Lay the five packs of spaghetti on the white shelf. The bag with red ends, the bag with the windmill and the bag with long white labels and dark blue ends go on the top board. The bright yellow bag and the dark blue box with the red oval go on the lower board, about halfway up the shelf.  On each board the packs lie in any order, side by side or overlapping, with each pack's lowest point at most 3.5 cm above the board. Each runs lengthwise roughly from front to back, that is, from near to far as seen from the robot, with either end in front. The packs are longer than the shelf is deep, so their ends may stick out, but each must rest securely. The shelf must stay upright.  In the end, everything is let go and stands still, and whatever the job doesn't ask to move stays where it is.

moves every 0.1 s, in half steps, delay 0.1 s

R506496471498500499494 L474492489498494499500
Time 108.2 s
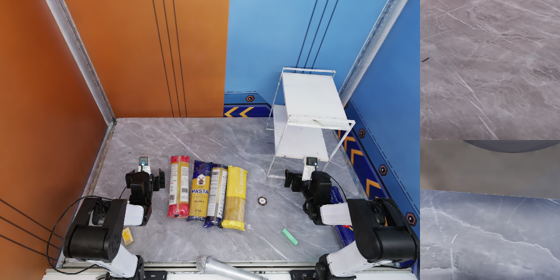C550 R592703380503542591600503495098 L434702382484538591598512512097

R513494441496500500494 L448484475496490498500
R515490433 L442478472497488496500
R524484438496498498500 L434474467497486496500
R526490441494496499500 L435480464493488496500
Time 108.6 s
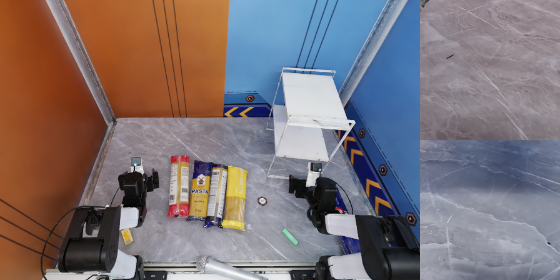C550 R594701372505542590600503493092 L427699379479538590598511518097

R530498434489494499500 L429488458488488496500
R536502431487490500500 L431488459488488496500
R543506432482488500500 L437490460488490496500
R535514442481486501500 L451492469488494496500
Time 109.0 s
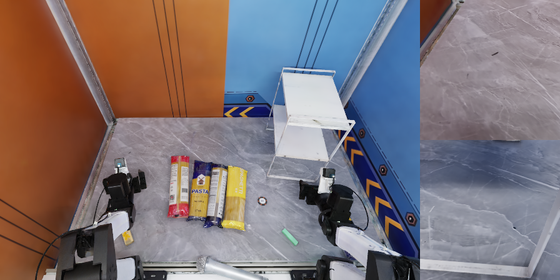C550 R602697362507542590600502491092 L415695373471541587596509527097

R532518444478482502500 L473490483495498497500
R533514450480478503500 L491488500
R531500462486480501500 L500484509
R525486461491476500500 L497480510504502500500
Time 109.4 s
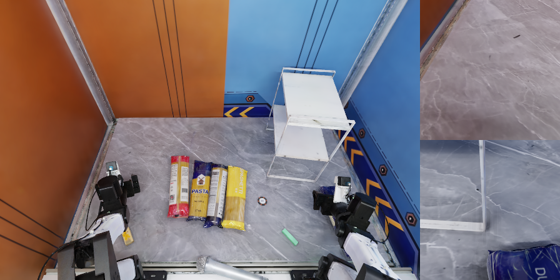C550 R613700353507552585599502490092 L410697369470546584595507530097

R522486453493474501500 L495478509
R520490449493478501500 L493478510
R512494443493478501500 L494478508505500498500
R502500436493476501500 L495482506
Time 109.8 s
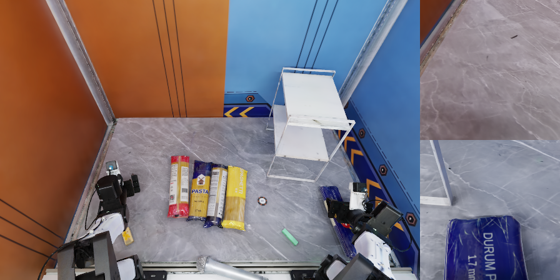C550 R621700345506556583600501492092 L410696370471546584595507529097

R496500448496478503500 L498488504
R489500447498478504500 L500496500502500496500
R482500443498478504500
R489500435498482504500 L500500500503498495500
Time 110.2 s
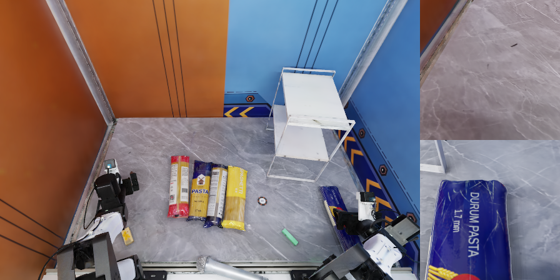C550 R625701335504559580600499496092 L410694370472545585596506529097

R483498442501482503500 L500500500503498495500
R475496462503480504500 L500500500503498495500
R470494471504482505500
R472490476504484505500
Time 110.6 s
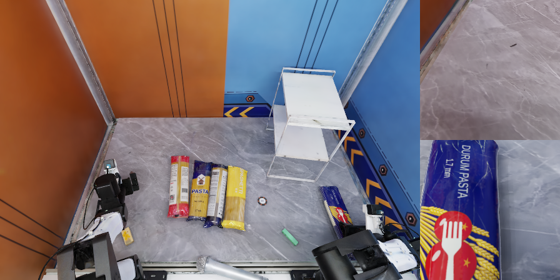C550 R627704325502563578600499498092 L410694370472545585595504529097

R481488476506488505500 L500500500502500496500
R481486485506490505500
R481486490508490506500
R478486491508492506500
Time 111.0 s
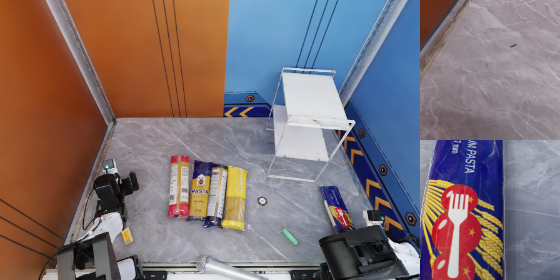C550 R627705320500564577600498502092 L410694370472545585595502530097

R482484491508494506500
R482486491507494508500 L500500500501500498500
R484486492509496509500
R484486496509496509500
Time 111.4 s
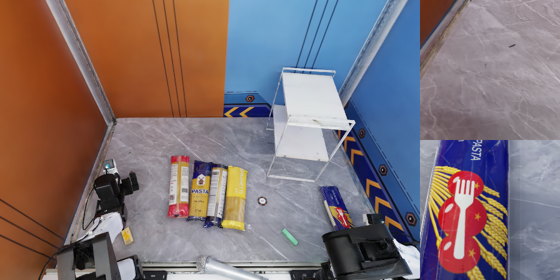C550 R626705318500565576600496504092 L410694370473545585595502530097

R482484500509496509500
R483480507509496509500
R485480508508498511500
R485482508508500511500
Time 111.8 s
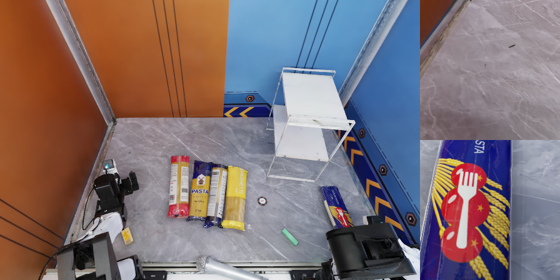C550 R626705316499565576600495505092 L410694370473545585595501530097

R485482508508500511500
R485484508508500511500
R488488505506500510500
R491492504503500506500
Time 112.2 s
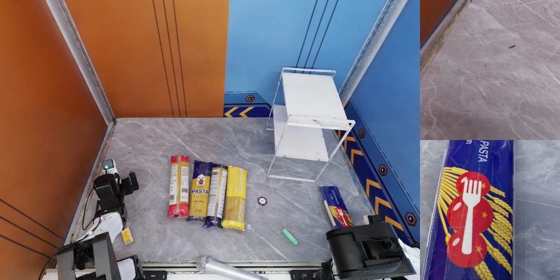C550 R625704317497563578600498505092 L410694370473544585595501530097

R495498502
hold
hold
hold
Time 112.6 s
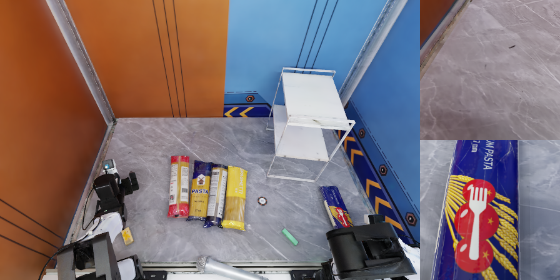C550 R624703317496562579600500505092 L410694370473544585595501530097

hold
R488524501500506500500
R478544500500512500500
R475546500500512500500
R489546499500508500500
R507542499499506497500
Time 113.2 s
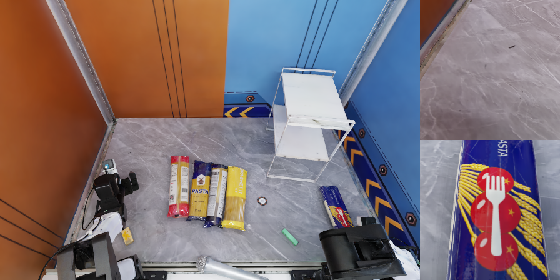C550 R620708318498562579600501502092 L410694370473544585595501530097

R507538499
R503538499
R505534498
R505532498
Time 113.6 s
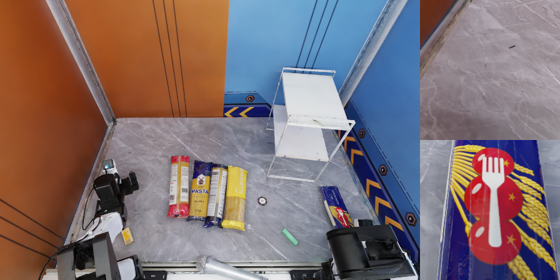C550 R621713318498562579600501501092 L410694370473544585595501530097

R503530499
R503528499
R501522498
R501522498
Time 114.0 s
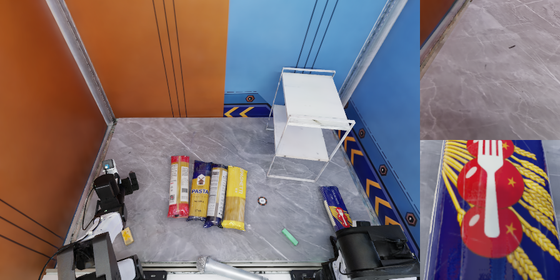C550 R621716318499561579600501501092 L410694370473544585595501530097

R497526496
R496526495
R495526493494502499500
R492526489491502500500
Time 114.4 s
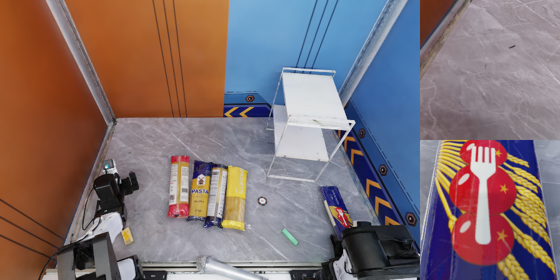C550 R622716319500558582600500500092 L410694370473544585595501530097

R492526489488500501500
R492526489488500501500
R492526489488500501500
R492524489488500501500
R492524489488500501500
R492524489488500501500
R490524488488500501500
R492524489488500501500
R492524489488500501500
R492524489488500501500
R492524489488500501460
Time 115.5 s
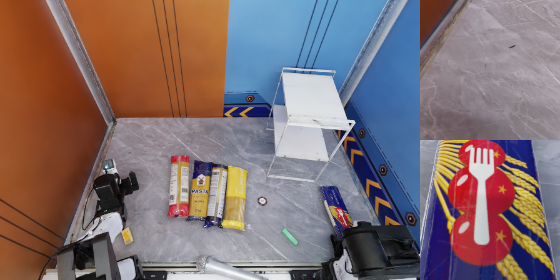C550 R622716319500557582600500500092 L410694370473544585595501530097

R492524489488500501460
R490524488487500500460
R493524487487500500460
R493524487487500500460
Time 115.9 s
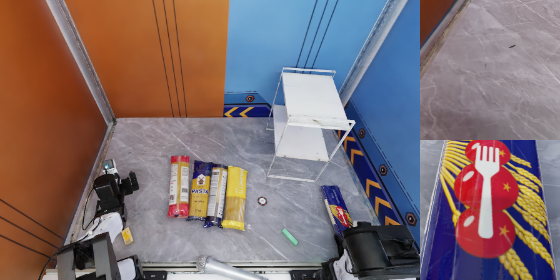C550 R622716319500557582600500500061 L410694370473544585595501530097

R493524487486500501460
R493524487486500501460
R493506487488500501490
R493486487488500501490
R493460487491500500490
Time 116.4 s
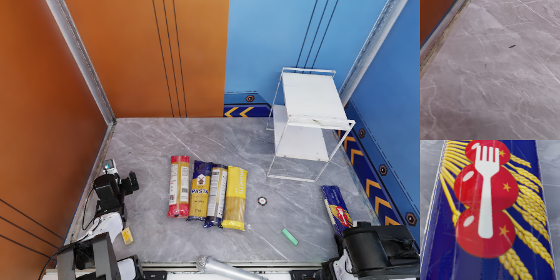C550 R622716319500557582600500500060 L410694370473544585595501530097

R494434490
R497406496503500504490
R497382505512500507490
R495398513520500506490
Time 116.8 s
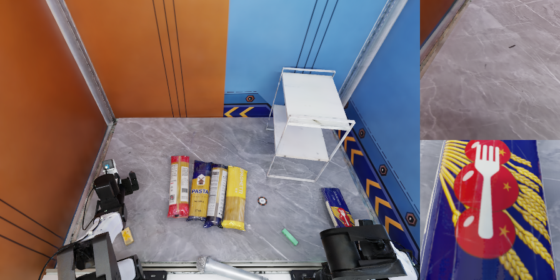C550 R622710316502565576600498500060 L410694370473544585595501530097

R492424516521500507490
R488450519521500507490
R494456520520500504490
R503458520521500500490
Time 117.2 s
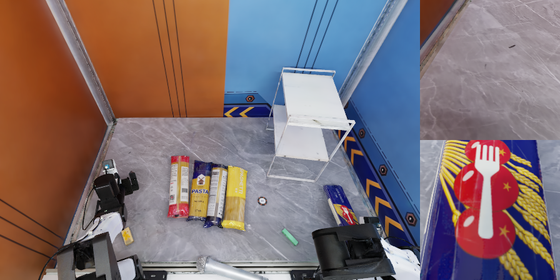C550 R621704315499565576600501500060 L410694370473544585595501530097

R506458519522500498490
R509460518521500495490
R509462518521502495490
R506468519520502497490
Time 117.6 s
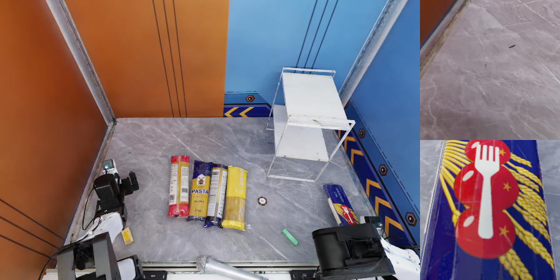C550 R621703315498565576600502501060 L410694370473544585595501530097

R504474518519502499490
R503480515516502499490
R503486511512502499490
R503490508507500499490
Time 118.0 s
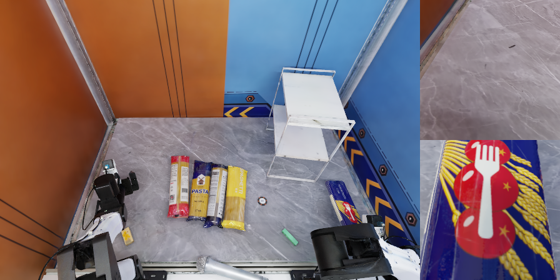C550 R621700317499560580600501500060 L410694370473544585595501530097

R503496504
hold
hold
hold
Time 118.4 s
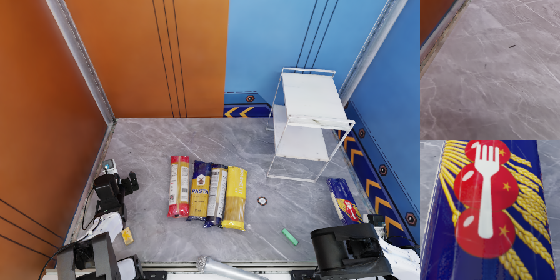C550 R621699317500558582600500500060 L410694370473544585595501530097

hold
R498462499488496501490
R496420500476492499490
R471388499462488498490
R442390490453488503490
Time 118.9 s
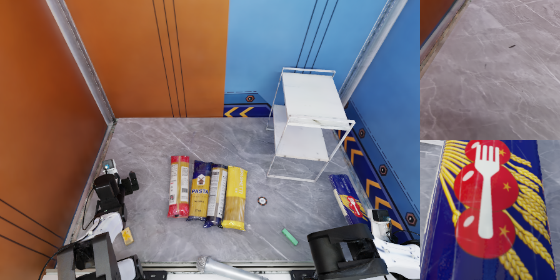C550 R623689319500560580600495504060 L410694370473544585595501530097

R417408486451492512490
R414418482450496517490
R429420497460500515490
R450420510470504509490
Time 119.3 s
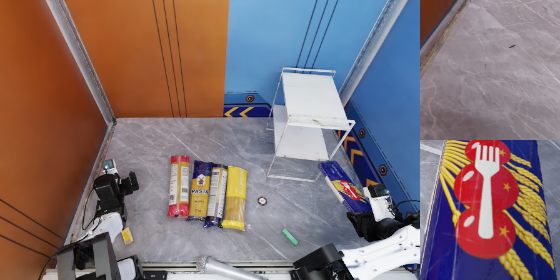C550 R611667322491570571598495518060 L410694370473544585595501530097

R471442530484508505490
R494462546494510503490
R516480551498514499490
R530486559507520490490
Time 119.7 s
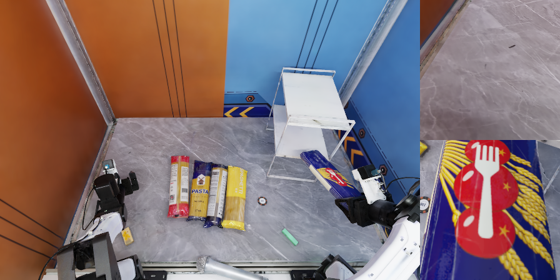C550 R598656327477571566596507526060 L410694370473544585595501530097

R537484562518524482490
R537484562523524478490
R538490556525528479490
R540490553526528477490
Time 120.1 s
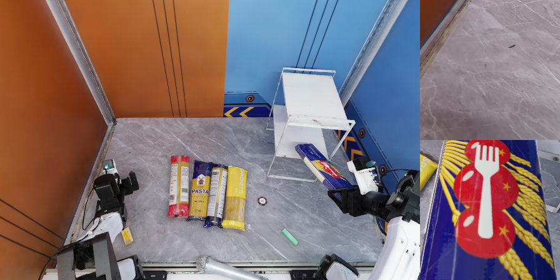C550 R595656333473568568596513525060 L410694370473544585595501530097

R545490551526530475490
R551484549526528473490
R554478551528528472490
R554474551531530471490
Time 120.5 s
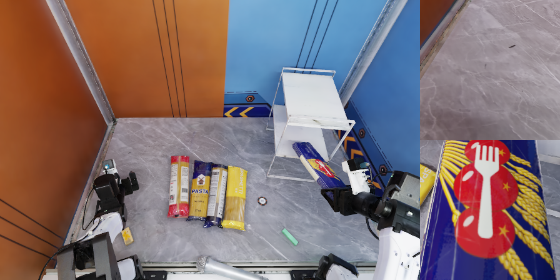C550 R592658335475566571597515521060 L410694370473544585595501530097

R552474552532530469490
R552472552532530469490
R557464550532528469490
R564458550532528469490
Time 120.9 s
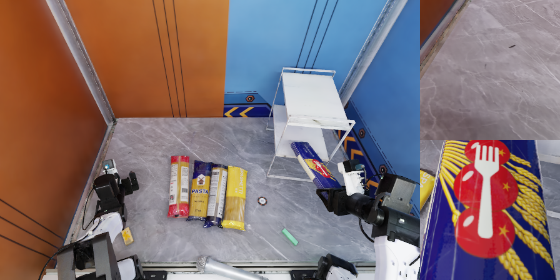C550 R590660336476565573597516518060 L410694370473544585595501530097

R567454549533526468490
R563456547531524467490
R563456544531522467490
R561456543531520467490
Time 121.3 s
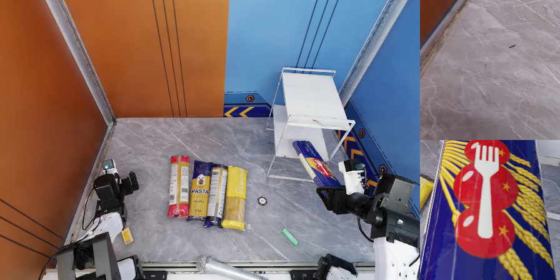C550 R590660336478564574598516515060 L410694370473544585595501530097

R557456541530518468490
R551456540528516472490
R546458538525514475490
R540462535523512478490
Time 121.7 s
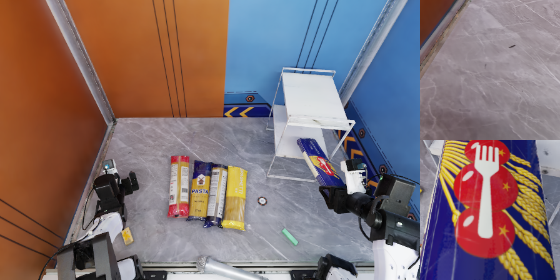C550 R593659338484562577599510512060 L410694370473544585595501530097

R532466530520510483490
R523470526518506487490
R516472522515502490490
R510476516513500493490
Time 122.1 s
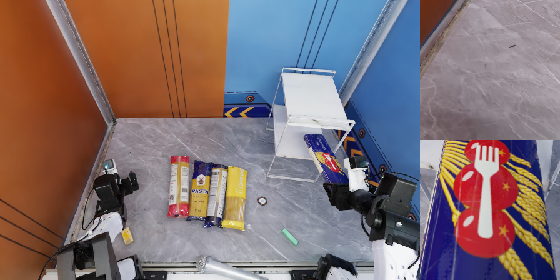C550 R597657340492560580600503508060 L410694370473544585595501530097

R505482512509500496490
R503486508506500497490
R500492504
R499496502
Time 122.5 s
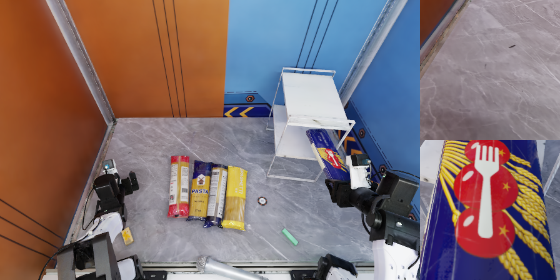C550 R598655342494556582600500508060 L410694370473544585595501530097

hold
hold
hold
hold
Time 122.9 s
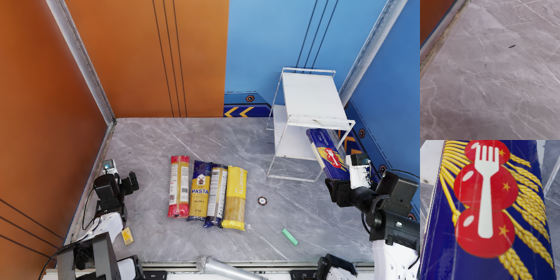C550 R598655342494556583600499508060 L410694370473544585595501530097

hold
R505504512503506499490
R509510525504514497490
R511518544509520496490
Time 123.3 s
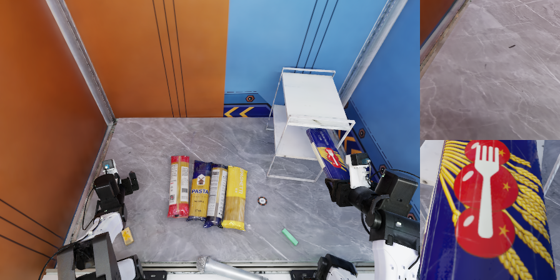C550 R597655342495556583600499507060 L410694370473544585595501530097

R514526555511526497490
R521526563513530498490
R527520569517534498490
R531510570521534495490
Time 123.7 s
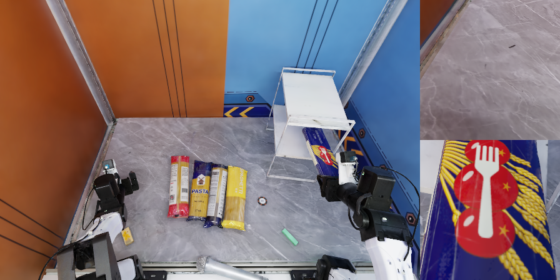C550 R596662349499556583600499502060 L410694370473544585595501530097

R531506570522534496490
R533500570525532495490
R536498573525530495490
R537498576522526496490
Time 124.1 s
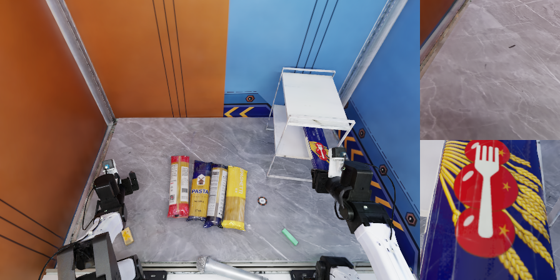C550 R597669359508554584600499492060 L410694370473544585595501530097

R536500578519522494490
R532496573516518495490
R530494568516514495490
R527486557514512496490
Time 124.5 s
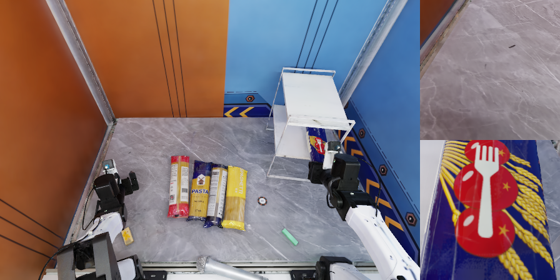C550 R599674370514553584599498485060 L410694370473544585595501530097

R525478551515510497490
R520474535512510495490
R520474522509508496490
R519476510507508495518
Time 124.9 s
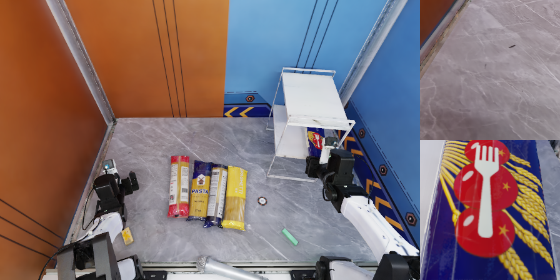C550 R600676376514550585599499484060 L410694370473544585595501530097

R519476508507508495518
R519476508506508497517
R516504495495508497500
R515540481481508497500
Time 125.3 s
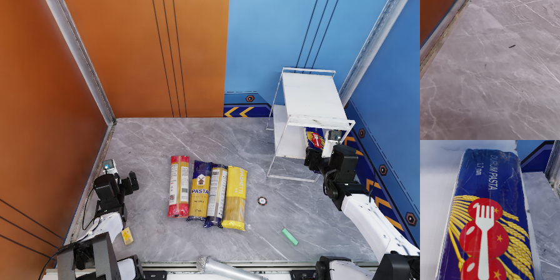C550 R600667380515539591599500483077 L410694370473544585595501530097

R512552477478506500500
R508552477478504500500
R501550469478502500500
R497544462481500501500
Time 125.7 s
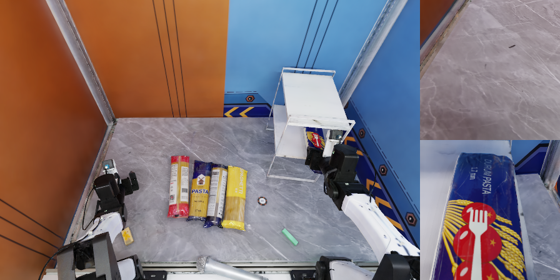C550 R601667380517540590598499482078 L410694370473544585595501530097

R494534461486498501500
R492530469487496502500
R488528476489494503500
R485530476489494503500
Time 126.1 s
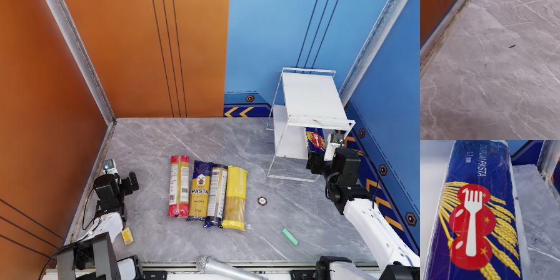C550 R602668376518542589598499481078 L410694370473544585595501530097

R482530475489492503500
R480528474489490503500
R477526474490490506500
R478530482488490505500
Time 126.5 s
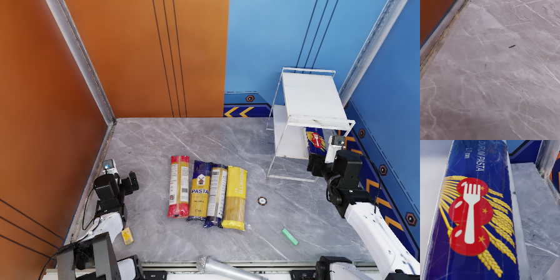C550 R601667373518542589598499481078 L410694370473544585595501530097

R481532485488490505500
R481534490489492503500
R482532491489492503500
R482530491489492503500
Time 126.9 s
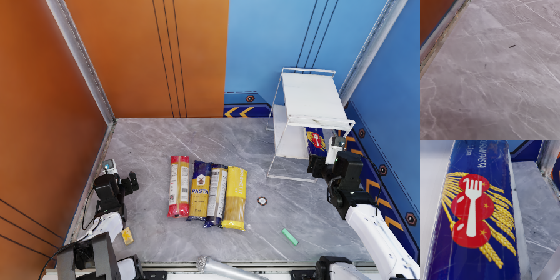C550 R601667372517543589598499481078 L410694370473544585595501530097

R484528492491492504500
R485526494492492503500
R489518494495494502500
R493510496
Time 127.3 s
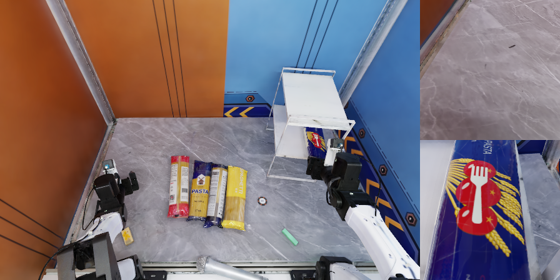C550 R600670371515546588599500484078 L410694370473544585595501530097

R496502500
hold
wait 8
R492486476
R484474449499500502500
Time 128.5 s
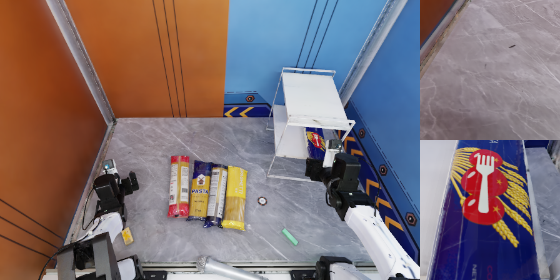C550 R599671371513547587599500485078 L410694370473544585595501530097

R485476447
R472494445490504502500
R460514447480504503500
R451516447477504501500
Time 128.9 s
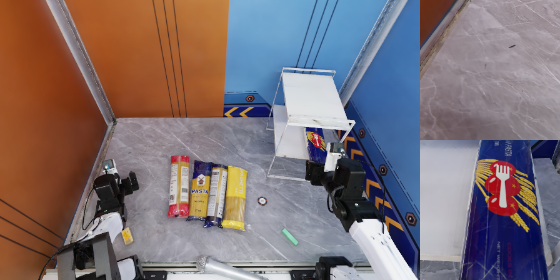C550 R593666364510545589599500489078 L410694370473544585595501530097

R450516453478508502500
R446524465476512503500
R448526475477514501500
R453526478484516501500
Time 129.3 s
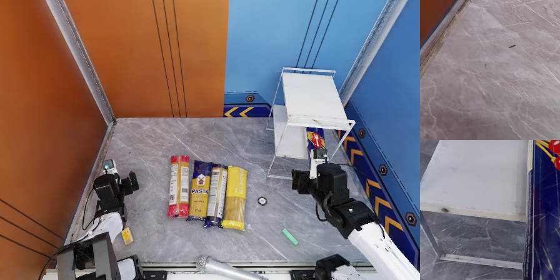C550 R580668357504553585600500496078 L410694370473544585595501530097

R456534477487518500500
R455536474491518500500
R457536475496520500519
R458542476498522499519
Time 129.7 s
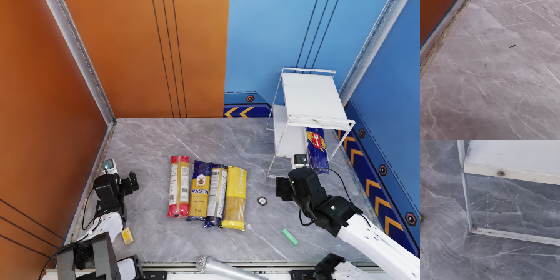C550 R567675353502560580600500498082 L410694370473544585595501530097

R460546477501524498511
R485534485501522498500
R487538491502522496500
R480540492502522496500
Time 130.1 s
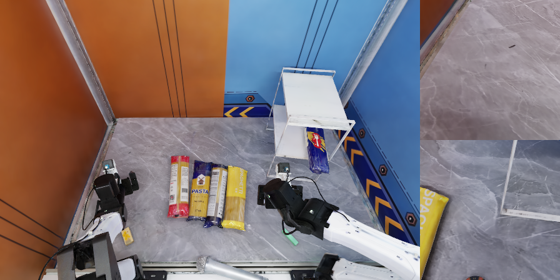C550 R556680350503562579600501496096 L410694370473544585595501530097

R459552488500518496500
R472534492502516496500
R472522497506518501500
R462516498508518502500
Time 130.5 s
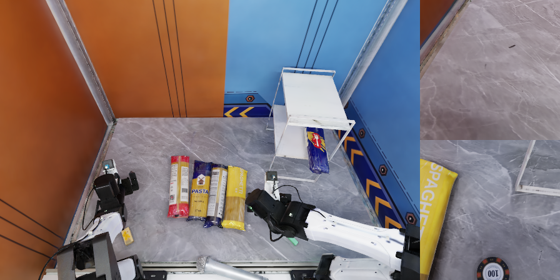C550 R549689346507565576600497493096 L410694370473544585595501530097

R444526495508516502500
R462516498508514502500
R465514498508514502500
R463512497509514500500
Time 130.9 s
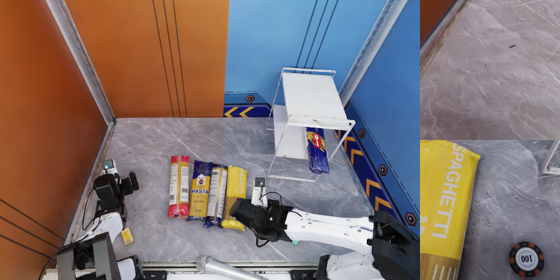C550 R540695344507565575600498492096 L410694370473544585595501530097

R454518496508512497500
R464520495507510495500
R479514498509512496500
R486508501509512496500
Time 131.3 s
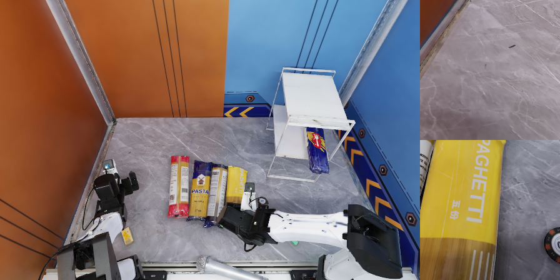C550 R531700342507566575600500491096 L410694370473544585595501530097

R488506501509510496500
R495504502508510493500
R498502504509510491500
R500502504507508490500
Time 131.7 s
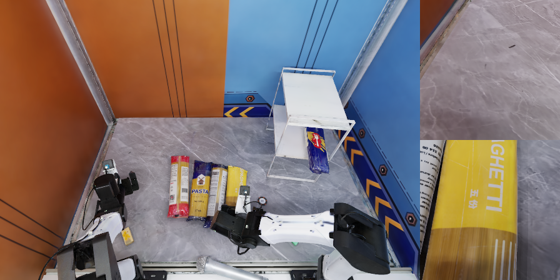C550 R527702341507565575599502489096 L410694370473544585595501530097

R504502505507508490500
R505502503507508488500
R505502503507506488500
R509500505507506488500
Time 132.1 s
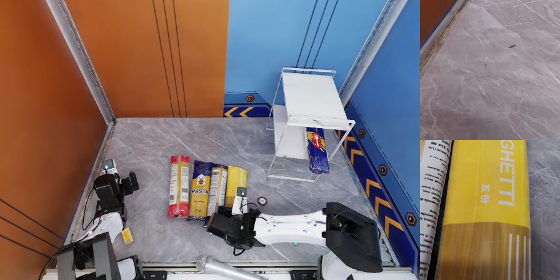C550 R524703340507565575599503488096 L410694370473544585595501530097

R517498507507506488500
R519496508508506489500
R519496508507506488500
R519496508507506488500
R519496508507506488500
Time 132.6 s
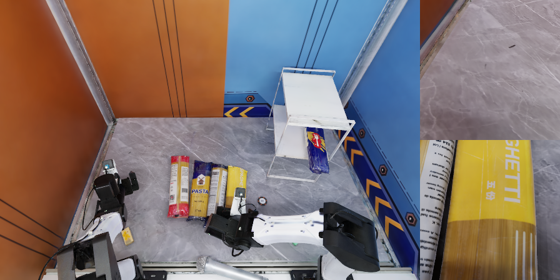C550 R523703340507565576599503488096 L410694370473544585595501530097

R517498507507506488500
R513498505505504491500
R510498503503502495500
R504498500
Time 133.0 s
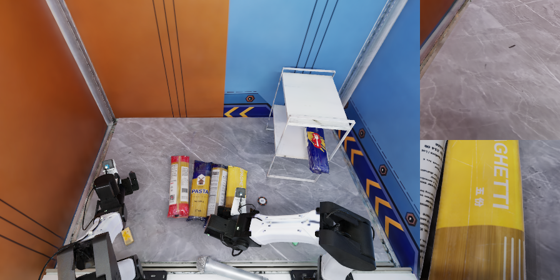C550 R525703340512563577599499486096 L410694370473544585595501530097

hold
hold
hold
hold
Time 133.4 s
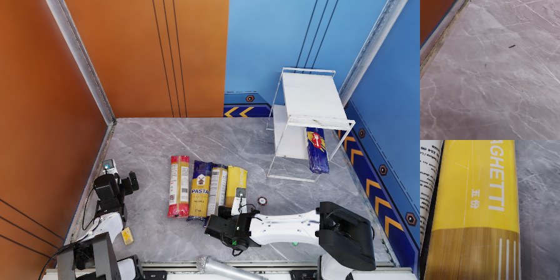C550 R526703341513562577599498486096 L410694370473544585595501530097

R499520515
R500540530
R499556527
R505566516
R503558504
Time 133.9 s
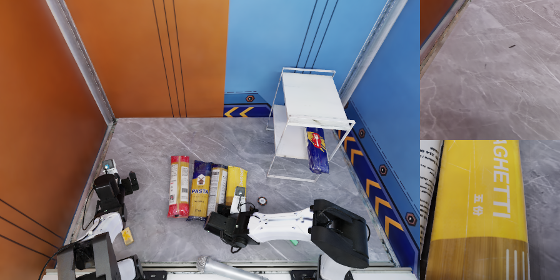C550 R525707344513562578599499485096 L410694370473544585595501530097

R497546501
R500534500
R503528499
R515522497496492498500
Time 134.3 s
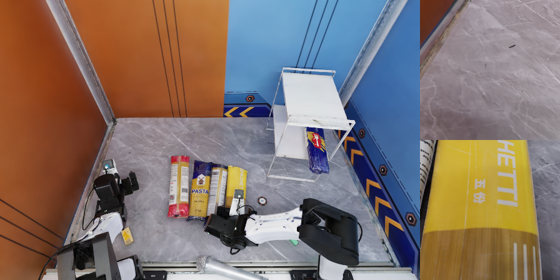C550 R525712344512561578599499485096 L410694370473544585595501530097

R522518496496488498500
R531514493495482497500
R534510491493480496500
R534512491491480495500
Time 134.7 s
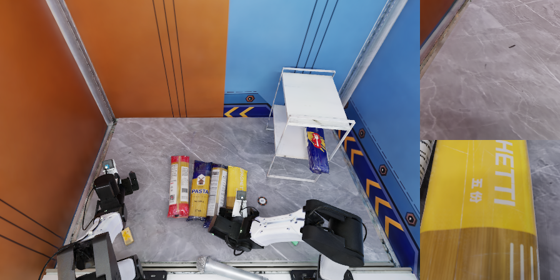C550 R527713344508560580599501489097 L410694370473544585595501530097

R527514492491480495500
R517520493493484496500
R510526494493488496500
R505532494491492495500
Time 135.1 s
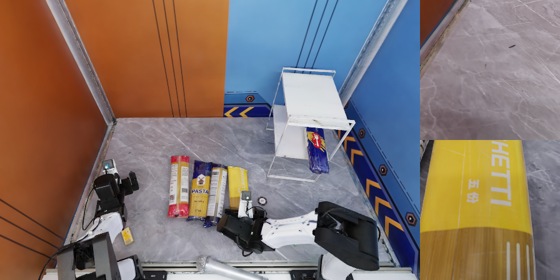C550 R530712344503559581600501495097 L410694370473544585595501530097

R504536493490496497500
R506536492490496497500
R506538492488498496500
R507540490489498494500
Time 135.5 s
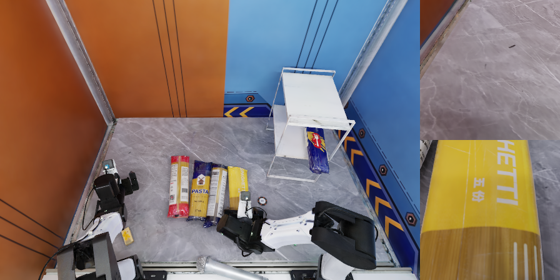C550 R530713344503559581600501496097 L410694370473544585595501530097

R506542492489498494500
R505536491490498497500
R504526493491498500500
R504524493492498498500
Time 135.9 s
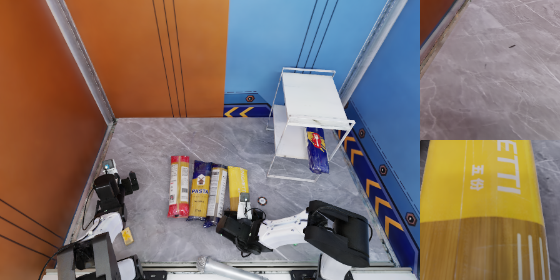C550 R530716344504559580600500495097 L410694370473544585595501530097

R504524493492496498500
R505524491490496497500
R505524491490496497500
R505524491490496497500
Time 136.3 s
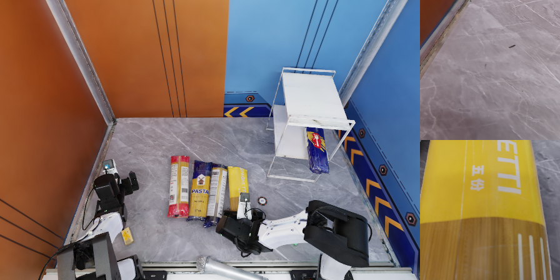C550 R530716344504559581600500495097 L410694370473544585595501530097

R505522491490496497500
R505522491490496497500
R507522490490498497500
R507520490492498498500
R507520490490498497500
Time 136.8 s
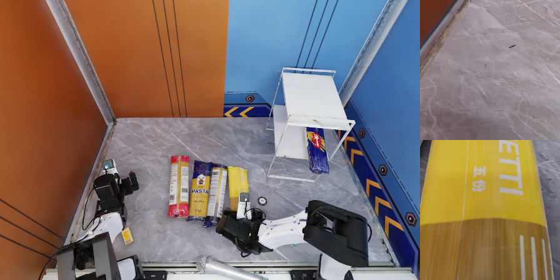C550 R530716345504559581600500495097 L410694370473544585595501530097

R507520490490498497500
R507520490491498495500
R507520490490498497500
R507520490490498497460
R507520490490498497460
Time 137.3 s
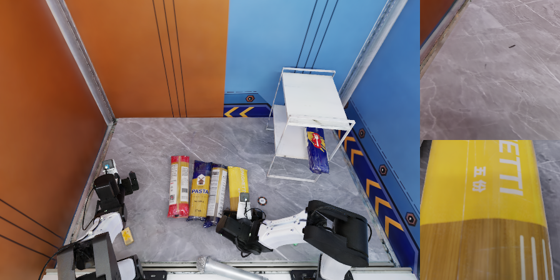C550 R529716345503559581600500496089 L410694370473544585595501530097

R510522489491500495460
R510520489491500495460
R510520489491500495460
R510520489491500495460
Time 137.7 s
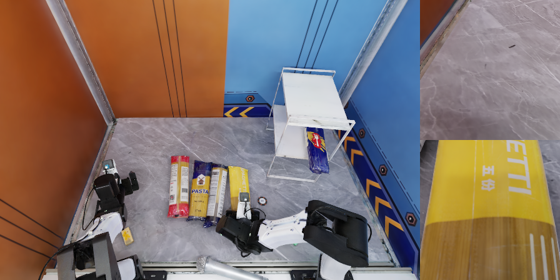C550 R529716345503559581600500496077 L410694370473544585595501530097

R510520489491500495460
R509502491493500496490
R510482489493500496490
R510456489496500495490
R507428490497498496490
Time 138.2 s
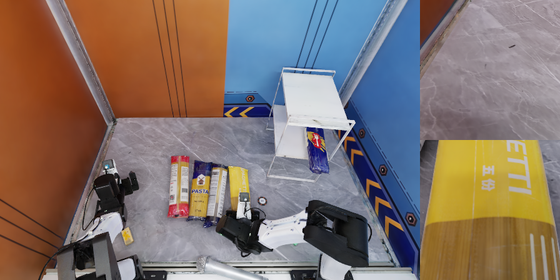C550 R530716344503560580600500496077 L410694370473544585595501530097

R505396496504500500490
R495366504512502504490
R486376513519504508490
R482390522526506511490
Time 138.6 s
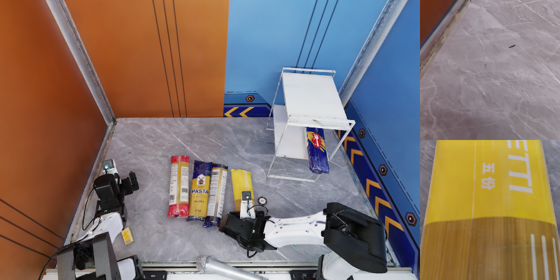C550 R533712340506567574600492499077 L410694370473544585595501530097

R482406526528506515490
R482414526530506516490
R475412530531506519490
R474410532533506519490
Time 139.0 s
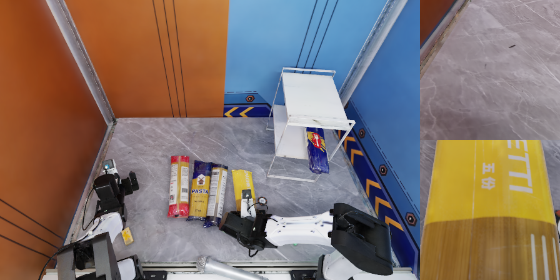C550 R534710340507569572599490500077 L410694370473544585595501530097

R475414530531508519490
R482428529528508515490
R498448526526508507490
R511470522521510500490
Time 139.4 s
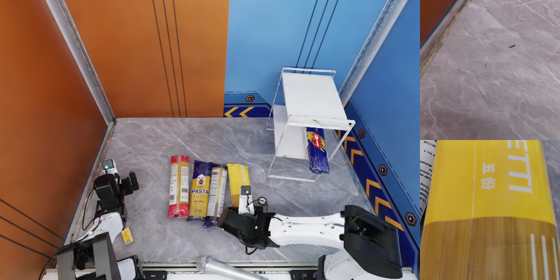C550 R529702341500565576600499500077 L410694370473544585595501530097

R514482516516508495490
R511488513514506496490
R509492509508506497490
R506496505505504498490
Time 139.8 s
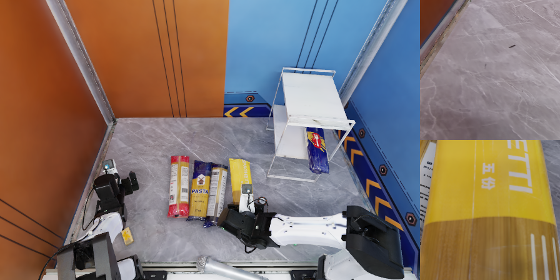C550 R530699343502560580600499498077 L410694370473544585595501530097

R505502503
R503504499
R503506499
R501506498
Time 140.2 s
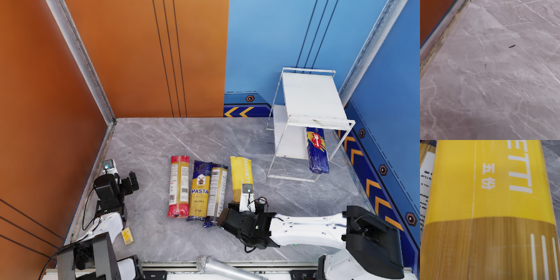C550 R530698344504558581600499496077 L410694370473544585595501530097

R501506498
R501506498
R501506498
R501506498
R501506498
R501506498
R522478480
R542450459498498499490
R566424440496496498490
R584408431
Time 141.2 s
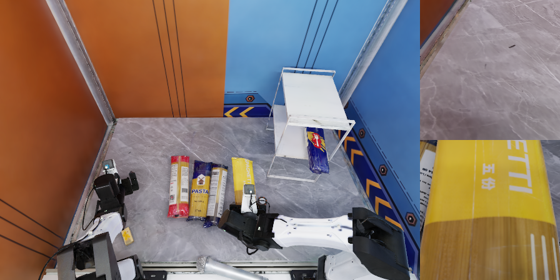C550 R532695341502559581600500497077 L410694370473544585595501530097

R603420432497498494490
R618436435496500486490
R626442444495502484490
R633440453495504484490
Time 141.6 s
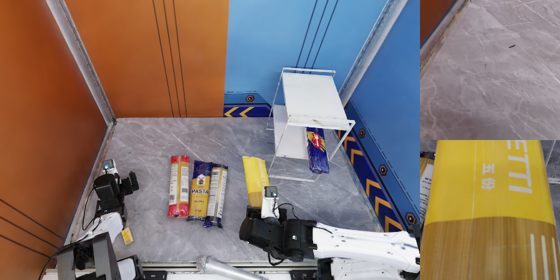C550 R543680330496559581600506500077 L410694370473544585595501530097

R634432469495508484490
R631420483494510486490
R621414502496514486490
R617418518495516484490
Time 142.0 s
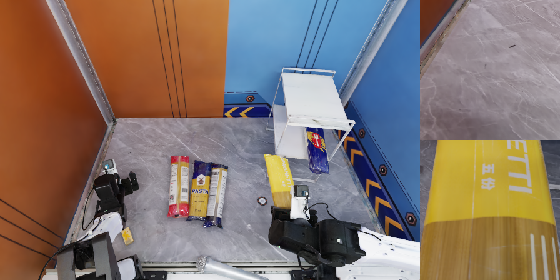C550 R561668326499559580600507496077 L410694370473544585595501530097

R587440537495514479490
R554458551496508482490
R512484538491494486490
R484490548493484496490
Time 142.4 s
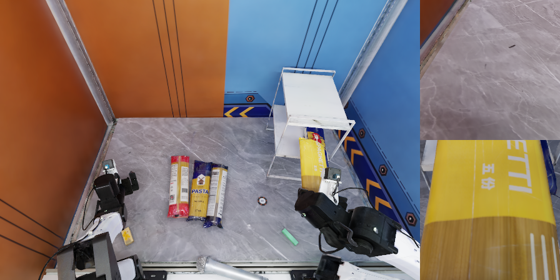C550 R579657333519556581597500477077 L410694370473544585595501530097

R469488554496480503490
R470486561500482509490
R468484549502482510490
R462486546502480513490
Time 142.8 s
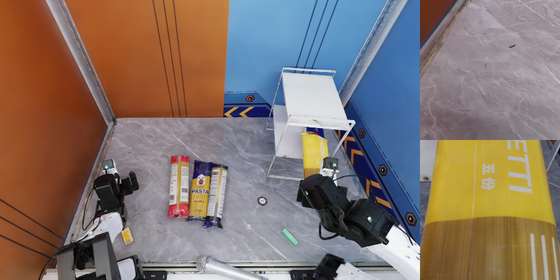C550 R582657340524558578597494476077 L410694370473544585595501530097

R462486541503480515490
R465484540505482516490
R464482538507482517490
R461482536509480518490
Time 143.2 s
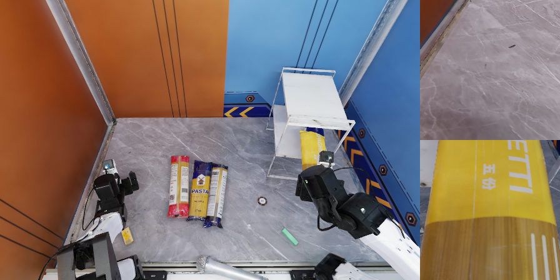C550 R582658344524559577597491477076 L410694370473544585595501530097

R464480535509482518490
R464480535509482518490
R464482535509484518490
R461480531509482518490
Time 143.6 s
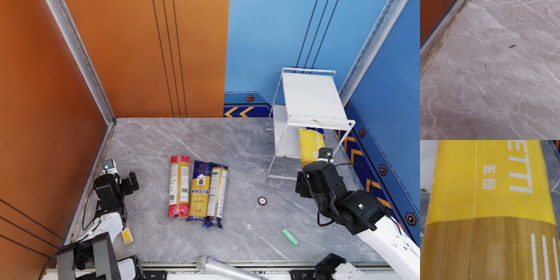C550 R582658347523560577597490478076 L410694370473544585595501530097

R461478527510484519490
R461476522510484519490
R462476521512484520490
R463476519512484520490
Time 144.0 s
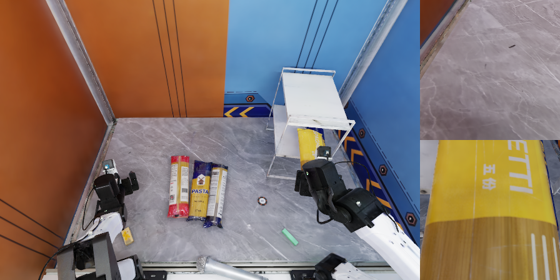C550 R582659348523561576597490479076 L410694370473544585595501530097

R463476519512486520490
R467476516511486517490
R471480512510488516490
R477482508507492513490
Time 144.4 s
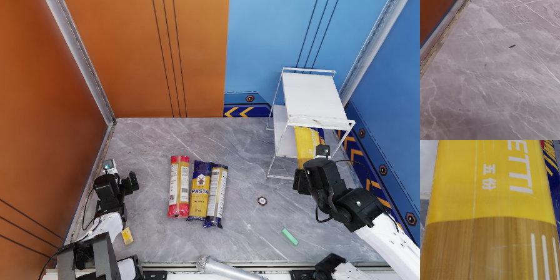C550 R580658349518560578598494482076 L410694370473544585595501530097

R486486506505494507490
R494490503504498505490
R497490501
R500492500
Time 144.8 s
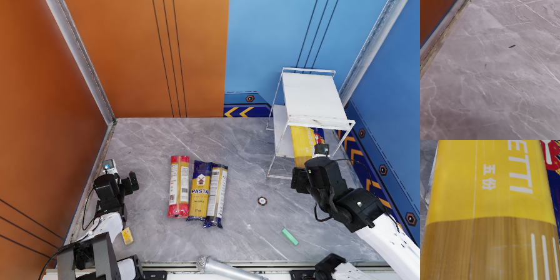C550 R578657350513559580599498485076 L410694370473544585595501530097

R500494500
R500496500
R500496500
R500496500
R502496501
hold
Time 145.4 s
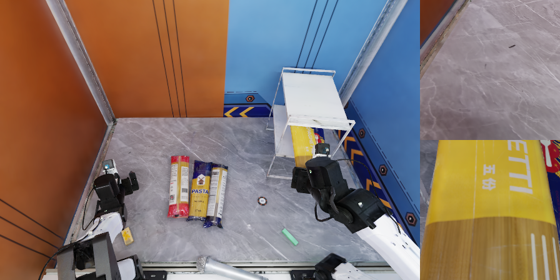C550 R578656350513558580599499485076 L410694370473544585595501530097

hold
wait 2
R496514520503504499490
R491526543505506498490
R487538559508508497490
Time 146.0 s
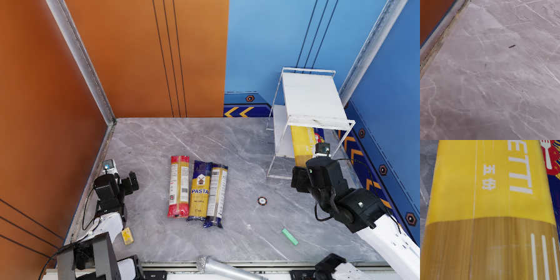C550 R577656351512557581599500485076 L410694370473544585595501530097

R489552564507510495490
R496558559507510495490
R502554557507510495490
R506548557509510496490
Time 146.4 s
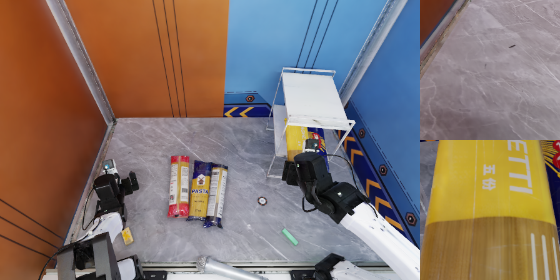C550 R574661360515555582598500482076 L410694370473544585595501530097

R506546557511508497490
R506546557509506496490
R506548557506504497490
R507546556
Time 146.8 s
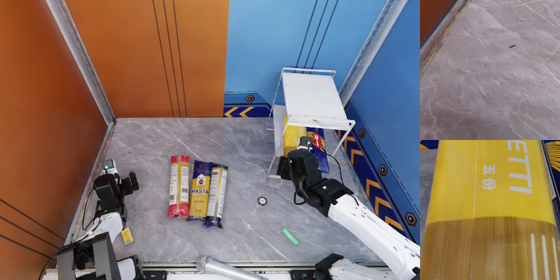C550 R574667369518552584598501479076 L410694370473544585595501530097

R506544553503498499490
R504542543
R498540538499492502490
R495534522499492502490
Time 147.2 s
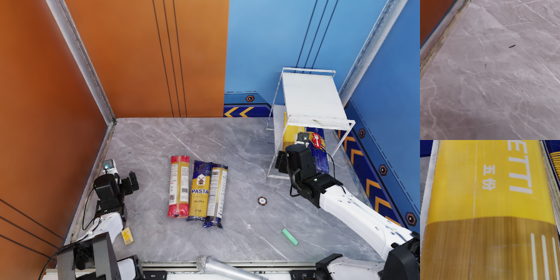C550 R576671378521550584597500476076 L410694370473544585595501530097

R493528510497492501490
R493524501497494501514
R495522497497494501512
R496524495496494500511
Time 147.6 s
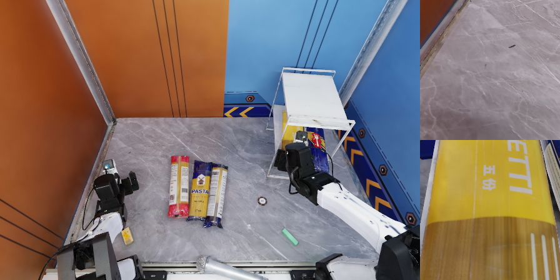C550 R576671380520548585597502477082 L410694370473544585595501530097

R494538490489492499500
R492548485483492498500
R493552483481492497500
R494546472482494495500
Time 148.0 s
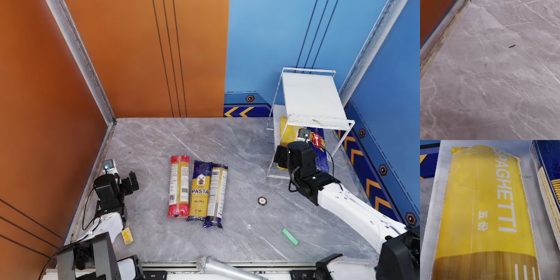C550 R576669382520544588597504476087 L410694370473544585595501530097

R495538466484496496500
R497526462487498495500
R501520469489500494500
R504518471490502493500
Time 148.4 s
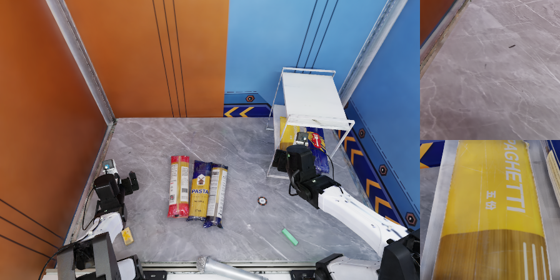C550 R574671379517546587598504479087 L410694370473544585595501530097

R509518471490504493500
R511518467490506493500
R515516467491508491500
R516516470491510491500
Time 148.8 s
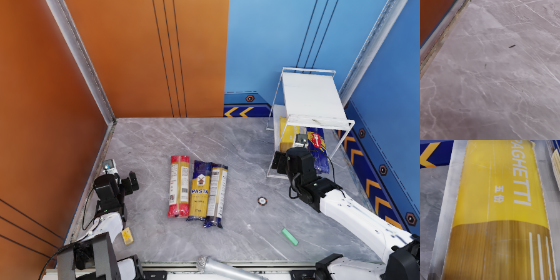C550 R573670377515545588598504481087 L410694370473544585595501530097

R519520476489510490500
R520522479489510492500
R521524482489510492500
R520522483490510493500
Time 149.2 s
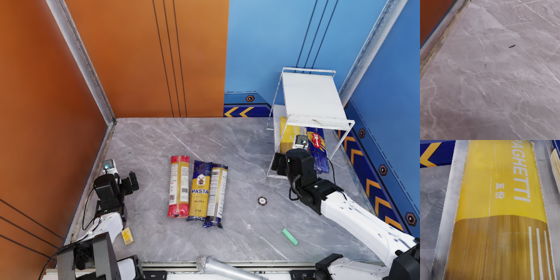C550 R573670376515545588598503481087 L410694370473544585595501530097

R520520483490510493500
R520520483490510493500
R516520486490508493500
R512514490494504495500
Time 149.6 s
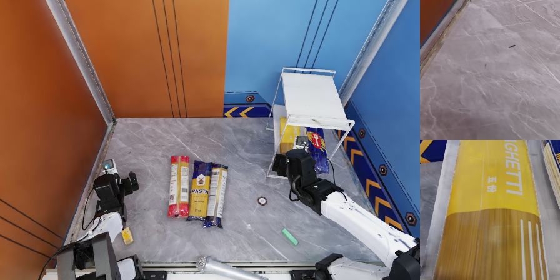C550 R574671374518547587598501479087 L410694370473544585595501530097

R505510494
R502504496
hold
hold
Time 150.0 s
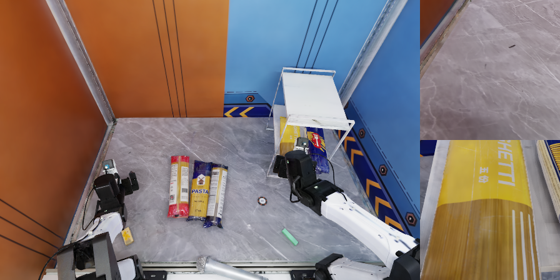C550 R575672374520548586597500478087 L410694370473544585595501530097

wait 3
R493490474
R486476450
R486474450
R475460444496504503500
R465454438494506503500
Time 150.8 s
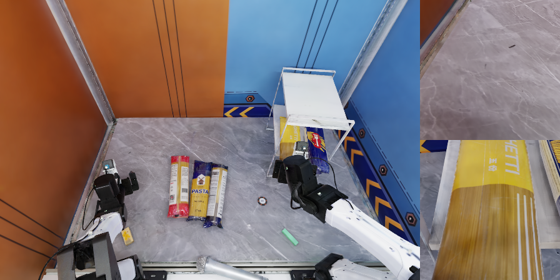C550 R572669366519548586598498480087 L410694370473544585595501530097

R438452450491504504500
R430456465495506506500
R438474481493510505500
R436504489492510503500
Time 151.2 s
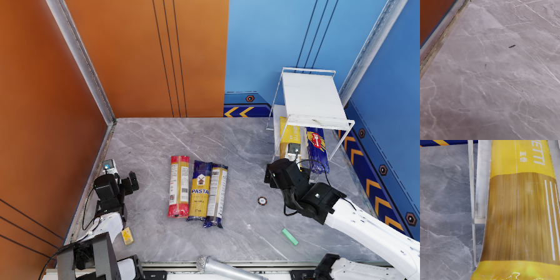C550 R561663359516552584598498483087 L410694370473544585595501530097

R433518494495508502500
R426520499498506504500
R448510504502506505500
R446508508503506506509
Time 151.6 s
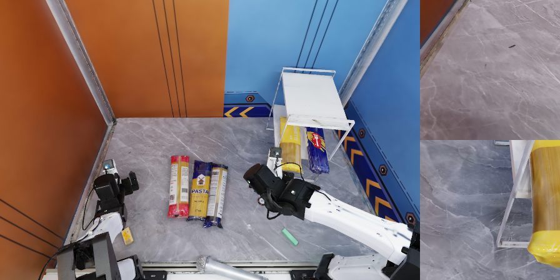C550 R549668357517556581598495483087 L410694370473544585595501530097

R439510509505504507510
R422518511505502507506
R436514509503500506500
R435510511504500509500
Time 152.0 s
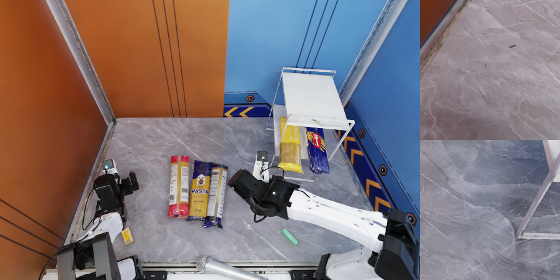C550 R540673356516557580599494484096 L410694370473544585595501530097

R425504513506498510500
R408512512504494509500
R426510511503496508500
R430510508503498508500
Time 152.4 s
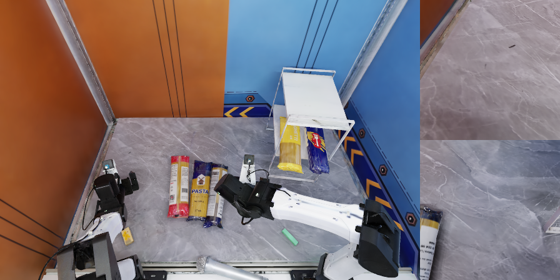C550 R530677356514558580599495487096 L410694370473544585595501530097

R422508506503498508500
R405514504503496508500
R427514505502498505500
R432518505
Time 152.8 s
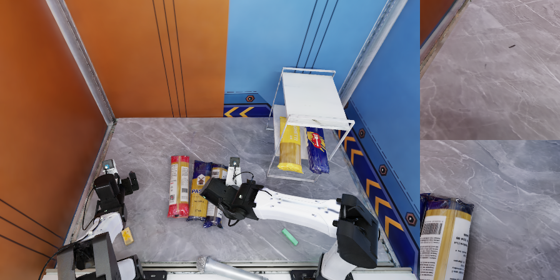C550 R519681356510559580599496490096 L410694370473544585595501530097

R429516506502502505500
R411522505502502505500
R434520501
R438524501
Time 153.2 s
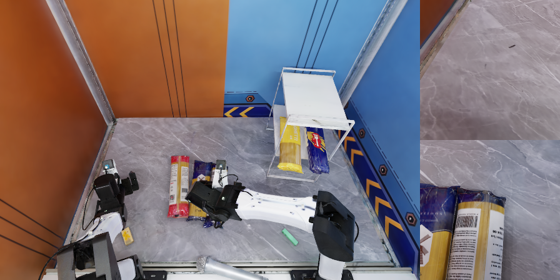C550 R508685356508559580600498492096 L410694370473544585595501530097

R437524503
R419528503502502501500
R439524500
R442528499501498498500
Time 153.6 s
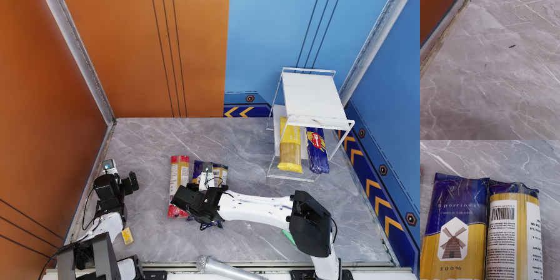C550 R497689356507560580600499492096 L410694370473544585595501530097

R438526501
R418530505500496500500
R440528502
R443534497497494496500
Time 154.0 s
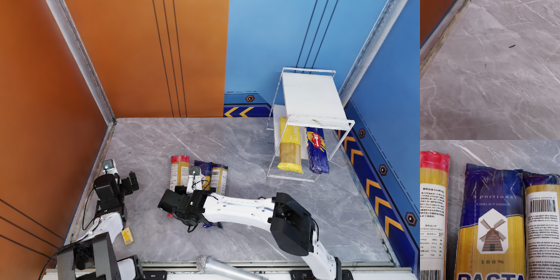C550 R486693356505560580600500494096 L410694370473544585595501530097

R440532498497492496500
R428532500496492498500
R436536498496490495500
R448536495494490495500
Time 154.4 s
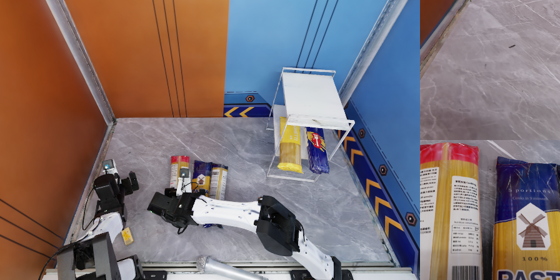C550 R477696356502559580600501497096 L410694370473544585595501530097

R459534496494490495500
R463528497494490495500
R466528496493490496500
R469528495493490496500
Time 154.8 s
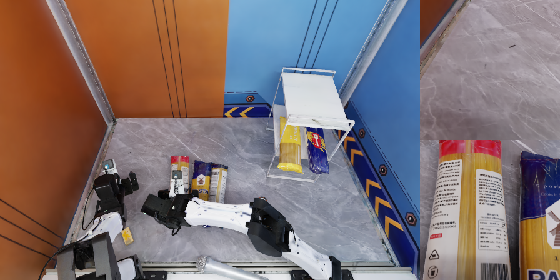C550 R471698356500560580600500500096 L410694370473544585595501530097

R470528493493492496500
R470526493493492496500
R471526494493492496500
R474528493493492496500
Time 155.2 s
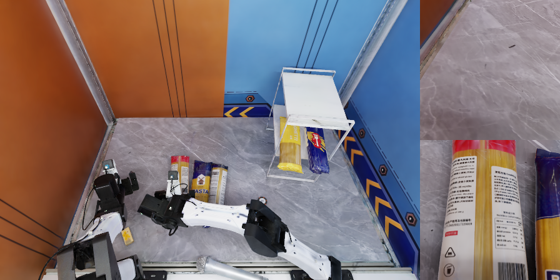C550 R468700356498560580600500502096 L410694370473544585595501530097

R480526494493494496500
R485524494495494497500
R489522494495494497500
R489520494495496497500
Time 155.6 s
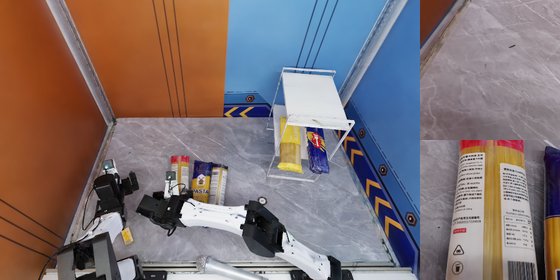C550 R466700356498561580600499504096 L410694370473544585595501530097

R489520494495496497500
R489520494495496497500
R491518495
R495512497
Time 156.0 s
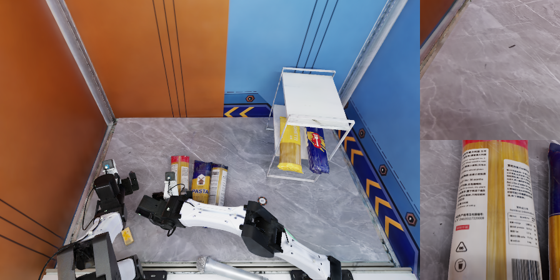C550 R466702356497562579600498505096 L410694370473544585595501530097

R496504498
hold
hold
hold
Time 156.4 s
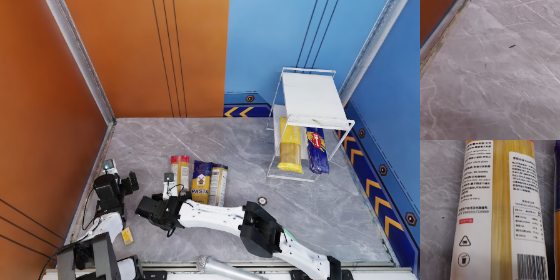C550 R465703355497563578600498506096 L410694370473544585595501530097

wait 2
R500522513
R498542526
R498556526
R499562520
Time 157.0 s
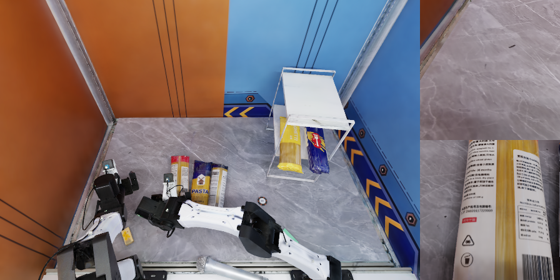C550 R464705356496563578600497507096 L410694370473544585595501530097

R505552516
R505542512
R503530511
R502530510
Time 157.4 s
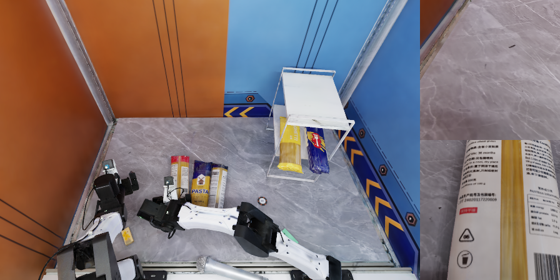C550 R464711357497562578600496507097 L410694370473544585595501530097

R494524508499502506500
R485522508
R478520507
R470518505497502505500
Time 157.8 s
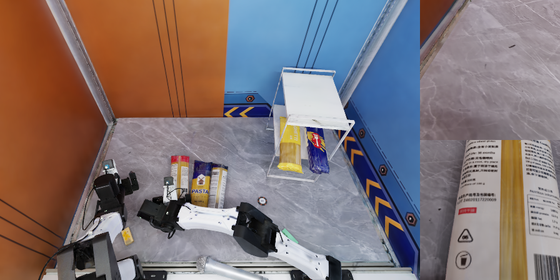C550 R463712357497561579600496507097 L410694370473544585595501530097

R475518500495502504500
R479520498
R492524498
R496528498
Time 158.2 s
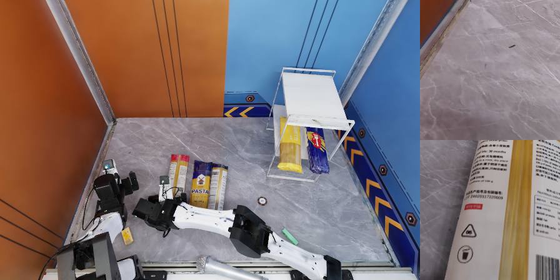C550 R459712359497561579600497507097 L410694370473544585595501530097

R502534496
R504538497
R502538496
R502540496495500504500
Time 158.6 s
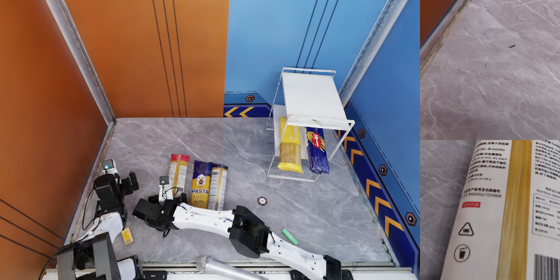C550 R460713359498561580600495506097 L410694370473544585595501530097

R498542495495500506500
R498544495494500508500
R494530495494500508500
R498528495491498504500
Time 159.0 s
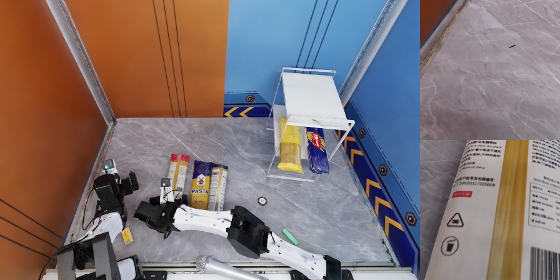C550 R460716359498559581600497505097 L410694370473544585595501530097

R501528494490498502500
R501526494491498500500
R502526492491498500500
R502526492491498500500
R502526492491498500500
R502526492492496498500
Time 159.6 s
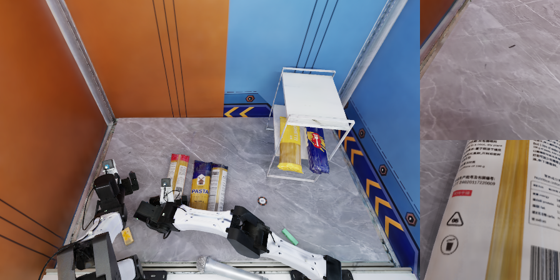C550 R460716359497559581600499504097 L410694370473544585595501530097

R504522493493496496500
R506522492492496494500
R505522491492496494500
R505522491492496494500
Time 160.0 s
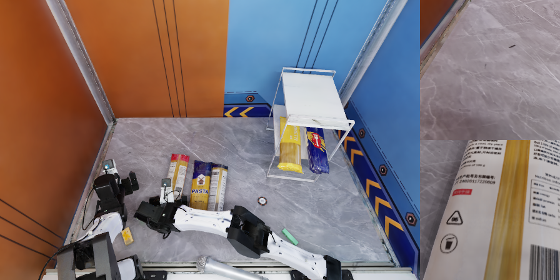C550 R459716359496559581600500504097 L410694370473544585595501530097

R505522491492496494500
R505520491491496495500
R505522491492496494500
R505522491492496494500
R505522491491496495500
R505522491492496494500
R505522491492496494460
R506522489491496495460
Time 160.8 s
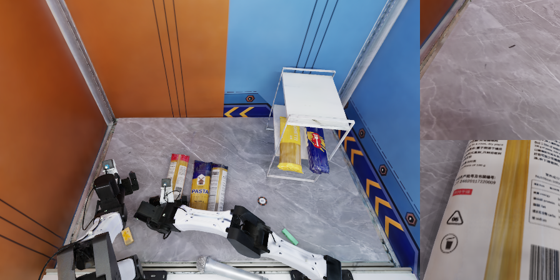C550 R459716359496559581600500504091 L410694370473544585595501530097

R506522489492496494460
R506522492492498494460
R506522492492498494460
R506522492492498494460
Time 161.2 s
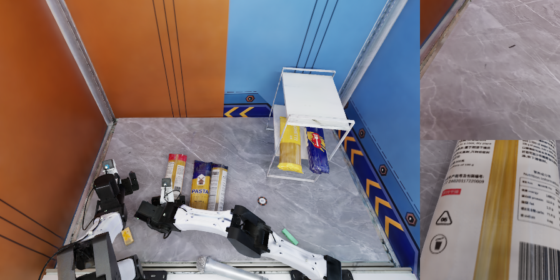C550 R459716359496559581600500505081 L410694370473544585595501530097

R507502490494498495490
R509482491494498495490
R514456491496498495490
R519428494498498495490
R516394495502498496490
R514362496508500497490
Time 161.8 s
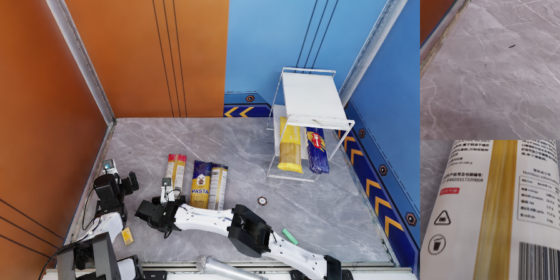C550 R460716359496562578600499506080 L410694370473544585595501530097

R510364503513502500490
R503368508517504507490
R497376514521504511490
R494376515524506515490
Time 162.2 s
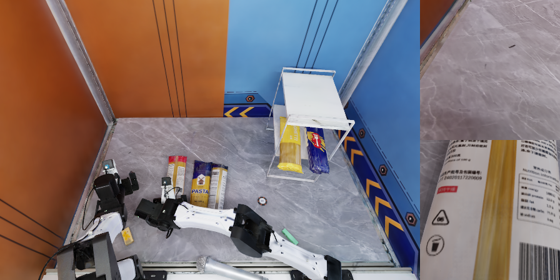C550 R463714356499567575599492508079 L410694370473544585595501530097

R493378517524506515490
R493378517524506515490
R492380519523506517490
R491386522524506519490
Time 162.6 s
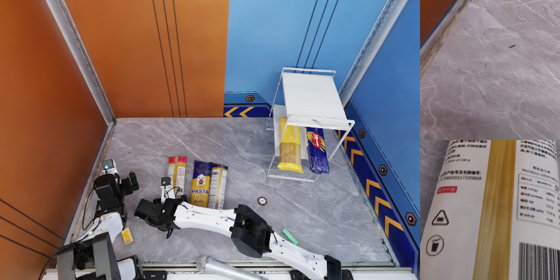C550 R463713356499567574599491509079 L410694370473544585595501530097

R491398522525508517490
R494420524522508514490
R498450521520508508490
R508478520517508502490
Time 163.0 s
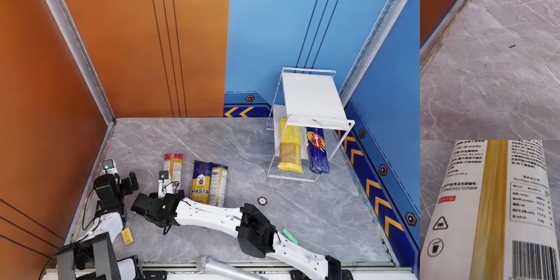C550 R460701356494564576600499509078 L410694370473544585595501530097

R510496516514508499490
R510502512511506497490
R509506509507504495490
R508508506504504497490
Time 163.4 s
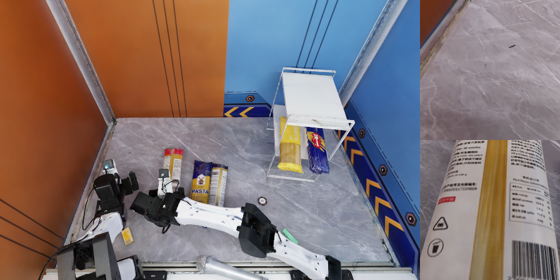C550 R461699358495560580600499507078 L410694370473544585595501530097

R505508503
R503510499
R501508498
R500506500
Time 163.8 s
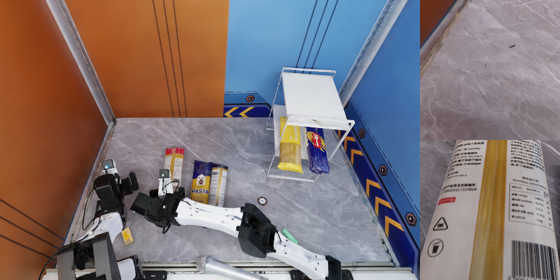C550 R461699358496558581600498506078 L410694370473544585595501530097

R500506500
R500506500
R501506498
R501506498
R501506498
R500506500
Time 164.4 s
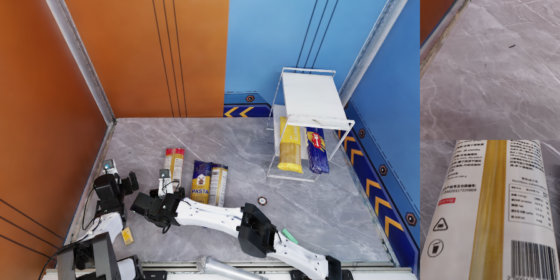C550 R461699358496558581600499506078 L410694370473544585595501530097

R500506500
R500506500
R501504498
R526476507
R549448514501500498490
R575412521503502499490
R582366537507504508490
R554374535508502515490
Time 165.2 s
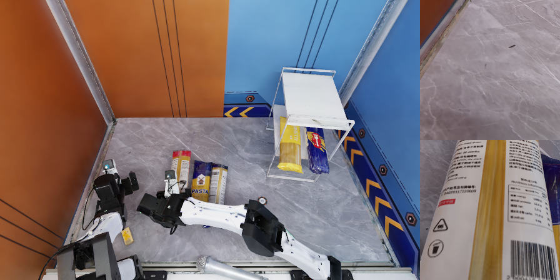C550 R470698358501560580599491505078 L410694370473544585595501530097

R556376536510502516490
R563394531509500509490
R583408528506500501490
R595400534506502501490
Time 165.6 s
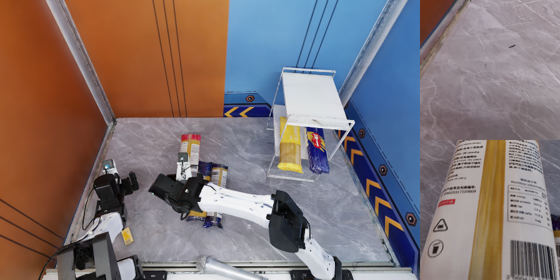C550 R481680363499556583600497503078 L410694370473544585595501530097

R598390540509504505490
R600386541512502507490
R598390538512500507490
R595396534512500504490
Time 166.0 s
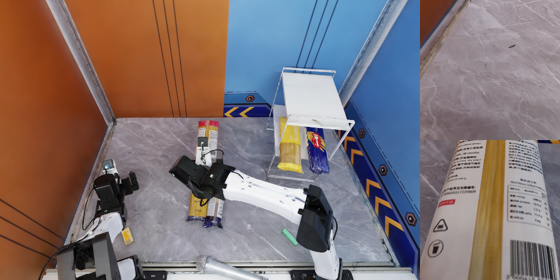C550 R498665369503554584600496499078 L410694370473544585595501530097

R590398536512498504490
R588402535512498504490
R589404533511496506490
R584402533511496506490
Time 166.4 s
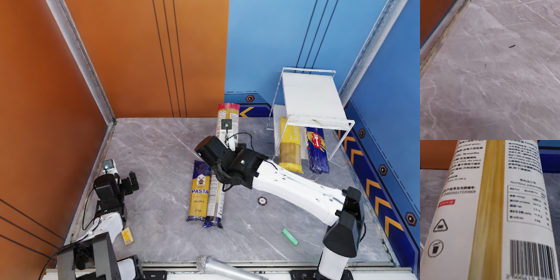C550 R516649374508548587600495494078 L410694370473544585595501530097

R578402532508492506490
R572406531507490508490
R559410529505486507490
R550406529506486510490
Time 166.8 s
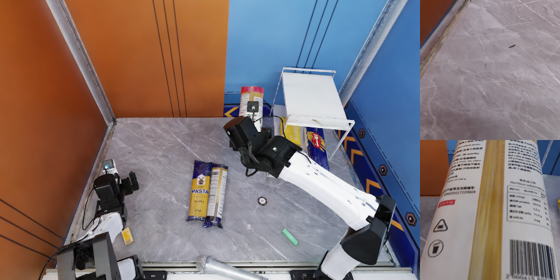C550 R534636379514544589599493488078 L410694370473544585595501530097

R544404528507484513490
R543404525507482513490
R546414520509482514490
R547422513509482514490
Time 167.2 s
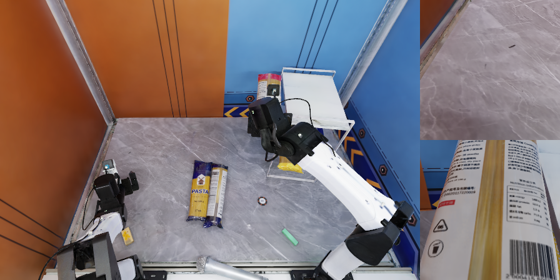C550 R548626383517543589599492485078 L410694370473544585595501530097

R525436509510480515490
R525436509513480514490
R527434509517478516490
R523438512517478516490
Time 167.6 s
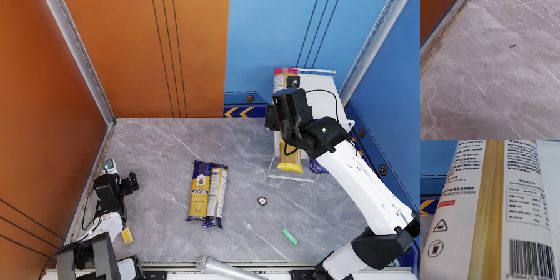C550 R560620384519543588598491483077 L410694370473544585595501530097

R532438517519480515490
R529444522519480515490
R519452528518478514490
R505456541518476514490
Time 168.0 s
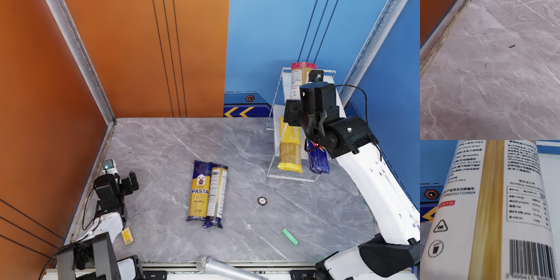C550 R573615383522542588598492480077 L410694370473544585595501530097

R489458546518474514490
R479456548519472515490
R472454549521472516490
R464452547523474517490
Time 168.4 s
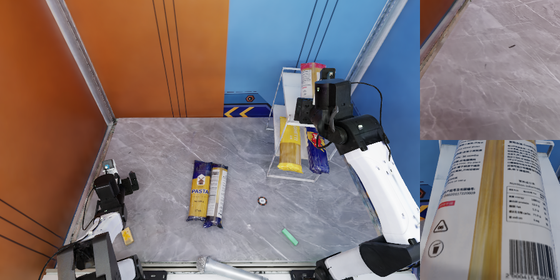C550 R580616384522544587597491480077 L410694370473544585595501530097

R460450551523474517490
R458450555524474515490
R458450559524476515490
R460450558524476515490
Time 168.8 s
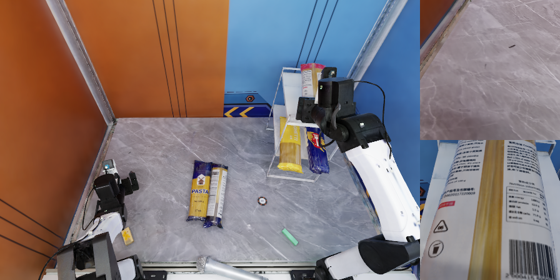C550 R581617386521545587598491481077 L410694370473544585595501530097

R460446558525478517490
R460442554526478516490
R461442548526478516490
R460444542526476516490
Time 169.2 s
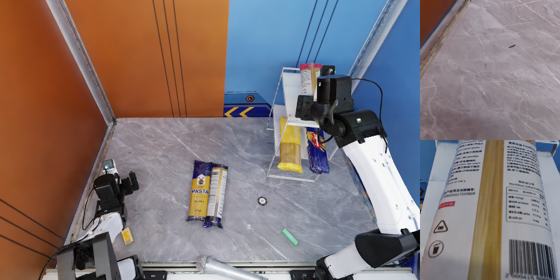C550 R581617389521546586598491481077 L410694370473544585595501530097

R459444539526476516490
R459444539526478516490
R457444538526478516490
R457444538526478516490
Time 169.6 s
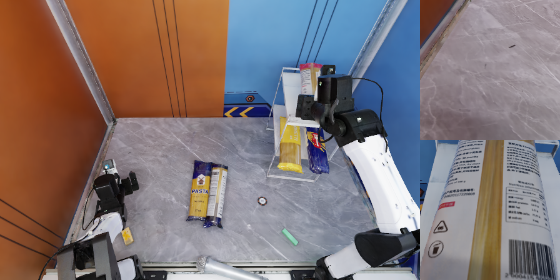C550 R581617389521546586598491481077 L410694370473544585595501530097

R461448536524478515490
R464454531523480512490
R469460524521484511490
R475466518518488509490
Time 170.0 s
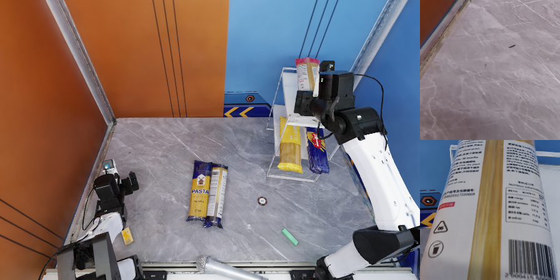C550 R579615392515543589599495486077 L410694370473544585595501530097

R482472513514492507490
R490480511509496505490
R495488506505498503490
R498494504
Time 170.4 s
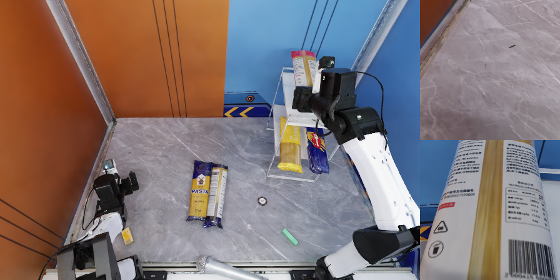C550 R577611394510538592599499490077 L410694370473544585595501530097

hold
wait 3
R501522498491502500490
R501546498481502501490
R502564496476500503490
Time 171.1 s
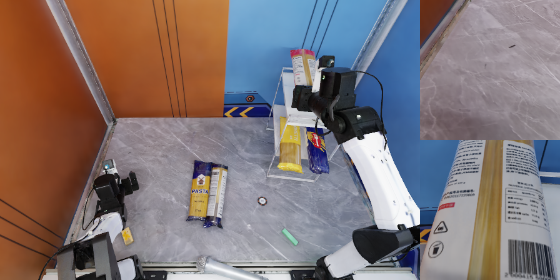C550 R576611394509538592600499490077 L410694370473544585595501530097

R503578495470500502490
R503582490468500501490
R503582490468502501490
R503582490468502501490
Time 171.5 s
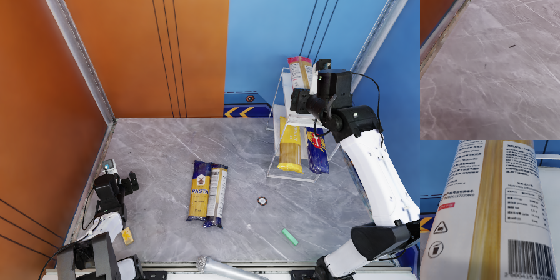C550 R576616395508544589600500491077 L410694370473544585595501530097

R503580490468502501490
R504566488473502499490
R505552487478502500490
R506540485482500500516
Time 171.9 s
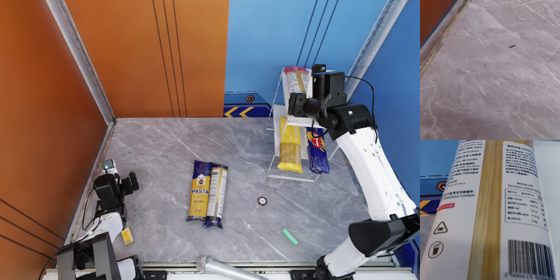C550 R576622395508551586600500491077 L410694370473544585595501530097

R506532485487500500516
R506532485487502500514
R505550478479500498500
R505570473469500495500
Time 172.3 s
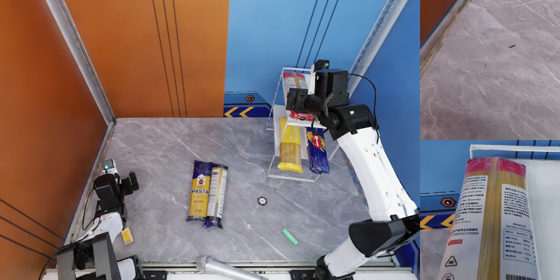C550 R576618397507545589599503490092 L410694370473544585595501530097

R507576474467500494500
R506554471477500492500
R505530469486500493500
R503498468497500492500
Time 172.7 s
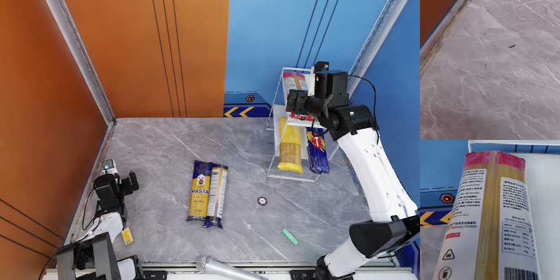C550 R576620396508547588599503490092 L410694370473544585595501530097

R502468467506500492500
R504478475505502491500
R502498483497500492500
R500516491493500492500
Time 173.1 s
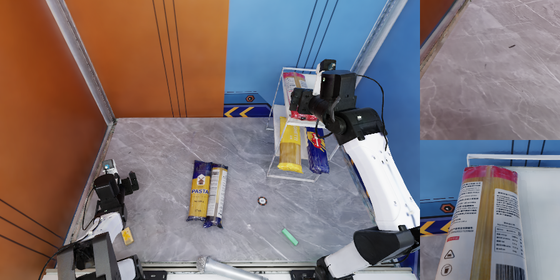C550 R577614393508541591599504489092 L410694370473544585595501530097

R499526493489500492500
R499526493489500492500
R499528493489500492500
R499528493489500492500
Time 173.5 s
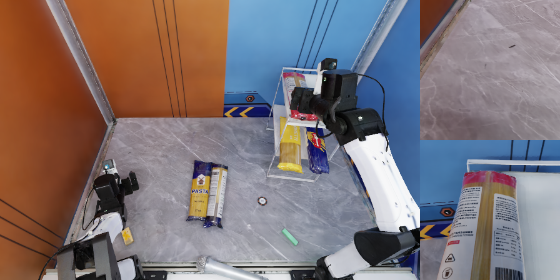C550 R577613393509540591599503489092 L410694370473544585595501530097

R499526493488500493500
R501520494491500495500
R502512496494500499500
R500506500
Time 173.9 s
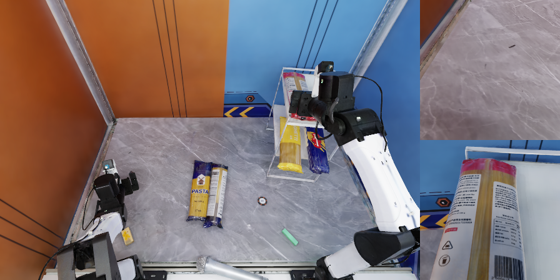C550 R577616392510543590599500489092 L410694370473544585595501530097

hold
hold
hold
hold
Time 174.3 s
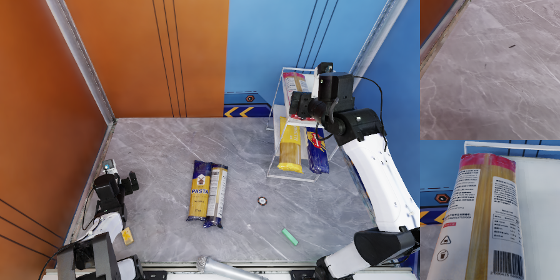C550 R577616392510545589599499489092 L410694370473544585595501530097

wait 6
R499496502
R497496501
R498494499
R498494499
R492476476506500501500
R483458450510500498500
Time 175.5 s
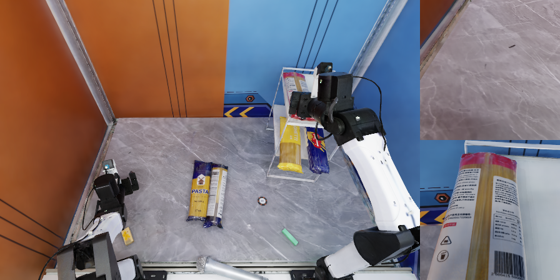C550 R577617392510545589599499489092 L410694370473544585595501530097

R470454428507502499500
R466452410505504498500
R470458407503508499500
R469484413494512499500
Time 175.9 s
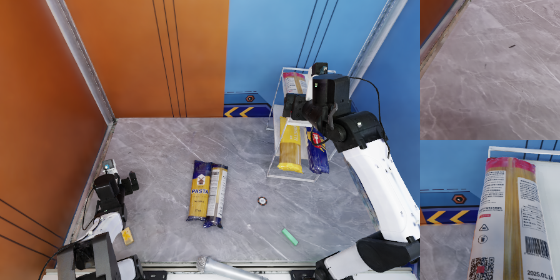C550 R568611384506542591600500494092 L410694370473544585595501530097

R467506421488514498500
R464520427481514497500
R462542439480516494500
R461558450479516493500
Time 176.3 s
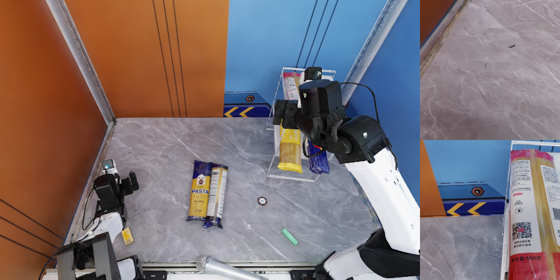C550 R557607372503544590600503495092 L410694370473544585595501530097

R461570454480516492500
R463570463484516492500
R467568469489516492500
R468574474491514491500
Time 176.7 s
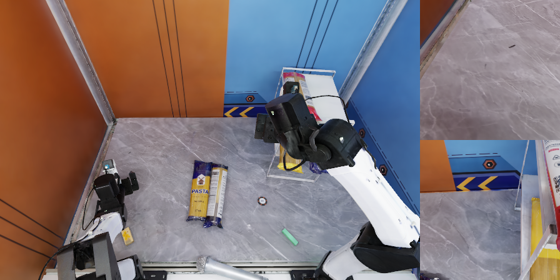C550 R546615365504552586600503494092 L410694370473544585595501530097

R486560484494514490500
R484566492494512490500
R480566494498512490500
R467578494498510490500
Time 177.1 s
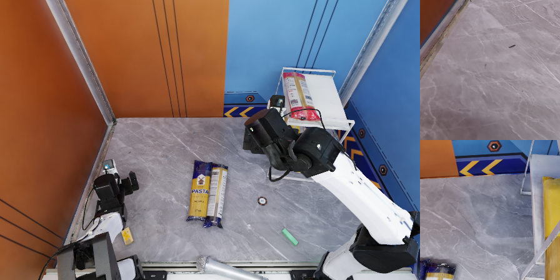C550 R540624362506555583600503491092 L410694370473544585595501530097

R477558497500508491500
R475556500503508495500
R475560500505508494500
R465574498504508493500
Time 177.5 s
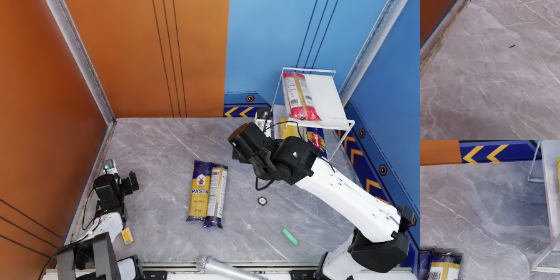C550 R533634361507557582600502491092 L410694370473544585595501530097

R477554497504506493500
R476554499504506493500
R476560499504508493500
R467574494505506491500
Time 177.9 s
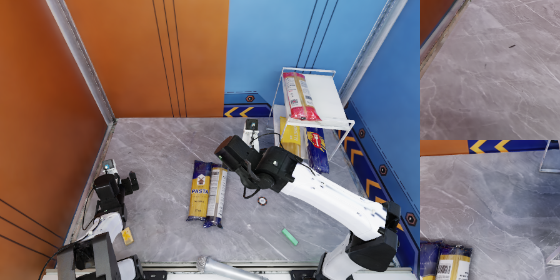C550 R526642360506557582600503491092 L410694370473544585595501530097

R477564497503506490500
R480564496503506490500
R478560495505508491500
R469572490503506490500
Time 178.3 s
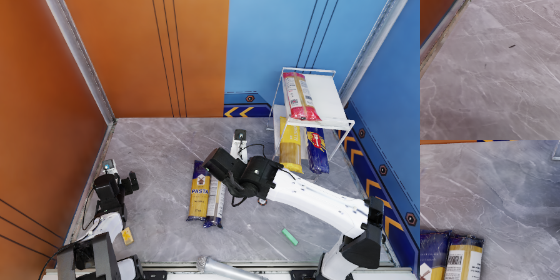C550 R519652359506558582600503491092 L410694370473544585595501530097

R480562492502506488500
R481566492502506488500
R481564492503506490500
R474576489503506490500
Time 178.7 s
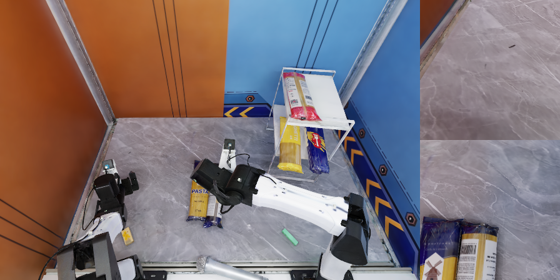C550 R512660357506559581600503491092 L410694370473544585595501530097

R485564490502506488500
R485566490502506488500
R482564491502506488500
R474574489502504488500
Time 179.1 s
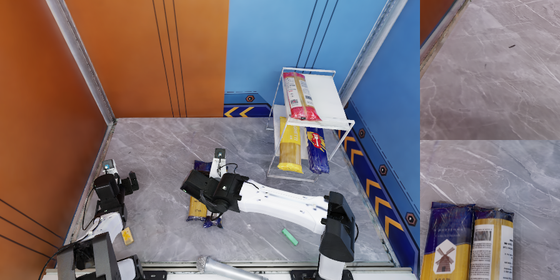C550 R505670356505560580599504490092 L410694370473544585595501530097

R484558492503504486500
R483554493504504488500
R480550496505504491500
R467560494504504493500
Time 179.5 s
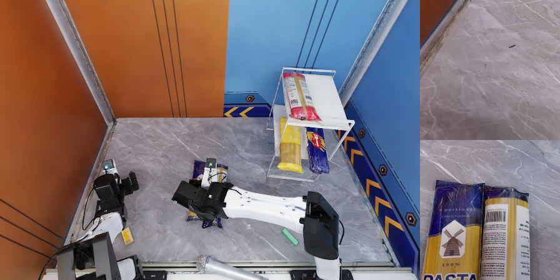C550 R500680354507562579600502490092 L410694370473544585595501530097

R478546495505502491500
R478548495505502491500
R479546498504502493500
R474550498502504492500
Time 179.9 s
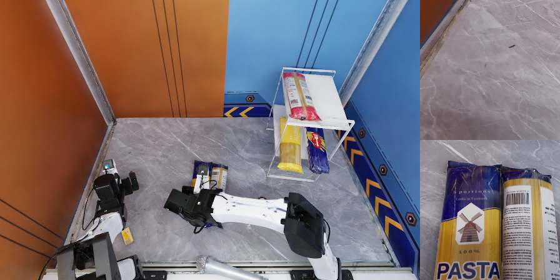C550 R493689353506562578600502491092 L410694370473544585595501530097

R478550495501502489500
R486544493501502489500
R495534493501502489500
R497528496501502489500
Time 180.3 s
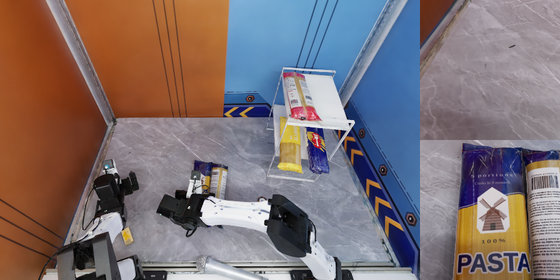C550 R487696353506563578599503490092 L410694370473544585595501530097

R500526496501500489500
R505526496502500488500
R505526494502500488500
R505526496502500488500
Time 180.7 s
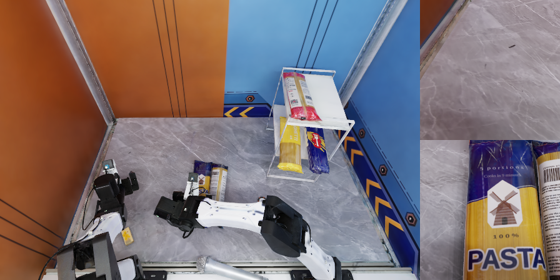C550 R484699353506563578599503490092 L410694370473544585595501530097

R503524495502500488500
R506520497500500487500
R509516496502500488500
R514512496500502487500
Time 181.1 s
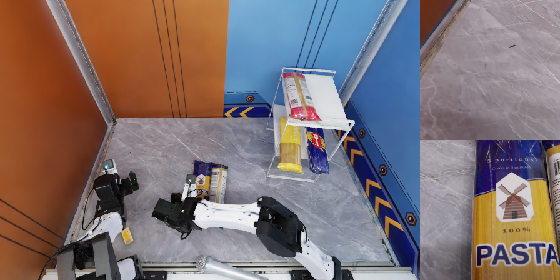C550 R482701352505563578599503490092 L410694370473544585595501530097

R516512495500502487500
R519512494500500487500
R523514494501500485500
R524514492499500484500
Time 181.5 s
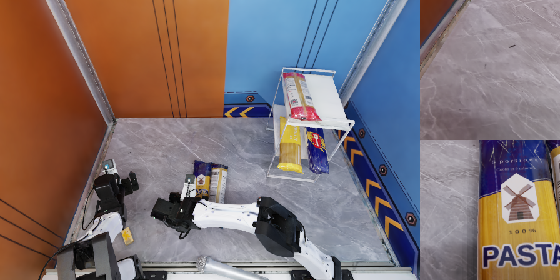C550 R481701353505563578599505490092 L410694370473544585595501530097

R523514494499500484500
R522512496500500487500
R519510499501500489500
R513506500502500492500
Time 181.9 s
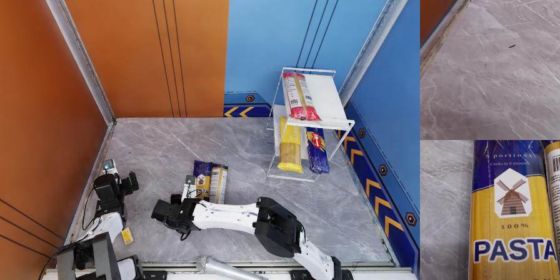C550 R483703352507564577600500490092 L410694370473544585595501530097

R504498502
R500496504
R498496504
R497498501
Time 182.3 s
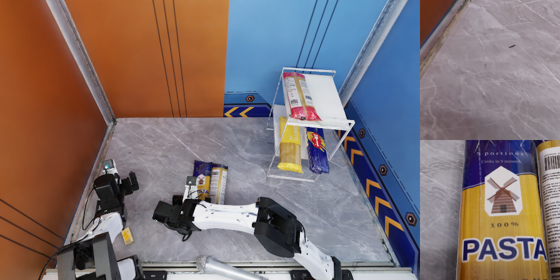C550 R485703352509563577599498490092 L410694370473544585595501530097

hold
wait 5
R498518508
R498538517
R499554515
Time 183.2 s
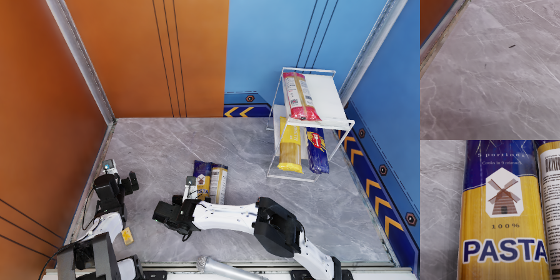C550 R484704352509562578600498491092 L410694370473544585595501530097

R502562510
R504552509
R504538509
R500526509499502506500
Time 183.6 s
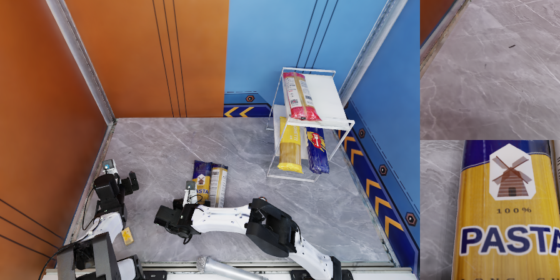C550 R484711352509562578600495492092 L410694370473544585595501530097

R496526507498502508500
R487520507496508507500
R478516507496512507500
R469514507495518506500
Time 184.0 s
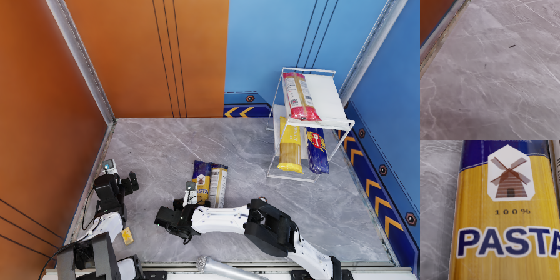C550 R484712353511560579599495491092 L410694370473544585595501530097

R467512503493520510500
R474512498494520508500
R487514495493520505500
R497520492492514503500
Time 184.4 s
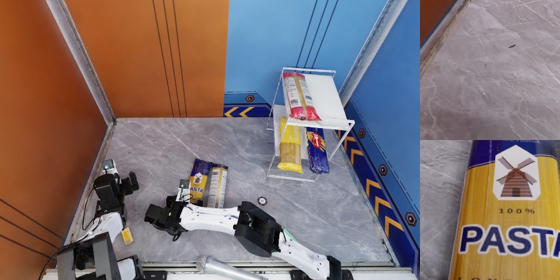C550 R478712355516559579598497482092 L410694370473544585595501530097

R504524488492510503500
R508530489492504503500
R507530490493502505500
R506526489493500505500
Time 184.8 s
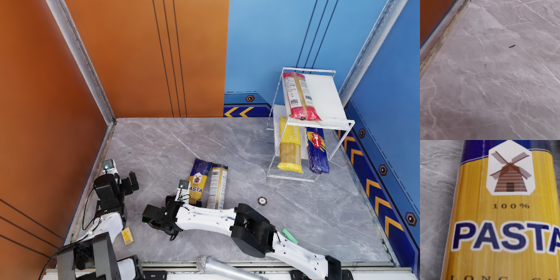C550 R478714355520559578598496479092 L410694370473544585595501530097

R502522492494500508500
R503522490490498506500
R506528489486498504500
R504526488485498503500
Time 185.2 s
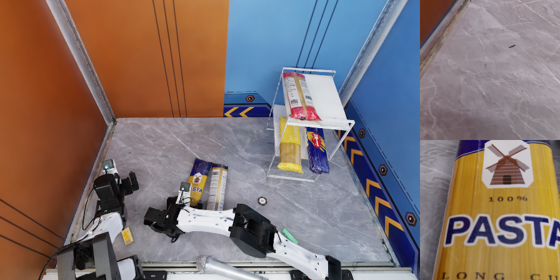C550 R478716355519557580598499478092 L410694370473544585595501530097

R502526488484496501500
R503526486484496501500
R503526486484496501500
R503526486482496500500
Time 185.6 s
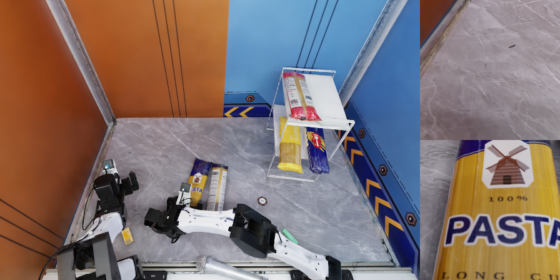C550 R478716356518556581598500478092 L410694370473544585595501530097

R503526486482496500500
R503524486482496500500
R503524486482498500500
R502522488484498501500
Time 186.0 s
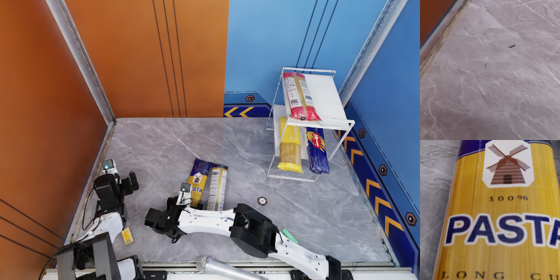C550 R478716355517556581598500479092 L410694370473544585595501530097

R502522488485498499500
R502522488487498500500
R502522488489500499500
R501520489489500499500
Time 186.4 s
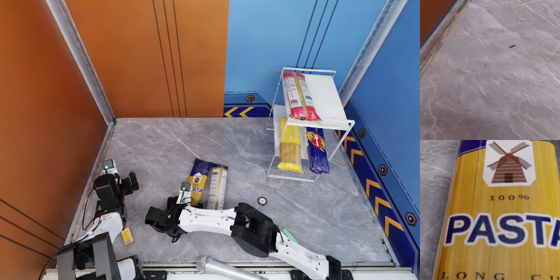C550 R478716355517558580598500479092 L410694370473544585595501530097

R503520490492500498500
R503520490492500498500
R503520490492500498500
R503520490492500498500
R503520490492500498500
R503522490492500498460
R503520490492500498460
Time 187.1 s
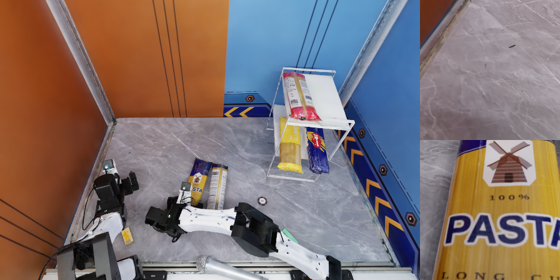C550 R478716355516559579598500480084 L410694370473544585595501530097

R503522490492500498460
R505520491492502498460
R505520491492502498460
R506520492492502498460
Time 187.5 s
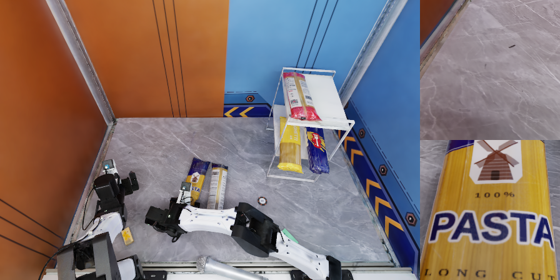C550 R478716355516559579598500480068 L410694370473544585595501530097

R505520491492502498460
R505502491495502497490
R505482491
R505454494497502496490
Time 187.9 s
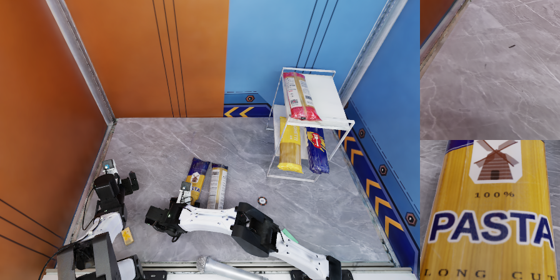C550 R478716355516560578598500480068 L410694370473544585595501530097

R505428494502502496490
R503396499510502498490
R501362507518502500490
R495368513525502504490
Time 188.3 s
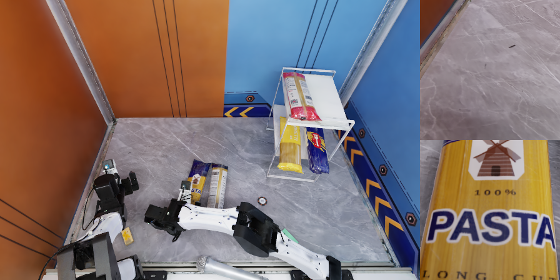C550 R480715352518567572598494481068 L410694370473544585595501530097

R493378521530504507490
R494388529537504508490
R493390535538504509490
R489392537541504512490
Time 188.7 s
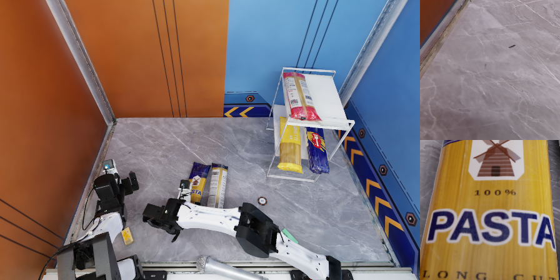C550 R480712350519570568598490482068 L410694370473544585595501530097

R489392537541504512490
R489396537541504512490
R492398537540504510490
R498406535539506507490
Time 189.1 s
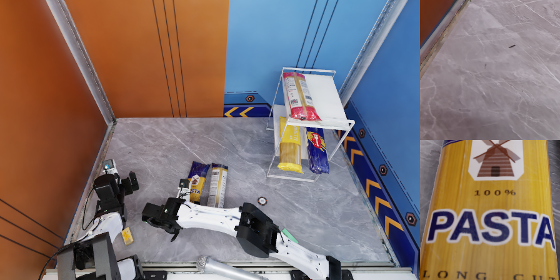C550 R479710350518570569598492482068 L410694370473544585595501530097

R505418534537506503490
R510434532535506498490
R514456530529504493490
R514476525524504492490
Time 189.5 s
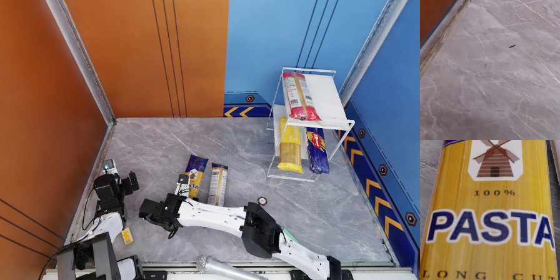C550 R477702351515566573598499481067 L410694370473544585595501530097

R512486520520502492490
R510490516515502492490
R507494513513502493490
R507498508507502495490
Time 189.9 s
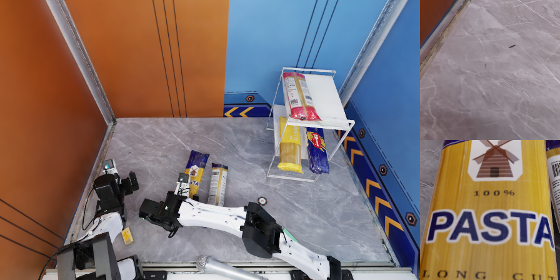C550 R478699353516561578598499480067 L410694370473544585595501530097

R504502505505500496490
R502506501
R500508500
R501510498
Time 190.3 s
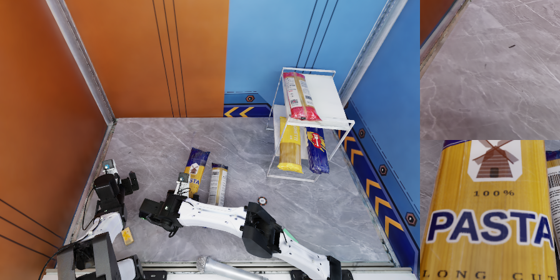C550 R478698354517558580598499480067 L410694370473544585595501530097

R501510498
R501510498
R500510500
R500508500
R500508500
R500508500
R524472501
R549436505
R572394509
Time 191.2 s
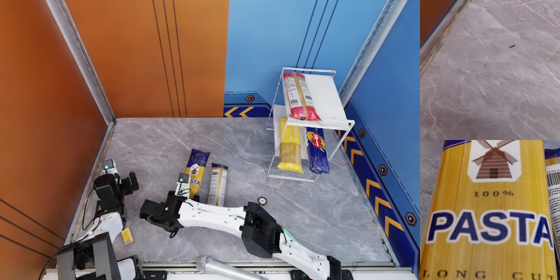C550 R480700354519558579598495480067 L410694370473544585595501530097

R578348519502502510490
R552368521503502515490
R556378518502502513490
R565400509
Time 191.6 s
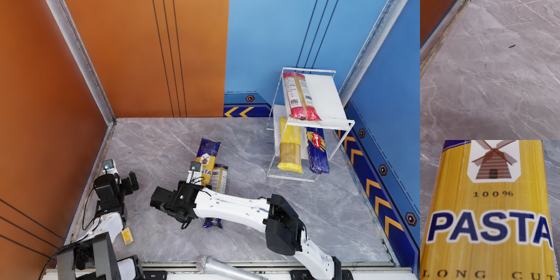C550 R490681356518557580598498479067 L410694370473544585595501530097

R579402508
R589386511
R592368514
R594366511
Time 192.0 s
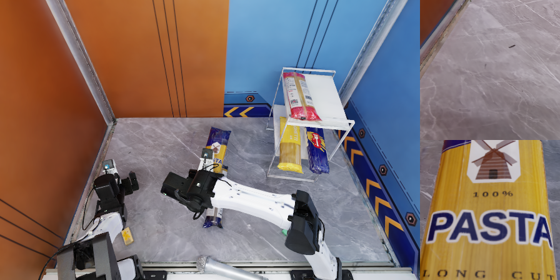C550 R501667358519556580598497479067 L410694370473544585595501530097

R590372509496496503490
R581374509496494503490
R579374508497494505490
R578372507499492506490
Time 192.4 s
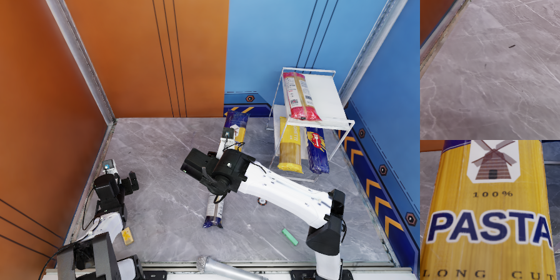C550 R516647361521555581597495478067 L410694370473544585595501530097

R580374506499492506490
R580374506501490507490
R581378509503488506490
R581384509506486505490
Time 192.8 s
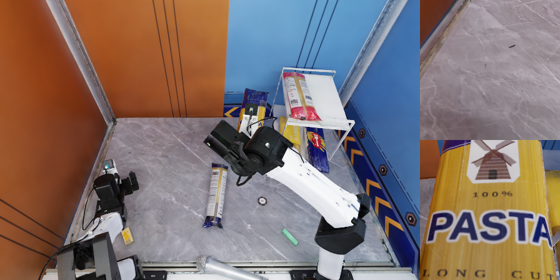C550 R531627363522551583597495478067 L410694370473544585595501530097

R584394508508482506490
R585398511509480509490
R573418516507480513490
R557434525507482517490
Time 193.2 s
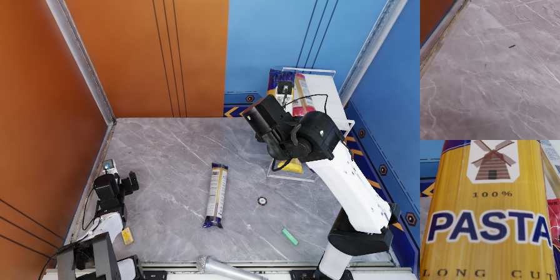C550 R550611364524548584597490478067 L410694370473544585595501530097

R537446533505480521490
R501460532506476523490
R500460534508476524490
R507460538509476525490
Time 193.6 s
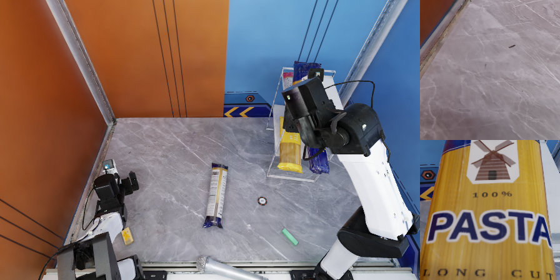C550 R565606366528549583596486476067 L410694370473544585595501530097

R521452542512476529490
R510444537518478530490
R508440536524476531490
R510440537527472530490
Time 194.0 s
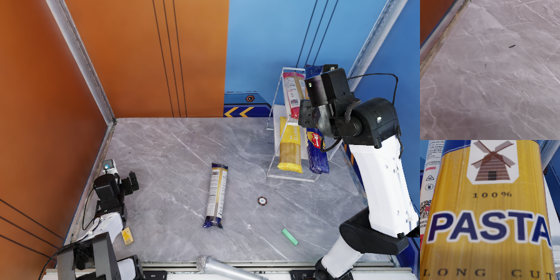C550 R576607369530554579595483475067 L410694370473544585595501530097

R521444547527470530490
R506444548528474528490
R497452557531470527490
R496458563533466527490
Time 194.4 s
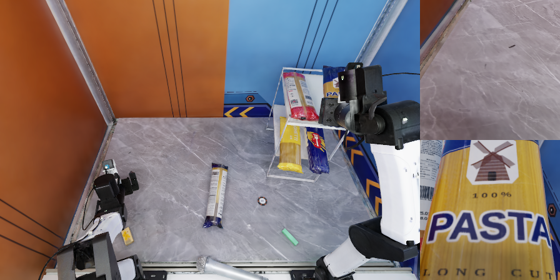C550 R589607369530556577595485473067 L410694370473544585595501530097

R508464567536464526490
R497446562540470523490
R491436568547466522490
R487430577550464522490
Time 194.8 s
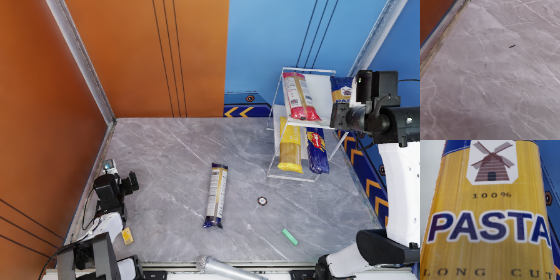C550 R599615371529562573596486474067 L410694370473544585595501530097

R494436580550464522490
R496434581547468518490
R482428586548466516490
R470420583549464514490
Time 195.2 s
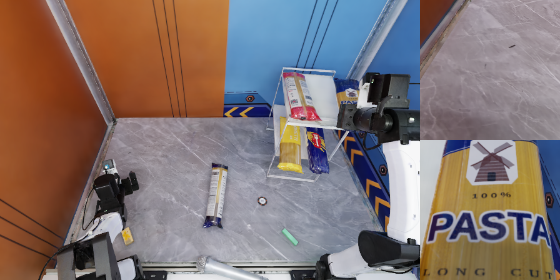C550 R607619374526562574596490475067 L410694370473544585595501530097

R468422587549466514490
R465428583544468514490
R463434582543470513490
R462434582541470512490
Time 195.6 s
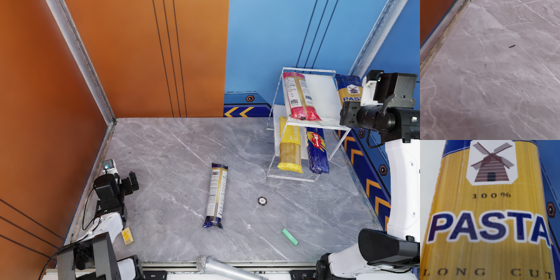C550 R609618377524560576597491476067 L410694370473544585595501530097

R462432582541470512490
R463428582541472512490
R465426583543472513490
R465418579544472514490
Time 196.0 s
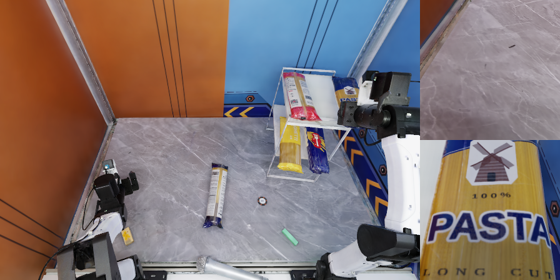C550 R609622380523563574597491478067 L410694370473544585595501530097

R464408569547472513490
R460400563550472513490
R459398560550472513490
R459400560550472513490
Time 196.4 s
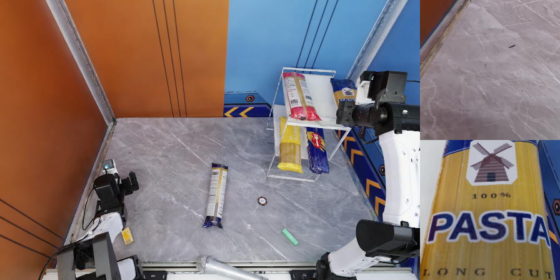C550 R610623382523564573597491478067 L410694370473544585595501530097

R459400560550474513490
R461408556548474512490
R463422553542476511490
R467438546534478509490
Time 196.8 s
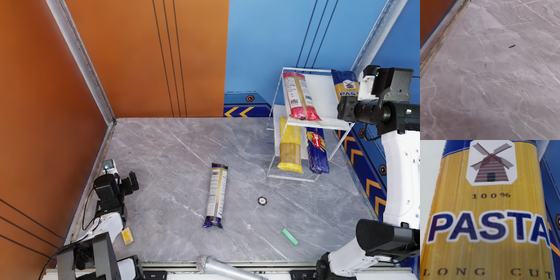C550 R609618384520558579598494480067 L410694370473544585595501530097

R469448538528482508490
R474456532524484506490
R481462524520488504490
R485468519517490502490
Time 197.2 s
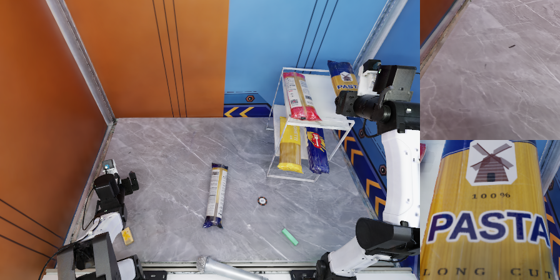C550 R606614387514553584599498485067 L410694370473544585595501530097

R491476513512494502490
R496484507509498500490
R498492504
R502498501
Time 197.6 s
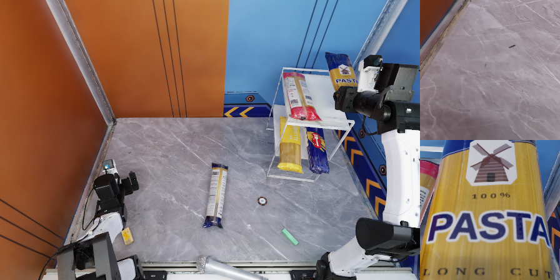C550 R605611390510548587599500488067 L410694370473544585595501530097

hold
R502504496
R502506496
R500506496
R500506496
R502506496
R502506496
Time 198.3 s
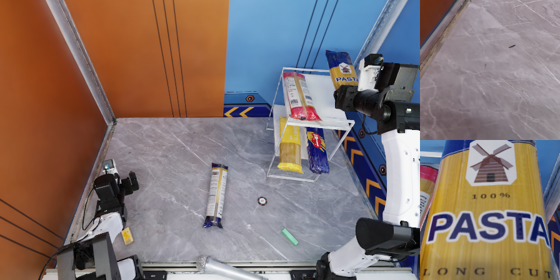C550 R605611390510547588599500488067 L410694370473544585595501530097

R500504496
R500502496
R500498496
R500496496
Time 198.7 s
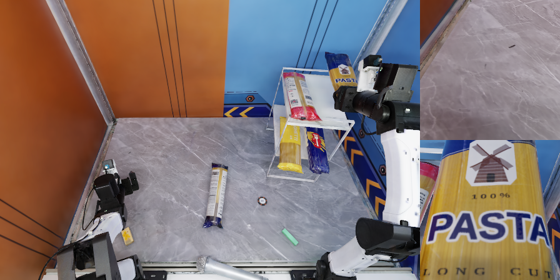C550 R605612390510548587599500488067 L410694370473544585595501530097

R500496496
R500520496490500502490
R498544495480500503490
R496562495473500504490
R496574495467500503490
R497580501466500505490
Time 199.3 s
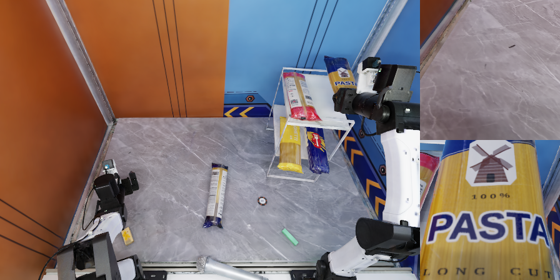C550 R605614389511552585599500488067 L410694370473544585595501530097

R497582505466500505490
R496576507469500504490
R495568504471500503490
R494550503478500502490
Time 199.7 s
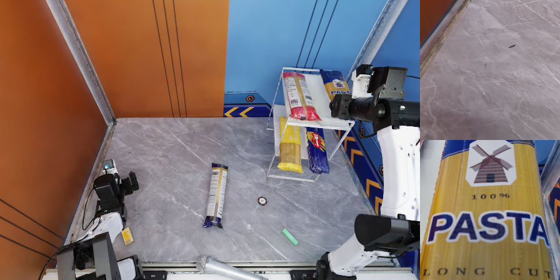C550 R605622389510561579599500487067 L410694370473544585595501530097

R495538502483498502490
R496530503487498502518
R495528504487498502518
R497528505488498501516
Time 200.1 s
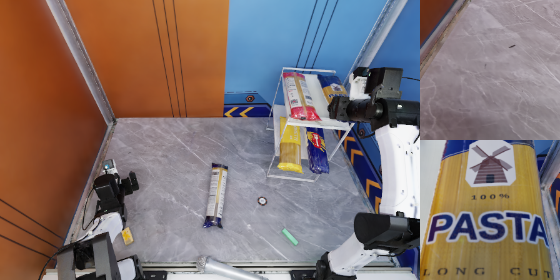C550 R605623389510562578599500487075 L410694370473544585595501530097

R496544495480498503500
R495566488470498505500
R494570486469498504500
R494546481478500502500
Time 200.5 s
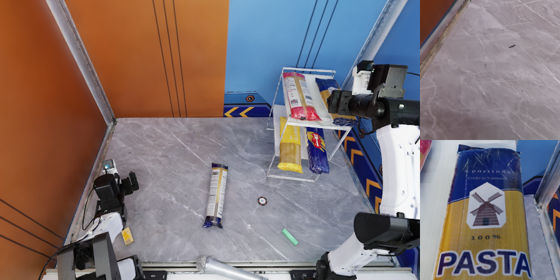C550 R605619391511557581599500487083 L410694370473544585595501530097

R495514475490500502500
R495480470503500499500
R495460466512500499500
R496462469510500498500
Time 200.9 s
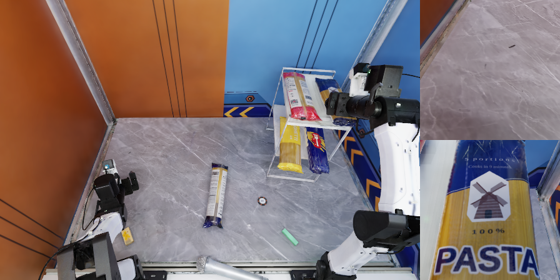C550 R605621391510559580599500487083 L410694370473544585595501530097

R497472471507500499500
R498492478
R498504483
R499506484
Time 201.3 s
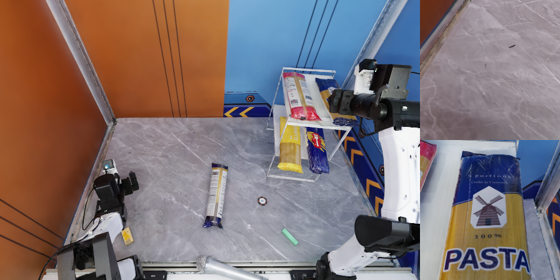C550 R604616389511554583599500487083 L410694370473544585595501530097

R499506484
R499506484
R499508486
R499510488
R499512493
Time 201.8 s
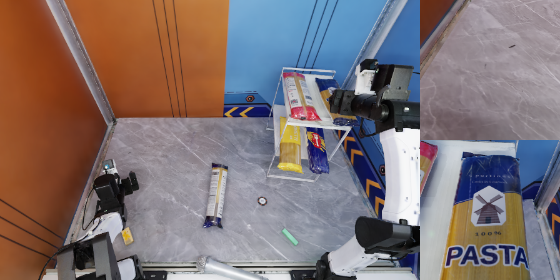C550 R604615388511554583599500487083 L410694370473544585595501530097

R501512498
R500508500
R500504500
hold
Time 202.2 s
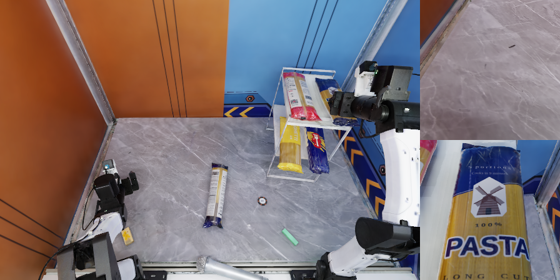C550 R604616387511556582599500487083 L410694370473544585595501530097

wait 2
R492482477505500498500
R482462452510500498500
R460456434512500499500
R447452425512502499500
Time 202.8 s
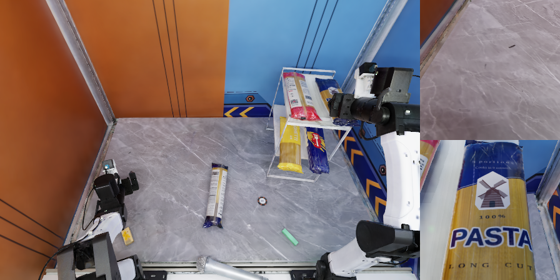C550 R602615384510555583599500488083 L410694370473544585595501530097

R441466428507504499500
R467488455503506499500
R468510465496510500500
R460520468491510500500
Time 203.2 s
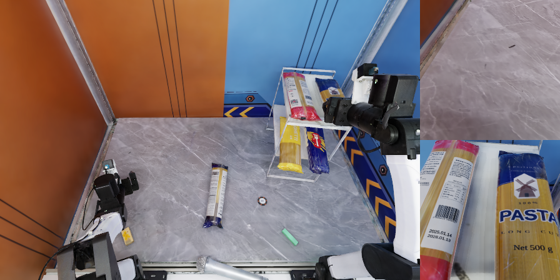C550 R592608373508549587600500491083 L410694370473544585595501530097

R442520460491510500500
R463512467494510499500
R471518465496514500500
R469528468496516500500
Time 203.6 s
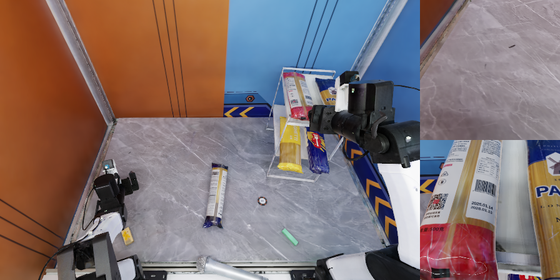C550 R581611368507553584600500492083 L410694370473544585595501530097

R449538464494512499500
R467526476496512498500
R475532483498516499500
R477542483500516500500
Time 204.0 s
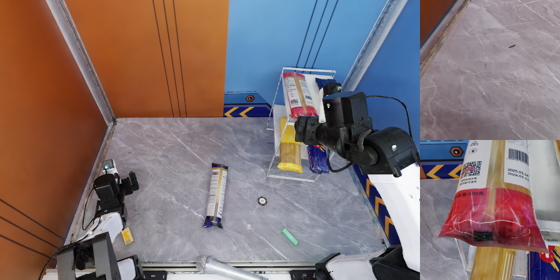C550 R571616363507556582600500492083 L410694370473544585595501530097

R460554481498512499500
R473534491503512499500
R476530499508512502500
R474538502510512503500
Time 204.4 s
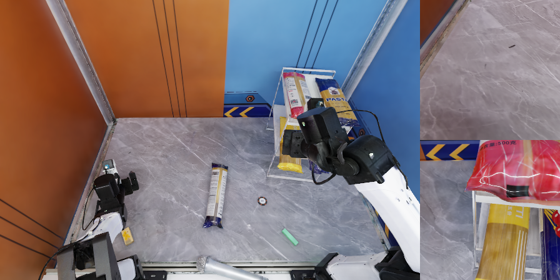C550 R565625359508560580600498491083 L410694370473544585595501530097

R464554499508510502500
R471534503508510502500
R471532507510510503500
R468536506512512504500
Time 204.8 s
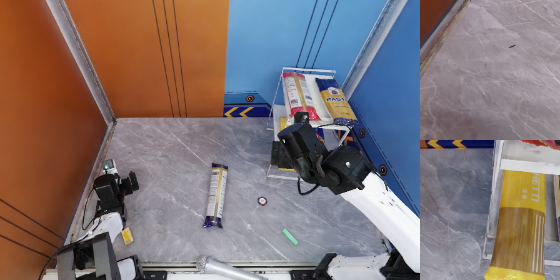C550 R559635357509561579600497491083 L410694370473544585595501530097

R456556502508508502500
R469538504506508501500
R468534506508510502500
R461540506508510502500
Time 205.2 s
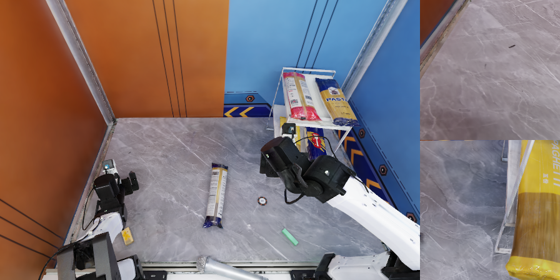C550 R552643356509560579600498490083 L410694370473544585595501530097

R450562501504508500500
R464550504504508497500
R464546504504510500500
R458544503506510501500
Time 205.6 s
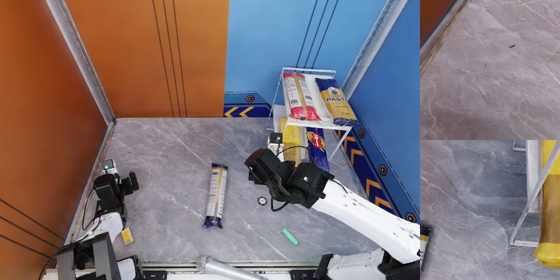C550 R545651354508561579600499490083 L410694370473544585595501530097

R448558500505508498500
R463548501505508496500
R465548502504508497500
R463548501505508498500
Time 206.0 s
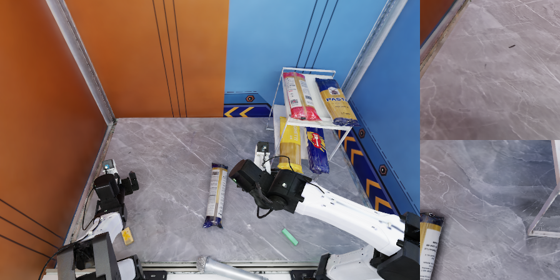C550 R537660353508562578600499490083 L410694370473544585595501530097

R452562497505508498500
R465554498505506496500
R466554500505508496500
R466552500506508497500
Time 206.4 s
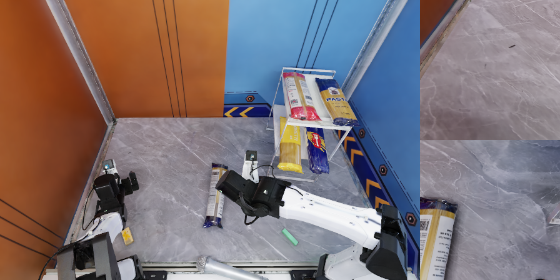C550 R530668351508563577599500490083 L410694370473544585595501530097

R455562499505508496500
R467552498505506494500
R469554499505506494500
R469554499507506495500
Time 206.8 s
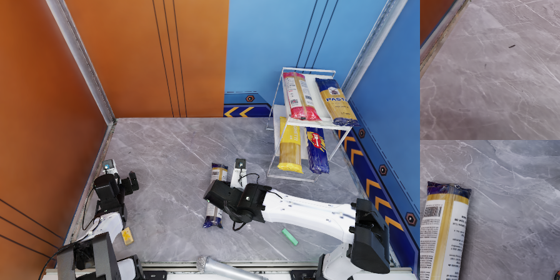C550 R522677350508564577599500489083 L410694370473544585595501530097

R459568496505506494500
R471556499505506494500
R470554500505506494500
R468548501506506497500
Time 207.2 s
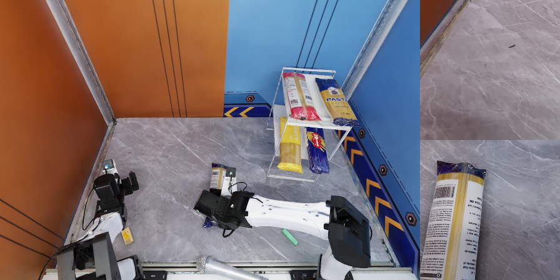C550 R516687349509564576599500489083 L410694370473544585595501530097

R464554499507504495500
R464548499507504495500
R469532504508504497500
R474518507510504498500
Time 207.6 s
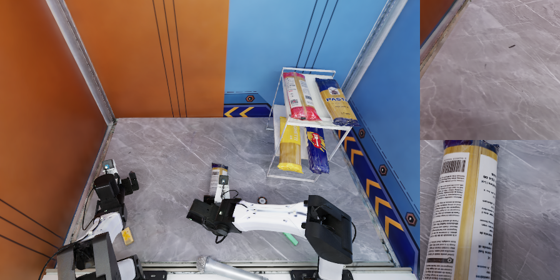C550 R511697347510565575599498489083 L410694370473544585595501530097

R478514507510504498500
R483514507509504496500
R487512507507504495500
R489512508508504493500
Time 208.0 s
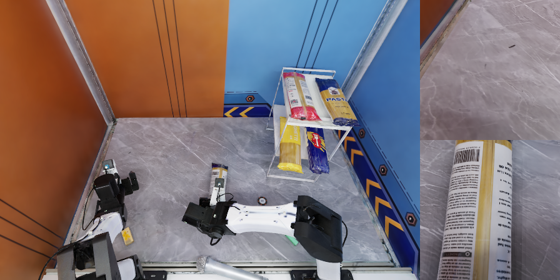C550 R507700347509565575599501488083 L410694370473544585595501530097

R492510507508504493500
R491512504508502493500
R493510505508502493500
R497506505508502493500
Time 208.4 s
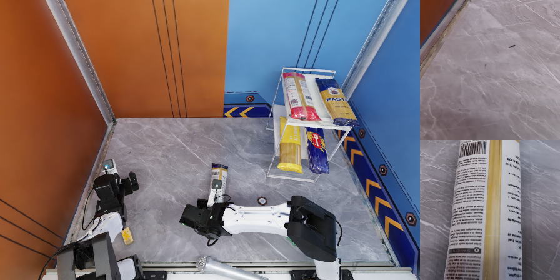C550 R505702346509565575599501488083 L410694370473544585595501530097

R499502506508502493500
R501498507508502493500
R501498507506502492500
R503500506507502490500
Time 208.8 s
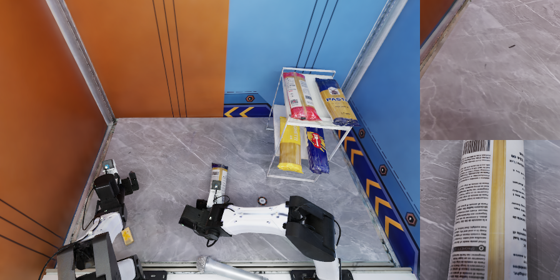C550 R504703346508565575599502488083 L410694370473544585595501530097

R503500506507502490500
R506500505507502490500
R507500504504502493500
R505498503
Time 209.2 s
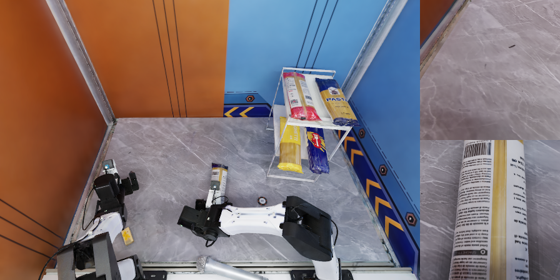C550 R504703347510563577599500487083 L410694370473544585595501530097

R504498502
hold
hold
hold
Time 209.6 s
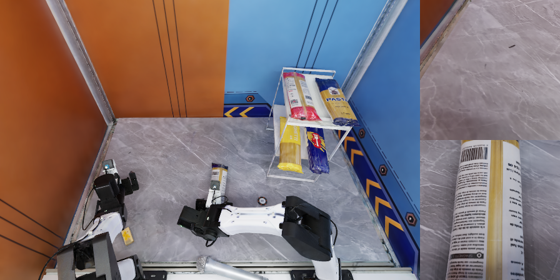C550 R505703347511562578599498487083 L410694370473544585595501530097

hold
R499524506
R495544513500504500500
R496542512
R498546508
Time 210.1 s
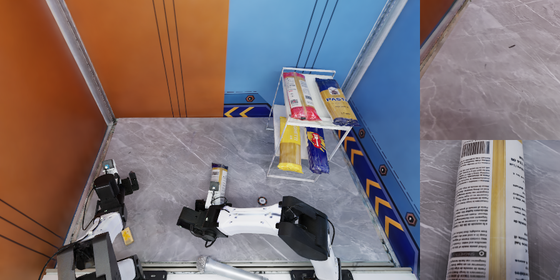C550 R504706347512562577599497487083 L410694370473544585595501530097

R498536508
R501530507
R506536505
R509536505
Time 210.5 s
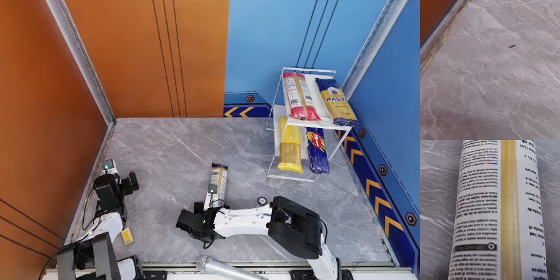C550 R503711348512562577599498486083 L410694370473544585595501530097

R509534505
R512530504
R512528504
R512524504
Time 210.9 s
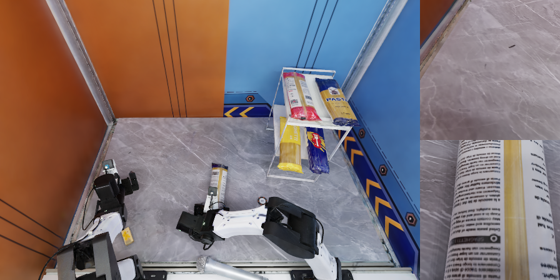C550 R503715348512562577599498486083 L410694370473544585595501530097

R512526504
R512528504
R512524504
R512524502
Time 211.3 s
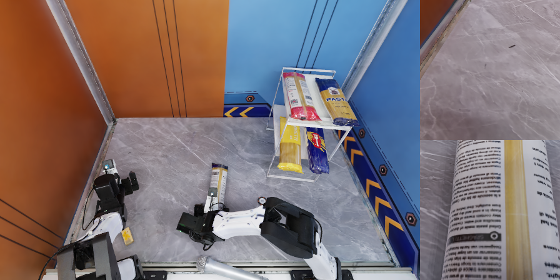C550 R503716348512561578599499486083 L410694370473544585595501530097

R512524499
R512522499
R512524499
R512524499
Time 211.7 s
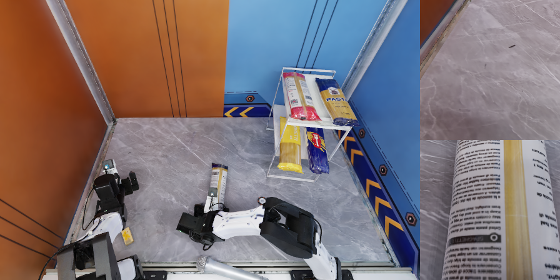C550 R502716349512561579599500486083 L410694370473544585595501530097

R512522499
R513522498493500496500
R511522497493500496500
R511522497492500498500
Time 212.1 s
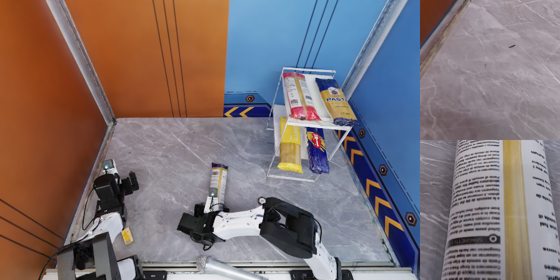C550 R503716349511559580599500486083 L410694370473544585595501530097

R511520497492500498500
R512520495490500497500
R510522494490500497500
R510522494490500497500
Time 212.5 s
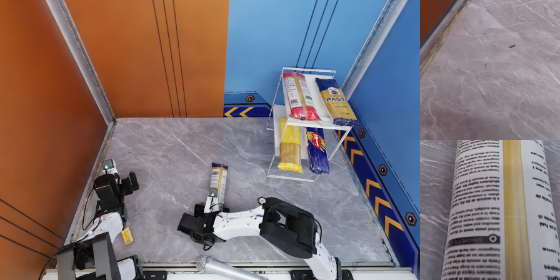C550 R503716349511559580599500486083 L410694370473544585595501530097

R510522494490500497500
R510522494490500497500
R510520494490500497460
R510522494490500497460
R508522493490498497460
R506522492488498496460
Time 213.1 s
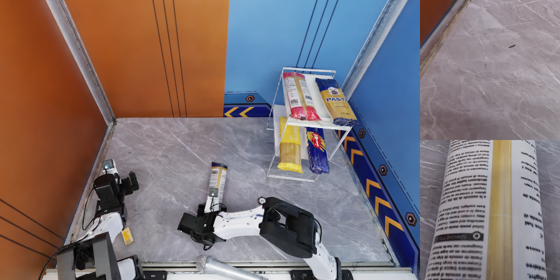C550 R503716350512558580599500485060 L410694370473544585595501530097

R506520492488498496460
R506520492488498496460
R506520492488498496460
R506502492490498497490
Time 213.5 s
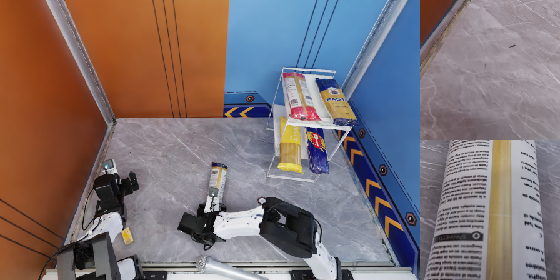C550 R503716350512558580599500485059 L410694370473544585595501530097

R506482492490498497490
R506456492493498496490
R506428492495498497490
R505394494499498497490
R500360496504500500490
R492366503509500505490
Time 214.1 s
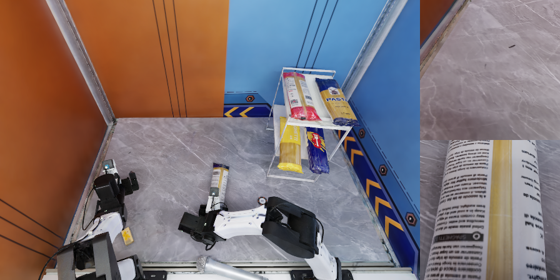C550 R506715348515562577599494486059 L410694370473544585595501530097

R485376508515500510490
R484386514521502516490
R480390517523502517490
R476390519525502517490
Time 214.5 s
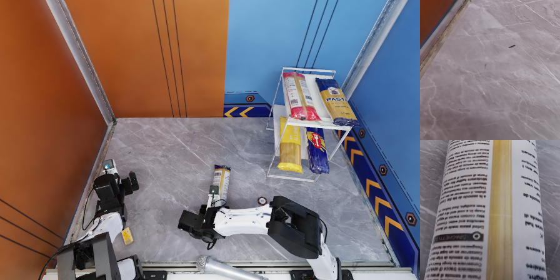C550 R507712346517565574598489487059 L410694370473544585595501530097

R476392519525502517490
R476396519526502520490
R484412518523502517490
R493436517522502509490
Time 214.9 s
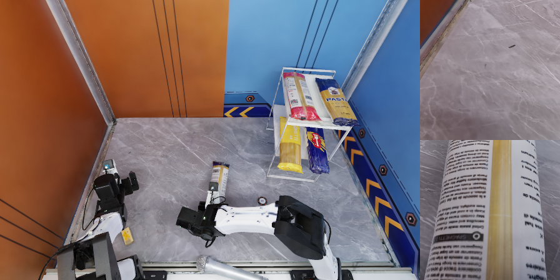C550 R505705347514565575599494487059 L410694370473544585595501530097

R501462514519502503490
R505484512515502497490
R503492508511502497490
R502496505508502497490
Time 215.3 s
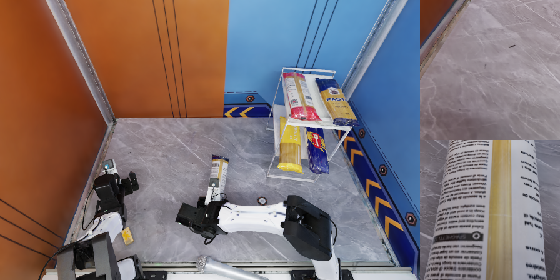C550 R504699348513561578599498486059 L410694370473544585595501530097

hold
hold
R498506499
R500508500
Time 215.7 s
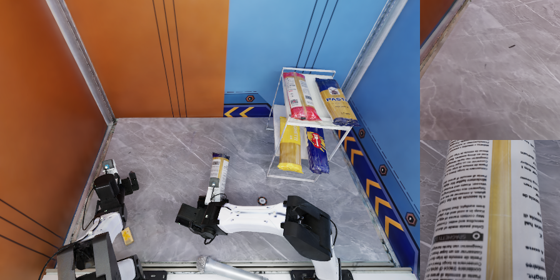C550 R504698349513558580599498485059 L410694370473544585595501530097

R500508500
R500508500
R500508500
R500508500
R500508500
R518468505
R535430511501498498490
R551388515504498497490
R563350522506498501490
R571334524509500500490
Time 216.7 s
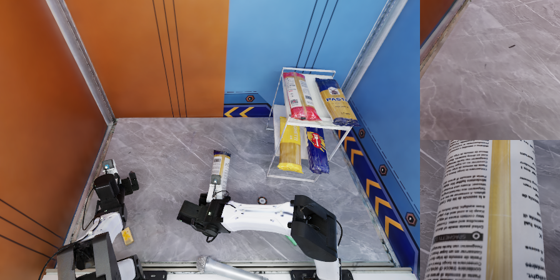C550 R507691350513557581599498486059 L410694370473544585595501530097

R571338524508500497490
R568344522507498495490
R567348519507496495490
R569348518507496495490
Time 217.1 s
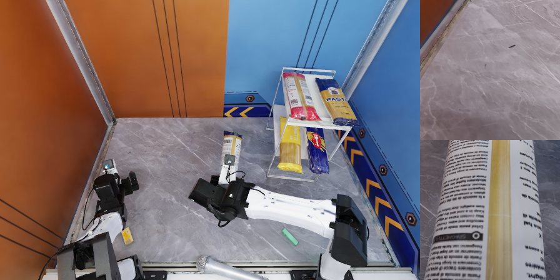C550 R516668354513554583599500485059 L410694370473544585595501530097

R572344518507498495490
R569342518509498496490
R570344517509498496490
R573350516509498496490
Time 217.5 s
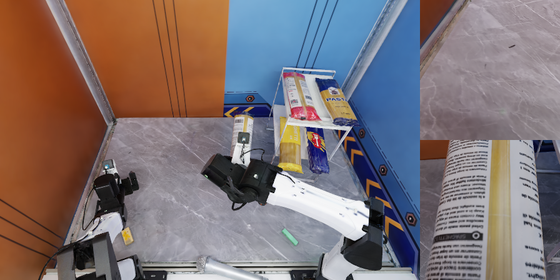C550 R525646358514550585599499484059 L410694370473544585595501530097

R576354515509498496490
R578356519508498497490
R582360520505496498490
R588374530
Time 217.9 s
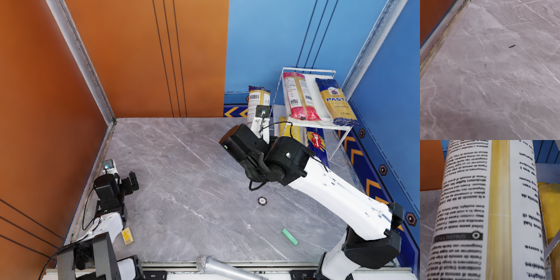C550 R536624362516545588598499482059 L410694370473544585595501530097

R584396542498492499490
R565442548491486495490
R542476549488480498490
R526494550487474500490
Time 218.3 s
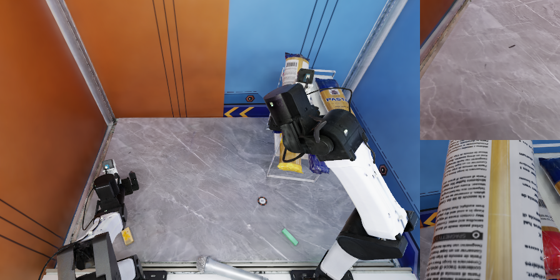C550 R556603368525540588596499473059 L410694370473544585595501530097

R497496539488472505490
R499486545496472512490
R506480548501472516490
R520478556502472517490
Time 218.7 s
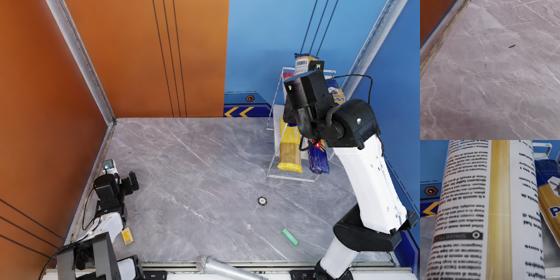C550 R566605373527546585596490474059 L410694370473544585595501530097

R508470549509474518490
R504464552514472521490
R503464558517470523490
R513462566519468524490
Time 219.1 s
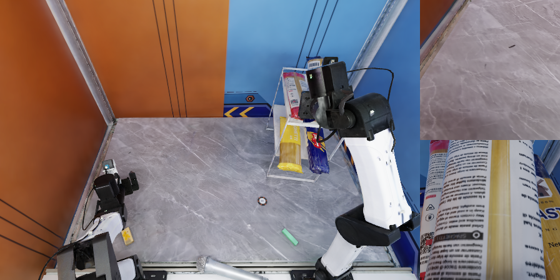C550 R577606377529551581596487474059 L410694370473544585595501530097

R503460558522472523490
R497466557523468521490
R489470560526466520490
R489470560527464521490
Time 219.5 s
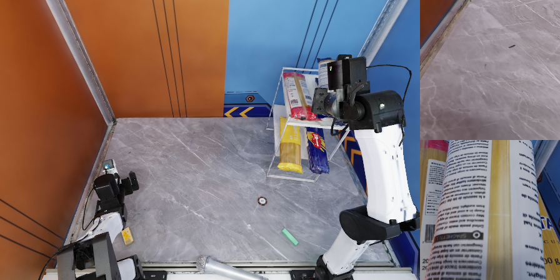C550 R588610382530555578595487473059 L410694370473544585595501530097

R480448546532468521490
R472428544538470522490
R464418547541470521490
R461422552541470521490
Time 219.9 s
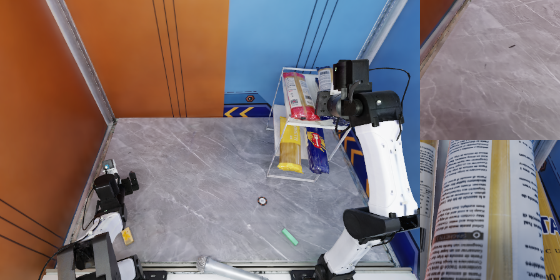C550 R593616386528560575596487475059 L410694370473544585595501530097

R465426554539472520490
R466428557537472520490
R462432559535472519490
R458432559535472519490
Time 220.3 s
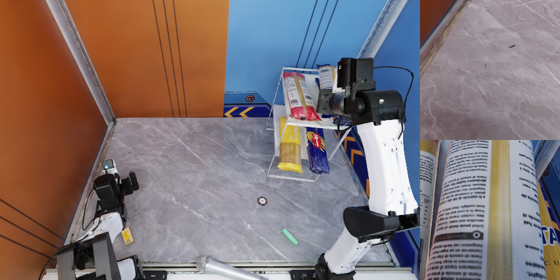C550 R594616388526559576596489476059 L410694370473544585595501530097

R457434556534472518490
R458434555534474518490
R459434548534474518490
R459436539532474517490
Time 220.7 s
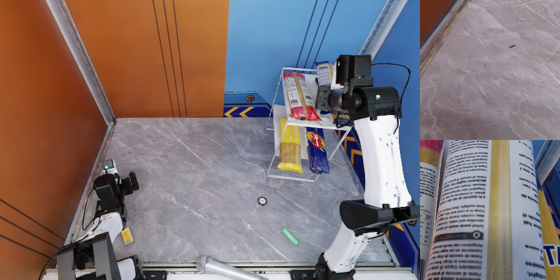C550 R594616392525559577597489476059 L410694370473544585595501530097

R459436535532474517490
R458434532532474517490
R458436532532474517490
R458436532531474519490
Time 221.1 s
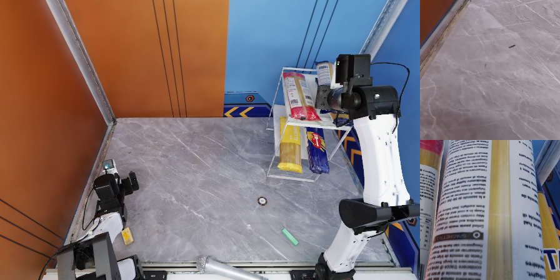C550 R594616393525559577597489476059 L410694370473544585595501530097

R459438530532476517490
R461442531530478516490
R465452529525480513490
R470460523521484511490
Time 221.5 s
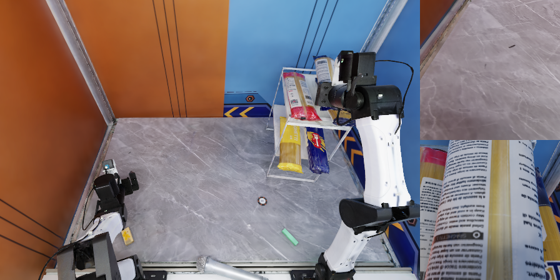C550 R593613394520556581598494480059 L410694370473544585595501530097

R476464517518488509490
R484470514515492506490
R488476510512494504490
R493482505510496503490
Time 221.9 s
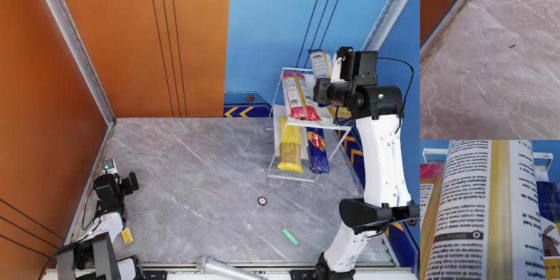C550 R590610396514552584599498485059 L410694370473544585595501530097

R497488501
R501494498
R503500495
R504504493
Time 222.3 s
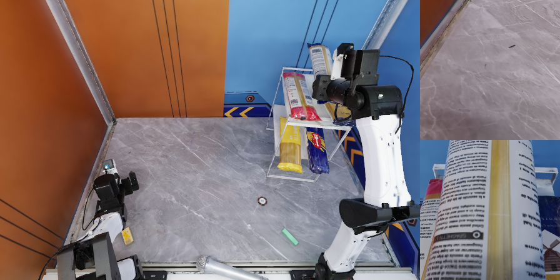C550 R589608398511548587599500487059 L410694370473544585595501530097

R504504493
R503502495
R502502496
R501504498
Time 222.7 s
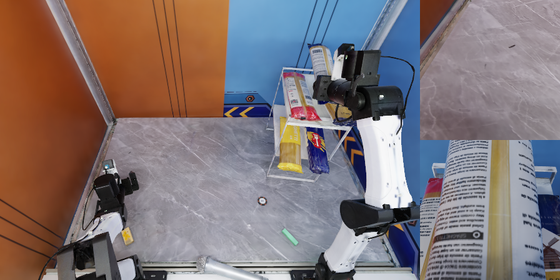C550 R589608397512548587599500487059 L410694370473544585595501530097

R501504498
R501504498
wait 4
R501524498490502502490
R501546498481502501490
R502562496476502503490
R501574498471502503490
R502576501470500505490
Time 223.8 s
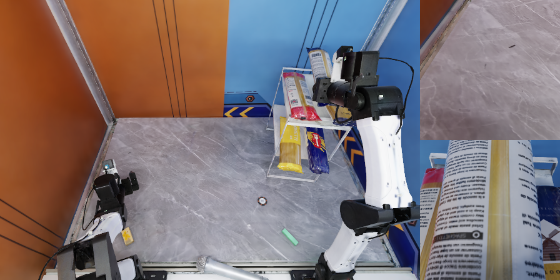C550 R589611396512552584599499487058 L410694370473544585595501530097

R499570502472500506490
R497564505475500505490
R494566511477500506490
R493562512479500505490
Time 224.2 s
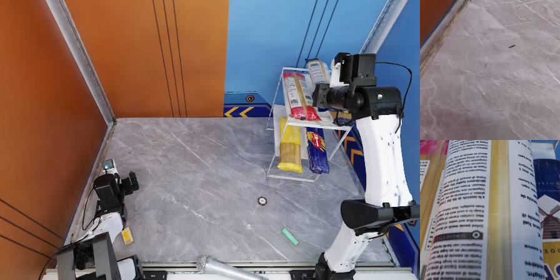C550 R590616394512559580599499486058 L410694370473544585595501530097

R494556515482500504490
R494548515484500505520
R495538513486500504520
R497536514486502504518
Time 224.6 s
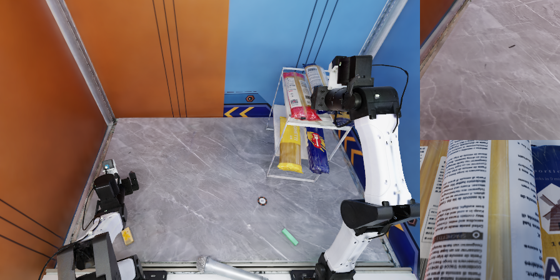C550 R590617395511560579599499487068 L410694370473544585595501530097

R495554504478500502500
R496574503470500502500
R497580501468500501500
R496550491479500500500
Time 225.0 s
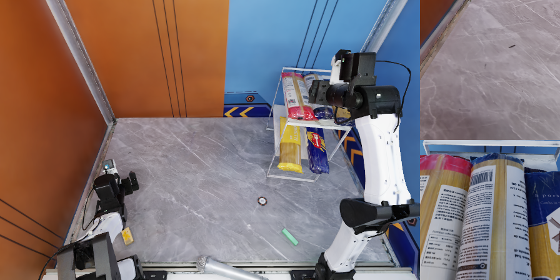C550 R590615398511557582599501486077 L410694370473544585595501530097

R497504476495500497500
R497464467509500496500
R499438463519500494500
R501442464518500496500
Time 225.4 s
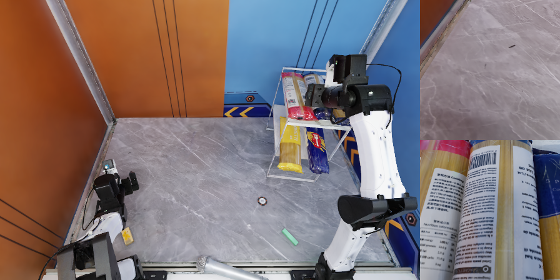C550 R590619399511560579599501486077 L410694370473544585595501530097

R501456469512500495500
R499478477505500496500
R500492482
R499494484
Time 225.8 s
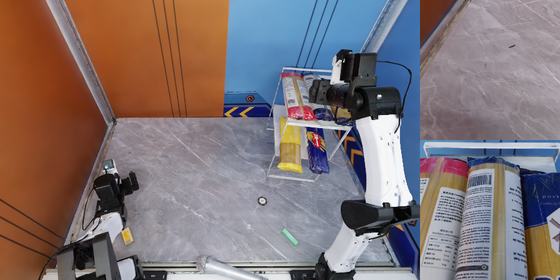C550 R590613397511554583599502485077 L410694370473544585595501530097

R499494484
R499494484
R499494484
R501496485
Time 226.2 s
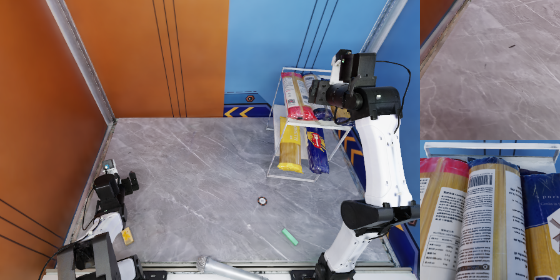C550 R590613396512554583599501485077 L410694370473544585595501530097

R502498488
R501502494
R501506498
R499508502
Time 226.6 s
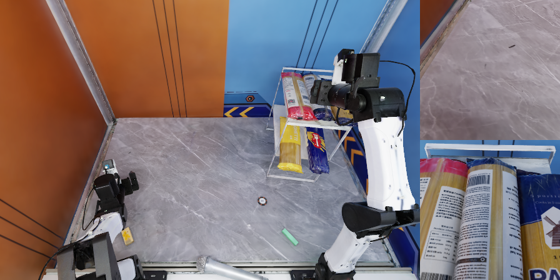C550 R590611394512553584599500485077 L410694370473544585595501530097

R498508504
R498506504
R500506504
R500506504
R500504504
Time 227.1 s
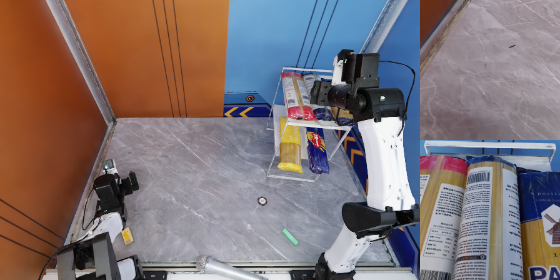C550 R590612394512554583599500485077 L410694370473544585595501530097

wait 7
R496482478505500498500
R493462453510500498500
R489452426513500498500
R490442407516500499500
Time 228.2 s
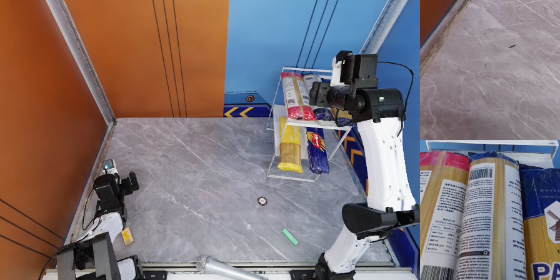C550 R589612393512554583599499486077 L410694370473544585595501530097

R495446402514502499500
R501462430512504499500
R501482446504504500500
R502502458
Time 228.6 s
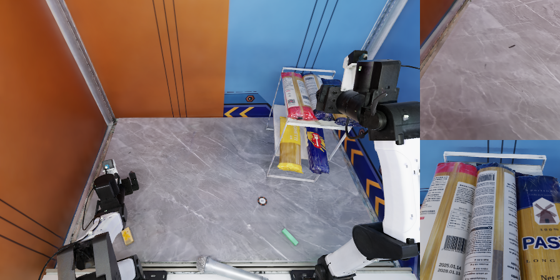C550 R587602379511546588599500487077 L410694370473544585595501530097

R498508461
R499504459
R502498458
R504496462502504501500
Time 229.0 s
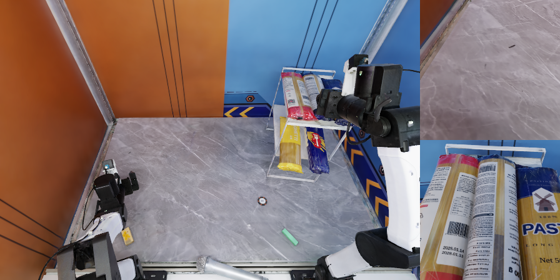C550 R586603375511547587599499488077 L410694370473544585595501530097

R504498466
R502500470
R501500471
R502502474
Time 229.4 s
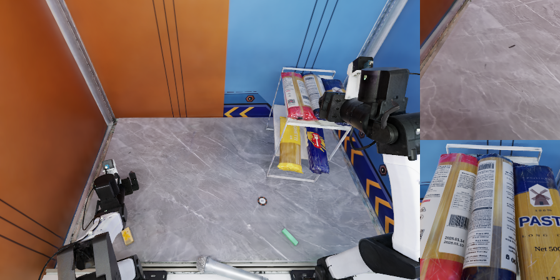C550 R586601371512546588599499487077 L410694370473544585595501530097

R504502480
R504504484
R504504488
R504502488
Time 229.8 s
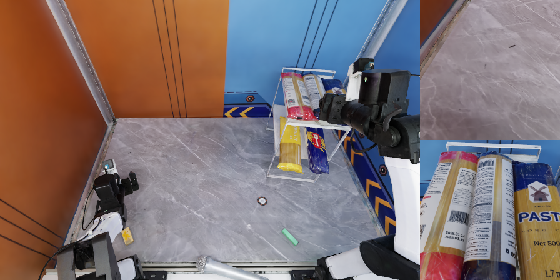C550 R585601370512547588599499487077 L410694370473544585595501530097

R504502488
R504500488
R502500492
hold
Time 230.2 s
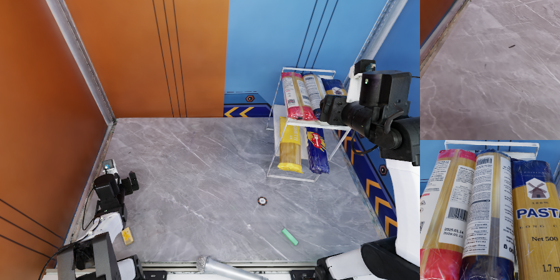C550 R586601368513547588599499486077 L410694370473544585595501530097

hold
R501504503
hold
hold
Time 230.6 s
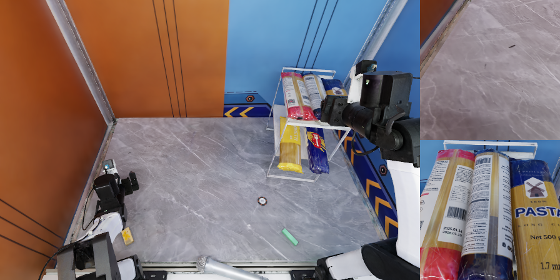C550 R586602368513547587599500486077 L410694370473544585595501530097

hold
hold
hold
hold
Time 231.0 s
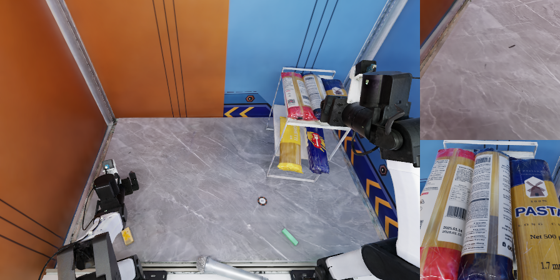C550 R586602368513547587599500486077 L410694370473544585595501530097

hold
hold
hold
hold
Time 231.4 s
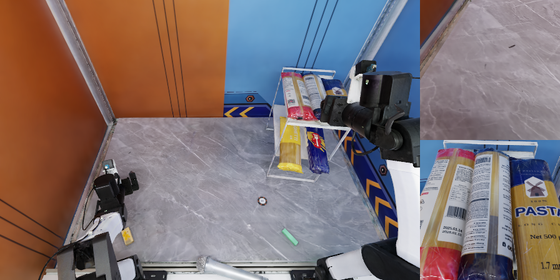C550 R586602368513547587599500486077 L410694370473544585595501530097

hold
hold
hold
hold
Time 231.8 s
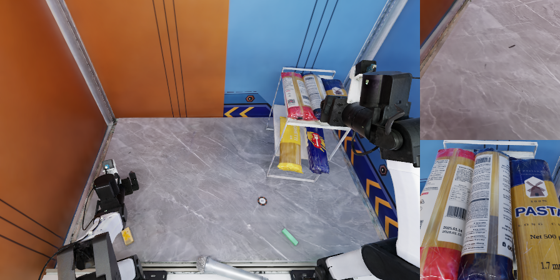C550 R586602368513547587599500486077 L410694370473544585595501530097

done
